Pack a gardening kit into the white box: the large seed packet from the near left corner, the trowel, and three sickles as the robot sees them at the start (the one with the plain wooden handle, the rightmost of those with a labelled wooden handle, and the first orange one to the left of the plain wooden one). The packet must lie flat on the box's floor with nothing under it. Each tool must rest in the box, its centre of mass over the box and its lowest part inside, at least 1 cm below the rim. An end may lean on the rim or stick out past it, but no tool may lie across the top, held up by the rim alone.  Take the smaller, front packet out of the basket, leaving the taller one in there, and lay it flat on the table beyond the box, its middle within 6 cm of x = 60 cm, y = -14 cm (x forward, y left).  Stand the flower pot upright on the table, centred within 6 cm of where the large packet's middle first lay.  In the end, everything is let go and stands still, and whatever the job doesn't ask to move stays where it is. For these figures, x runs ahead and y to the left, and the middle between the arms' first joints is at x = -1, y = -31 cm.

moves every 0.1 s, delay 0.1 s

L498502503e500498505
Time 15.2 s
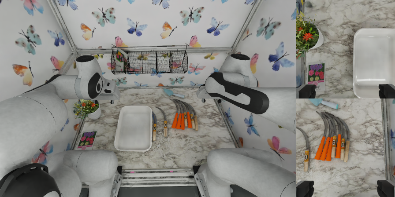C550 R590641368499600500600501497079e591557253 L438642367499600500600501499079e440557252

L491508512500499502500e501493517
L480518525500498505500e502486537
L468530539500497508500e501481560
L458544549499496510500e499478583
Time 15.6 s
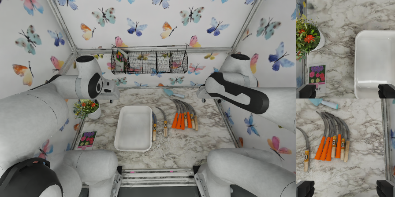C550 R590641368499600500600501497078e591557253 L435643370497600502600503500078e440555256

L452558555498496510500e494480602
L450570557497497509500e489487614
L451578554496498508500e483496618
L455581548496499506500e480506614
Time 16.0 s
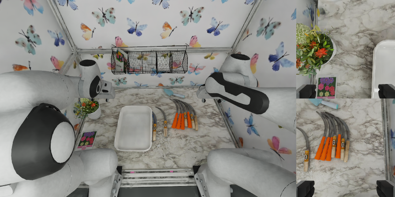C550 R590641368499600500600501497078e591557253 L422657384488599503599512503078e439551278

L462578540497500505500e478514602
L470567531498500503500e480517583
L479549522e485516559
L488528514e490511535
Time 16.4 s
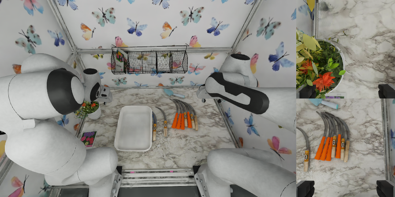C550 R590641368499600500600501497078e591557253 L411679393484599500599516503078e434552304

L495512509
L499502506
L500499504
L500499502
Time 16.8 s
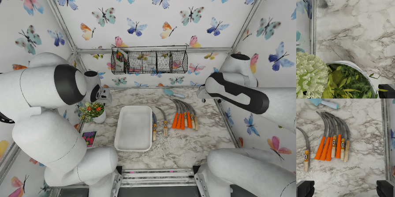C550 R590641368499600500600501497078e591557253 L409684396484599499599516503078e432555312

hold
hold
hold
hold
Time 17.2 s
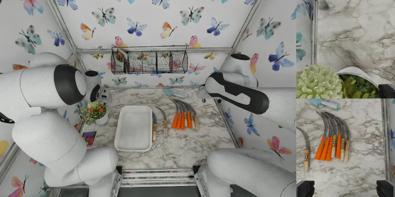C550 R590641368499600500600501497078e591557253 L409683396483599500599517503078e432555312

L515499496500501500462
L530498493500501500462
L532497492500500500476
L537496484
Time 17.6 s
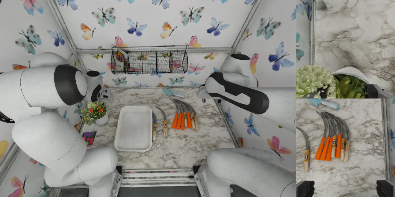C550 R590641368499600500600501497078e591557253 L414684396483599500599517503029e433555311

L538495476500500500510
L529495477
L521499471
L513503468
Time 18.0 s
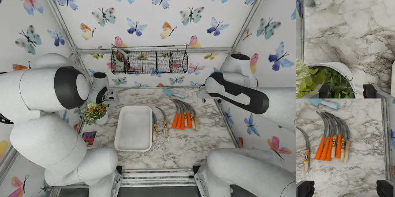C550 R590641368499600500600501497078e591557253 L423684392483599499599517503040e435554309

L508504471
L505509477
L502511485
L500513490
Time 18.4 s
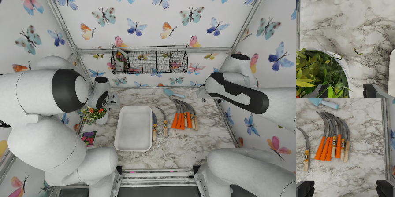C550 R590641368499600500600501497078e591557253 L424687386483599499599517502040e436553307

L499511493
L498512496
L498512497
L497512498
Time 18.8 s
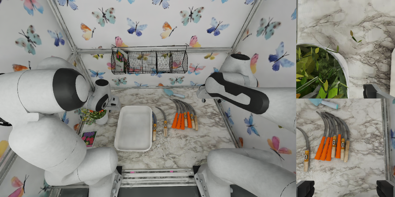C550 R590641368499600500600501497078e591557253 L425690385483599500598517502040e435553308

L497513498
L496513498
L496513499
L497509499
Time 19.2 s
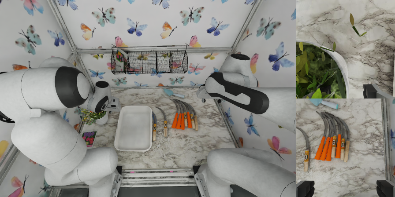C550 R590641368499600500600501497078e591557253 L424693384483599500599517502040e434554311

L497506500
L497503501
L497502501
L497501501
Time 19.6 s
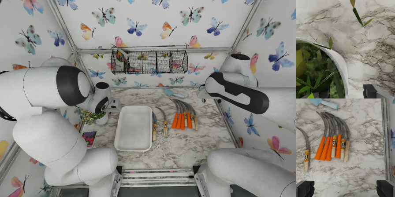C550 R590641368499600500600501497078e591557253 L424694384483599500599517502040e434555313

L497501501
L498501501
L499501501
hold
hold
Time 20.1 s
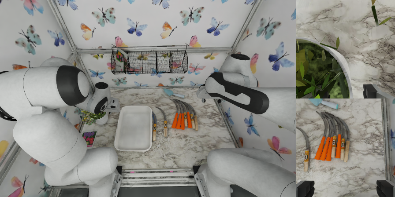C550 R590641368499600500600501497078e591557253 L423695384483599500599517503040e434555313

L502500501
hold
hold
hold
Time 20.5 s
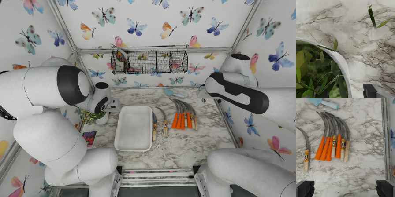C550 R590641368499600500600501497078e591557253 L423695384483599500599517503040e434555313

hold
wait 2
L499500500500500500494
L500500500500500500494
L500500500500500500489
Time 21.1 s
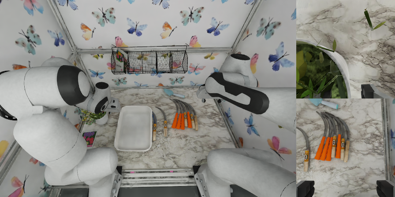C550 R590641368499600500600501497078e591557253 L424695384483599500599517503032e434555313

L500500500500500500489
L500500500500500500494
L500500500500500500492
L500500500500500500489
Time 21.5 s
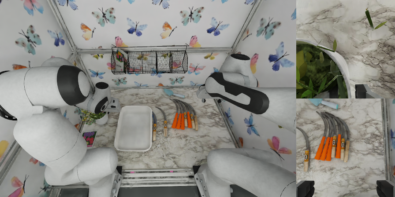C550 R590641368499600500600501497078e591557253 L424695384483599500599517503013e434555313

L500500500500500500493
L500500500500500500495
L500500500500500500495
L500500500500500500495
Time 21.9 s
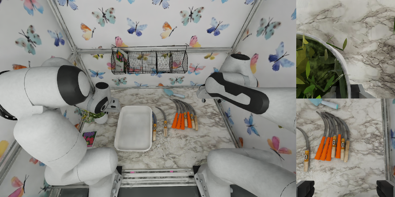C550 R590641368499600500600501497078e591557253 L424695384483599500599517503007e434555313

L500500500500500500504
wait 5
L500491500
L500482500
L500473500
L500465499
L501469498
L501476497
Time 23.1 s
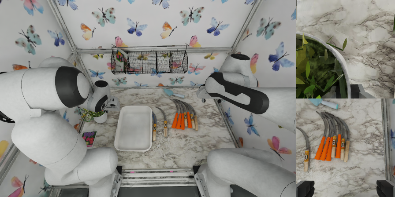C550 R590641368499600500600501497078e591557253 L423691385483599500599517503007e434554310

L502484495
L502490493
L503493493
L503493493
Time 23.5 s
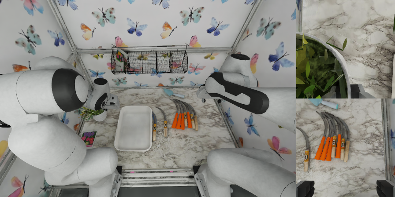C550 R590641368499600500600501497078e591557253 L423688386483598501598517503007e435553307

L502493494
L501494495
L500495497
L500498498
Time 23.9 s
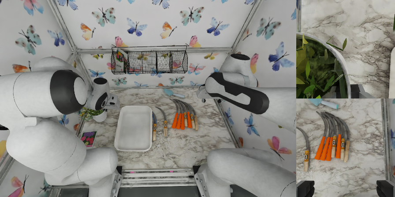C550 R590641368499600500600501497078e591557253 L424686384483599500599517503007e436552305

hold
hold
L499502502
L499502502
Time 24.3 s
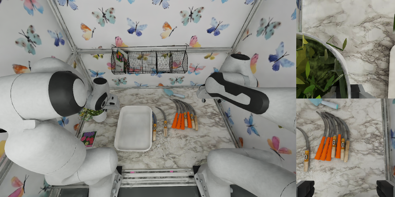C550 R590641368499600500600501497078e591557253 L424686383483599500599517503007e436552304

L499502502
L499502502
L499502502
L499502502
L499502502
L499502502
L499501502
L499501502
L499501502
L499500502
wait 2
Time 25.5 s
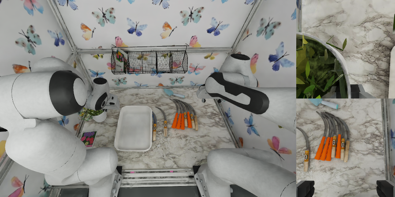C550 R590641368499600500600501497078e591557253 L423686384483599499599517503007e436552304

hold
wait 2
L509500512
L518500524
L523501530
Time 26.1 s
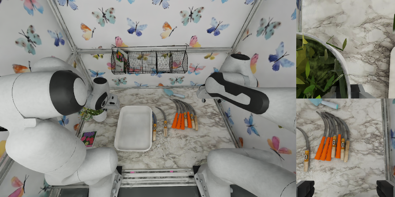C550 R590641368499600500600501497078e591557253 L424686385483599500599517502007e436553305

L528504536
L529507536
L525508530498498501500
L522510527498497501500
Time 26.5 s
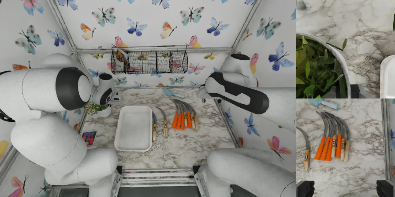C550 R590641368499600500600501497078e591557253 L432686396484599502599516500007e436555312

L519512522498497501500
L516511519498497501500
L512509514498497501500
L508510509498498502500
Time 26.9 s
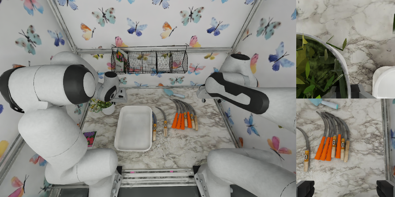C550 R590641368499600500600501497078e591557253 L436689401484599501599516501007e437557318

L506511505499498502500
L504511502499498502500
L503509501499498502500
L502509501
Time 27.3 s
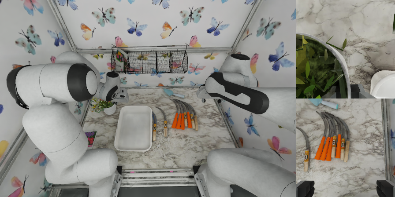C550 R590641368499600500600501497078e591557253 L437692403485599499599515501007e437559322

L502509501
L502510501
L501508501501499503500
L501506502501499503500
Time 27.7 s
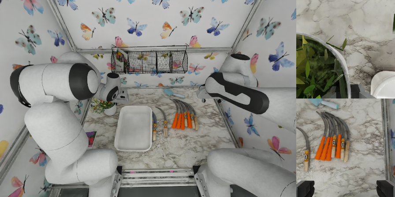C550 R590641368499600500600501497078e591557253 L437694403485599498599515501007e436560324

L501503502502499502500
L501502502502499502500
L500501501502499502500
L500501501501499502500
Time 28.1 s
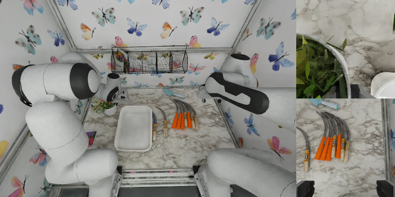C550 R590641368499600500600501497078e591557253 L438695403485599499599515501007e436560324

L501501500501499502529
L501501500501499502529
L501501500500500501521
hold
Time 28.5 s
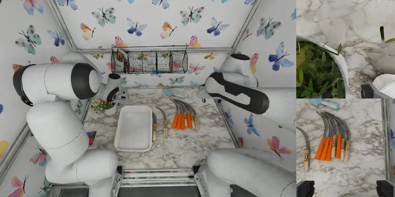C550 R590641368499600500600501497078e591557253 L438695404483598500598517503036e437560325

L499501499
L499501499
L499501499
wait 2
L502488499
L504475499
L507458495
L511443490
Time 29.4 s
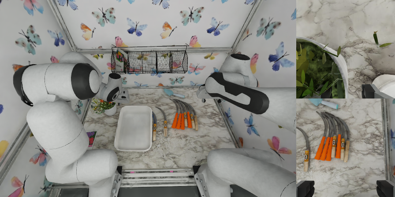C550 R590641368499600500600501497078e591557253 L438693404482598500598518503036e437560323

L513431480
L514425472
L515423464
L515424460
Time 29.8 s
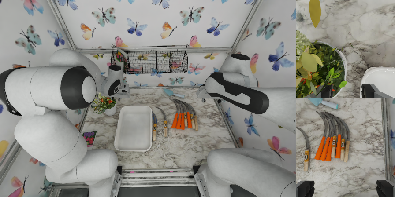C550 R590641368499600500600501497078e591557253 L442674402482598499598518504036e440554308

L511445465
L507467473
L504486480
L503498485
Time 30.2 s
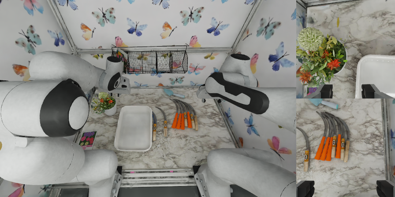C550 R590641368499600500600501497078e591557253 L444660397481598501598519504036e441550294

L503501488498501498500
L503501490
L503499493
L502497495
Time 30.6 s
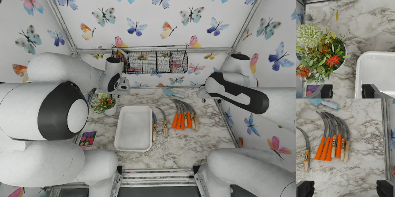C550 R590641368499600500600501497078e591557253 L444661394482598499598518503036e441550293

L501496497
L500496498
L499498499
hold
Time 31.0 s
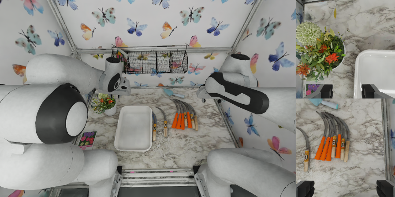C550 R590641368499600500600501497078e591557253 L445660393483598499598517502036e442550291

hold
L499501501
L499501501
L499501502
L491500489500497497540
L483499477501495495540
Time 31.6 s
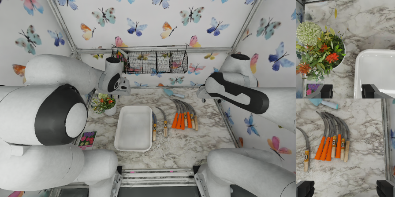C550 R590641368499600500600501497078e591557253 L445660393483599499598517503042e442550290

L477498469501494494529
L472495462502493493508
L473493460503493493500
L475493461504493493500
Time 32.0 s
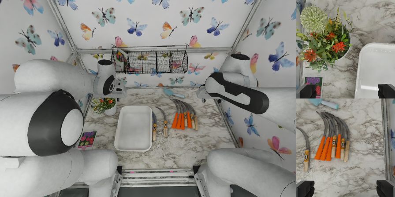C550 R590641368499600500600501497078e591557253 L439660385489599497599511509077e441550284

L483494470504495495500
L486495474503496496500
L488496478503497496500
L489496481502497496500
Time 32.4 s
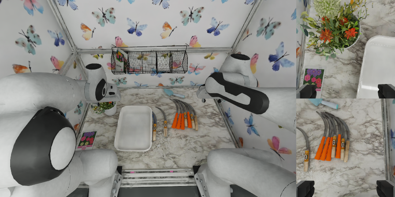C550 R590641368499600500600501497078e591557253 L433659376494600498599506515077e441551273

L489497483502497497500
L491497486502498497500
L492497488502498498500
L493497489501498498500
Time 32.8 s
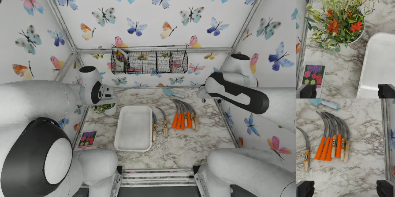C550 R590641368499600500600501497078e591557253 L430659372497600499598503517077e440552268

L493497490
L494496490501498498500
L494497491
L496497494
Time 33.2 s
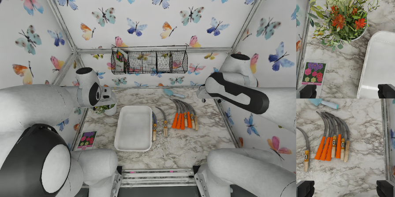C550 R590641368499600500600501497078e591557253 L428659369499600499598501519077e440552265

L497497496
L498497498
L499498498
L499498499
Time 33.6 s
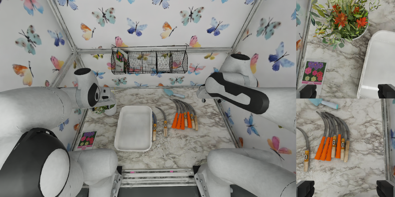C550 R590641368499600500600501497078e591557253 L428658368499600500598501520077e441553263

L499498499
L499498499
hold
hold
hold
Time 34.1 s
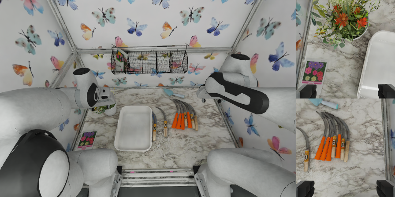C550 R590641368499600500600501497078e591557253 L427658368500600500598500520077e440553262

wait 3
Le500500501
L500498500500499499500e503500499
L500495500501497499500e509501497
L500492500502496499500e517503494
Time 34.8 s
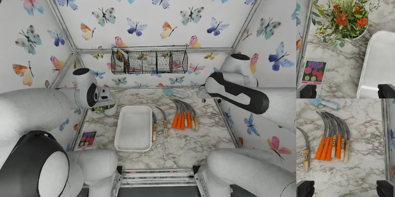C550 R590641368499600500600501497078e591557253 L428658368501600500598499521077e442553261

L498488500502494499500e526504492
L497486499503492499500e535506490
L496485498503491500500e542509490
L495485498503490500500e550511492
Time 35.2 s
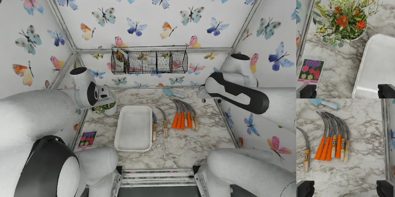C550 R590641368499600500600501497078e591557253 L428655368504600503596496527077e447554260

L495487498503489501500e557514496
L494490498503488501500e563517501
L493495498502487502500e568521508
L491501499502486502500e572525517
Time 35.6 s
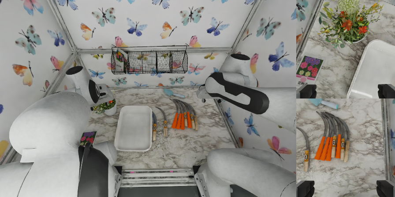C550 R590641368499600500600501497078e591557253 L428652367505600507592493537077e462558259

L488509499501485503500e574529527
L485517499499484503500e574533537
L481525497498483503500e572537547
L477534496497483503500e567541557
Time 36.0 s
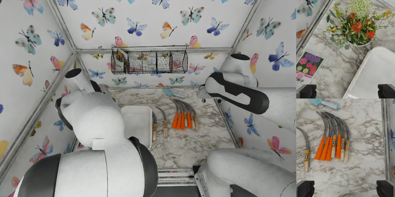C550 R590641368499600500600501497078e591557253 L426655367504600509586492551077e481565267

L473541494496482502500e561545565
L469549490495482502500e553548572
L466555485494481502500e544551577
L463559481493481501500e534553579
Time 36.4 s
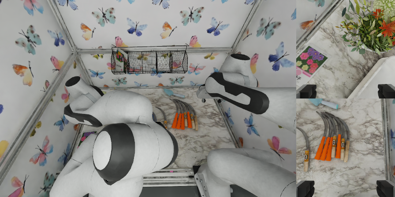C550 R590641368499600500600501497078e591557253 L417670365503600507573493568077e498577288

L462562476493482500500e524554580
L463562471493482499500e514554579
L465562467493483498500e506553575
L468560465493483498500e498551569
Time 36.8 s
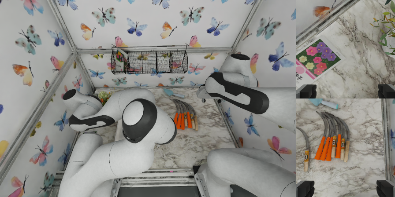C550 R590641368499600500600501497078e591557253 L406688357505600502558496582077e504590310

L473556464494484497500e493548562
L478551465495486497500e489543554
L483545468495488497500e488538546
L488538473496490497500e488532537
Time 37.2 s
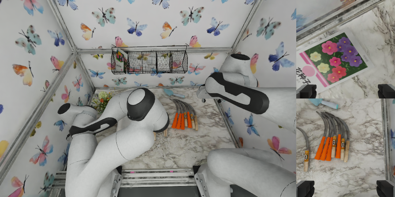C550 R590641368499600500600501497078e591557253 L398702346507600499544498590077e502601326

L493531480497493497500e490525527
L498522489498495497500e493518518
L501514497499498498500e496511510
L504509503
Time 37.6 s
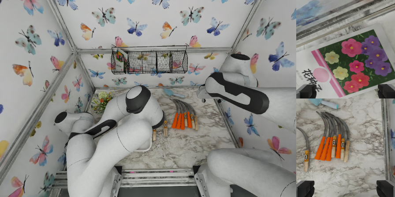C550 R590641368499600500600501497078e591557253 L394710338508600497536500593077e499608334

L505507505
L506507506
L506507506
L506507505
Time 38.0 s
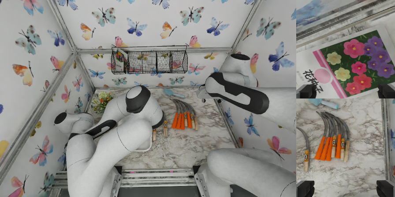C550 R590641368499600500600501497078e591557253 L394710338508600497536500593077e499608335

L505506505
L503504504
L501502502
hold
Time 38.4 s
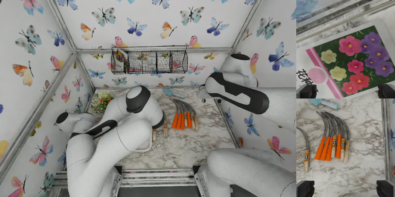C550 R590641368499600500600501497078e591557253 L396712339509600496537500593077e499609335

hold
hold
hold
hold
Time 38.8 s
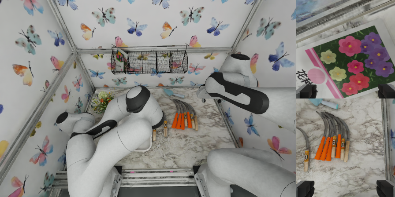C550 R590641368499600500600501497078e591557253 L396712339509599496537500593077e499609335

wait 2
L502504499499499497500
L504509498497499494500
L504515496496499492500
L503518496496499491500
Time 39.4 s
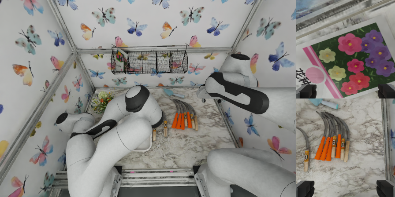C550 R590641368499600500600501497078e591557253 L397713339513599496536499593077e497609336

L502515496496500493500
L500510497497501496500
L500507498498502498500
L501505498498502499500
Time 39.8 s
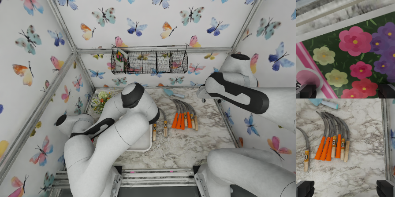C550 R590641368499600500600501497078e591557253 L397718338519598494533499594077e493611341

L502506498498503499500
L502507498498503499500
L497507498500503502500
L492508498501503505500
L487508498502503509500
L482508498503503512500
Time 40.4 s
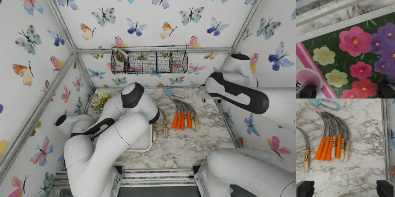C550 R590641368499600500600501497078e591557253 L397718338519598495532499595077e493611341

L482505497502504511500
L479503497501504512500
L478501497501505512500
L479500497501505512500
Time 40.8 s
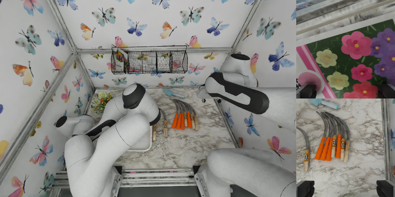C550 R590641368499600500600501497078e591557253 L395718338513599498531498595077e495612340

L486500498500498509500
L494501499499490507500e501497498
L500502500499484504500
L504504501499480503500
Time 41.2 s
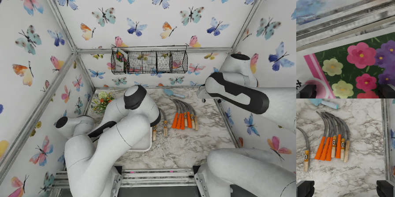C550 R590641368499600500600501497078e591557253 L391718338505600499526499597077e495614341

L506506502499478502500
L506506502499477501500
L507506502499483501500
L507507502500489500500
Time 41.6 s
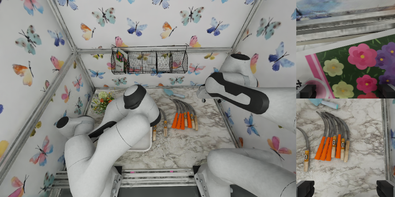C550 R590641368499600500600501497078e591557253 L390718338503600500509500600077e495613340

L507507501500494500500
L507507501500496500500
L500500500500500500500
hold
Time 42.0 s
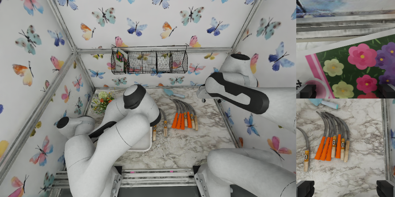C550 R590641368499600500600501497078e591557253 L390718338503600500503500600077e495613340

L500499500
L501498500
L501497500
L502496500
L502496500
L502496500
L502496500
L502496500e503497496
L502496500e503497496
L502496500
L502496500
L502496499
L502496499
L503496499
L503497498
L503498498
L503499498
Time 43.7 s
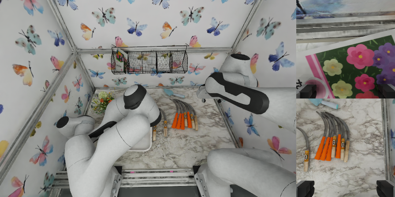C550 R590641368499600500600501497078e591557253 L390717338503600500504499600077e496613340

L502500499
hold
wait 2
L505498504500498498500
L508497507500497497500
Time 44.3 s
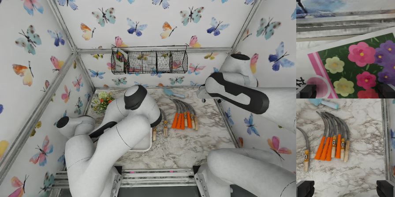C550 R590641368499600500600501497078e591557253 L391717338503600500504500600077e496612339

L511496509500497496500
L509497508501498497500
L508498507501499497500
L507498507500499498500
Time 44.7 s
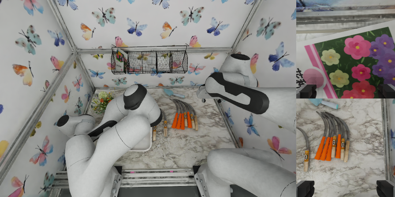C550 R590641368499600500600501497078e591557253 L394716340507600500502500600077e496609338

L507498506500498497500
L508497507500498497500
L508497508500498497500
L505498506
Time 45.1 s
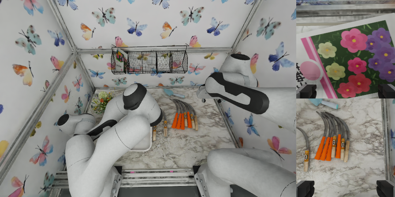C550 R590641368499600500600501497078e591557253 L396715341509600500501500600077e496608337

L503499505
L501500504
L500500503
L499500503
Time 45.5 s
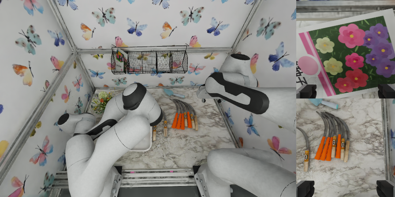C550 R590641368499600500600501497078e591557253 L397715342511599500500500600077e496607337

L499500503
L499500503
L499500502
L499501502
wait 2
L499504499500501501500
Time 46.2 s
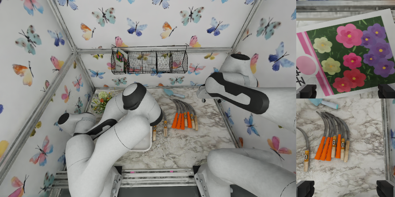C550 R590641368499600500600501497078e591557253 L397715342511599500500500600077e496607337

L498510499
L498511499
L498512499
L496512500
L494512500
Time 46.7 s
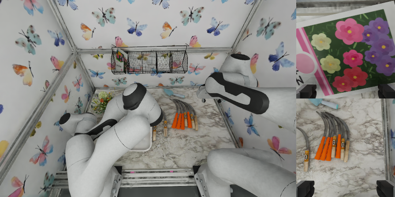C550 R590641368499600500600501497078e591557253 L398716342512599499501501600077e496607337

L493512500
L492512500502500503500
L487512500502501503500
L483512501502501504500
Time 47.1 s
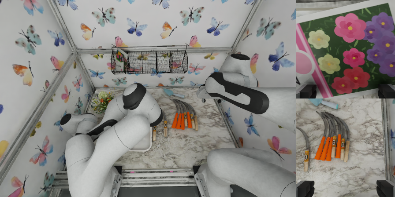C550 R590641368499600500600501497078e591557253 L399718342512599499501501600077e496608337

L478512501502501504500
L474513501502501505500
L471514501502501505500
L468513501501501506500
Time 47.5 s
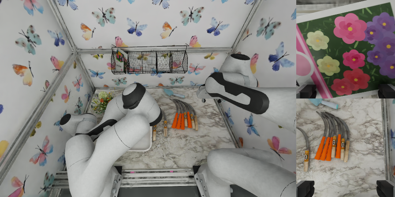C550 R590641368499600500600501497078e591557253 L398718342512599499500501600077e495608339

L464513501501502506500e481525526
L461515501501502506500
L460515501501502506500
L461512501501503506500
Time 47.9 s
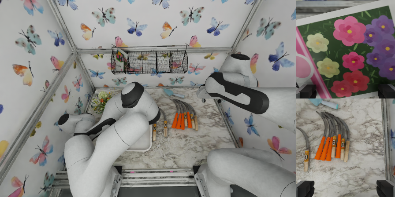C550 R590641368499600500600501497078e591557253 L394718343511599500499501600077e493610341

L458515501501503507500e477529529
L455516500501503507500
L465516498501503505500e479527525
L464518498500503506500
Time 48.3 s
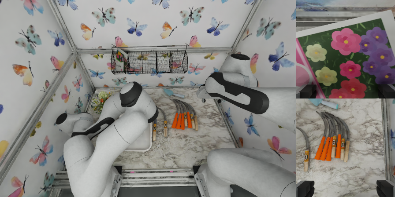C550 R590641368499600500600501497078e591557253 L390718344509600500499500600077e492611343

L466518498500503505500e480528524
L465520498501503505500
L466521497501503505500e478530524
L464522497501503505500
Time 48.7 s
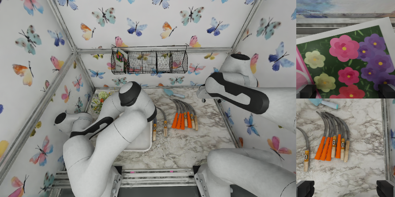C550 R590641368499600500600501497078e591557253 L388718344508600499499501600077e490612345

L462524497501503506500e476534526
L463526496501503506500
L466526495501503506500e478533524
L467527494501503505500
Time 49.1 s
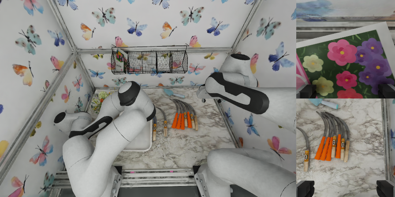C550 R590641368499600500600501497078e591557253 L386718345508600499499501600077e489613346

L468528494501503505500e479533523
L468529493501503505500e479532523
L500500500500500500500
L500500500
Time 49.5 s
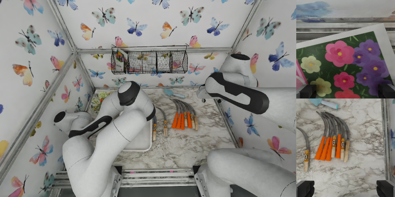C550 R590641368499600500600501497078e591557253 L386718346508600499499501600077e489613346

hold
hold
hold
hold
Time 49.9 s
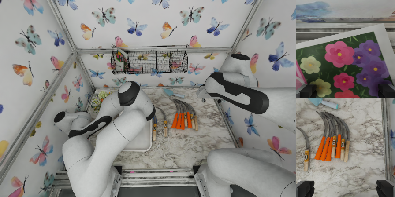C550 R590641368499600500600501497078e591557253 L386718346508600499499501600077e488613346

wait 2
L500500500501500500500
L501501500502500500500
L501503500
L501505500
L496506500
L491508500502500501500
L486509501
L481511501502500502500
L477512501502500503500
L474513501502501503500
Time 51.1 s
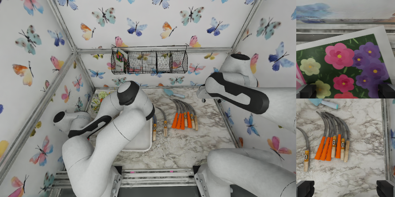C550 R590641368499600500600501497078e591557253 L385718346508600499498501600077e488613347

L476513501501502503500
L474513501501502504500
L474513501501503504500
L473513501501503504500
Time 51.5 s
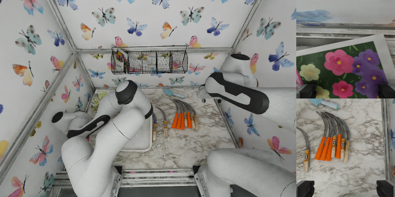C550 R590641368499600500600501497078e591557253 L383718346508600500496501600077e486613349

L473512501501503504500
L472513501501503504500
L473513501501503504500
L476514500501503504500
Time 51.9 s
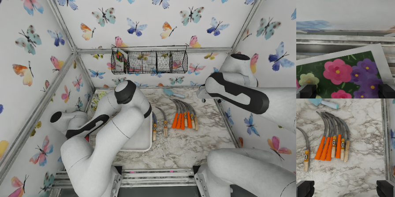C550 R590641368499600500600501497078e591557253 L380718346506600500496500600077e484615350

L479514500501503503500
L482514499501503503500
L484515499501503503500
L486516499501503503500
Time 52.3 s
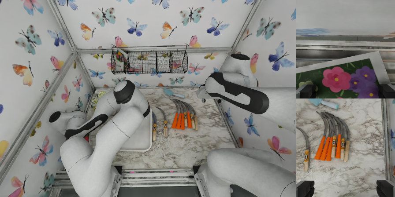C550 R590641368499600500600501497078e591557253 L377718347505600500496500600077e483616351

L500500500500500500500
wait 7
L503494498
L506488497
L514488494500502499500
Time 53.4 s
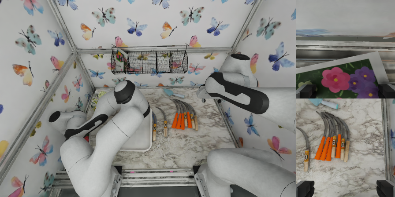C550 R590641368499600500600501497078e591557253 L378717347506600500496500600077e484616351

L520491492500502498500
L523495491500502497500
L518498492
L515498493501501498500
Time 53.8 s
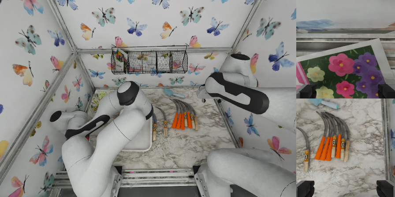C550 R590641368499600500600501497078e591557253 L382715345507600499498501600077e487614348

L512498494
L511499495501501498500
L511499496
L511499496502502498500
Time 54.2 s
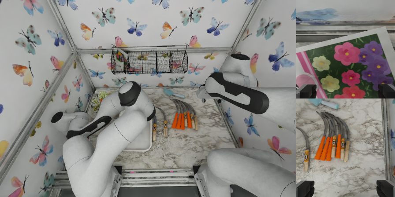C550 R590641368499600500600501497078e591557253 L386715343508600499499502600077e489613346

L511499496
L511499496
L508499498
L505500499
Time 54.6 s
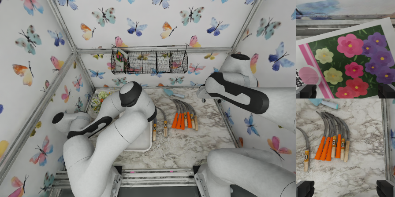C550 R590641368499600500600501497078e591557253 L388715342510599498500502600077e491612344

L503500500
hold
hold
L501503501503502500500
L501508502504502500500
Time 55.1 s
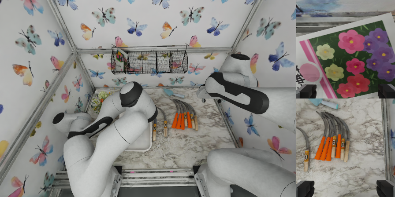C550 R590641368499600500600501497078e591557253 L389715342510599498500502600077e491611343

L500510502504502500500
L499511501503502500500
L498511500
L496511500
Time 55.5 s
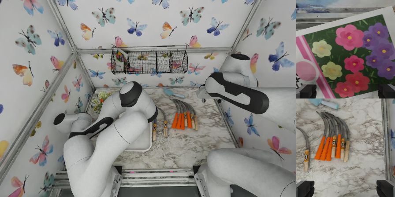C550 R590641368499600500600501497078e591557253 L391716342511599500501500600077e491611343

L495511501
L494511501
L489511502502502503500
L484512503502502504500
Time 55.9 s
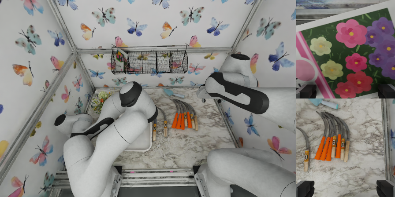C550 R590641368499600500600501497078e591557253 L392718342512599500501500600077e491611344

L480513503501502505500
L476515503501501506500
L477515503501502505500
L475516503501502506500
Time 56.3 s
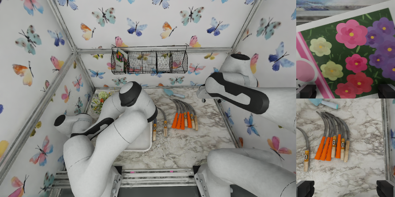C550 R590641368499600500600501497078e591557253 L391718342511599501500499600077e491611344

L473515503500502506500
L472515503500503507500
L470515504500503507500
L469515504500503507500
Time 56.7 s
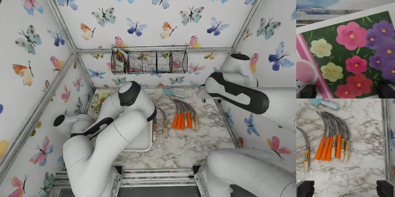C550 R590641368499600500600501497078e591557253 L389718342510600502499499600077e490611345

L470517503500503507500
L473517503500503506500
L475518503500503506500
L477517503500504505500
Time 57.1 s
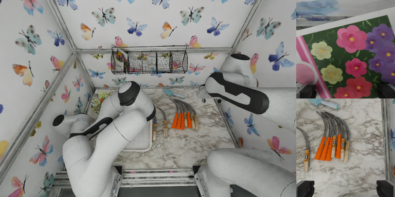C550 R590641368499600500600501497078e591557253 L386718342508600502499498600077e489613346

L478516503500504505500
L500500500500500500500
L500500500
L501499500
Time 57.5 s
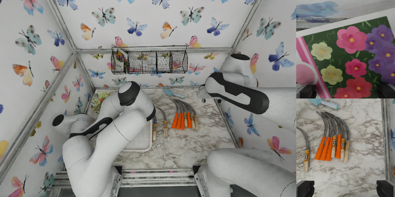C550 R590641368499600500600501497078e591557253 L386718342507600502499498600077e489613346

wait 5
L500491502496499501500
L499483505493499503500
L495478510486497506500
L492477515481495509500
L488479519477495511500
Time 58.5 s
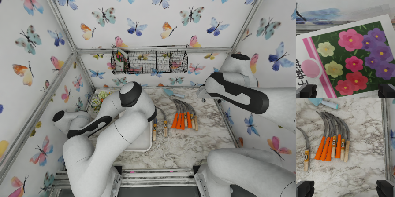C550 R590641368499600500600501497078e591557253 L386713343506600494497506600077e491612344

L484480521475494513500
L479482521473495514500
L475482519473494515500
L471485518473494514500
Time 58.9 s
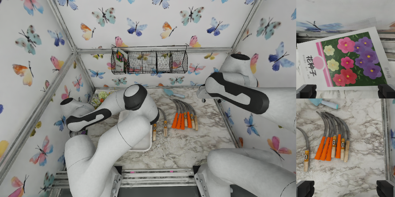C550 R590641368499600500600501497078e591557253 L385706349498596471490528595077e495614341

L469488516475495513500
L469493512479496510500
L469497509482496508500e478527524
L471499506485496506500e476519523
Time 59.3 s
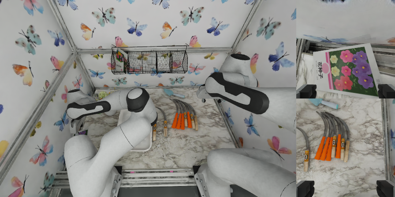C550 R590641368499600500600501497078e591557253 L380702354489587452482546587077e494621343

L474501506487496505500
L479503505490497503500
L481505505491498503500e480508517
L483505503491498503500e481508515
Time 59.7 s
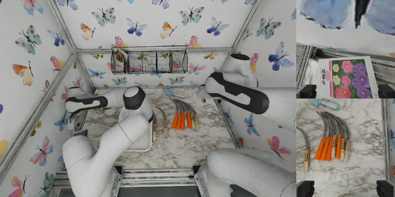C550 R590641368499600500600501497078e591557253 L374700356487581443478554581077e490623348

L483506503491498503500
L484506504492498502500
L487506503494498501500
L489506501495499501500e487506510
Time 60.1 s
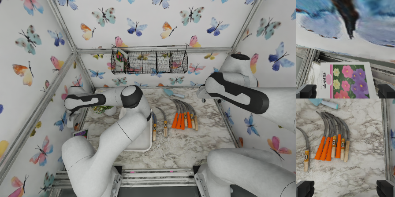C550 R590641368499600500600501497078e591557253 L372700357485577438475558578077e487623350

L491506499496499500500e490506508
L492507499496499500500
L493507499497499500500
L493507499
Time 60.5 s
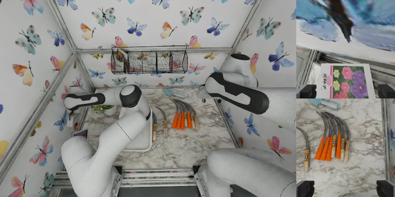C550 R590641368499600500600501497078e591557253 L371700357485576437475559577077e486623351

L493506499
L495504499
L497501500
L499500500
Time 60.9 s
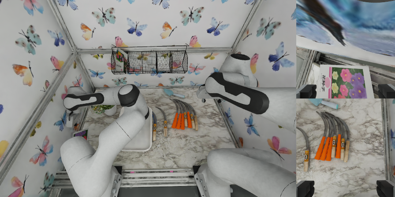C550 R590641368499600500600501497078e591557253 L369701357486575435474561575077e484624352

hold
hold
hold
L502499500
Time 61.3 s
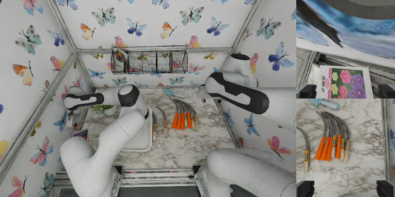C550 R590641368499600500600501497078e591557253 L369701357486574435474561575077e483625352

L502499500
L502499500
L502499500
L502499500
L501499499
hold
L500499498
L500499498
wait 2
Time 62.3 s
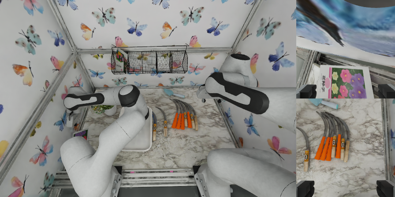C550 R590641368499600500600501497078e591557253 L369701357486574435474561575077e484625352

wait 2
L498510499
L497521498
L497530498
L495536498502501500500e488505508
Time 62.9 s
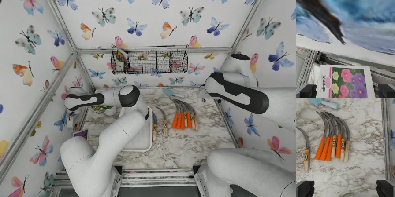C550 R590641368499600500600501497078e591557253 L370703356486574434474562574077e484626352

L493538499e486505509
L492538501
L494532497503499500500
L494526494503499500500
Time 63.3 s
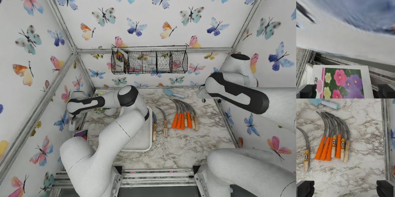C550 R590641368499600500600501497078e591557253 L370712354485573434475562574077e483627353

L494520489503499500500e490497506
L495516485503500500500e492494505
L496513482503500500500
L498512481504500499500
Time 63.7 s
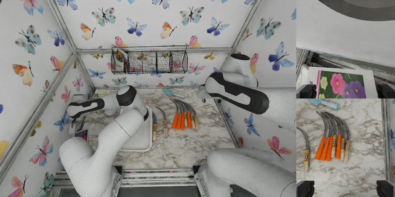C550 R590641368499600500600501497078e591557253 L369715350484572433474563574077e482628354

L500506486504500498500
L501499490503500497500
L502492495502501496500
L503485498502501495500
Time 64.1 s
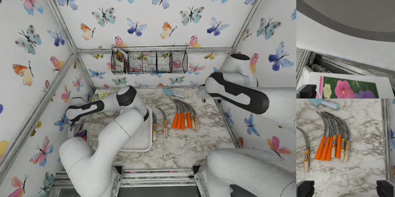C550 R590641368499600500600501497078e591557253 L368715345484572432472563573077e482628354

L504477499499502495500
L506472498497502494500
L508467496495502493500
L509465494495501493500
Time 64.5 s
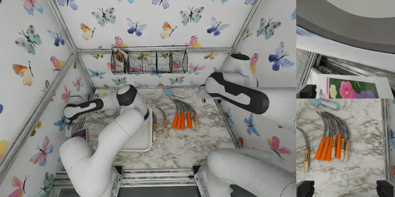C550 R590641368499600500600501497078e591557253 L368708344485570430473565571077e483625353

L509464491496501493500
L510464488497501494500
L510467486499501494500
L511470485500502495500
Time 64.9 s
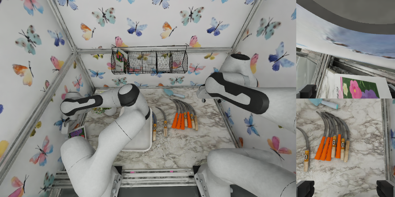C550 R590641368499600500600501497078e591557253 L369696341487567427474569568077e485622351

L509481489500502495500
L507490493500502495500
L505497497500502495500
L504500498500501496500
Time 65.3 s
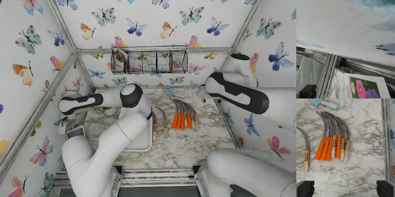C550 R590641368499600500600501497078e591557253 L371691338487567427474569568077e488619348

L503501499500501496500
L503501499500501496500
L502501500500501496500
hold
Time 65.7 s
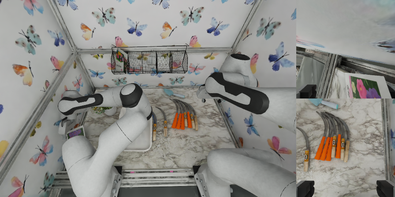C550 R590641368499600500600501497078e591557253 L371691338488567427476569568077e488618348

hold
hold
hold
L498500500
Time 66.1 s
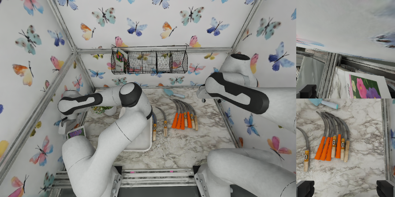C550 R590641368499600500600501497078e591557253 L372691338489568427478570568077e488617348

L497500500
L498500500
hold
hold
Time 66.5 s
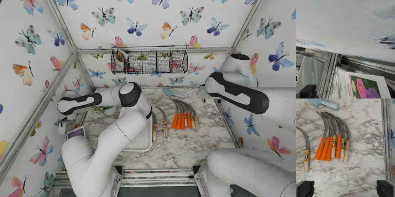C550 R590641368499600500600501497078e591557253 L371691337490568427478570568077e487616348

L499500502
L499500502
hold
hold
hold
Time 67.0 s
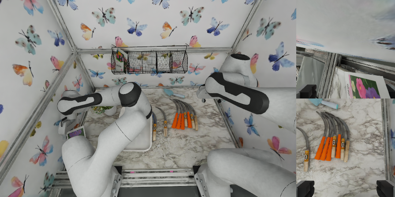C550 R590641368499600500600501497078e591557253 L371691338489568427478570568077e487616349

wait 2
L499500500500500501495
L500500500500500501495
L500500500500500501493
L500500500500500501493
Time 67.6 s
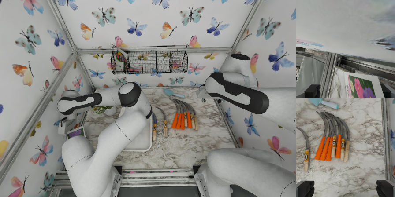C550 R590641368499600500600501497078e591557253 L371691338489568427478570568069e487616349

L500500500500500501493
L500500500500500501493
L500500500500500501493
L500500500500500501493
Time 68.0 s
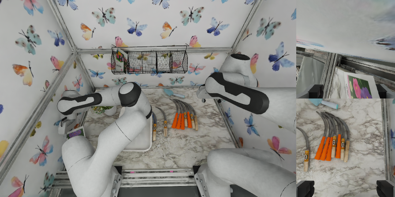C550 R590641368499600500600501497078e591557253 L371691338489568427478570568053e487616349

L500500500500500501493
L500500500500500501493
L500500500500500501495
L500500500500500501493
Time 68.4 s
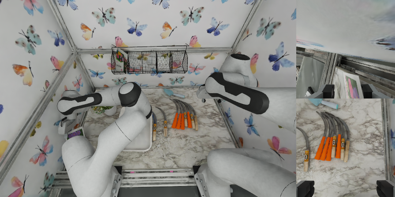C550 R590641368499600500600501497078e591557253 L371691338489568427478570568040e487616349

L500500500500500501493
L500500500500500501493
L500500500500500501493
L500500500500500500493
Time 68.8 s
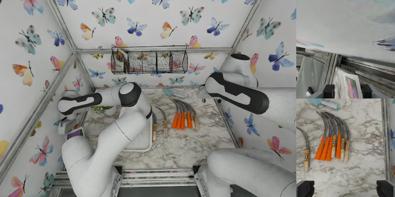C550 R590641368499600500600501497078e591557253 L371691338489568427477570568023e487617349

L501500500500501500494
L501501501500501500495
L501501501500501500493
L501501500500500500496
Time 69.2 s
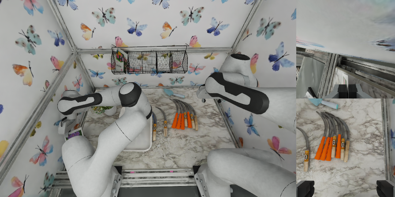C550 R590641368499600500600501497078e591557253 L371691338489568427477570568004e487617349

L500501499500500500495
hold
hold
hold
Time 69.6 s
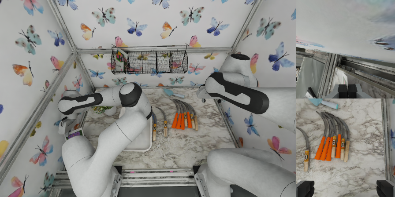C550 R590641368499600500600501497078e591557253 L371691338488567427478570568001e488617348

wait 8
L505489504
L510477509
L523462513
L536451517
L549445518
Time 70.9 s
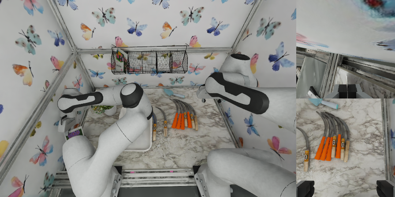C550 R590641368499600500600501497078e591557253 L373686340488568427477569568001e490616346

L556445517
L543460510
L528476504
L513489498500498497500
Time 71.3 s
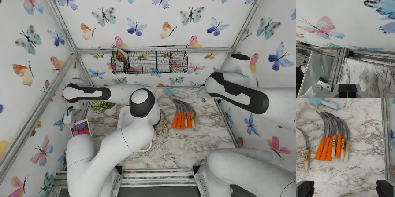C550 R590641368499600500600501497078e591557253 L387672346485568428477569569001e500612335

L505494495500497497500
L503494496500497497500
L503494498500498497500
L503495500500498497500
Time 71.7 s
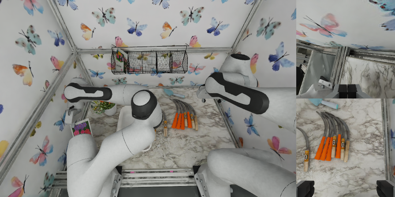C550 R590641368499600500600501497078e591557253 L387672345486568428477569569001e501612333

L502496501
L501498501
L500499502
L500500502
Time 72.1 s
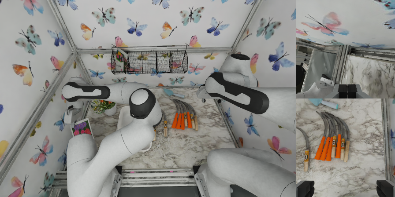C550 R590641368499600500600501497078e591557253 L388671344489568428478569569001e500609333

L500500502
hold
hold
hold
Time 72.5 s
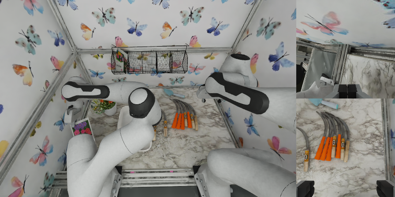C550 R590641368499600500600501497078e591557253 L388671345490569428478569569001e499608334

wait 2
L502500502e503502498
L509497508500502501500e505494490
L521492518502504502500e508481479
L537486528504507502500e510465463
L555479536507509501500e510446446
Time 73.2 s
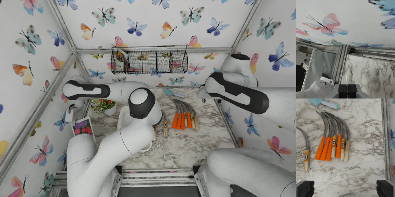C550 R590641368499600500600501497078e591557253 L390670348487568428477569569001e500606331

L569474539509510499500e503429432
L579471538510511497500e491416423
L584471533510510496500e473407419
L585473526510510494500e454403421
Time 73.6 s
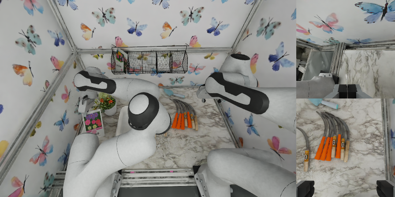C550 R590641368499600500600501497078e591557253 L408661360476571434482564575001e503593315

L584476519508509493500e434404428
L581482512506509492500e416408441
L577489506503508492500e401416458
L572498502500508492500e392427478
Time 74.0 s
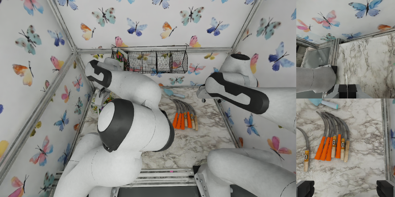C550 R590641368499600500600501497078e591557253 L432651366468576443491557581001e492572294

L567508498498507493500e388440500
L562517496495507495500e391454521
L557526493493506497500e398468539
L552532492492506499500e411481553
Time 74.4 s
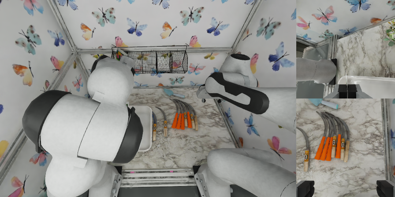C550 R590641368499600500600501497078e591557253 L450650366463576447499556583001e469556288

L547536490492506500500e425492560
L541537490492505501500e440501562
L535536490493504502500e455506559
L528532491493504502500e468509552
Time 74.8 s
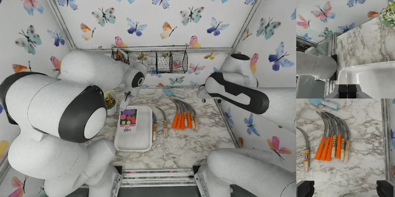C550 R590641368499600500600501497078e591557253 L463657364457573447502560580001e451552299

L520524493494502501500e479509540
L513516495496501500500e487507527
L508509497497500500500
L505506498
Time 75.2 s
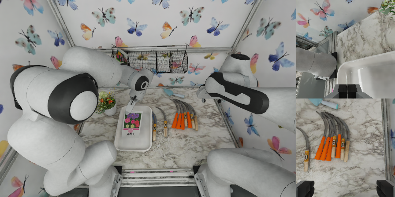C550 R590641368499600500600501497078e591557253 L468663362454570445503563578001e445554309

L504504498
L504504498
L504504497
L504504497
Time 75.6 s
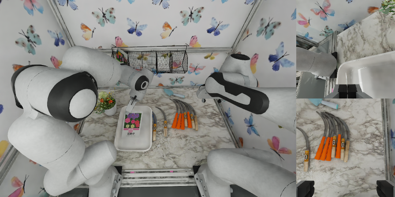C550 R590641368499600500600501497078e591557253 L468663362454570445502563577001e444554310

L504504498
L503502499
hold
hold
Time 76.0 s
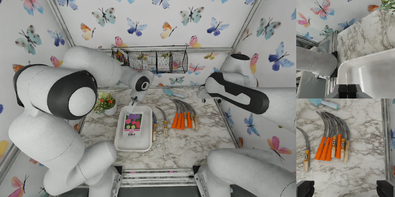C550 R590641368499600500600501497078e591557253 L469665361454569444503564577001e443554311

hold
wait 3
L499514496
L499529492
L499534490
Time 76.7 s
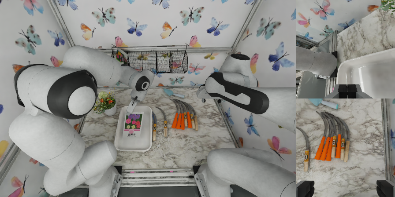C550 R590641368499600500600501497078e591557253 L469665361453569444503564577001e443555313

L500541488
L500540489
L501536491
L501531492
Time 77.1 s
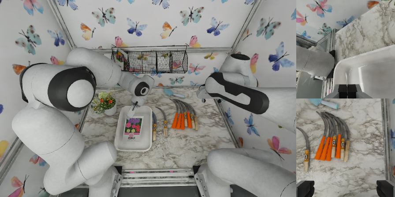C550 R590641368499600500600501497078e591557253 L469675358453568444502565576000e439557319

L502526493
L501522494
L501519495
L501517495
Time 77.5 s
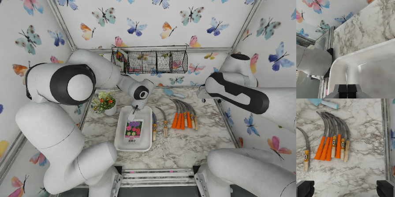C550 R590641368499600500600501497078e591557253 L469680357453568443502565576000e437560323

L501516495
L501515495
L500514495
L500512496
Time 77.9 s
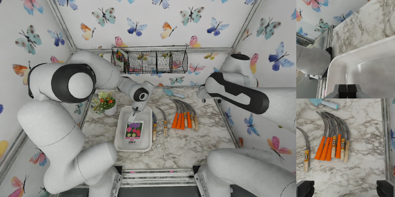C550 R590641368499600500600501497078e591557253 L469683356453568443502565576000e437561325

L500509497
L501507498
L501506499
L501506499
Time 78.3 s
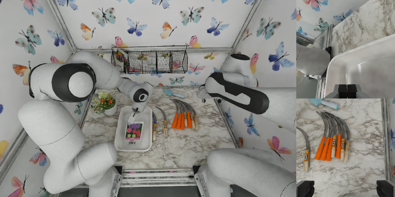C550 R590641368499600500600501497078e591557253 L469684355453567443502565576000e436561326

L500506499
L500505498
L499503498
hold
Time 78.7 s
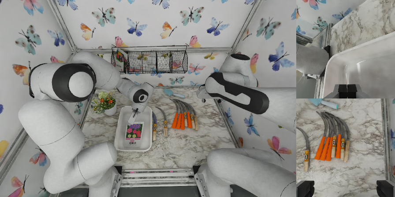C550 R590641368499600500600501497078e591557253 L469686355454569444503564576000e436561326

hold
hold
hold
L500507505504501500540
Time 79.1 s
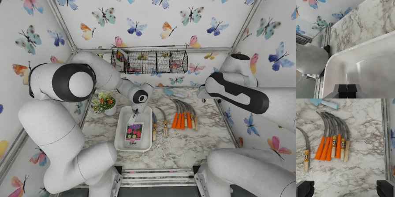C550 R590641368499600500600501497078e591557253 L469686355454569444503564576000e436561326

L500516510507501500540
L500525514510500500540
L501531515511500499524
L503535515511499499510
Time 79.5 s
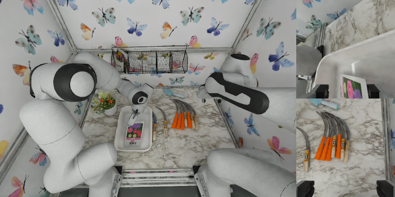C550 R590641368499600500600501497078e591557253 L468691359453574452504556583052e436562328

L503538514512499499500
L504539512513499499500
L504538510513499499500
L503532511511499499500
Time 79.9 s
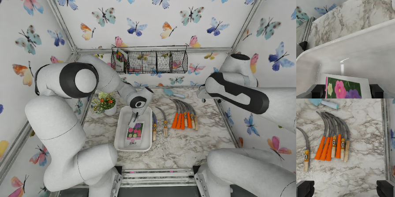C550 R590641368499600500600501497078e591557253 L469700363454580462505545589054e436565332

L503526512509498499500
L503514515506498500500
L502505517503498500500
L503481515
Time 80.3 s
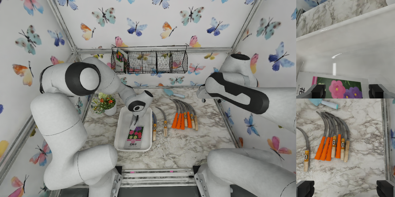C550 R590641368499600500600501497078e591557253 L469707366455584470505537593054e435568336

L503460512
L501441506
L498425501
L494415497
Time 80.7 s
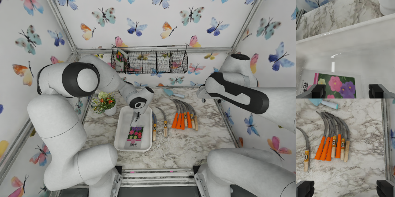C550 R590641368499600500600501497078e591557253 L471699370456585470504535594054e437565331

L492411492
L490411488
L489412485
L489436487
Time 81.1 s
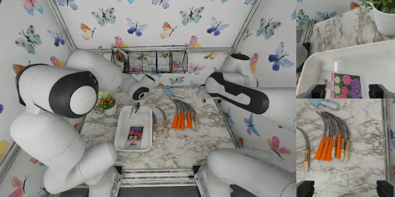C550 R590641368499600500600501497078e591557253 L472676370457585469503535593054e445554310

L490461488
L492483489
L495496489496500499500
L497501491495500498500
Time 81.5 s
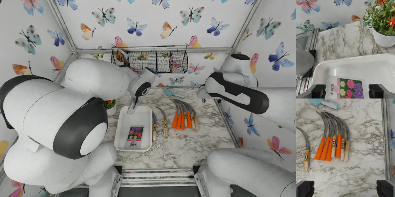C550 R590641368499600500600501497078e591557253 L470663369453584474504532595054e454552292

L499501492495500497500
L499499495496500498500
L500498497
L500497499
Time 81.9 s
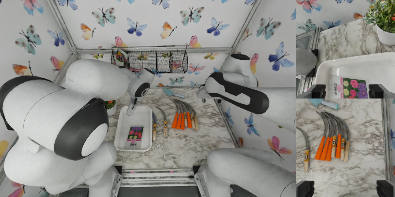C550 R590641368499600500600501497078e591557253 L469664367455584470504535593054e454552291

L501497500
L501497501
L501498501
hold
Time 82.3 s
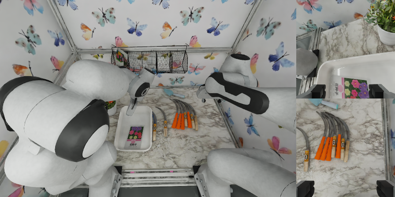C550 R590641368499600500600501497078e591557253 L469663367455584470504536593054e455552291

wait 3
L500500503500500499500e498500503
L500501507499503496500e495500505
L499502514498506492500e491499510
L497504523498510488500e486499515
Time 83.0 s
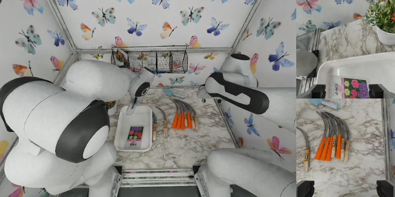C550 R590641368499600500600501497078e591557253 L469662368455584470507536593054e454552291

L496507532498514483500e481499522
L495512539497518480500e476500530
L492517544497521479500e473501537
L488522548497524479500e472504543
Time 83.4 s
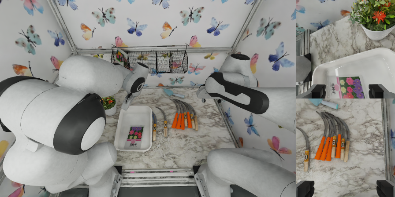C550 R590641368499600500600501497078e591557253 L467662376465590474524535590054e451551293

L482528551498526480500e473506547
L476533552499528482500e475509550
L471537552500529485500e477511551
L467539550501529488500e480513551
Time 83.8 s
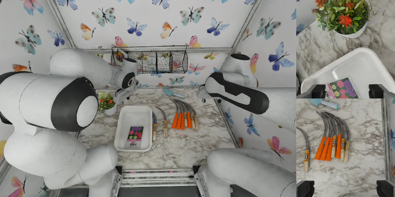C550 R590641368499600500600501497078e591557253 L460666390479596480552528580054e445552302

L465540546501529490500e483515549
L464541542501528493500e487516546
L464540537502527496500e491517543
L466538532502524499500e495516539
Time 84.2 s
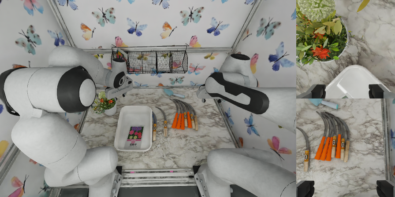C550 R590641368499600500600501497078e591557253 L448673403487598487575518564054e440555312

L470534526502521501500e497515534
L476529520501517502500e499513529
L484524515501513502500e501511523
L492519510500508503500e502509517
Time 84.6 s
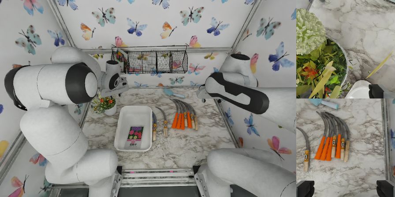C550 R590641368499600500600501497078e591557253 L439679410487599491586515549054e438557319

L498516506500505503500
L501514504500504503500
L501513502500503503500
L499513502500503503500
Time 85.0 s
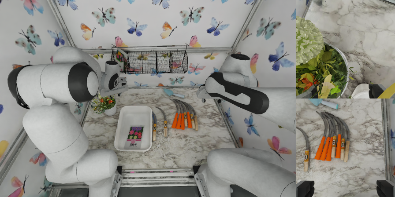C550 R590641368499600500600501497078e591557253 L438680411487599492588515546054e438558321

L498513502500502503500
L499513502
L500510501
L501505501
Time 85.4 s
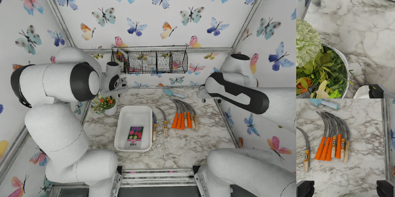C550 R590641368499600500600501497078e591557253 L437683411485599492589517543054e438559322

hold
L500498501
L500497500
L500498499
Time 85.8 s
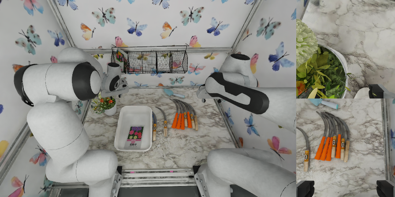C550 R590641368499600500600501497078e591557253 L438684412485598492588517543054e438560324

L500498498
L500498498
L500498498
L500498498
L500498498
L500498498
L500498498
L500499498
L500499498
L500500497
L500500497
L500500497
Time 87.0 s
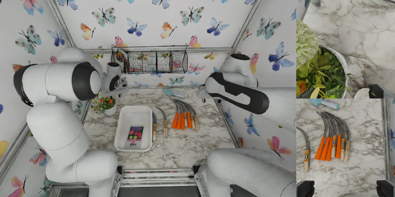C550 R590641368499600500600501497078e591557253 L437684412484599493588517544054e438560323

hold
hold
hold
hold
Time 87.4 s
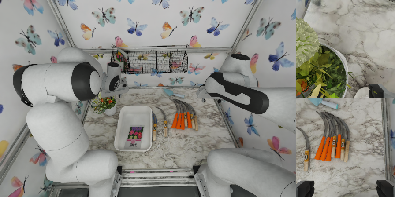C550 R590641368499600500600501497078e591557253 L437684411484598492588517544054e438560323

hold
L499509500500500500486
L498516499500500500486
L497517500500500500493
L497520502501500499508
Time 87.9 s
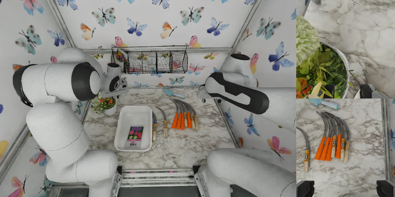C550 R590641368499600500600501497078e591557253 L437685410484598492588518544035e438560323

L496522504
L496522505
L496519505
L496517506
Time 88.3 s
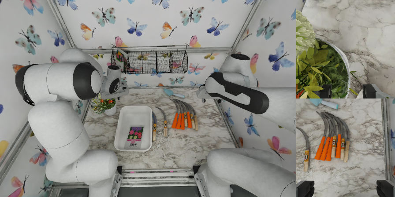C550 R590641368499600500600501497078e591557253 L437688409484598491588518543039e438560325

L496516506
L496516506
L496517506
L496517506
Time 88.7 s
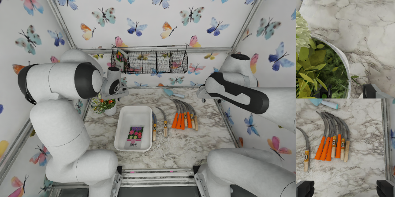C550 R590641368499600500600501497078e591557253 L437691409484598491588518543039e438561327

L497515506
L497512506
L497510506
L497508507
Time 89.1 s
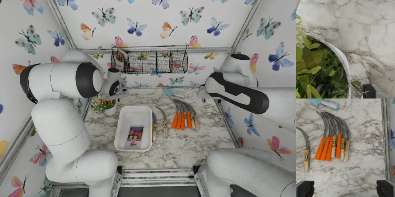C550 R590641368499600500600501497078e591557253 L436693409485598491588518543039e438562328

L497508507
L498507506
L498506504
L499503504
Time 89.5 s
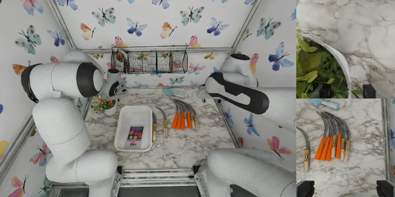C550 R590641368499600500600501497078e591557253 L436694410485599492588517544039e438563329

L500501503
L500499503
L500498502
hold
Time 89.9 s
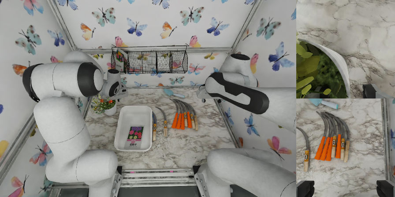C550 R590641368499600500600501497078e591557253 L436695411485599493588516544039e437564330

hold
hold
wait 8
L501499499499500500494
L501499499499500500494
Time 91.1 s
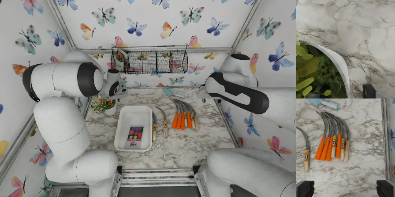C550 R590641368499600500600501497078e591557253 L436695411485599493588517544037e437564330

L501499500500500500489
L501499500500500500489
L501499501500500500489
L500499501500500500492
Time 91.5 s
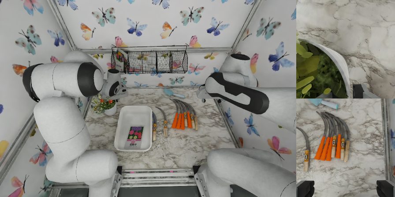C550 R590641368499600500600501497078e591557253 L436695410485599492588517544014e437564330

L500499500500500500495
L500499500500500500494
L500499500500500500495
L500499500500500500495
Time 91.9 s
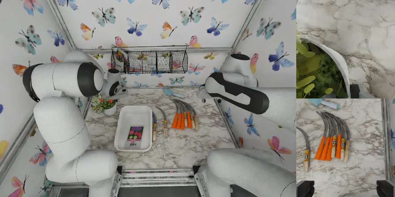C550 R590641368499600500600501497078e591557253 L436695411485599492588517544006e437563330

L500499500500500500495
L500499500500500500504
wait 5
L500491500
L500482500
L500474500
L500468500
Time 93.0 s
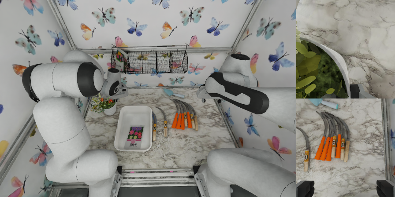C550 R590641368499600500600501497078e591557253 L436693411484598492588518544006e438563329

L500474499
L501483498
L501492497
L501498496
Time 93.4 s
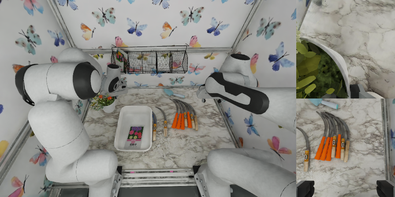C550 R590641368499600500600501497078e591557253 L435686412483598493588519544006e438561325

L501500496
L501501496
L501500496
L501500497
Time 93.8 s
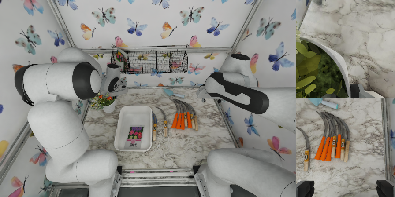C550 R590641368499600500600501497078e591557253 L436686411484598492588518545006e438560325

L501499498
hold
hold
hold
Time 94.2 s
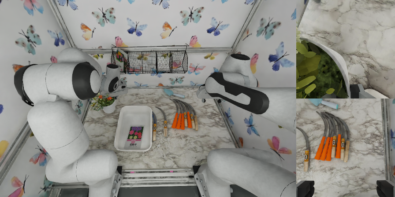C550 R590641368499600500600501497078e591557253 L436686411485598491588517544006e438560324

hold
hold
hold
hold
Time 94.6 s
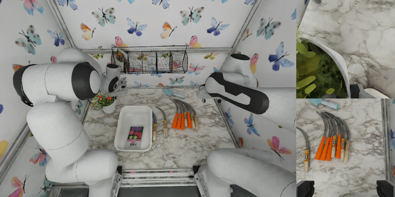C550 R590641368499600500600501497078e591557253 L436686410485598492588517544006e438560324

L493501487501498500500
L487501474501496500500
L481501462501494500500
L484499468501494500500
L483497465501493501500
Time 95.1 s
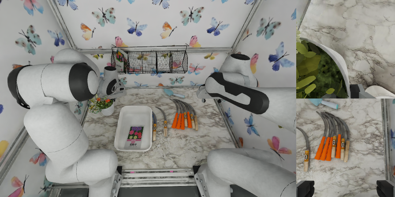C550 R590641368499600500600501497078e591557253 L433687404485599491587517546006e437558321

L483496463501493501500
L482497459501492501500
L480497455502491501500
L479497453502490501500
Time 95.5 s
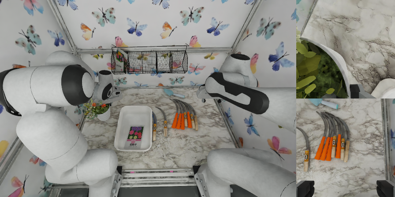C550 R590641368499600500600501497078e591557253 L427687394486598489585518550006e436555314

L480497456502490501500
L480497456502491501500
L480497457502491501500
L482497462502492502500
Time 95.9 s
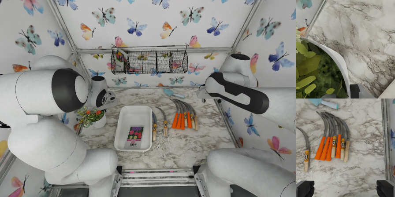C550 R590641368499600500600501497078e591557253 L421687380488598488581517556006e435553306

L481498461502492502500
L480498460502492503500
L483498467502493503500
L482498465503493503500
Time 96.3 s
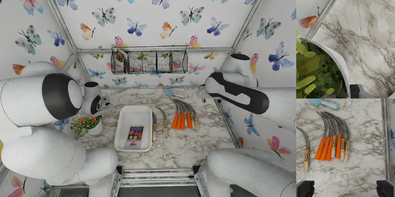C550 R590641368499600500600501497078e591557253 L416688368489599487577517562006e435551298

L481498464503493503500
L483498470502494503500
L483498470502494503500
L484499474502494503500
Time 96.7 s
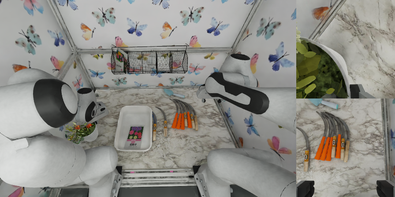C550 R590641368499600500600501497078e591557253 L411689358490599486573517566006e435550291

L485499476502495503500
L487499481502495503500
L490503487502496503500
L493506493502497503500
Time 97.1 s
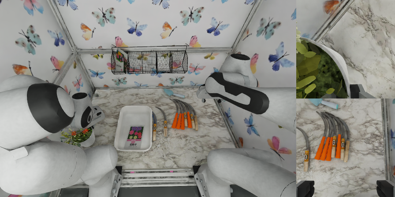C550 R590641368499600500600501497078e591557253 L407689350490599486570517569006e435550287

L494508496502498503500
L495508499501498502500
L495510501
L495511503
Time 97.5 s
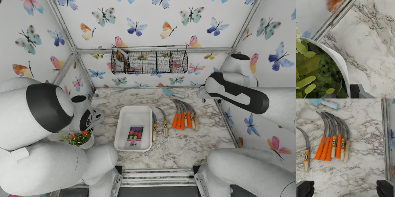C550 R590641368499600500600501497078e591557253 L407691347490599488569516570006e435550287

L495513504
L495513504
L495510504
L495507505
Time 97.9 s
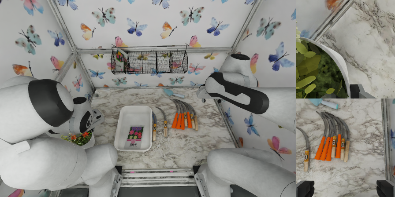C550 R590641368499600500600501497078e591557253 L407693347490599488569516571006e434550289

L495505505
L494503506
L494503506500499503500
L494502506
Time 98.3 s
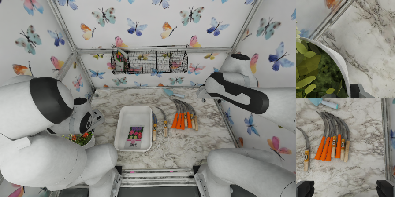C550 R590641368499600500600501497078e591557253 L407694347490599488569516571006e433550291

L496502505
L497502503
hold
hold
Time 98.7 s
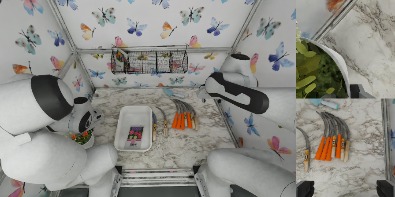C550 R590641368499600500600501497078e591557253 L405695348488598488568517571006e432551293

L501501498
L502501498
L502501498
L502501498
L502501498
L502501498
L502501498
L502501498
L502501498
L502501498
L502501498
L502501498
L502501498500500499529
L502501498500500499529
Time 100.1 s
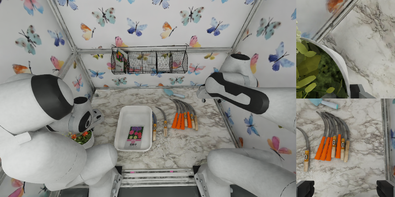C550 R590641368499600500600501497078e591557253 L405695349488598488568518571010e432551293

L501500499500500500521
L499498503
L498496505
L498496505
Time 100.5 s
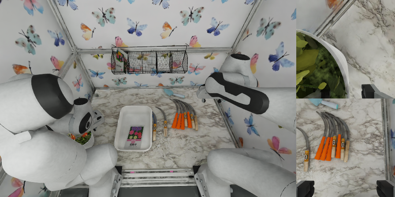C550 R590641368499600500600501497078e591557253 L406696347489598487568518571036e432551294

L498496505
L498496504
L498497503
L501484503
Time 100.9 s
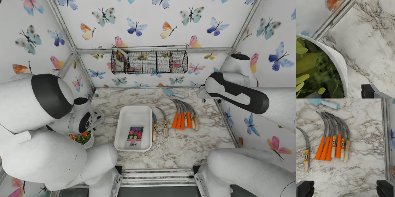C550 R590641368499600500600501497078e591557253 L405695348488599488568517571035e432551293

L504471503
L507452505
L510438506
L512426507
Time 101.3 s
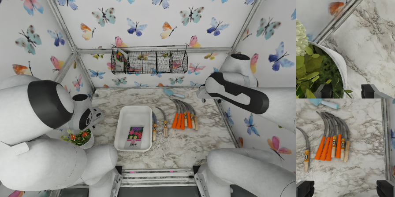C550 R590641368499600500600501497078e591557253 L405689350487598487567519572035e435550286

L515419506
L516417505501502497500
L518417505501502497500
L515442502501502497500
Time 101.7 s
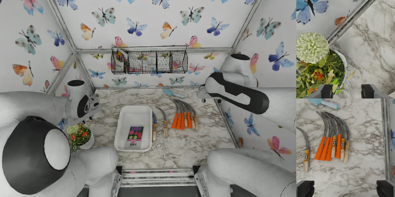C550 R590641368499600500600501497078e591557253 L407667354485598487566520573035e440553264

L512467499500502497500
L509489496499502496500
L507500495498502496500
L507503496497502496500
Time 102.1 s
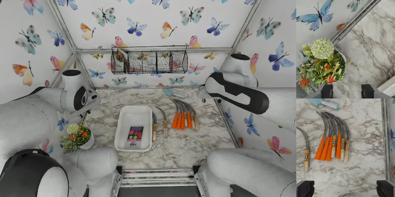C550 R590641368499600500600501497078e591557253 L409654355485598490566518573035e442556253

L506503497498502496500
L505502498498502497500
L503502499
L501501499
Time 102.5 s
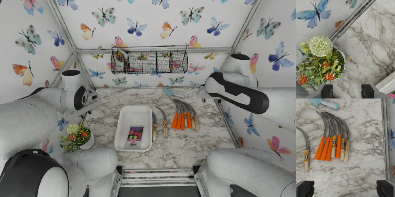C550 R590641368499600500600501497078e591557253 L411655354488599488568517572035e442556253

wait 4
L499499502e500499502
L498495507501497501500e499498505
L497489515501494502500e497496510
L497482526502490503500e494493518
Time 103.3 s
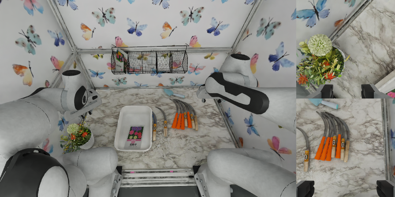C550 R590641368499600500600501497078e591557253 L411655354488599488568517571035e442556254

L497475536502486505500e491490526
L498470547503482506500e488488535
L500466556503480507500e486487543
L502464564504477508500e486486551
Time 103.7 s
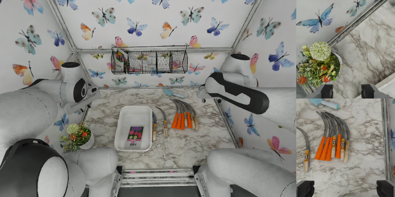C550 R590641368499600500600501497078e591557253 L410646365486599491557516581035e440554260

L503462571504475508500e487487558
L506462577505472509500e488488563
L509462581506471510500e490491568
L512463585507470510500e493494572
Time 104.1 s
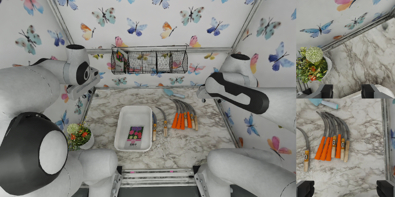C550 R590641368499600500600501497078e591557253 L412636381483598493539513591035e438551271

L516464587508469510500e497498574
L519465588509468511500e500502576
L524468588509468511500e503506576
L528470586510468511500e507510576
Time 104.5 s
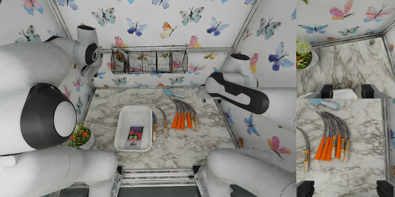C550 R590641368499600500600501497078e591557253 L420625404479598497511505599035e437550288

L531474583511468510500e510514574
L533477579512469510500e513517571
L535480574512470509500e515520567
L536482568512471509500e518523562
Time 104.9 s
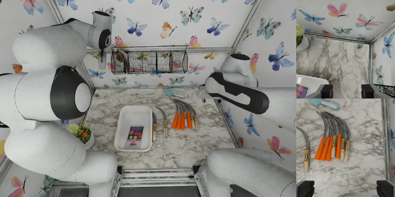C550 R590641368499600500600501497078e591557253 L432617426474597501483494598035e440553306

L535485562512472508500e519524557
L532487556512474508500e519525552
L528489549511477507500e519524545
L524491542511479507500e517523539
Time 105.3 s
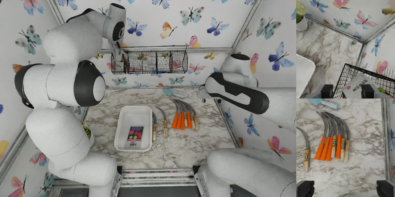C550 R590641368499600500600501497078e591557253 L446613441471596504460484590035e444558319

L519492535509482506500e516521533
L513494528508485506500e513517526
L505494521506488506500e510514519
L498495515505491506500e506509513
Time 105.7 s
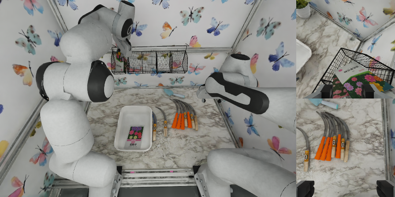C550 R590641368499600500600501497078e591557253 L456612449470595507448477582035e448563328

L493496510503494506500
L491496507503495505500
L491497506502495505500
L491497505502496505500
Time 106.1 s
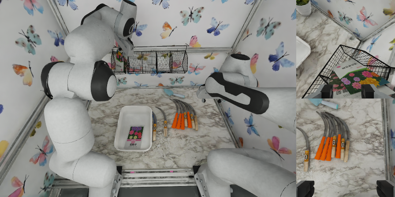C550 R590641368499600500600501497078e591557253 L456611451468595507446476580035e449564330

L493498505502497504500
L496499504502498503500
L498500502
hold
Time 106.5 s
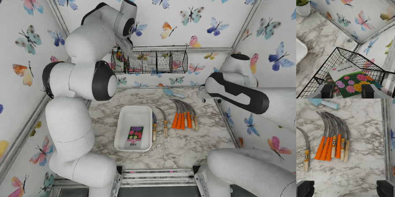C550 R590641368499600500600501497078e591557253 L454611452465593508444473578035e449565330

hold
hold
hold
hold
L503507503500501500521
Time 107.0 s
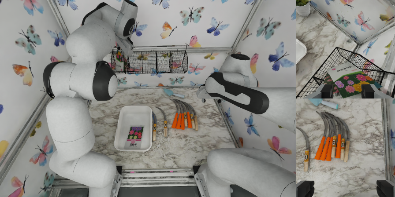C550 R590641368499600500600501497078e591557253 L454611452464593508444472578035e449565330

L506513505499501499521
L508517507499501499513
L507519507
L507517508
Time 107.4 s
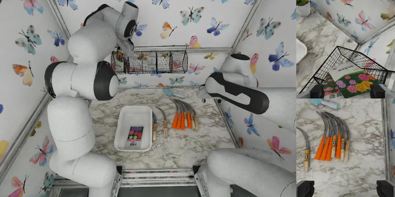C550 R590641368499600500600501497078e591557253 L455614453464593507445473579057e450566331

L505513507
L504511505
L503510504
L503507503
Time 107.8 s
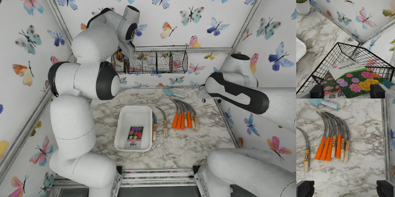C550 R590641368499600500600501497078e591557253 L456618454464593506445473579057e451567333

L502508502
L502510501
L502509501
L501507500
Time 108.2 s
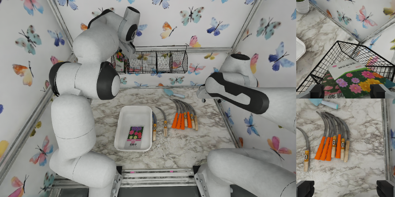C550 R590641368499600500600501497078e591557253 L456619455464593507445473579057e451567334

L501505499
L501504499
L501504499
L501504499
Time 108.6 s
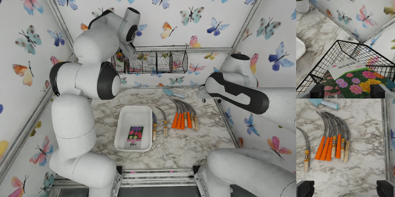C550 R590641368499600500600501497078e591557253 L456620455464593507445473579057e451568334

L501503498
L500502498
L500501497
L499500496
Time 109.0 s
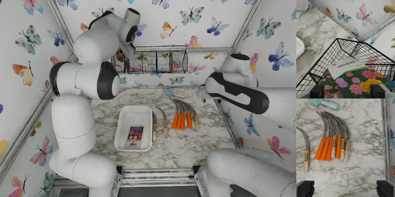C550 R590641368499600500600501497078e591557253 L457621455464593508445472579057e451567334

L499500496
L500500497
L500500498
hold
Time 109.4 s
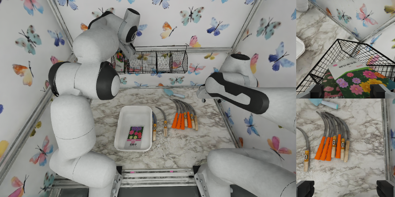C550 R590641368499600500600501497078e591557253 L457621455464593508445472579057e451567333

hold
hold
L499501499500505500500
L496502497499511501500
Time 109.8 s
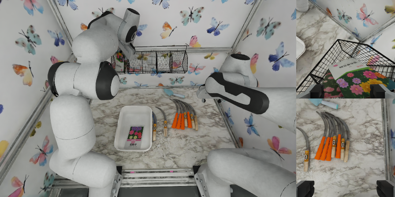C550 R590641368499600500600501497078e591557253 L457621455465593508445473579057e450566332

L494502495499514501500
L491501493498518503500
L489500492497521504500
L489500492497519504500
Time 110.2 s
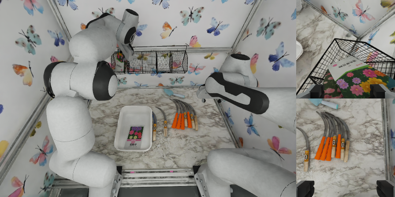C550 R590641368499600500600501497078e591557253 L456621454467594512453473584057e449565330

L488500493497521505500
L487500493498523505500
L489500494498519505500
L488500494498521506500
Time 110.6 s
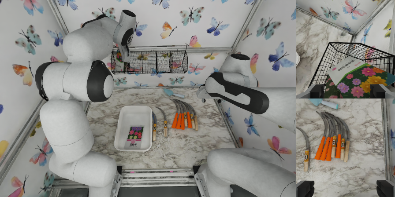C550 R590641368499600500600501497078e591557253 L454620453469594517469473591057e447562326

L487500494497523506500
L489501496498519506500
L488500496498520506500
L488499497498523506500
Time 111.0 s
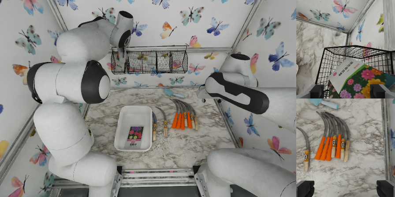C550 R590641368499600500600501497078e591557253 L452621451471593521486474596057e446560323

L490496499499519506500
L489494499499521506500
L489492499499523506500
L488492499499527506500
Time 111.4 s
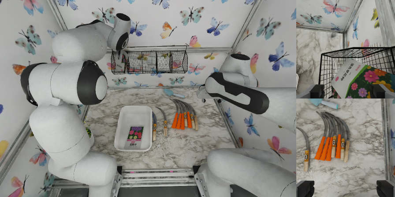C550 R590641368499600500600501497078e591557253 L450622450473593525506476597057e444558320

L488492499498528506500
L488492499498529505500
L489493500498529504500
L491493501498529504500
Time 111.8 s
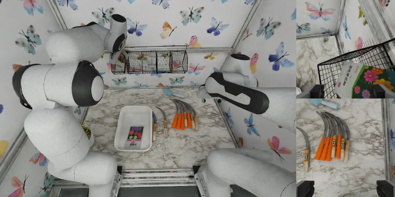C550 R590641368499600500600501497078e591557253 L447621450475592529528478593057e443557318

L491494501498529504500
L492494502498529504500
L493494503498529503500
L493494504497529503500
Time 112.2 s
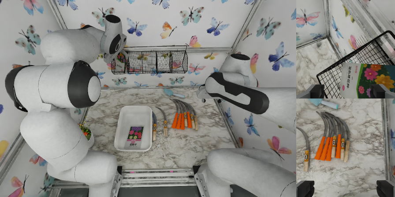C550 R590641368499600500600501497078e591557253 L445620450481592533552480583057e441556316

L494494505497530503500
L496497506498522503500
L497500507499514502500
L499501507500508501500
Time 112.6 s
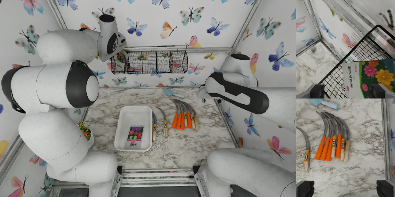C550 R590641368499600500600501497078e591557253 L443620450487593534569484570057e440556315

L501500505494503496500
L501499503489499491500
L500497501484497488500
L500494504482496487500
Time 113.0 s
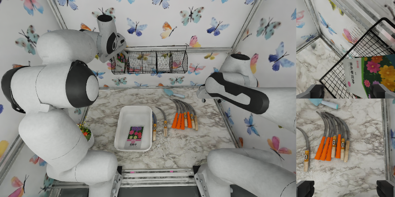C550 R590641368499600500600501497078e591557253 L444622448493596529568484572057e440556316

L500493506481496486500
L502494507481496486500
L501495511486498490500
L501497513492501495500
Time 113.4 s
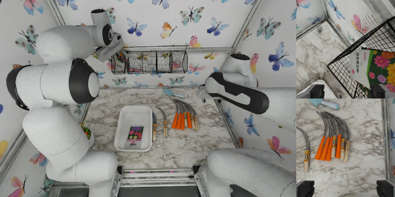C550 R590641368499600500600501497078e591557253 L444621445505599511559488580057e439558320

L501498514496503498500
L502497512498503499500
L501497510498503499500
L500496509498503499500
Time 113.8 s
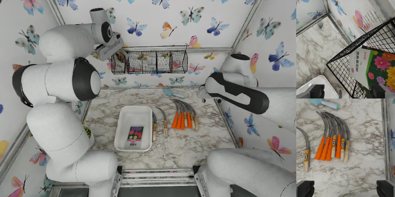C550 R590641368499600500600501497078e591557253 L444621446508599506558490581057e439560323

L499496509499503500500
L499495508
L499495506
L500496503
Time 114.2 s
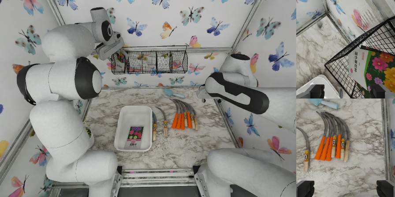C550 R590641368499600500600501497078e591557253 L444621448509599505559491580057e439561326

L499497500
hold
L499500498
L500501498
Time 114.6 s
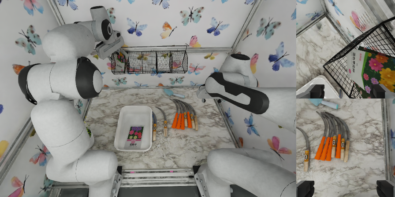C550 R590641368499600500600501497078e591557253 L444620449509599505560491580057e439561326

L500501498
L500501498
L500501498
L500501498
L500501498
L500500498
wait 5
L502491500502492502500
L505483500504485504500
L507481501506478506500
L509482503507475507500
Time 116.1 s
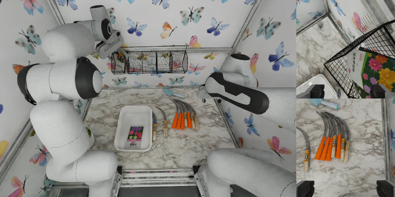C550 R590641368499600500600501497078e591557253 L444618449508599507554490583057e439561325

L510488503507474508500
L509494503507473508500
L508499504507473508500
L508501504507472508500
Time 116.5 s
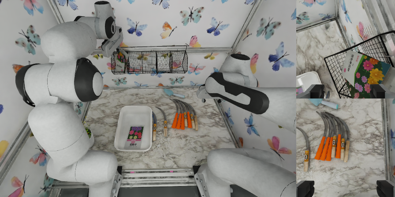C550 R590641368499600500600501497078e591557253 L447614449499599513533488594057e441559323

L508501504507472508500
L508501504508472508500
L508500505508473508500
L508500505508473508500
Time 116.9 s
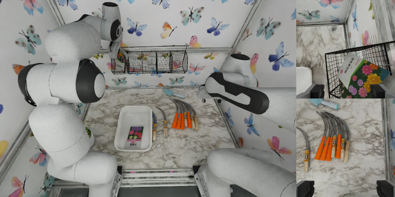C550 R590641368499600500600501497078e591557253 L449614450488598516509485598057e443559322

L508499505508473508500
L508500506508473508500
L508501506508472508500
L508502506507472508500
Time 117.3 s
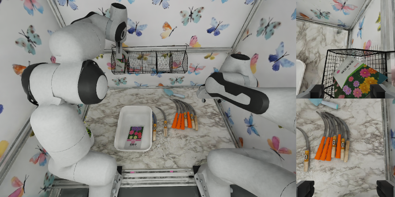C550 R590641368499600500600501497078e591557253 L452613450478596518485478596057e445559322

L508502507507472508500
L509502509507472508500
L509501511507472508500
L510500512507472508500
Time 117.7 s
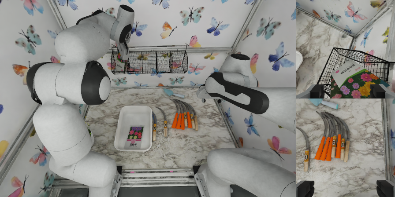C550 R590641368499600500600501497078e591557253 L454614449468593517462471588057e447560322

L507500513505479507500
L505499513504487505500
L503499512503493504500
L501499511502495504500
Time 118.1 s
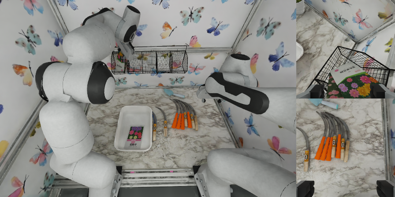C550 R590641368499600500600501497078e591557253 L456614450462591514449467579057e449561325

L500499509501496503500
L501499508501497503500
L503500508501498503500
L503500506
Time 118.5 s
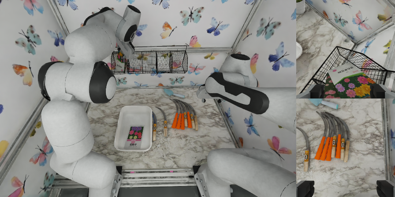C550 R590641368499600500600501497078e591557253 L456614451460591514447465577057e450562326

L502500504
hold
hold
L498499498
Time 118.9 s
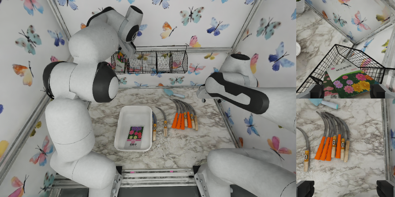C550 R590641368499600500600501497078e591557253 L456614453458590514447464577057e451564328

L499500498
L499500498
L500500497
L500500498
L500500498
L500500498
L500500498
L500500498
L500500498
L500500497
L500500498
L500500498
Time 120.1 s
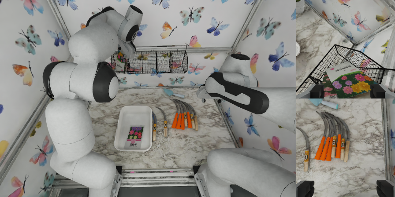C550 R590641368499600500600501497078e591557253 L456614452458590514447464577057e451564328

hold
hold
hold
hold
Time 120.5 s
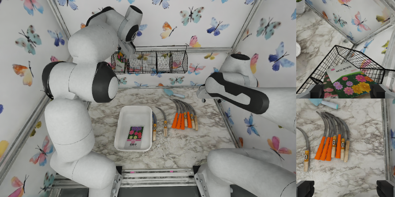C550 R590641368499600500600501497078e591557253 L456614452458590514447464577057e451563328

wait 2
L504507504
L507512506
L510516508501500500500
L509518509
L507518510
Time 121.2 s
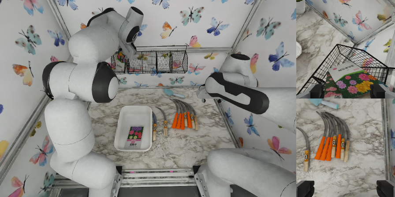C550 R590641368499600500600501497078e591557253 L458616452458590513448465578057e451563328

L505515510
L504514509502497500500
L503513508503497500500
L503513508503497500500
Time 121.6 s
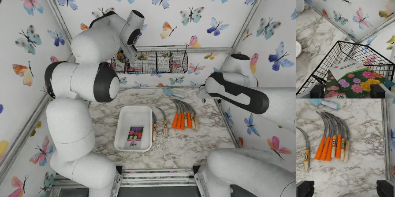C550 R590641368499600500600501497078e591557253 L459620452458590513449465578057e451564329

L503514507503497500500
L502511507502497500500
L502508507502498500500
L502506507503498500500
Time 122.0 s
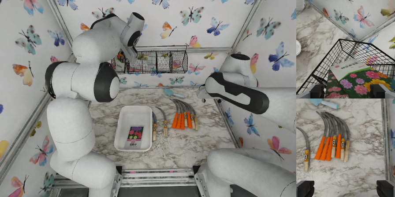C550 R590641368499600500600501497078e591557253 L459622452459590513448465578057e451564329

L502504507503498500500
L501504507503497500500
L501504507502497500500
L501504506502498501500
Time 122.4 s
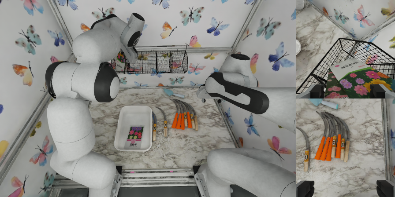C550 R590641368499600500600501497078e591557253 L459622453459590513448465578057e451565330

L501503506
L500501505
L500499503
L500497502
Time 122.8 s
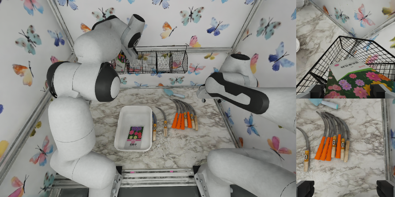C550 R590641368499600500600501497078e591557253 L459624454458590514447464576057e452565330

L500497502
L500498501
hold
hold
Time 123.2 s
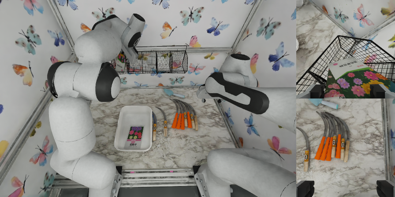C550 R590641368499600500600501497078e591557253 L459623454458590515447463576057e452565330

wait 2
L498496496
L495491494
L492487496500507500500
L489483498500513501500
L487482501500519501500
L485483503501523501500
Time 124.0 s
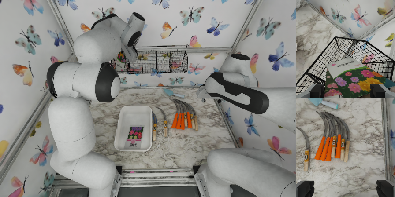C550 R590641368499600500600501497078e591557253 L458621455458589517451462579057e452565330

L484487503501525501500
L484489502501526501500
L488493498500520500500
L492496494500513499500
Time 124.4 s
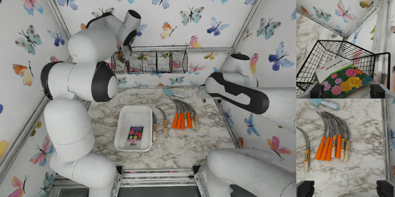C550 R590641368499600500600501497078e591557253 L455617459461588527470460587057e450563328

L496498491499508499500
L499499490499505499500
L499499491499504499500
L499499491500504498500
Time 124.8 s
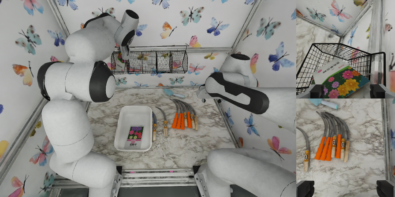C550 R590641368499600500600501497078e591557253 L454616459462588529475460588057e449562327

L499499492500503498500
L498499493
L498500495
hold
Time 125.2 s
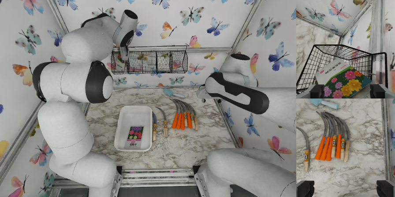C550 R590641368499600500600501497078e591557253 L453616457463588530478460589057e448561325

hold
L502502502
L502501503
L501501503
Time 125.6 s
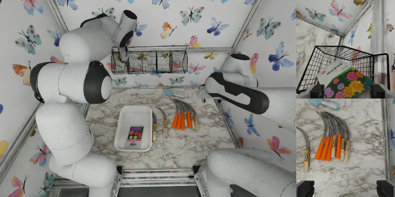C550 R590641368499600500600501497078e591557253 L453616456464588530478461589057e447560324

L501500503
L501500503
L501500503
L501500503
L500500503
L500500503
L500500503
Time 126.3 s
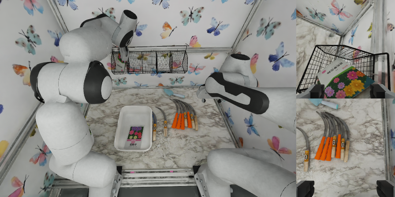C550 R590641368499600500600501497078e591557253 L454616456464588530477461589057e447560324

L500500503
hold
hold
hold
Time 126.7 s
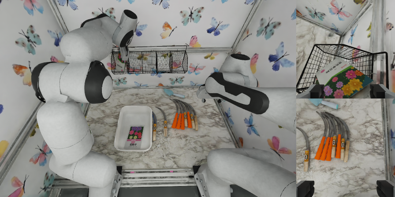C550 R590641368499600500600501497078e591557253 L454616457464588530477460589057e447561325

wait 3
L501505499500501502500
L502509501500502504500
L502509501500502504500
L503510501501503504500
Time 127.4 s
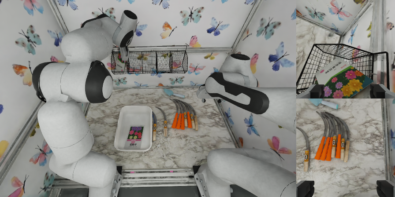C550 R590641368499600500600501497078e591557253 L454617458464588530477461589057e447561325

L503510502501504505500
L502508502502504505500
L500508500502503505500
L499508499502503504500
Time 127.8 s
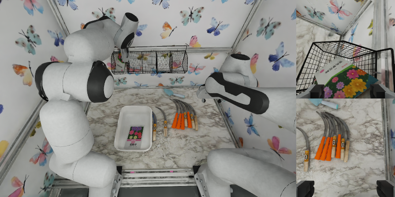C550 R590641368499600500600501497078e591557253 L454620458463588529479461590057e448562326

L498508498502502504500
L497508498502502504500
L497506498502502503500
L497504498503502503500
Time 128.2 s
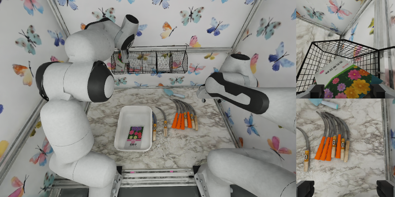C550 R590641368499600500600501497078e591557253 L454622458463588529480461590057e448562327

L498502498503502503500
L498502497502501503500
L498502497502501503500
L498502497502501503500
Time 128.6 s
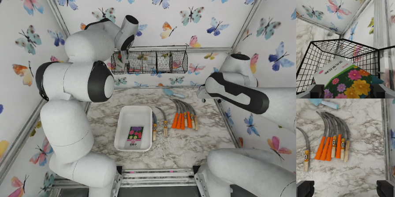C550 R590641368499600500600501497078e591557253 L454622459463588530481461590057e448562327

L498502496502501503500
L499502495
L499501495
L499501495
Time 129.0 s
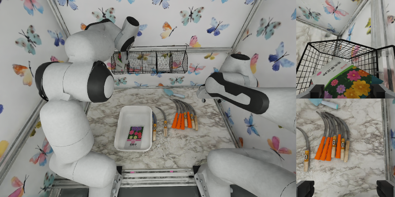C550 R590641368499600500600501497078e591557253 L454622459461586533484459590057e448562326

L499501496
L500502498
L501502499
L501503500
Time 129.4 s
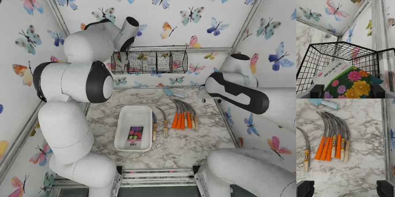C550 R590641368499600500600501497078e591557253 L453622458461586533483458589057e448561325

L501503500
L500503500500500499500
L499503499
L498503497502500497500
L496503496503499496500
L494502494503501496500
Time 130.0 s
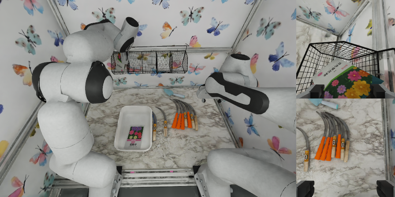C550 R590641368499600500600501497078e591557253 L453622458462586534482457588057e447561324

L492501492503503495500
L490501491503508495500
L489501490502511495500
L487500489501516496500
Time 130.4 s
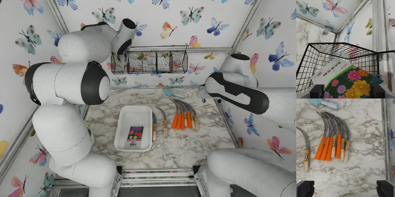C550 R590641368499600500600501497078e591557253 L452622457466585540484453587057e446559321

L486500489499517497500
L488501491498515497500
L489501492498515497500
L490502494498516497500
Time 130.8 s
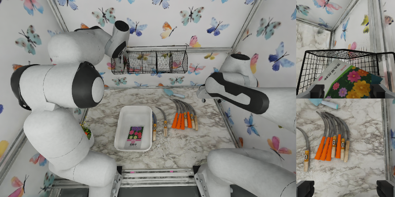C550 R590641368499600500600501497078e591557253 L449621454473585546495451587057e443556316

L492502496498514497500
L492502496497515498500
L492502497497516498500
L494502499497513499500
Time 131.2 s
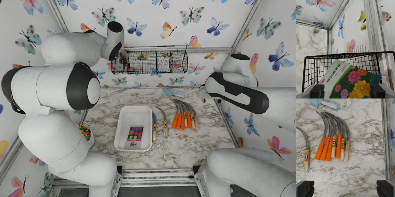C550 R590641368499600500600501497078e591557253 L447621452480585549505451587057e442555313

L495502500497508499500
L497503501498505499500
L498503503498504499500
L498503503498503499500
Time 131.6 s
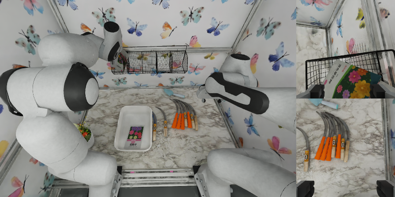C550 R590641368499600500600501497078e591557253 L447621451483586549511452587057e441555312

L497503504498503499500
L497502504498503499500
L497502504498503499500
L495502504497509503500
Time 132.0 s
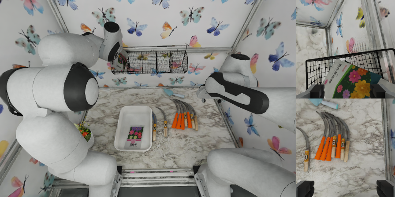C550 R590641368499600500600501497078e591557253 L447621451484586549511452587057e441555312

L493501503495515508500
L492501504494520512500
L491500504493522514500
L490500504493523515500
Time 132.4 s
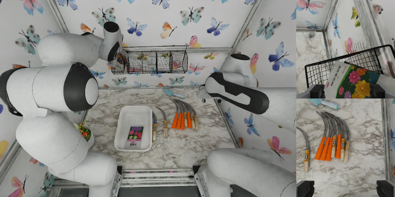C550 R590641368499600500600501497078e591557253 L446620451483586549525456586057e441555312

L489499504493523517500
L488498505493523518500
L488498505492523518500
L488498506492523518500
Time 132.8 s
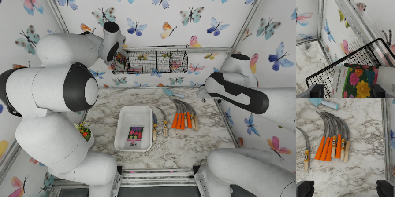C550 R590641368499600500600501497078e591557253 L445620451481585549549464580057e441555312

L488498506492523518500
L489498507492523519500
L490497508492523519500
L491500510493517514500
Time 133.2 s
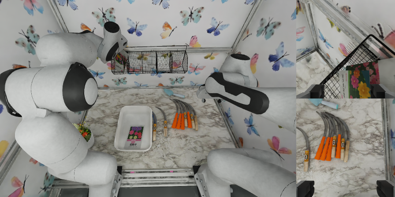C550 R590641368499600500600501497078e591557253 L443620451478584549570478568057e441554312

L493499513496511509500
L495497513498506505500
L498497511496502500500
L501496509493499496500
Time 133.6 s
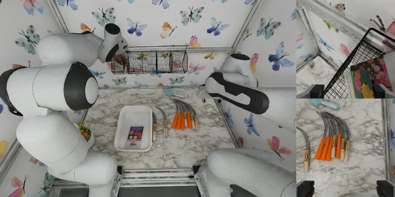C550 R590641368499600500600501497078e591557253 L442622451476585548577487562057e441555313

L501495509493499496500
L504492509492499494500
L505492508491498492500
L507492507490497490500
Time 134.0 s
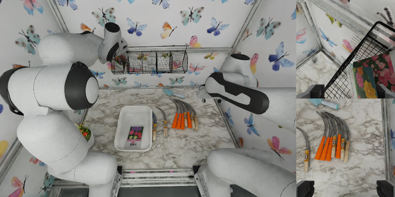C550 R590641368499600500600501497078e591557253 L442624449478588541574488566057e441555313

L506491509492499492500
L506491509492499492500
L507492508492498491500
L509493507490497489500
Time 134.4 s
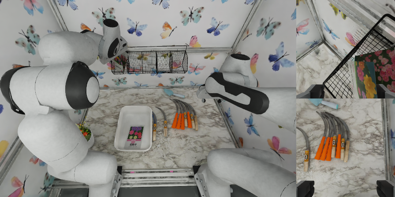C550 R590641368499600500600501497078e591557253 L443624447482593533570489571057e441555314

L507492509493499491500
L508492509492499491500
L508492508492499490500
L510493507490498489500
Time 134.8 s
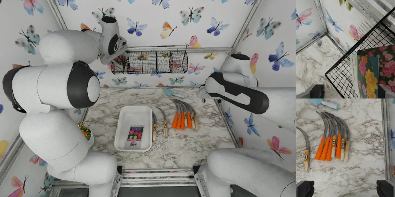C550 R590641368499600500600501497078e591557253 L444624445487596524565490576057e441556315

L508492509493500490500
L507491512496502493500
L505491514498503495500
L505491513499503496500
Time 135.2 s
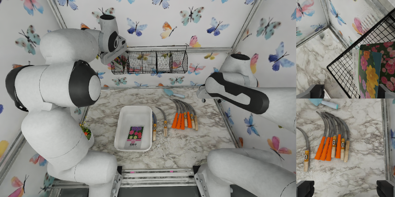C550 R590641368499600500600501497078e591557253 L446625444492598518561491579057e441556317

L505491513499504496500
L505491512499504496500
L503491512500503497500
L501491511501502498500
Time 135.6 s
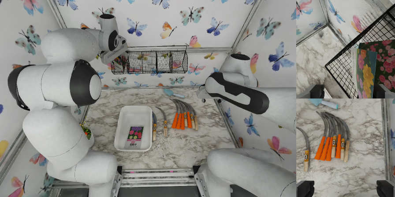C550 R590641368499600500600501497078e591557253 L447625445495599516562491578057e441557318

L501492508
L501494504
L501496501
hold
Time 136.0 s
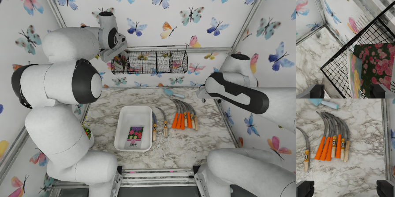C550 R590641368499600500600501497078e591557253 L447623448496598517563489577057e441558320

hold
L499501498
L499501498
L499501498
L499501498
L499501498
L499501498
L499501498
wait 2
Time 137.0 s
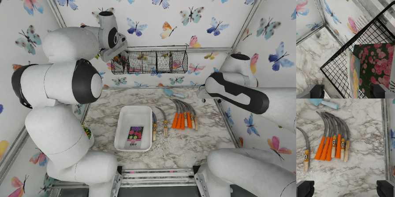C550 R590641368499600500600501497078e591557253 L447623448496599517563490577057e441558320

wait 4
L501500499500501502500
L501502499499501505500
L501503499499501505500
L501502500499501505500
L501501500499501504500
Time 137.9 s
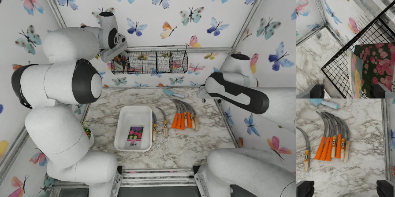C550 R590641368499600500600501497078e591557253 L447623447495599516564491577057e441558320

L501501500499500503500
L500501500499500503500
L500501500499500503495
L501501501499500503495
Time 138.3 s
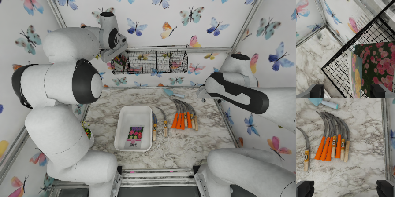C550 R590641368499600500600501497078e591557253 L447623447494598516564492576055e441558320

L501500501499499502493
L501500502500499501493
L500500502500499500495
L499500503500499500493
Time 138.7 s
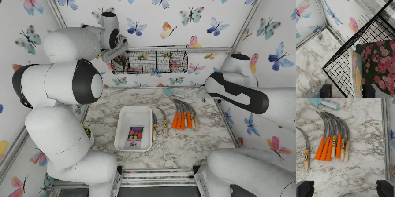C550 R590641368499600500600501497078e591557253 L447624447492598515565493576039e441558320

L499500503500499500493
L499500503500499500493
L500500503500500500493
L500500502500500500493
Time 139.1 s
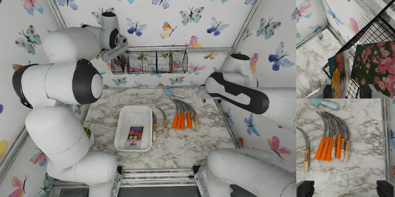C550 R590641368499600500600501497078e591557253 L447623447492598516564493577027e441558320

L500500502500500500493
L500500501500500500494
L500500500500500500493
L500500500500500500495
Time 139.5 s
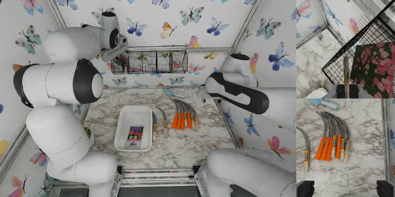C550 R590641368499600500600501497078e591557253 L447623448492598516564493577007e441558321

L500501499500500500495
hold
hold
hold
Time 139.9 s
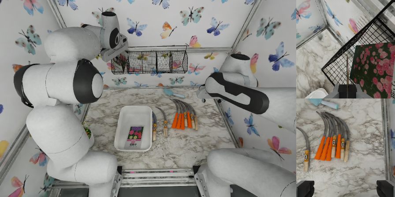C550 R590641368499600500600501497078e591557253 L447623448492598516564493577001e441558320

hold
L500502499
L500502499
L500502499
L500501499
L500501499
hold
L500497499
L500493499
L500484499501500499500
L500476499502500498500
L500465499505500496500
L501456499507500493500
L501451494509500491500
L502450491510501489500
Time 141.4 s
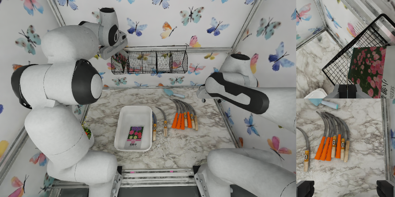C550 R590641368499600500600501497078e591557253 L447617448493598519563489577000e441557318

L502461476508502491500
L502474463506503493500
L501486459504503495500
L502492452504503496500
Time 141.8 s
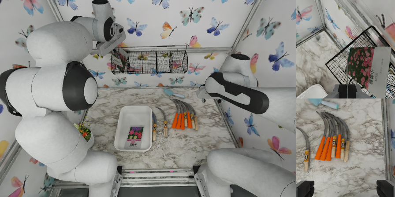C550 R590641368499600500600501497078e591557253 L447607443498597524561482577000e440554311

L502493452504503496500
L503493453504503496500
L504493464504503496500
L505493469504503496500
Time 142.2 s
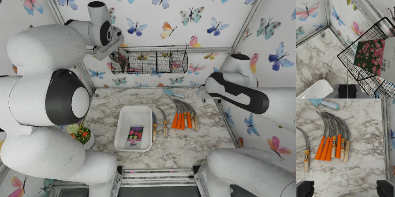C550 R590641368499600500600501497078e591557253 L446607431498597524561482577000e439551300

L506493473504503497500
L506494476504503497500
L507493479504503497500
L506492482504502497500
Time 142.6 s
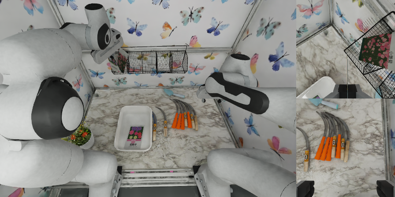C550 R590641368499600500600501497078e591557253 L446607424498597524562482577000e439550292

L506492485504502497500
L506492486504502497500
L506492487504502497500
L506492487504502497500
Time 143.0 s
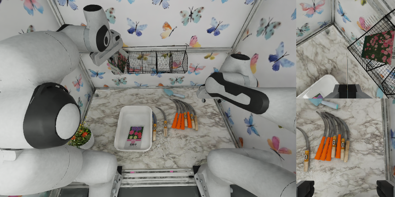C550 R590641368499600500600501497078e591557253 L446607420498597524562482577000e438550288

L506492490504502497500
L506492493504502497500
L507492496504502497500
L507493498503502497500
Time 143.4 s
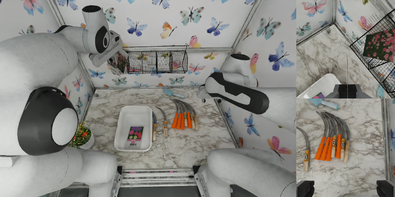C550 R590641368499600500600501497078e591557253 L446607418499597525562481576000e438550286

L506494498503502497500
L503496498502502498500
L500498499
hold
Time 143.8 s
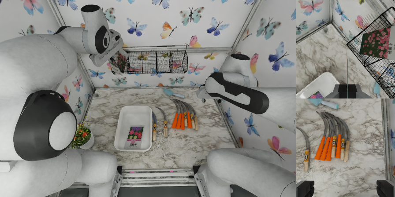C550 R590641368499600500600501497078e591557253 L448605417502596527562478575000e438550284

L498500501
L498501502
L498500502
L498500502
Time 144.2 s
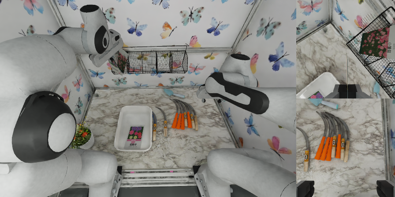C550 R590641368499600500600501497078e591557253 L448605417502596528563477575000e438550283

hold
hold
hold
hold
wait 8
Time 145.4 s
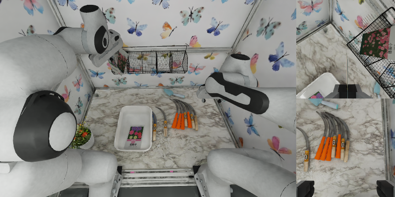C550 R590641368499600500600501497078e591557253 L448605417502596528563477575000e438550283

hold
hold
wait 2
L502515499502504496500
L503530499504509492500
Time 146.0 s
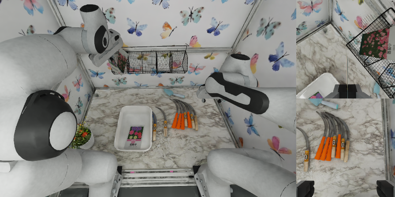C550 R590641368499600500600501497078e591557253 L448605418502596528563477574000e438550284

L502536499505510491500
L500545497506512490500
L502548495507513489500
L505541494506512490500
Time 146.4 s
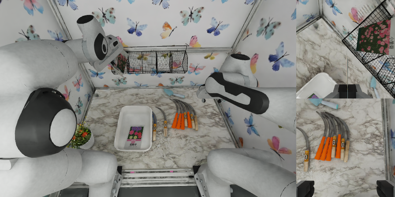C550 R590641368499600500600501497078e591557253 L448614419514594531567468567000e438550285

L506543493507513489500
L507544494508514488500
L506539495507513490500
L505543495507513490500
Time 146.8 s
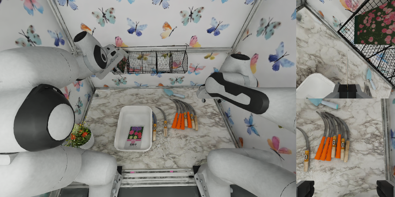C550 R590641368499600500600501497078e591557253 L449628418532588534570454554000e436550288

L506544496508514490500
L506539496507512491500
L505543496507513491500
L506544497507514490500
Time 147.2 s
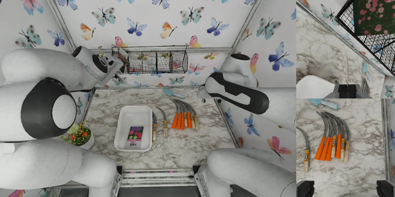C550 R590641368499600500600501497078e591557253 L450638418545582535570444544000e435550293

L506539497507512491500
L506542497506513490500
L507544497507515489500
L507538498506514490500
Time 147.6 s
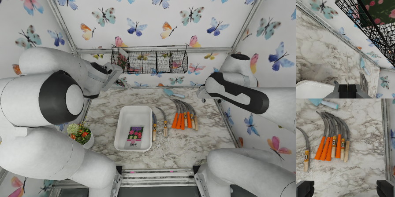C550 R590641368499600500600501497078e591557253 L451650417557574535568433531000e436552301

L507540501506514490500
L508542504506513490500
L507541505506513490500
L506544509505511491500
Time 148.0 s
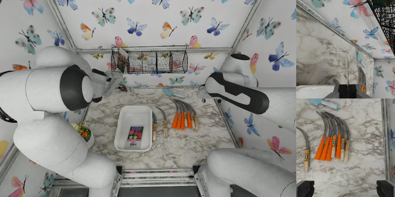C550 R590641368499600500600501497078e591557253 L453662417569565531563425518000e438554311

L507546512504510492500
L507542513504509494500
L510543517503507496500
L512543520502505497500
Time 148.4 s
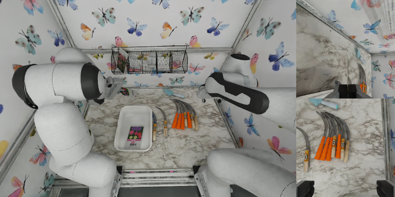C550 R590641368499600500600501497078e591557253 L454674419576559528559419510000e441560324

L512535518501504498500
L513535519500503498500
L512533518500503499500
L511530518
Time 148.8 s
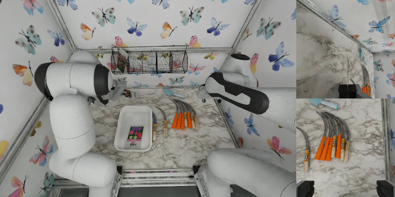C550 R590641368499600500600501497078e591557253 L457686425578557526558419507000e444568336

L508522513
L506520510
L505517507
L505516506
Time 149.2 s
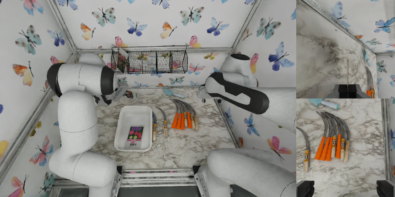C550 R590641368499600500600501497078e591557253 L459692428577558526558419507000e445573341

L505514504
L505512503
L504511502
L503510501
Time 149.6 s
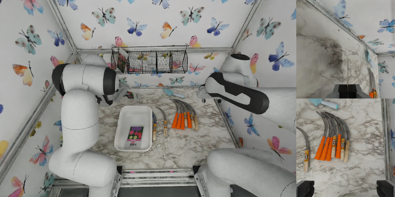C550 R590641368499600500600501497078e591557253 L460696429578558526558419507000e446576344

L502510500
L502509499
L502507499
L503504499
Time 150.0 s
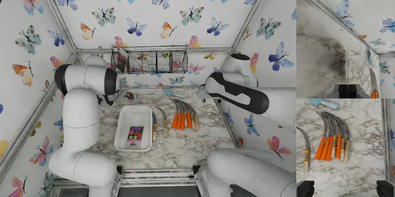C550 R590641368499600500600501497078e591557253 L460699430578558526558419507000e446578345

L503501499
L503500499
L503500498
L502500498
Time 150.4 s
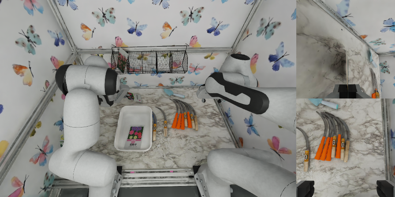C550 R590641368499600500600501497078e591557253 L460700430578557525558419507000e446578346

L502500498
hold
hold
L500500499500500500540
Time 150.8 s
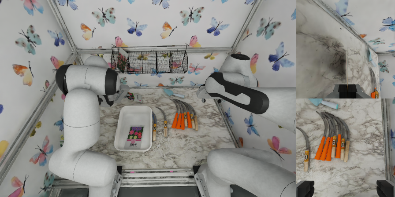C550 R590641368499600500600501497078e591557253 L460700430579557525557418506000e446578346

L500500499500500500540
L500500499500500500540
L500500499500500500540
L500500499500500500532
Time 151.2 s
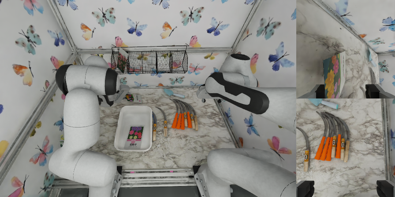C550 R590641368499600500600501497078e591557253 L460700430579557525557418506053e446578346

L500500499500500500518
hold
hold
hold
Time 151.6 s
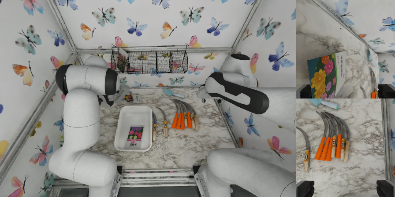C550 R590641368499600500600501497078e591557253 L460700429579557525557418506076e446578346

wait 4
L500506500497502506500
L501512500493505512500
L501519500490508518500
L503522502487510522500
L498514505488508520500
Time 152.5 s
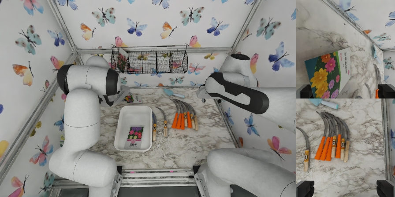C550 R590641368499600500600501497078e591557253 L460703428575563519564423506076e447579346

L492504507490506517500
L482490503494503512500
L474479499496501509500
L467466489497500506500
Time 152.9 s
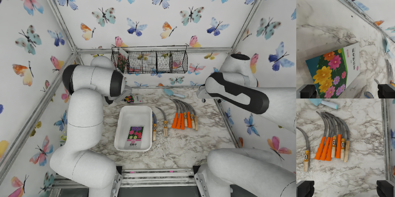C550 R590641368499600500600501497078e591557253 L458704428567574509573432506076e450579346

L465455479497499505500
L465447469497499503500
L466443463497499502500
L478456469497499501500
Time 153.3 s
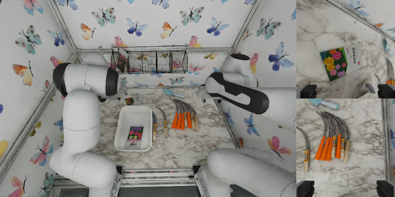C550 R590641368499600500600501497078e591557253 L448695425565576509575435506076e447574341

L488470477497499501500
L497483486497499501500
L501492491496500502500
L500496494496500502500
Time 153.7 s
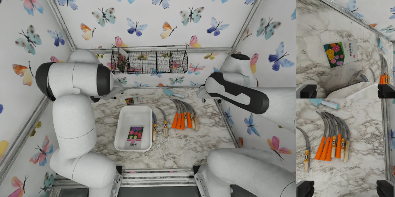C550 R590641368499600500600501497078e591557253 L444687419566575510575434506076e444567334

L500496496496500503500
L501495498497500502500
L501495499
L501496500
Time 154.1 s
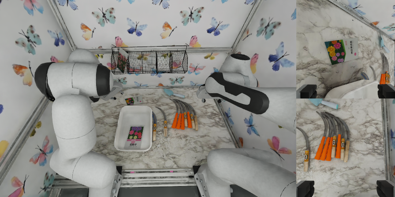C550 R590641368499600500600501497078e591557253 L444686418565576507576435508076e444566334

L500498500
hold
hold
L499502499
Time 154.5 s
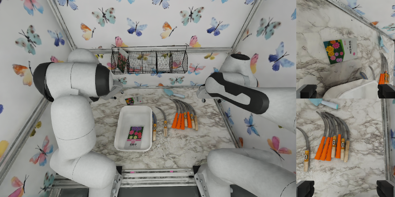C550 R590641368499600500600501497078e591557253 L445686418565576507576435509076e444566333

L499501500
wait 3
R499502502500500501500e500498504
R495509508500499504500e500494514
R490519517499497509500e499489530
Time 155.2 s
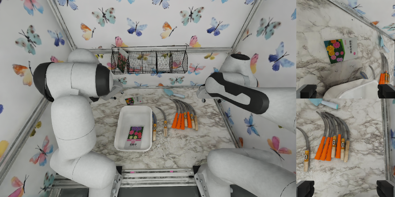C550 R590641368498600500600501497078e591556254 L444686418564576507576435509076e444566333

R485533529499496514500e499483551
R484548539499496517500e499479573
R488561547500498519500e500479592
R495573551500501518500e500484607
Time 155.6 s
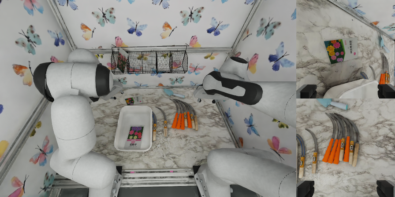C550 R585651375483598500598517500078e591553266 L444686418564576507576436509076e444566333

R504583551500503516500e502492617
R513591547500506512500e503502622
R521597539500508508500e505512622
R527598528500509503500e506522615
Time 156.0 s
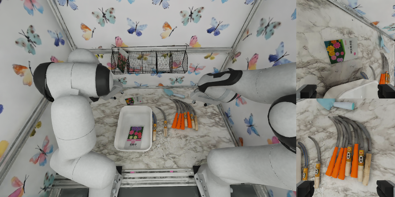C550 R585670384469595503595531496078e591551289 L444686418564576507576436509076e444566333

R530595517499508500500e507529604
R530585509498507497500e507532589
R527570504498506496500e506530571
R520549504499504496500e505524551
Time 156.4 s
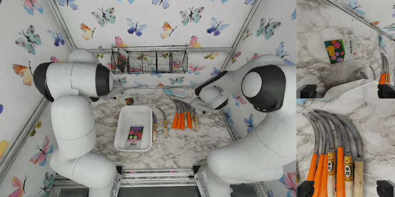C550 R593696386468595504594532487078e593556316 L444686418564576507576436509076e444566333

R512529506500502498500e503516531
R507514508
R504505509
R503502508
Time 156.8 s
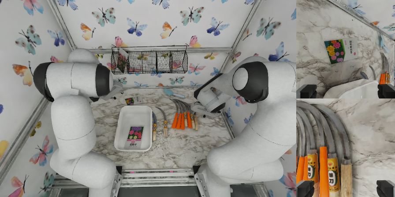C550 R596705386470595503594530484078e594561326 L444686418564576507576436509076e444566333

R503502506
R503503504
R502504502
R502503501
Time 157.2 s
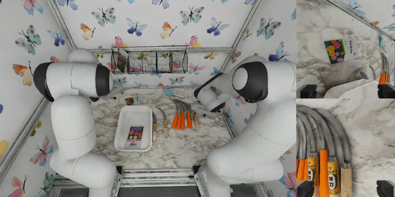C550 R597705387471595504594530484078e594561326 L444686418564576507576436509076e444566333

R501502500
hold
hold
hold
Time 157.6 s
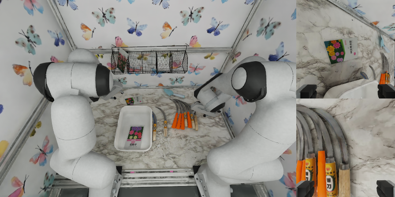C550 R598706388471596504594530484078e594562327 L444686418564576507576436508076e444566333

hold
R496507500500500500460
R494514501500500500460
R493519501500500500465
R494518502500500500486
R495517502500500500508
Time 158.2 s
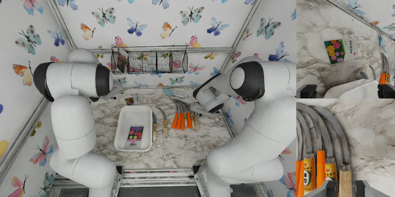C550 R596709387471596505594530484024e594563329 L444686418564576507576436508076e444566333

R496514503
R497512503
R497511502
R497511502
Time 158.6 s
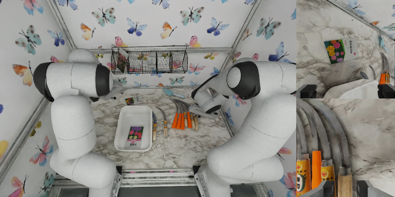C550 R595713388471596505594530484027e594566333 L444686418564576507576436508076e444566333

R496511502
R496510502
R497507502
R498504502
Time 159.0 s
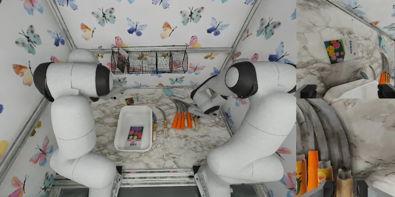C550 R594716388471596505594530484027e594567336 L444686418564576507576436508076e444566333

R499502502
R499501502
hold
hold
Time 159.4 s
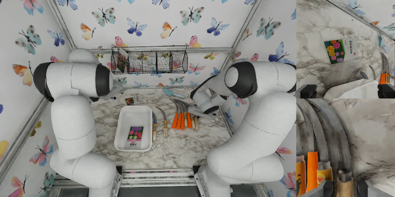C550 R594716388471595505594530484027e594568336 L444686418564576507576436508076e444566333

hold
hold
R500501500500500500495
R500501500500500500495
R500501499500500500495
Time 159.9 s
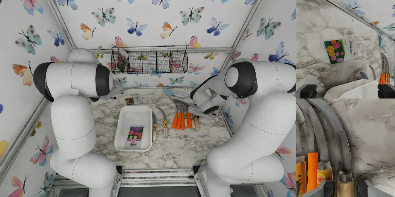C550 R594716388471595505594530484023e594568336 L444686418564576507576436508076e444566333

R500502498499499500490
R500501498499499500495
R500501498499499500490
R500501498499499499495
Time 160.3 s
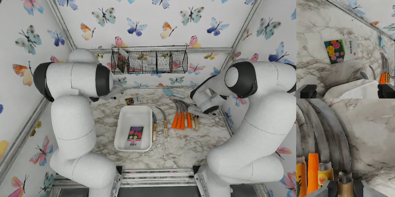C550 R594716389471595505594530484018e594568336 L444686418564576507576435509076e444566333

R500501498499499500495
R500501498499499500495
R500501498499499500505
R500501498
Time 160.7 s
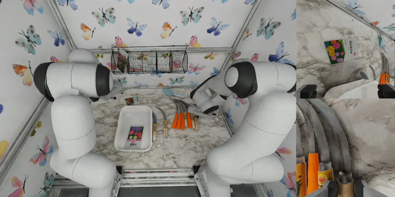C550 R594716389471595505594530485018e594568336 L444686418564576507576436509076e444566333

R500501498
R508493497
R516485496
R515463496
R510441496
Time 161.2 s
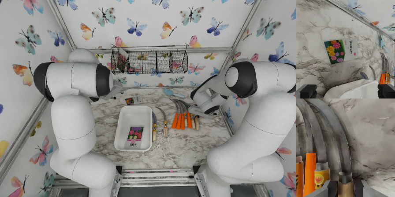C550 R596716388472596504595529487018e595567335 L444686418564576507576436509076e444566333

R502420496
R495428495502503501500
R491423492502503502500
R490444488501503502500
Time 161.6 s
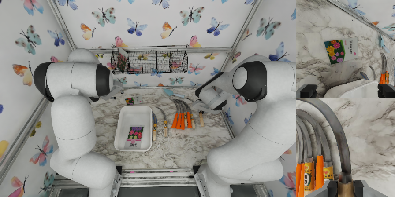C550 R600702391472596504595528487018e594561325 L444686418564576507576436508076e444566333

R492461488
R494476488
R495485489
R495488491
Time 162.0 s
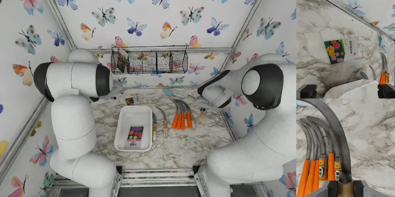C550 R599693390472596505595529486018e594556315 L444686418564576507576436508076e444566333

R495488493
R495488495
R496489497
R498492498
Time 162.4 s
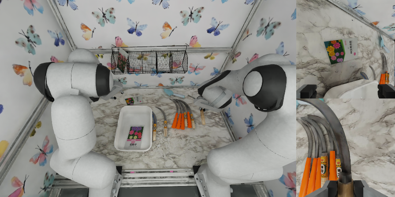C550 R598691388471596504594529485018e593555313 L444686418564576507576436508076e444566333

R500496499
hold
R501503500
R501504501
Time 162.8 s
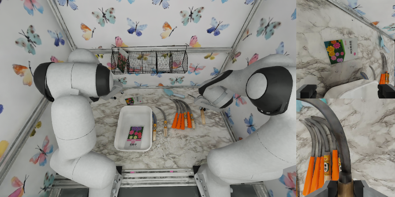C550 R598689387471595505594530484018e593554310 L444686418564576507576436508076e444566333

R501503501
R501503502
R501503502
R501503502
R501503502
R501503502
R501502502
R501501503
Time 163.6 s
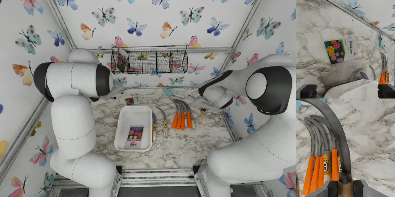C550 R598690387471595504594530484018e593554311 L444686418564576507576436508076e444566333

R501501503
R501500503
hold
hold
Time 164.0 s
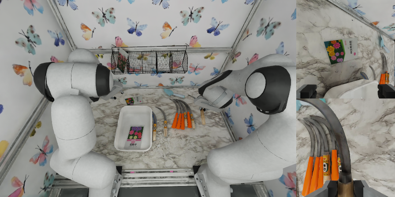C550 R598690387471596504594530484018e593554311 L444686418564576507576436508076e444566333

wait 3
R498500500e499500500
R494500502e498500501
R486501505499500498500e496501503
R476501509499501498500e493502506
R465502513498502497500e489503508
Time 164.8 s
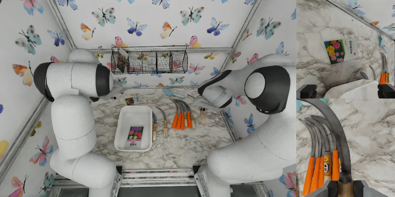C550 R597690388471596504594529485018e593554312 L444686418564576507576436508076e444566333

R454502516497503496500e486504511
R444503517497504495500e482505512
R436504517498505494500e479506513
R429505515498506494500e476507513
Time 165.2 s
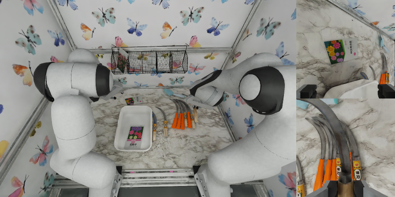C550 R584690392474596502595526483018e589555314 L444686418564576507576436509076e444566333

R422505512499506494500e473507513
R416505508499506495500e470508512
R410505504500506495500e468509510
R406505498501507496500e465509508
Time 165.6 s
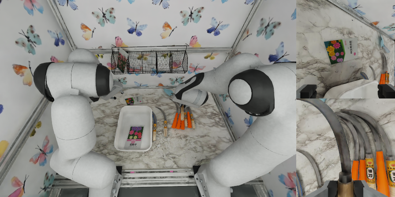C550 R557691395479598501596520480018e580557317 L444686418564576507576436508076e444566333

R402505492501507497500e464510505
R400505485502507498500e462510502
R400505478502507498500e462511499
R401505471503507499500e462511496
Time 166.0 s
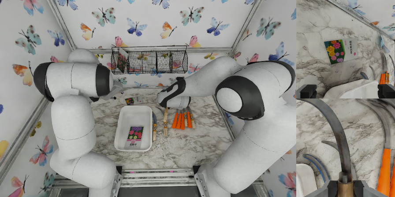C550 R531691392482598503595518476018e571559317 L444686418564576507576436508076e444566333

R404505465503507500500e463511493
R408504460503507501500e464511491
R414504457502507502500e466510489
R421503455502507503500e469510487
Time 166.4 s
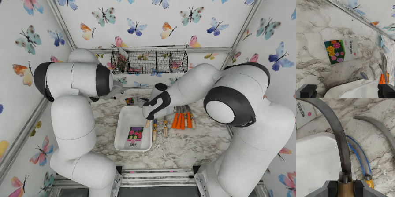C550 R501692380482598505595518473018e561562315 L444686418564576507576436508076e444566333

R429503455501506504500e471509487
R438503456501506504500e475509487
R447502460501505503500e478508487
R457502466501505503500e482506489
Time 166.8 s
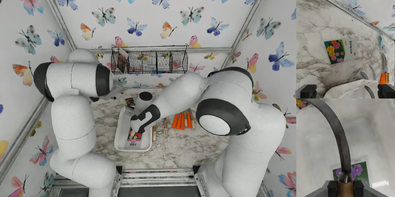C550 R478693364479598507593522470018e552565311 L444686418564576507576436508076e444566333

R467501473501504503500e487505491
R479500483501504502500e491504494
R488500492501504502500e495502497
R494499498501503501500
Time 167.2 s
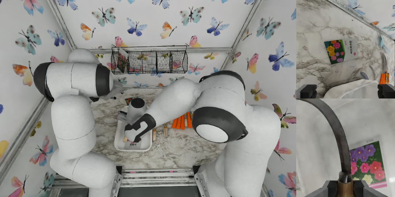C550 R470694357478597507592523469018e548566308 L444686418564576507576436508076e444566333

R497499501501503501500
R497499501
R498499501
R498499501
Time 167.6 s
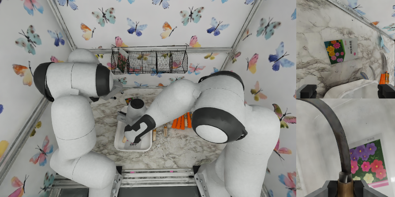C550 R470694356478597508592523468018e548566308 L444686418564576507576436508076e444566333

R498499501
hold
hold
hold
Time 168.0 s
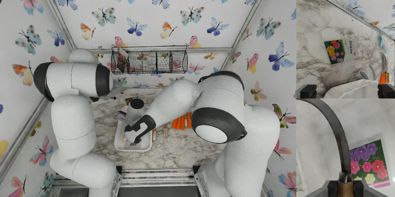C550 R469694357477597509591524467018e548566308 L444686418564576507576436508076e444566333

hold
R500515500
R500528500
R500534500
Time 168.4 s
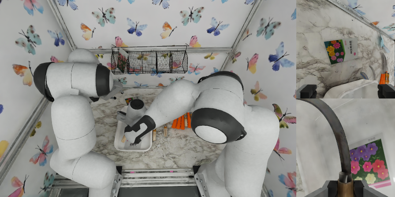C550 R469695357477597509591524467018e547567308 L444686418564576507576436508076e444566333

R499536500
R498533500
R498527501
R498521502
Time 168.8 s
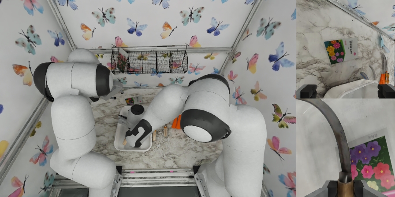C550 R470705356479597510591523467018e542572311 L444686418564576507576436508076e444566333

R498516502
R498511502
R498509502
R498509502
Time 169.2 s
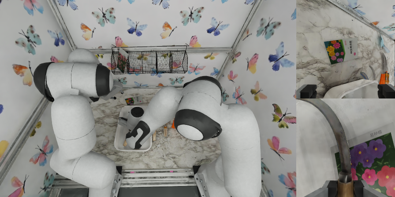C550 R470710356479597510591523467018e539575313 L444686418564576507576436508076e444566333

R499509501
R499510501
R500508501
R499505501
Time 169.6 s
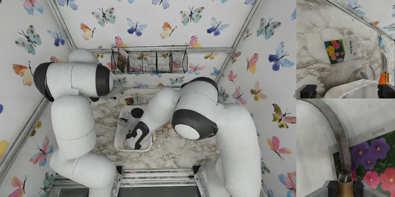C550 R470713356479597510591523466018e538577314 L444686418564576507576436508076e444566333

R499502501
hold
hold
hold
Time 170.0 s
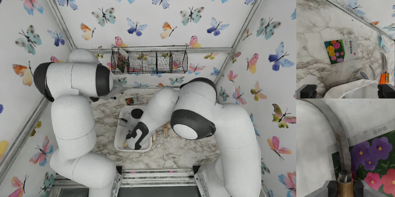C550 R469714356479597510591524466018e537578315 L444686418564576507576436508076e444566333

hold
hold
hold
hold
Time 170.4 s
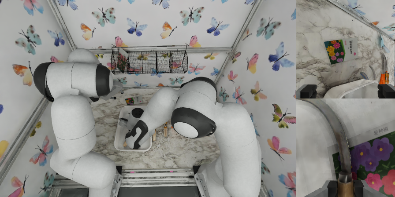C550 R469714357478597509591524467018e537578316 L444686418564576507576436508076e444566333

R500500499500500500514
R500500499500500500514
R500500500500500500511
hold
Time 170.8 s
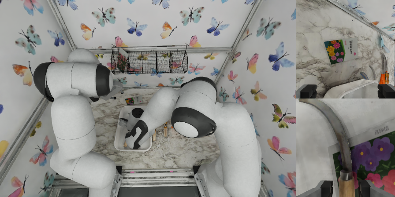C550 R469714357477597509591524467031e538578316 L444686418564576507576436508076e444566333

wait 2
R503490499
R505481499
R506465498
R507450498
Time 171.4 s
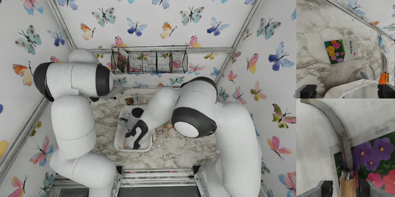C550 R469712357477597509591525467031e538577316 L444686418564576507576436508076e444566333

R510438496
R511431494
R512428491498500497500
R513429489498500497500
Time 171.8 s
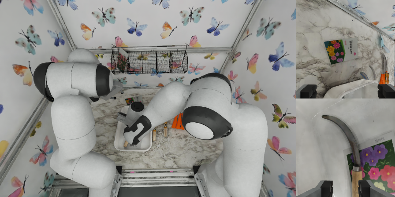C550 R467698359475596510591527467031e545570311 L444686418564576507576436508076e444566333

R514449489498501497500
R515469489499501497500
R515487490499501497500
R513497491499502496500
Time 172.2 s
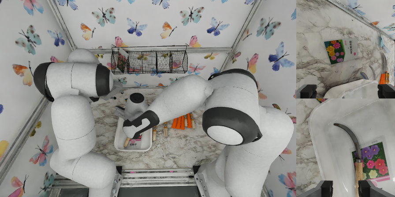C550 R468683358474596509591527468031e553562305 L444686418564576507576436508076e444566333

R511500492499502496500
R509499493499502497500
R507497494
R505496496
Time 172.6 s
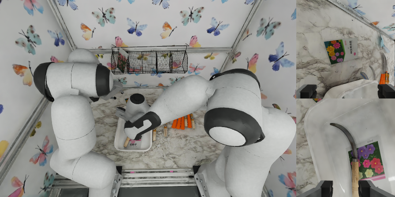C550 R470684357477597508591525467031e554561305 L444686418564576507576436508076e444566333

R504495498
R502496500
hold
hold
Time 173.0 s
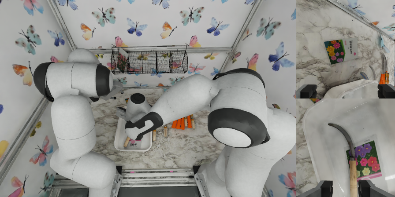C550 R471682356477597508591524466031e555560304 L444686418564576507576436508076e444566333

R499502500
R499502500
R499502501
R498502501
R498502501
R498502501
R498502501
R498502501
R498502501
R498502501
R498502501
R498502501
R498501501
R498500501
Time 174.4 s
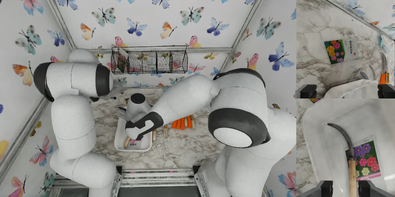C550 R471683356478597508591524466031e556560304 L444686418564576507576436508076e444566333

R498500501
R498500501
hold
hold
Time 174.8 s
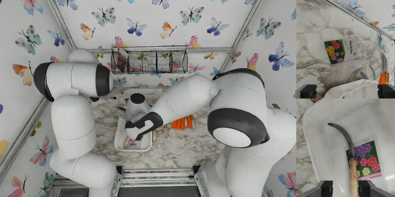C550 R471682356477597508591524466031e555560304 L444686418564576507576436508076e444566333

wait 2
R503500503e501500501
R510502511501499499500e502500504
R521505522501498498500e505500508
R536509535501497497500e508500514
R552513547502496496500e511500519
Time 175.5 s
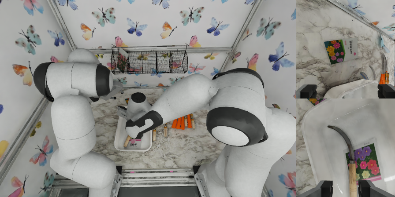C550 R474683361478597509591523467031e556561306 L444686418564576507576435508076e444566333

R567516553501495495500e516500522
R579518555501494495500e520499524
R589519554501493495500e524499525
R597520551500493495500e527499525
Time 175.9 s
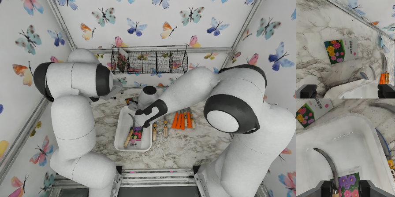C550 R492688376483598509594519471031e559561312 L444686418564576507576435508076e444566333

R604520545499492495500e530499525
R609521538499492496500e533499523
R612520529498492497500e536499521
R612520520498492498500e538499519
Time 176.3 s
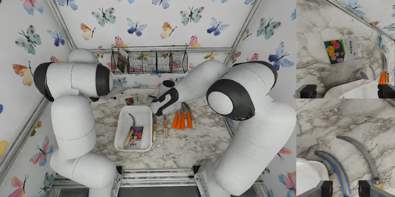C550 R524694393488599508596513477031e568562320 L444686418564576507576435508076e444566333

R609519510498492498500e539499515
R604518502498492499500e538499512
R597516494498492499500e537499508
R588514488498493500500e535499505
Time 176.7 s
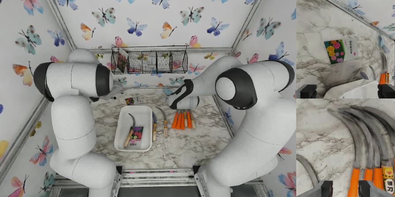C550 R562701398491599504598510485031e581562327 L444686418564576507576435508076e444566333

R577512484498493501500e532499502
R565511481498494501500e528499500
R552509481499495501500e523499499
R538507482499496501500e518499498
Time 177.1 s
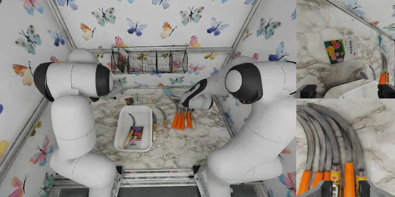C550 R583704396490600501599510489031e589562328 L444686418564576507576435508076e444566333

R524504486500497501500e512498497
R511502490e506498497
R503500492
R499500494
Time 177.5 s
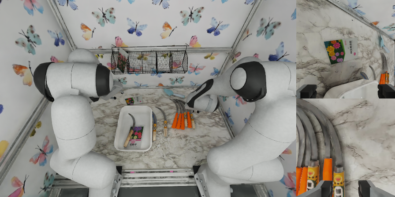C550 R592706393490599501599510492031e593562329 L444686418564576507576435508076e444566333

R499500494
R500500494
R501500494
R501499494
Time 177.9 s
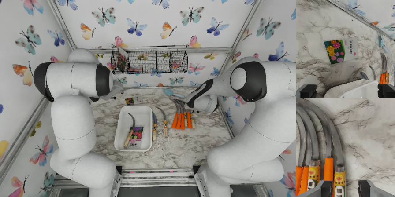C550 R591706393490599501599510492031e593562329 L444686418564576507576435508076e444566333

R501499496
R500498498
R500497499
R500497500
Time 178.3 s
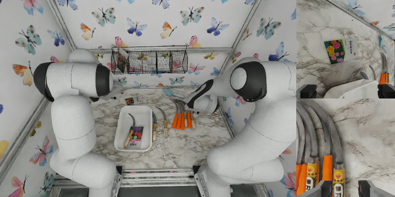C550 R591706392490599501599510493031e593562328 L444686418564576507576435508076e444566333

R500497500
R500497500
R500497500
R500498499
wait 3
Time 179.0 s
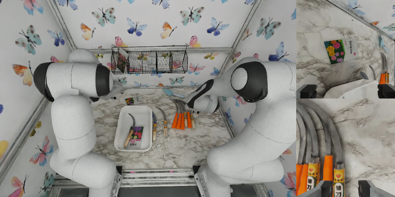C550 R591706392490599501599510493031e593562328 L444686418564576507576435508076e444566333

hold
hold
R498509500499501500519
R497516501499502500519
R496521501499503500512
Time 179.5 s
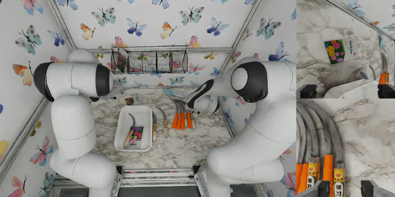C550 R591706391490599501599510492044e593562328 L444686418564576507576435508076e444566333

R497521502
R497522504
R498521505
R498521507
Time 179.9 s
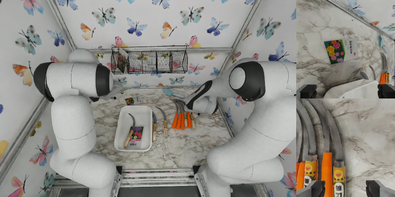C550 R591709390489599500599511491051e593563330 L444686418564576507576435508076e444566333

R498520508
R498520508
R498520508
R498519508
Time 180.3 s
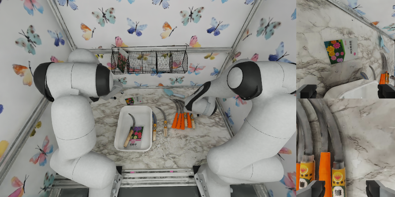C550 R590712390490599500599510491051e594565333 L444686418564576507576435508076e444566333

R499516508
R499513508
R500511508
R500510508
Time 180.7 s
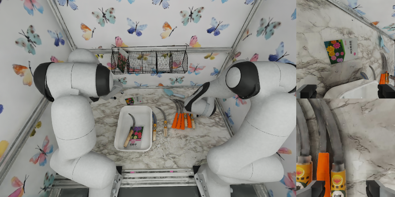C550 R590714390490599500599510491051e594567335 L444686418564576507576435508076e444566333

R500509507
R500507505
R500504503
R499501501
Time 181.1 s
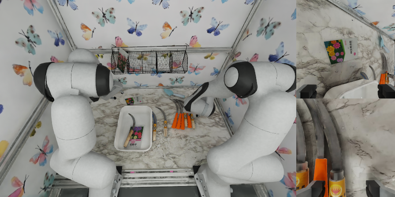C550 R590716392490599501599510490051e594569337 L444686418564576507576435508076e444566333

hold
hold
hold
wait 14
R500500499500500500495
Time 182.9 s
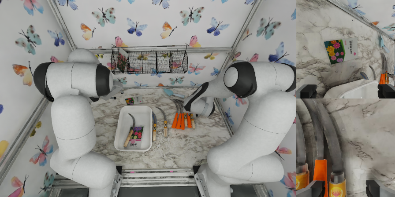C550 R590716392490599501599510490051e594569337 L444686418564576507576435508076e444566333

R500500499500500500495
R502500498500500500489
R503501498500500500489
R504501498500500500489
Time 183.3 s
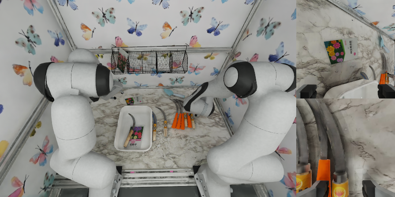C550 R589716392489599501599511490033e594569337 L444686418564576507576435508076e444566333

R505501498500500500489
R505501498500500500489
R505501498500500500489
R505501498500500500491
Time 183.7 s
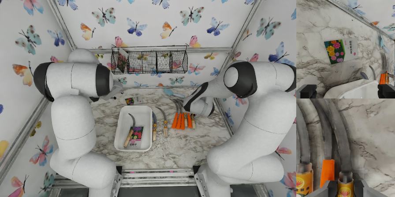C550 R588716392489599501599511490018e594569337 L444686418564576507576435508076e444566333

R505501498500500500495
R505501499500500500495
R505501499500500500495
R505501499500500500505
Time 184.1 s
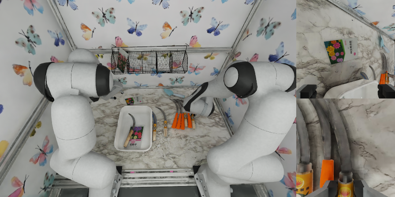C550 R589716392489599501599511490018e594569337 L444686418564576507576435508076e444566333

R505501499
R505501499
R505501499
R505501499
R505491499
R505480499
R504460499
R503439499
R501421500
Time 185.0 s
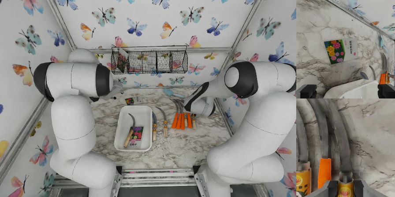C550 R590714392489599501599511490018e594567335 L444686418564576507576435508076e444566333

R499409499
R497427497
R497449494
R498471492
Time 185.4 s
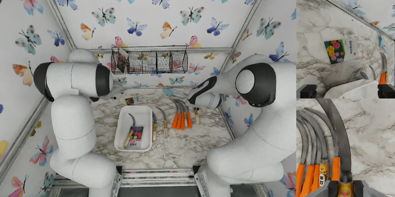C550 R590696393489599501599512490018e592558320 L444686418564576507576435508076e444566333

R498485493
R499491496
R499491499
R499491500
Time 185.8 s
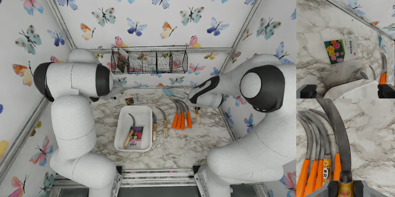C550 R590692391489599501599511490018e592555315 L444686418564576507576435508076e444566333

R499493501
R500496501
R500499500
hold
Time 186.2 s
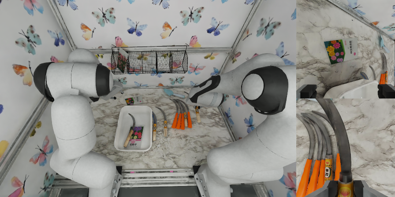C550 R590690392489599501599511490018e591555313 L444686418564576507576435508076e444566333

hold
hold
hold
hold
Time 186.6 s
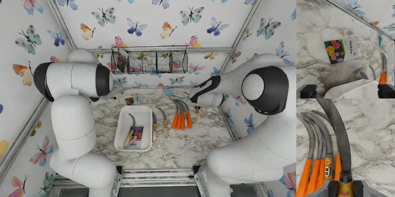C550 R590690391489599501599511490018e591555313 L444686418564576507576435508076e444566333

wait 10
R498501502e500501502
R491501503500501500500e498501503
R481501505499501499500e495502505
R468500508499502499500e492502506
R455500510498503499500e488503508
R444500510497503499500e485504510
R435501508497504499500e482505511
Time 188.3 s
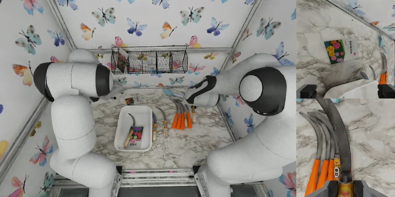C550 R581690393490600500599510488018e589555314 L444686418564576507576435508076e444566333

R427501505496505498500e479506512
R421502501495505498500e476507511
R415502496495506497500e473507510
R411502491495506496500e470508509
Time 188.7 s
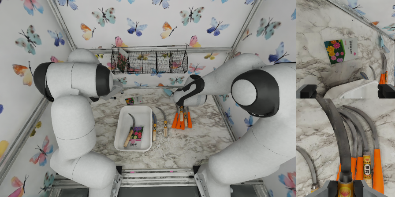C550 R555690393492600498598508484018e582557316 L444686418564576507576435508076e444566333

R409502485496506495500e468509507
R409502479497507495500e467509504
R410502474498507495500e466509502
R413502468498507494500e465509499
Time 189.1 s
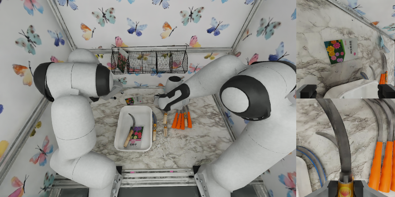C550 R530690387495600496598504479018e574558316 L444686418564576507576435508076e444566333

R417502464499507494500e465509496
R422502461499507494500e466509494
R428502459500507495500e468509492
R435502459501506495500e471509491
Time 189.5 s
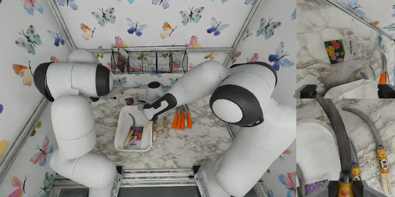C550 R501691372500600496596499472018e563561314 L444686418564576507576435508076e444566333

R444502461501506495500e474508491
R453501465501505495500e477508491
R462501471501504496500e481507492
R471500479501504497500e485505493
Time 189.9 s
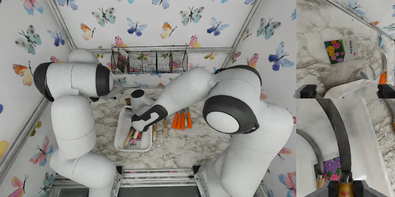C550 R485691359503600498595497468018e556562311 L444686418564576507576435508076e444566333

R481500488501503497500e489504496
R491499496500502497500e494503498
R496499502
R499499504
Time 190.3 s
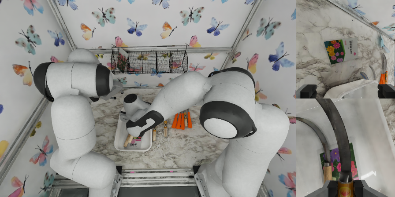C550 R480691355504600498594496467018e553563309 L444686418564576507576435508076e444566333

R499499504
R499498502
R499498502
R498498501
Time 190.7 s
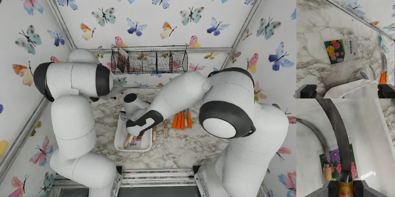C550 R480691355505600498594495466018e553563310 L444686418564576507576435508076e444566333

hold
hold
hold
hold
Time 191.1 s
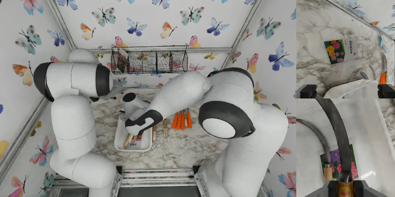C550 R480691356505600498594494466018e553564310 L444686418564576507576435508076e444566333

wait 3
R501515500
R501528500
R500534500
R498537501
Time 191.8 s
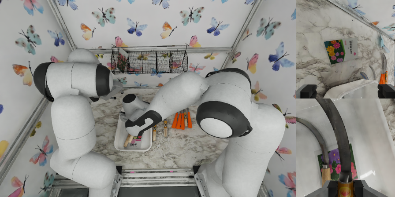C550 R481694355507600497594493466018e551565311 L444686418564576507576435508076e444566333

R497534502
R496528503
R496522503502500503500
R495517503502500503500
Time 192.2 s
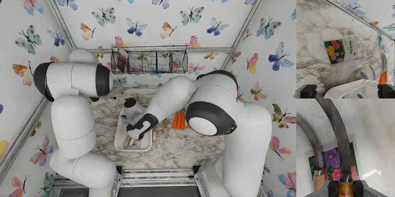C550 R481704355507600497594492466018e547569314 L444686418564576507576435508076e444566333

R496513502502500503500
R496511502
R496510502
R497510502
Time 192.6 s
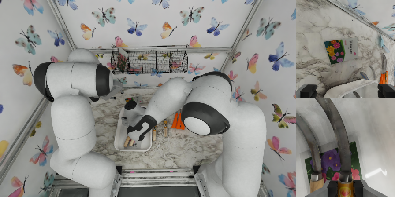C550 R481708355507600497594493466018e544572315 L444686418564576507576435508076e444566333

R497511502
R497509501
R497507501
R497504501
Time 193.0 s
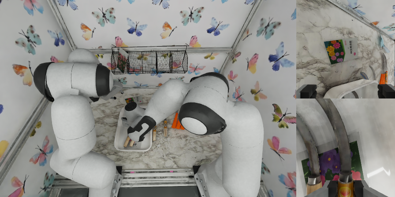C550 R481711355507600497594493466018e543573316 L444686418564576507576435508076e444566333

R497502502
R497501502
R497501502
R498501501
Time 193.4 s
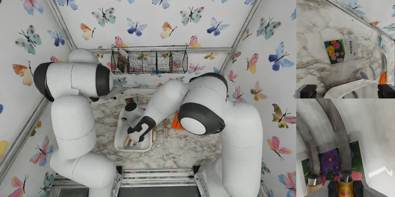C550 R480711356506600498594494466018e543573316 L444686418564576507576435508076e444566333

hold
hold
hold
hold
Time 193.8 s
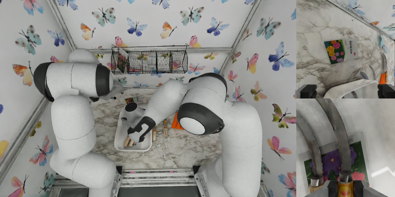C550 R480711356505600499594495466018e542574316 L444686418564576507576435508076e444566333

hold
R501499499500500500514
R501499499500500500514
R501499499500500500512
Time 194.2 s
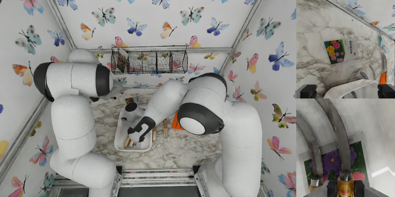C550 R480711356505600499594495466025e542574316 L444686418564576507576435508076e444566333

hold
hold
hold
R501490500
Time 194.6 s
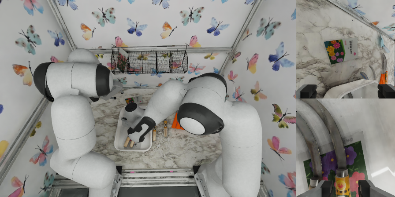C550 R480711356505600499594495466031e543573316 L444686418564576507576435508076e444566333

R500480500
R500464500
R501450499
R503438498
R505431496
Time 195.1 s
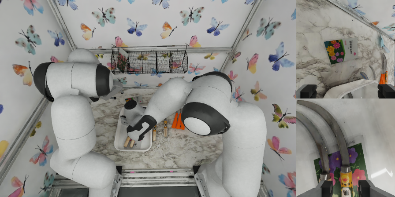C550 R478704357503600500594497466031e546570314 L444686418564576507576435508076e444566333

R507429495
R508429494
R508449494
R508469493498500498500
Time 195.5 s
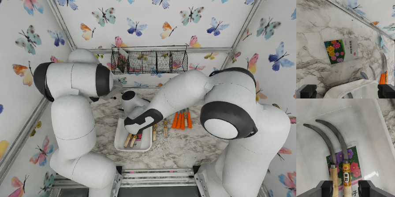C550 R478685357503600500594497466031e554562309 L444686418564576507576435508076e444566333

R508487493497500498500
R507497494497500498500
R505499495497500498500
R504498496498500498500
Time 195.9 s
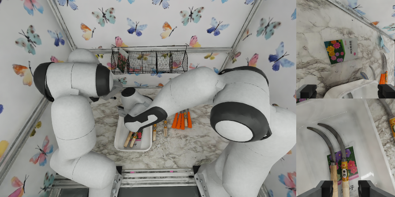C550 R479680357504600500594497465031e558560306 L444686418564576507576435508076e444566333

R502497497
R500496497
R499496498
R499497499
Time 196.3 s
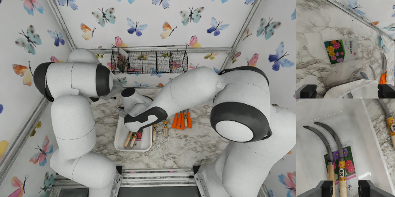C550 R480681356506600499594494466031e558560306 L444686418564576507576435508076e444566333

R499498500
hold
hold
hold
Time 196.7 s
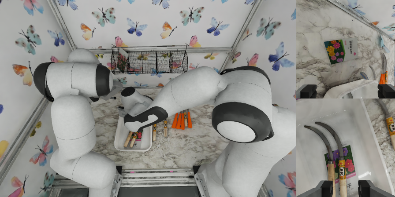C550 R480680356505600499594495465031e559559306 L444686418564576507576435508076e444566333

hold
R502502504e500501502
R510505514499499501500e501501506
R523510528499497501500e504502511
R540517544499496501500e507503517
R557524556500495502500e510504523
R572530564500494503500e513505528
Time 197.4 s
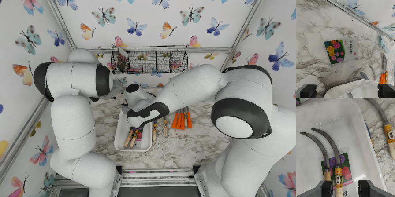C550 R487681363505600497594494467031e561559308 L444686418564576507576435508076e444566333

R585535567501493503500e516506532
R596537564501492503500e519507534
R604538559501491503500e523507534
R610538550502490503500e527508533
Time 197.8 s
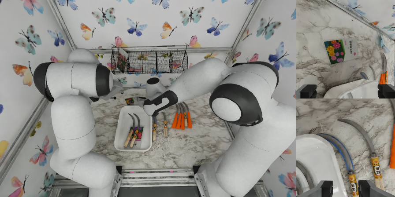C550 R513689383504600497596495472031e567560316 L444686418564576507576435508076e444566333

R612537540502490503500e530508531
R611535529503490503500e532507528
R605532518503491503500e533507525
R596529509503491502500e532507521
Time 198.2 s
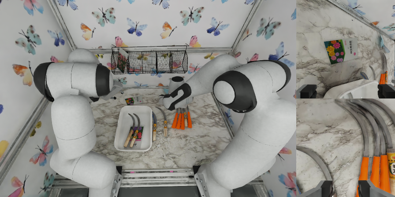C550 R549698396502600497598497480031e576562325 L444686418564576507576435508076e444566333

R584525501503492502500e530506517
R569522497503492502500e526506514
R551518495503493501500e521505511
R532514496503495501500e514505508
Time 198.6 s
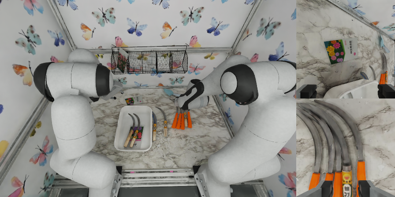C550 R576704397501600498599499485031e585563329 L444686418564576507576435508076e444566333

R514510497503496501500e507504507
R503507499502497501500
R498506500502497500500
R497506501502498500500
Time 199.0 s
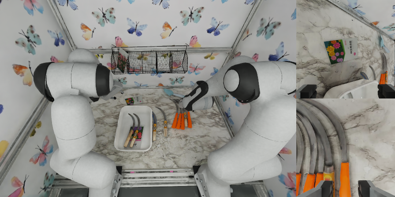C550 R583705396500600498599500488031e588563330 L444686418564576507576435508076e444566333

R499506501
R499506501
R499506500
R499505500
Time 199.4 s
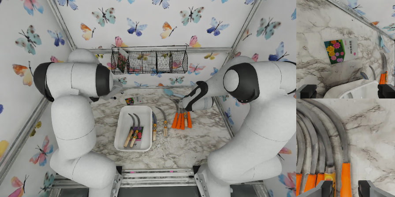C550 R582706396500600499599500488031e588563330 L444686418564576507576435508076e444566333

R500503500
hold
hold
hold
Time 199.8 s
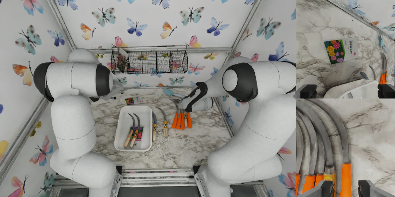C550 R582707396500600500599500489031e588564331 L444686418564576507576435508076e444566333

hold
R507501501499501493500
R513504502499502486500
R516508502498504482500
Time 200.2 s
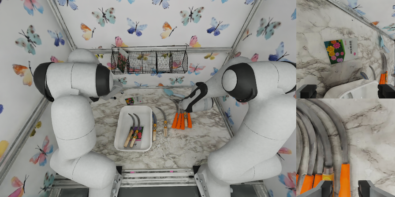C550 R584707396505600500599495490031e586564331 L444686418564576507576435508076e444566333

R514510502497505482500
R511510503497505485500
R509511504497504490500
R507511505498503493500
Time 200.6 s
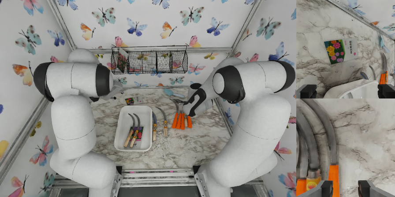C550 R586709395518598499598482489031e581565332 L444686418564576507576435508076e444566333

R506511504498503496500
R506509504498503497500
R504509504499503497500
R504509504499503498500
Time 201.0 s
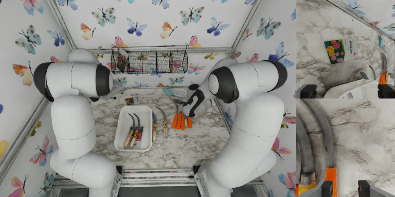C550 R587712396521598498597479489031e579568334 L444686418564576507576435508076e444566333

R503509503500503498500
R503507503500503498500
R502505504500503499500
R502503504
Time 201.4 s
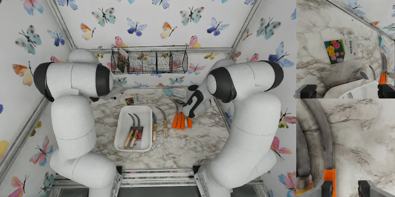C550 R588714395521598497597478489031e578569336 L444686418564576507576435508076e444566333

R502501505
R502501504
R502501504
R502501503
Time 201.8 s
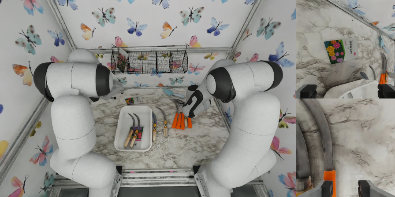C550 R588714396521598497597478488031e578569336 L444686418564576507576435508076e444566333

R502501502
R502501501
hold
hold
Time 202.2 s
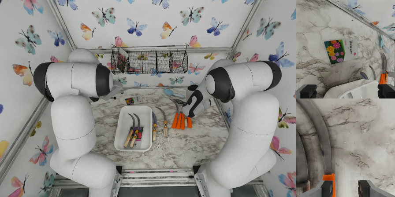C550 R588715397522598497597478487031e578570337 L444686418564576507576435508076e444566333

hold
R500501499
R500503499
R500503499
R500503499
R502503499
R504503498
R506503498
R509503497
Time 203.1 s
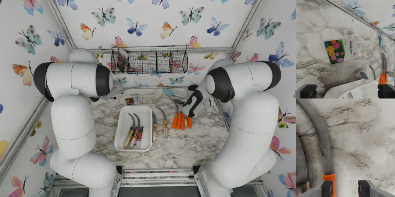C550 R588715397522598497597478486031e578570337 L444686418564576507576435508076e444566333

R512503497
R514503497
R513503496
R513503496
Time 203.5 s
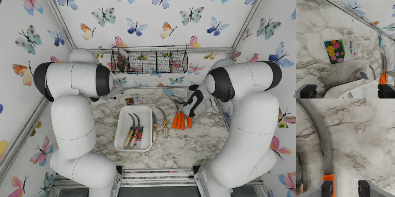C550 R590715397522597497596478485031e578570337 L444686418564576507576435508076e444566333

R513503495
R512503495
R510503495
R507503495500497500500
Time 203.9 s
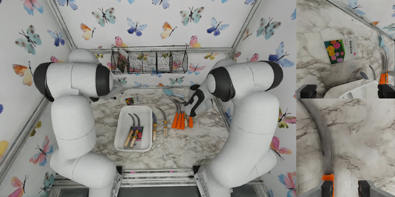C550 R592714397522597497596478484031e579570337 L444686418564576507576435508076e444566333

R505503495500497500500
R504503495500497500500
R504503495500497500500
R503503495
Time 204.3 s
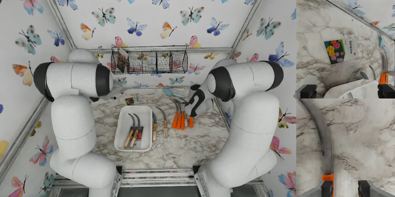C550 R593714397523597497596477484031e579570337 L444686418564576507576435508076e444566333

R502503495
R502503495
R501503495
R501503495
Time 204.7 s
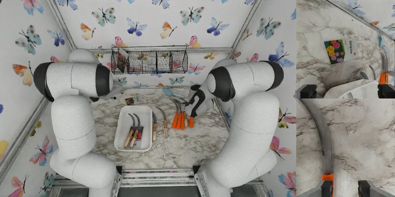C550 R594714397523597497596477485031e580570337 L444686418564576507576435508076e444566333

R499499497500500502500
R496494500500501504500
R491494499502505510500
R485494499503510515500
R480494498504512518500
R479493498505513519500
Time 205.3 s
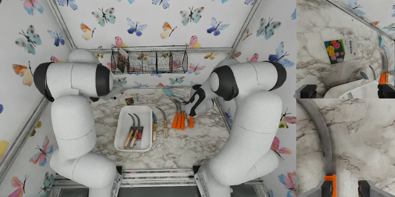C550 R592715397515599496597485479031e583570338 L444686418564576507576435508076e444566333

R483491498504509515500
R489490498504505509500
R493490498503502505500
R494491498503501503500
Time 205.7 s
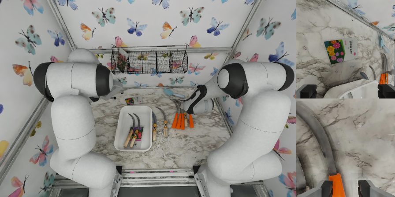C550 R589716397502600498595497470031e589570339 L444686418564576507576435508076e444566333

R495493499502500502500
R496496499
R497498500
R497499500
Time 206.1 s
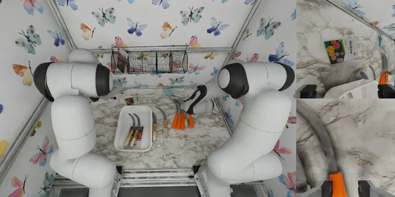C550 R588716396501600498595498470031e590570339 L444686418564576507576435508076e444566333

R497502500
R498504501
R498504500
R498504500
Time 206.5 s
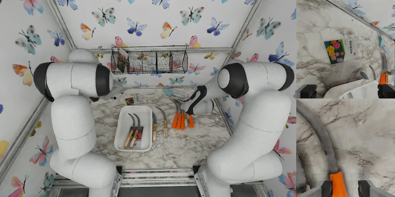C550 R588716396501600498595498470031e590570339 L444686418564576507576435508076e444566333

R498504500
R498504500
R498504500
R498504500
R498504500
R498504500
R498504500
R498504500501500502495
R498504500501500502495
R498504500501500501489
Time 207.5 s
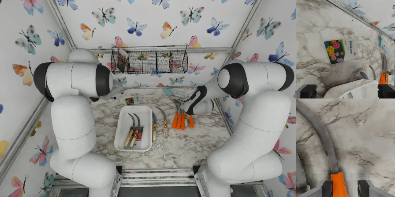C550 R588717396501600499595499470025e590570339 L444686418564576507576435508076e444566333

R499503500501500501489
R499503500501500501489
R499501499501500501493
R499501499501500501495
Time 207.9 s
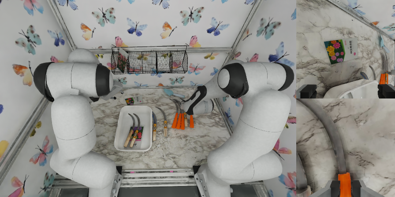C550 R588717397501600499595499470012e590570339 L444686418564576507576435508076e444566333

R499502499501500501495
R499503498500500501495
R499504498
R498504498
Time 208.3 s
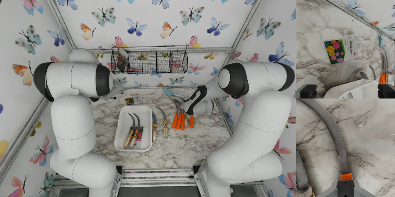C550 R588716397501600500595499470000e590570339 L444686418564576507576435508076e444566333

R498504498
R498493498500500501505
R498483498
R498462498
R498441497
R498423497
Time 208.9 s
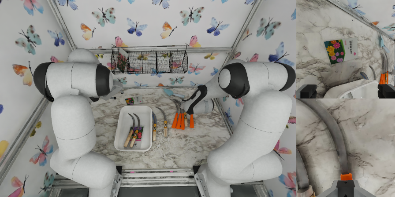C550 R588713398501600499595499470000e590567335 L444686418564576507576435508076e444566333

R498411495
R497429492
R497451490
R497474488
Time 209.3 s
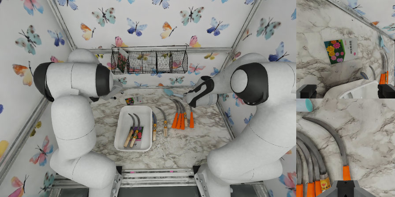C550 R589696399502600500595499469000e591560324 L444686418564576507576435508076e444566333

R497488489
R497493492
R497492494
R497491496
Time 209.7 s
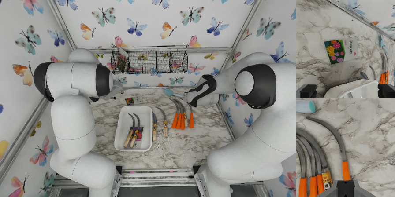C550 R588693397501600500595499470000e591557319 L444686418564576507576435508076e444566333

R498491497
R499493498
R500496499
hold
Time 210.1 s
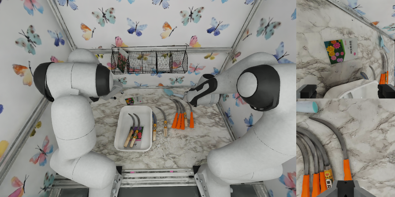C550 R588691397500600500595500470000e591556317 L444686418564576507576435508076e444566333

hold
R500502501
R500502501
R500502501
R500502501
R500502501
R500502501
R500502501
R500502501
R500502501
R500502501
R500502501
R500501502
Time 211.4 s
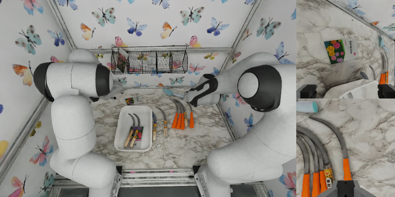C550 R588690396500600500595500470000e591556316 L444686418564576507576435508076e444566333

R500501502
R500500502
R500500502
R501515502500498500537
R501529502500496500537
R502543502501494500527
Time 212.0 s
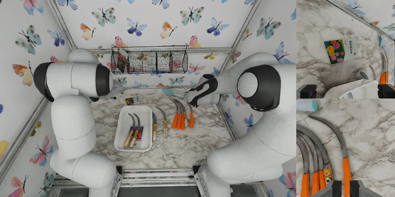C550 R588692396500600499596500471031e591557319 L444686418564576507576435508076e444566333

R503549503501493500506
R504541504501494500500
R504536505501495500500
R504529506501496499500
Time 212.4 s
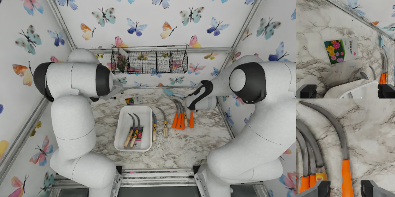C550 R588705395499600499597500476037e591562328 L444686418564576507576435508076e444566333

R503525505501496499500
R502519505501496499500
R502516504502497499500
R502513504502498499500
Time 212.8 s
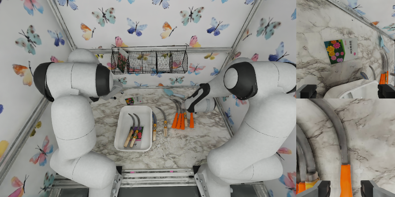C550 R588711395499600498597500478037e591566334 L444686418564576507576435508076e444566333

R503512503
R503511503
R502508503
R502508503
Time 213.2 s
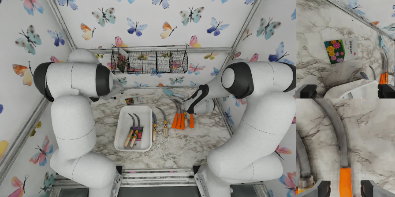C550 R588714395499600498597501478037e592568337 L444686418564576507576435508076e444566333

R502509503
R502509503
R501507503
R501504503
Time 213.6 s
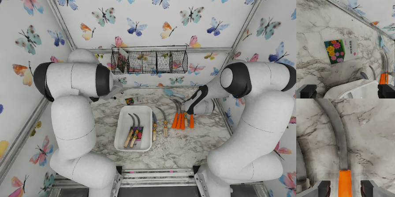C550 R589717395499600498597501478037e592570338 L444686418564576507576435508076e444566333

R501502503
R501500503
R501500503
R501500502
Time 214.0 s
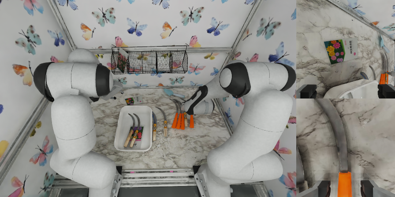C550 R589717396499600499598500478037e592570339 L444686418564576507576435508076e444566333

hold
hold
hold
hold
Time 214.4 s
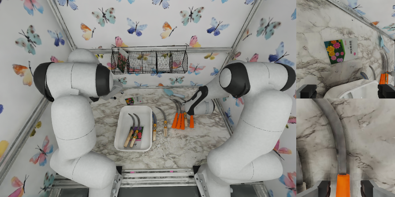C550 R589717396500600500598500480037e592570339 L444686418564576507576435508076e444566333

hold
hold
hold
hold
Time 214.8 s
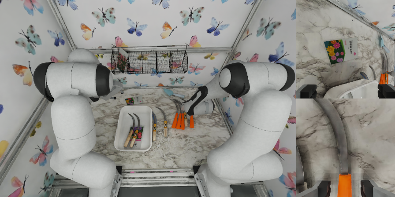C550 R589717396500600500598500479037e591570339 L444686418564576507576435508076e444566333

R500500500500500500495
R500500500500500500495
R500500500500500500489
R500500500500500500489
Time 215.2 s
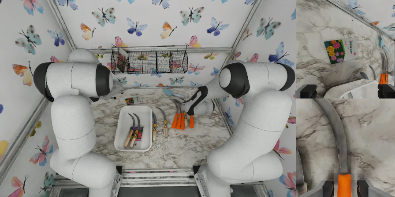C550 R589717396500600500598500479028e591570339 L444686418564576507576435508076e444566333

R500500500500500500495
R500500500500500500492
R500500500500500500491
R500500500500500500492
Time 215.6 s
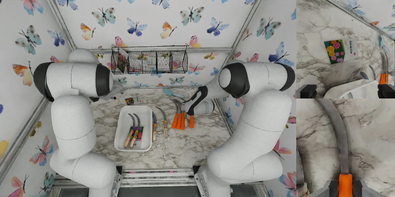C550 R589717396500600500598500479015e591570339 L444686418564576507576435508076e444566333

R500500500500500500495
R500500500500500500495
R500500500500500500505
hold
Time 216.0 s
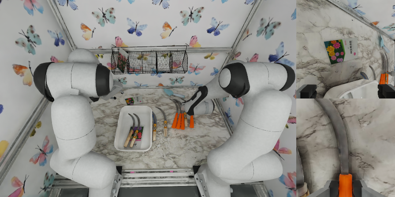C550 R589717396500600500598500479015e591570339 L444686418564576507576435508076e444566333

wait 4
R500490500
R500479500
R500459500
R500439499
R500423496
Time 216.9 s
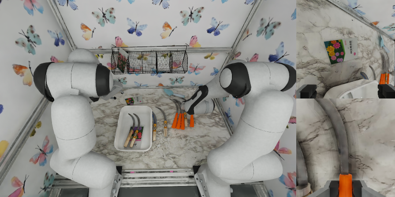C550 R589714398500600501598500479015e591568337 L444686418564576507576435508076e444566333

R499414492
R499433487
R499456484
R500478483
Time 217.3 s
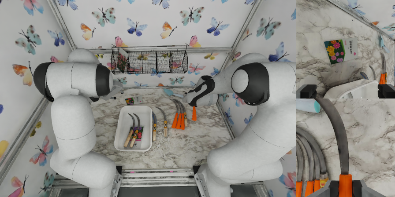C550 R589695400502600502598499479015e591559323 L444686418564576507576435508076e444566333

R500492485497500502500
R500497487497500502500
R501496492
R501494496
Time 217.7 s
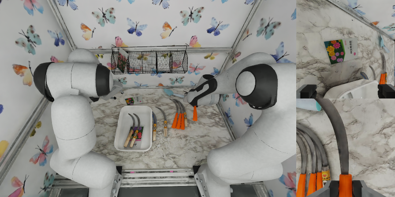C550 R589692397500600500598500478015e591557318 L444686418564576507576435508076e444566333

R501494498
R500495500
R500498500
hold
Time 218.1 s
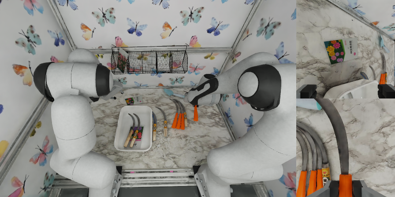C550 R589691396500600500598500479015e591556317 L444686418564576507576435508076e444566333

hold
R500502501
R500502501
R500502501
R500502501
R500502501
R500502501
R500502501
R500502501
R500502501
R500502501
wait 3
R500500502
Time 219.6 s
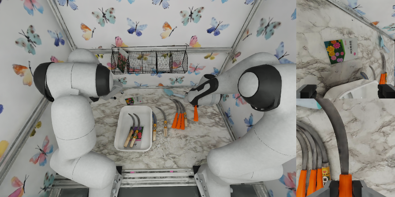C550 R589691396500600499598500479015e591556317 L444686418564576507576435508076e444566333

R500500502
R500499502
R496499503e499500501
R485499504e496501502
R468499504499501500500e491502503
R446499503498502499500e484502505
R426500500496504498500e478503506
R409499495495505497500e472504505
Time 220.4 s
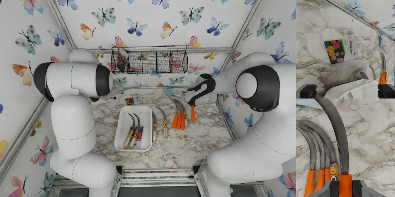C550 R581691397500600500598500479015e589557317 L444686418564576507576435508076e444566333

R399499488494505496500e468505504
R393498481494505495500e464505502
R390498472495505493500e462506499
R391497463496506492500e461506496
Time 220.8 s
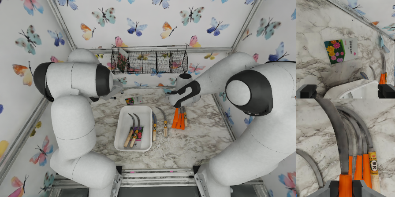C550 R550690393502600495597497476015e579558318 L444686418564576507576435508076e444566333

R395497454497506491500e460507492
R402497448498506490500e461507489
R411497444500506489500e463507487
R421497443501506489500e466506485
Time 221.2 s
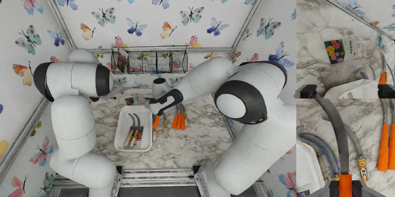C550 R516689378507599492596491472015e568559315 L444686418564576507576435508076e444566333

R434497446502505490500e470506485
R448497453503504491500e475505486
R463497463503504492500e481504488
R478497478503503493500e487503492
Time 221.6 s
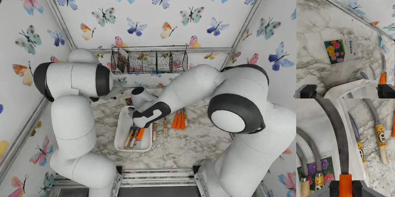C550 R494689359513599492594485469015e560561311 L444686418564576507576435508076e444566333

R491498492502503495500e493502496
R499498501502502496500
R503498505502502496500
R503498504501501496500
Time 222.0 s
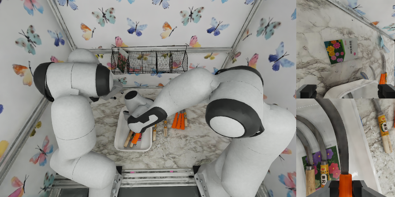C550 R489689355515599492593483467015e557561309 L444686418564576507576435508076e444566333

R502498502501501496500
R502497501501501497500
R501498501
hold
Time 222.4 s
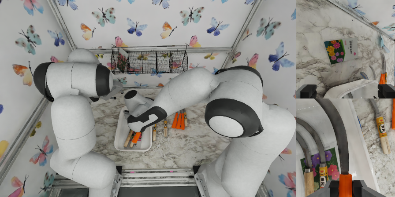C550 R490688355517598493592481466015e557561309 L444686418564576507576435508076e444566333

hold
hold
hold
hold
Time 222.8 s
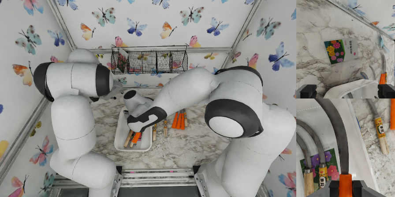C550 R490688355518598493592481466015e556562309 L444686418564576507576435508076e444566333

R500515500
R500530500
R500541500
R498546501
R497544501
R496538502
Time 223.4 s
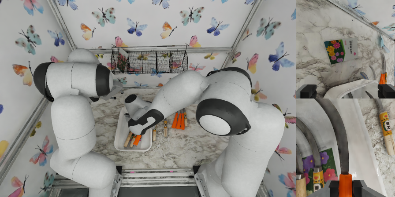C550 R491698355519598492592479466015e552565312 L444686418564576507576435508076e444566333

R495531503
R495524503
R495518503
R495514503
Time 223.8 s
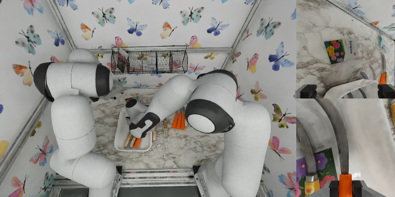C550 R491707355520598492592478466015e547570315 L444686418564576507576435508076e444566333

R496512502
R496511502
R497512502
R497512502
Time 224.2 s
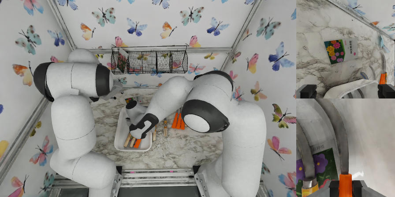C550 R491710355520598492592479466015e545572317 L444686418564576507576435508076e444566333

R497511502
R496508502
R496505501
R497504501
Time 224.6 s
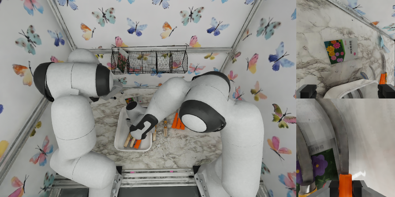C550 R491712355520598492592479466015e544573317 L444686418564576507576435508076e444566333

R497504501
R497504501
R498503501
R499502500
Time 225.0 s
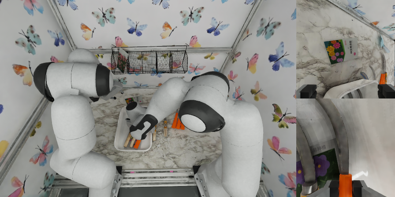C550 R490713355518598493592480466015e544573318 L444686418564576507576435508076e444566333

hold
hold
hold
hold
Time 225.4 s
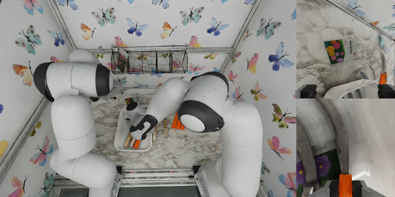C550 R490713356518598493592481466015e544573318 L444686418564576507576435508076e444566333

R501499499500500500514
R501499499500500500514
R501499499500500500511
hold
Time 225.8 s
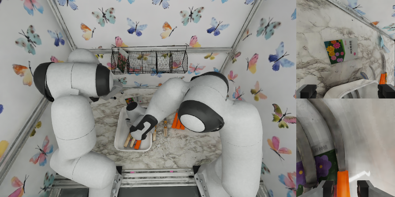C550 R490713356518598493592481466028e544573318 L444686418564576507576435508076e444566333

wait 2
R499489500
R497480501
R497464501
R497449501
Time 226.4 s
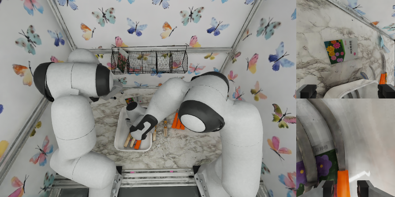C550 R489712356517598493592482466028e544573317 L444686418564576507576435508076e444566333

R500437499
R502430498
R504427496
R506428494
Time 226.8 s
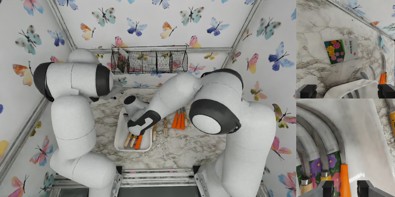C550 R487698357517598495592482466028e550566313 L444686418564576507576435508076e444566333

R506448492
R507468492
R507485492
R506495492497499498500
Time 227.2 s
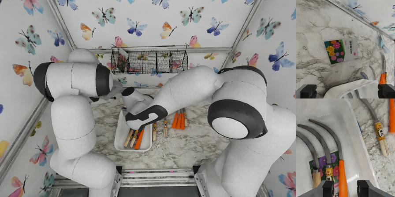C550 R487683358517599496592483465028e558560308 L444686418564576507576435508077e444566333

R505498493497499498500
R504497494497499499500
R502496496
R501495497
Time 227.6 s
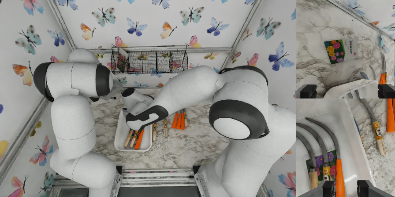C550 R488683356518598495592481466028e558560307 L444686418564576507576435508077e444566333

R501495499
R501496500
R501498501
hold
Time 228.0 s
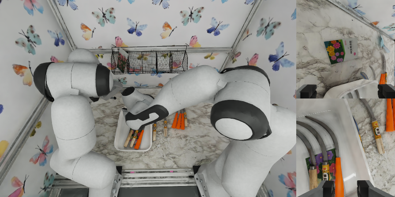C550 R488682356518598493592481467028e559560307 L444686418564576507576435508077e444566333

hold
hold
hold
hold
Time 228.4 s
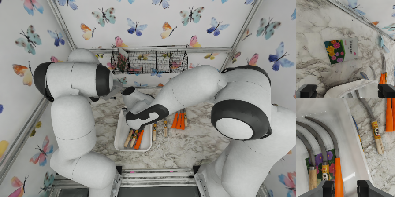C550 R489682356518598493592481467028e559559307 L444686418564576507576435508077e444566333

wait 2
Re499501501
R501502504500499500500e499501502
R503504509500497501500e499502504
R506507515500494502500e500503508
R508510520499492503500e500504511
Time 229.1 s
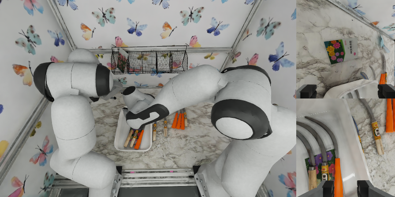C550 R490682357518598493593481468028e560560307 L444686418564576507576435508077e444566333

R511513526499490503500e499505515
R513517531499487504500e499507518
R514520535499485505500e499508522
R517523538500483505500e499510525
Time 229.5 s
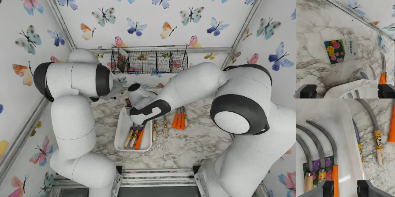C550 R494683363515599492596483478028e561560310 L444686418564576507576435508077e444566333

R519524541500481506500e501511527
R522525543500480506500e503512529
R525526545500478507500e505513531
R528527546501477507500e508513533
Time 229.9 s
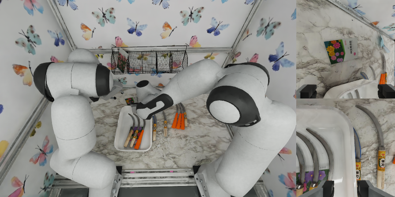C550 R501688374510599492599490495028e563562317 L444686418564576507576435508077e444566333

R531527546501476508500e511514534
R533527545502475508500e515515535
R534526545503474508500e518515535
R536526544504474509500e521516535
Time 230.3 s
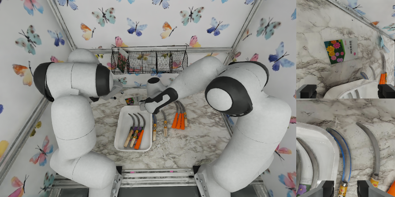C550 R514694389503600494598499521028e568565326 L444686418564576507576435508077e444566333

R538525543504474509500e524516534
R539524541505473509500e527517533
R540523540506473509500e530517532
R541522538508474509500e533517530
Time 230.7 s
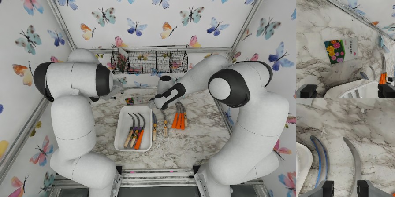C550 R526699400496600497590505542028e575567333 L444686418564576507576435508077e444566333

R541520536509474509500e536518528
R541519534510475509500e538518526
R541517532511475508500e539518523
R541515530512476507500e540518520
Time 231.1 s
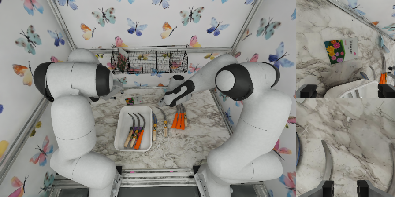C550 R540702411487599503576508564028e586570339 L444686418564576507576435508077e444566333

R540513528513478507500e540518517
R539511526513479506500e540517515
R537510524513480505500e540517512
R535509522513481504500e539517510
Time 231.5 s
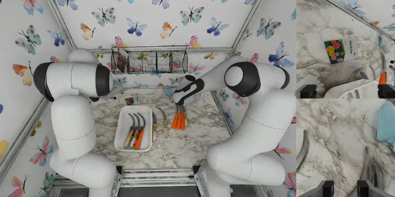C550 R555704419480597512561503579028e597573342 L444686418564576507576435508077e444566333

R533508520513483504500e537517508
R530507519513485504500e535516507
R527506517512486503500e532516505
R524505514511488502500e529515504
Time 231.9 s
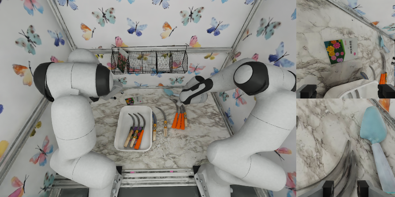C550 R567704424475595520547494588028e608576343 L444686418564576507576435508077e444566333

R519505512510490502500e525514504
R515505510509492502500e521513504
R509505508507493502500e517512504
R504506506505495501500e513510504
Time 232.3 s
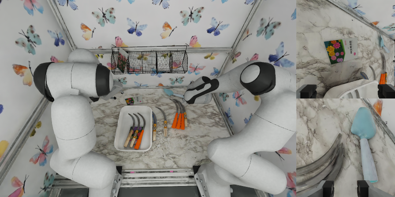C550 R575703428473593526539486591028e614577342 L444686418564576507576435508077e444566333

R499506504504497501500e508509505
R496506503503498501500
R495506502
R495507502
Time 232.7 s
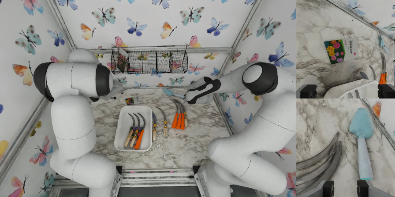C550 R577703428473592528536483592028e616578342 L444686418564576507576435508077e444566333

R496507502
R496507502
R498505502
R500503502
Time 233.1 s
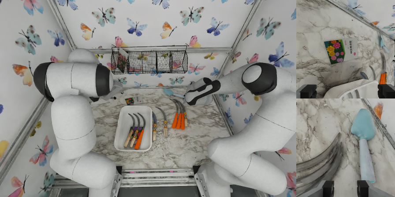C550 R575704428471592528535482592028e616579342 L444686418564576507576435508077e444566333

R501500503
R502499503
R501499503
hold
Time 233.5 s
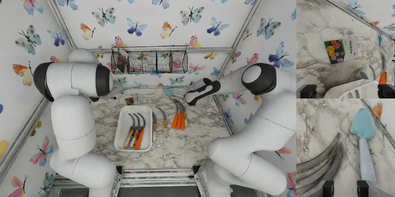C550 R575705429471591529536482592028e617580343 L444686418564576507576435508077e444566333

hold
hold
hold
R492503511499499500517
R484504524499499500517
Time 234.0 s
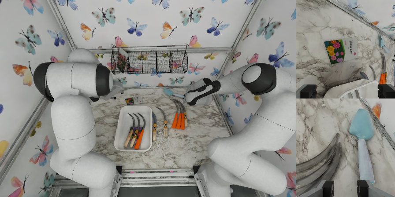C550 R575705429471591529536482592034e617581344 L444686418564576507576435508077e444566333

R484505525499499500511
R479506532
R479508533
R482507529
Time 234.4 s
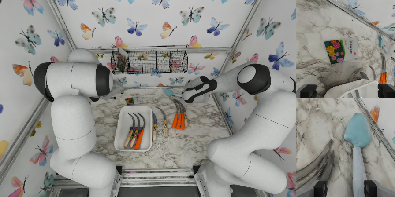C550 R570706437470591529535482592045e614584347 L444686418564576507576435508077e444566333

R484512526
R486515521
R489517518
R492514513
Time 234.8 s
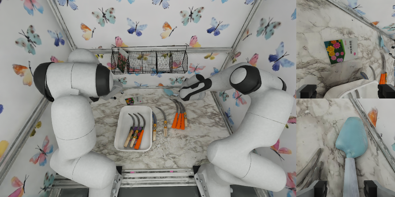C550 R566709443470591529535482592045e611589352 L444686418564576507576435508077e444566333

R493513510
R495511508
R495509507
R495509506
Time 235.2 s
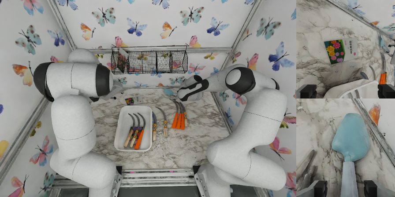C550 R565712445470591529535483592045e610592354 L444686418564576507576435508077e444566333

R496506505
R496506505
R496506505
R496506505
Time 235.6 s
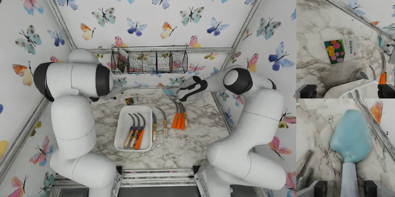C550 R564715446470591528535483592045e610594355 L444686418564576507576435508077e444566333

R496504505
R497502504
R497500504
R498499503
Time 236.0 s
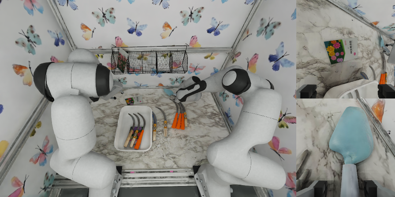C550 R564716446470591528535483592045e609596356 L444686418564576507576435508077e444566333

R498498503
R498498502
R498499502
R499499501
hold
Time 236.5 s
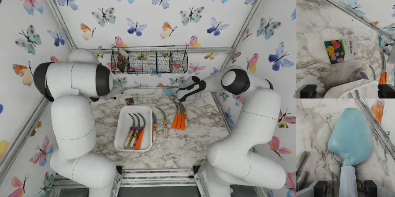C550 R563716447470591528535483592045e608596356 L444686418564576507576435508077e444566333

hold
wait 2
R500499499500499500495
R500499499500499500495
R500499499500499500489
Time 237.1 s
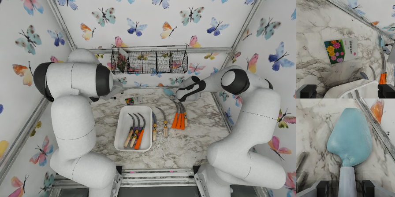C550 R563716447471591528535483592039e608596357 L444686418564576507576435508077e444566333

R500499499500499500489
R500499499500499500489
R500499499500499500489
R500499499500499500495
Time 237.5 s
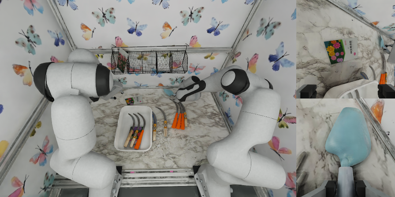C550 R563716447471591528535483592022e608596357 L444686418564576507576435508077e444566333

R500499499500499500489
R500499499500500500495
R500499499500500500495
R500499499500500500495
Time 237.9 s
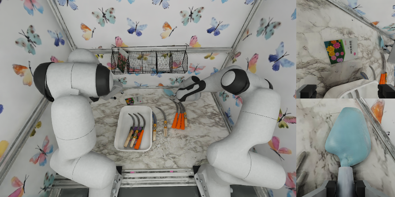C550 R563716447471591528535483592022e608596357 L444686418564576507576435508077e444566333

R500499499500500500505
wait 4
R500488497
R500476495
R501463477
R503454458
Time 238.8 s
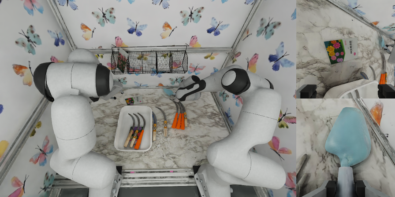C550 R562714447470591529535482592022e608593355 L444686418564576507576435508077e444566333

R506450441
R507448431
R508447428
R509447427
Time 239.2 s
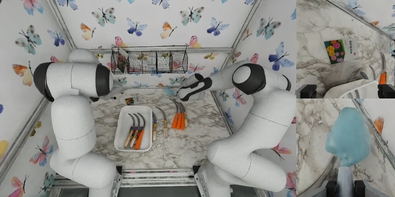C550 R562701434469591527533484593022e610581346 L444686418564576507576435508077e444566333

R509462446
R509477465501502498500
R507489483502502499500
R503494494502502500500
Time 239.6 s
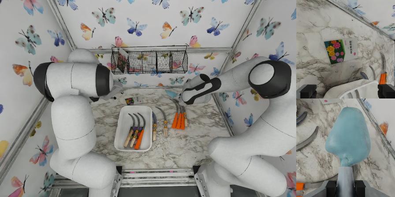C550 R564691419470592526533484593022e611569333 L444686418564576507576435508077e444566333

R501496499502502501500
R500496502502502501500
R500496502502502501500
R500497501
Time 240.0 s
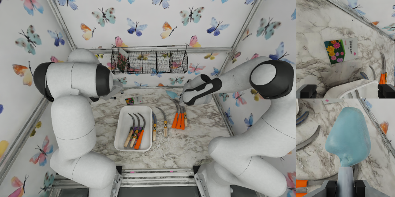C550 R564690418471592527533484593022e611568332 L444686418564576507576435508077e444566333

R500498500
hold
hold
hold
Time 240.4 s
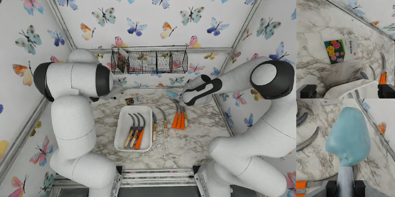C550 R564690418470591528534483592022e611567332 L444686418564576507576435508077e444566333

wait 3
R498501500e499500501
R495501499499501500500e497500502
R489502498498502500500e493500503
R482504496496502499500e488500504
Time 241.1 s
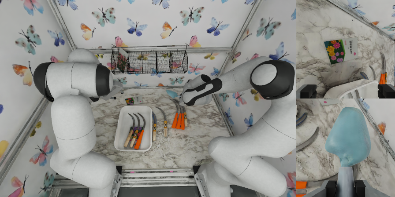C550 R564690418470591528536484592022e611567332 L444686418564576507576435508077e444566333

R474505493495503499500e482499505
R469506491493504498500e477498506
R465507489492505496500e472498506
R462507487491506495500e468497504
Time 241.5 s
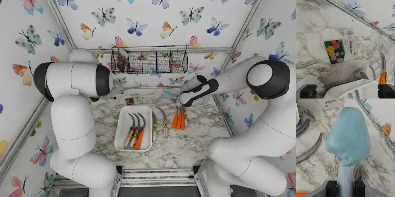C550 R555691415470592524540489591022e606567333 L444686418564576507576435508077e444566333

R460506487490507494500e465497503
R457505486490508493500e463497502
R455504485491509493500e461497500
R453503484492510492500e459497498
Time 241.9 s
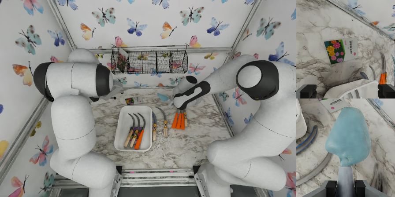C550 R543692410474595518547496588022e598566333 L444686418564576507576435508077e444566333

R452502481493511491500e458497495
R452500480494513490500e458496492
R452498478495514490500e458496489
R452496477497514490500e459496487
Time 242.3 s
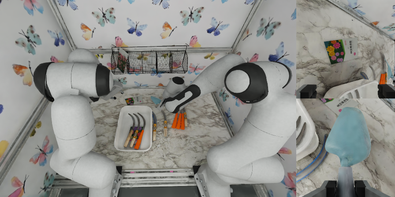C550 R527693402482597514557499582022e586565332 L444686418564576507576435508077e444566333

R453495476498515490500e461496484
R453493474500515490500e462496482
R454492474501516490500e464496480
R456490473503516491500e467496478
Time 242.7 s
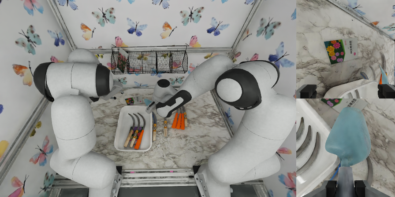C550 R509691391491599514571497571022e574563326 L444686418564576507576435508077e444566333

R457488473505516491500e469497477
R459487473506515492500e473497476
R461486473507515493500e475497475
R464485474508515495500e478497476
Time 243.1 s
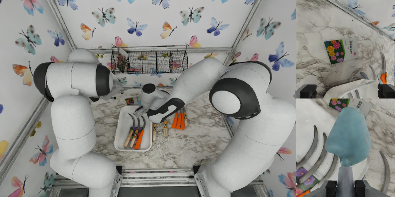C550 R497688382498598517580491560022e566562320 L444686418564576507576435508077e444566333

R466485475508514496500e481497476
R469485476508513496500e484498478
R472485478508513497500e486498479
R475486480508512497500e488498481
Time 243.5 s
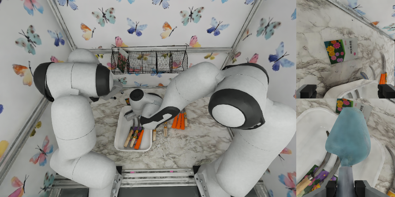C550 R486683372502597523587487547022e561561313 L444686418564576507576435508077e444566333

R479487483508510498500e490499483
R482488486508508498500e491499485
R486490490507507498500e493500488
R490492494506506498500e494500491
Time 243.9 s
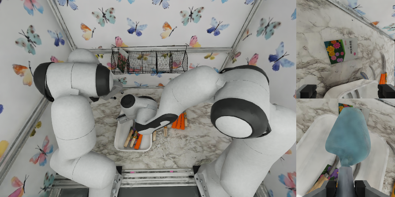C550 R478679364503596529592486537022e559560308 L444686418564576507576435508077e444566333

R494495499505504497500e495501494
R498497503504502497500e495501497
R500499506503501496500
R501500507502500496500
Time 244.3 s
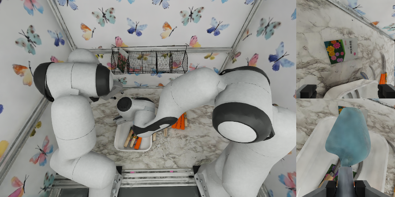C550 R476678362503595531594486532022e559559306 L444686418564576507576435508077e444566333

R500500506502500496500
R500500505502499496500
R499500504502499497500
R498501503
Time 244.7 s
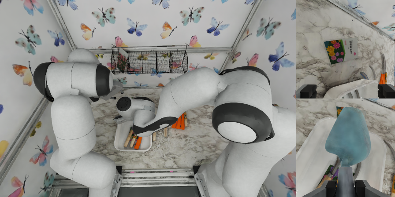C550 R477677363506594532593484532022e559559305 L444686418564576507576435508077e444566333

R498502502
R499503502
R499504501
R499504501
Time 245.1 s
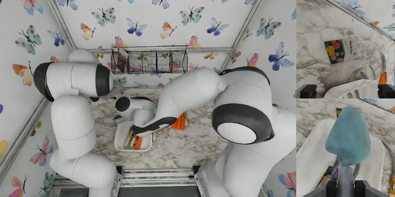C550 R477677363506594533593482532022e558559305 L444686418564576507576435508077e444566333

R499503501
R498502500
hold
hold
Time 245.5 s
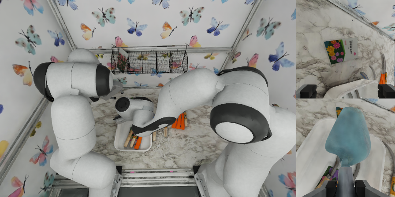C550 R476678363507594533593482532022e557560306 L444686418564576507576435508077e444566333

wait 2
R500514499
R500530499
R500537499
R500547500
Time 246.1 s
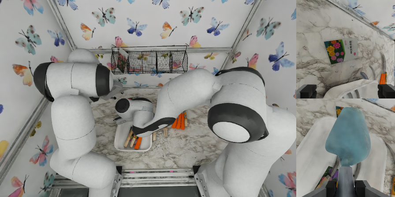C550 R476681363507594534593482532022e556561307 L444686418564576507576435508077e444566333

R499550500
R498545501
R497541502
R496535502
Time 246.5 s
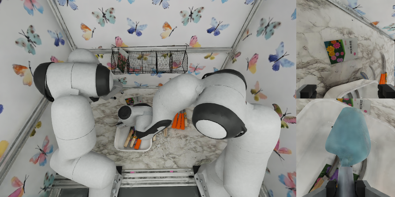C550 R477695363508594533593481532022e549566311 L444686418564576507576435508077e444566333

R495529502
R496524502
R496520502
R496516502
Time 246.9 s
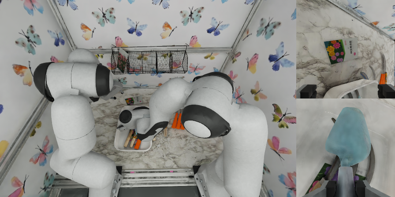C550 R477703363508594533593481532022e544571313 L444686418564576507576435508077e444566333

R497513502
R497511501
R497510501
R498510501
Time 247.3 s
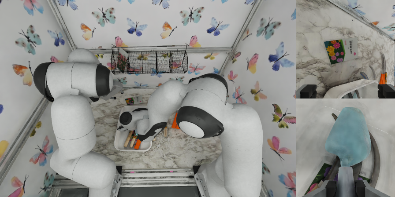C550 R477707363508594533593481532022e541573314 L444686418564576507576435508077e444566333

R498510501
R498508501
R498505501
R498503501
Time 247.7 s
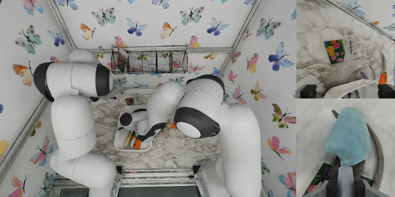C550 R477710363508594533593481532022e540575314 L444686418564576507576435508077e444566333

R498501501
R498500501
hold
R499500500500500501514
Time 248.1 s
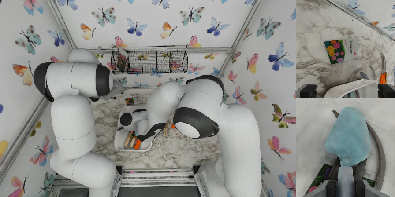C550 R476710363507594533593482532022e540575315 L444686418564576507576435508077e444566333

R500501500500500500514
R500501499500500500512
hold
hold
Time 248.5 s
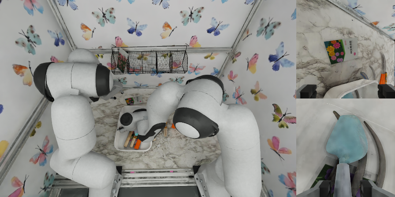C550 R476710363506594533593483532035e540575315 L444686418564576507576435508077e444566333

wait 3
R500491497
R499481494
R499465493
R500450492
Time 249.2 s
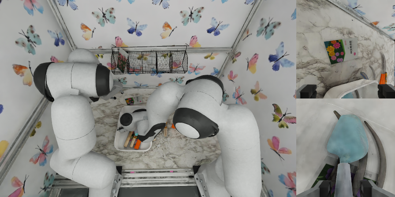C550 R476709363506594533593483532035e540575314 L444686418564576507576435508077e444566333

R504437493
R508430492
R512427493498500497500
R515427493498500497500
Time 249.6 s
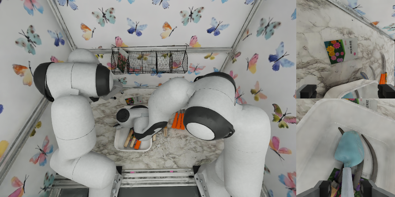C550 R472695363504594535594484531035e546568310 L444686418564576507576435508077e444566333

R516447493497499497500
R517467492497499497500
R517485492497499497500
R515496492496499497500
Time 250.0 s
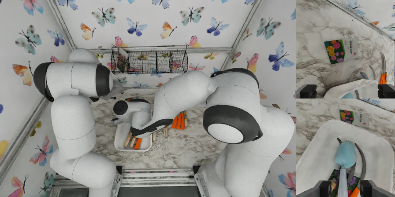C550 R472680363504593536594484531035e554562306 L444686418564576507576435508077e444566333

R513498493496499497500
R511497494497499497500
R509495496
R507494497
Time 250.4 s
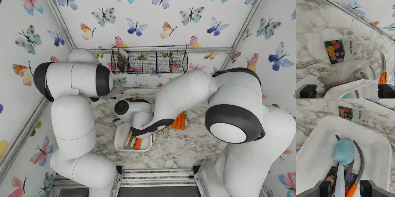C550 R475681362506594534593483532035e555561306 L444686418564576507576435508077e444566333

R504494497
R502497498
hold
hold
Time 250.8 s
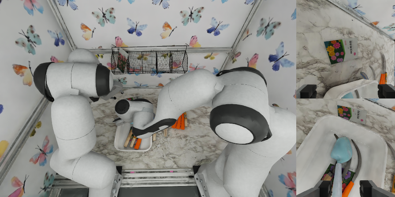C550 R476679361507594533593482532035e557560305 L444686418564576507576435508077e444566333

R499502501
R498502501
R498502502
R498502502
R498502502
R498502502
R498502502
R498502502
R498502502
R498502502
R498501502
R498501501
R498500501
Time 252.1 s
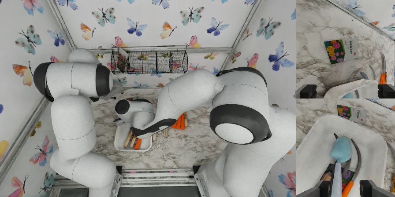C550 R476679361507594533593482532035e557560305 L444686418564576507576435508077e444566333

hold
hold
hold
hold
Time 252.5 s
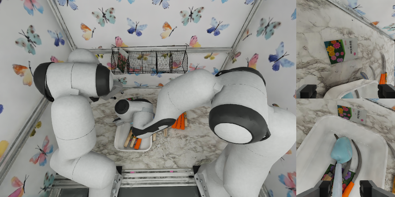C550 R476679361507594533593482532035e557560305 L444686418564576507576435508077e444566333

hold
hold
hold
hold
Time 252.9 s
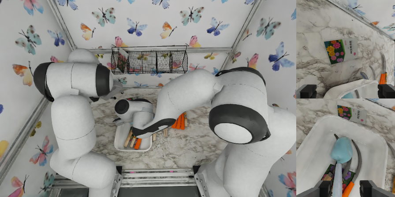C550 R476679361507594533593482532035e557560305 L444686418564576507576435508077e444566333

hold
hold
hold
hold
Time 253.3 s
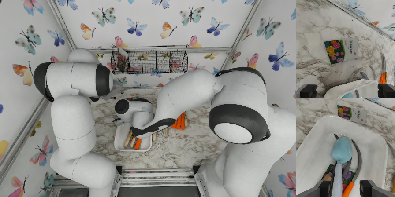C550 R476679361507594533593482532035e557560305 L444686418564576507576435508077e444566333

hold
hold
hold
hold
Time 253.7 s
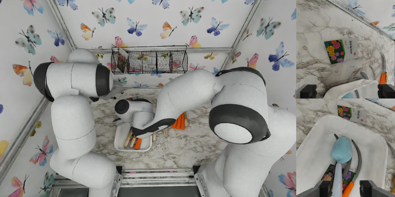C550 R476679361507594533593482532035e557560305 L444686418564576507576435508077e444566333

done
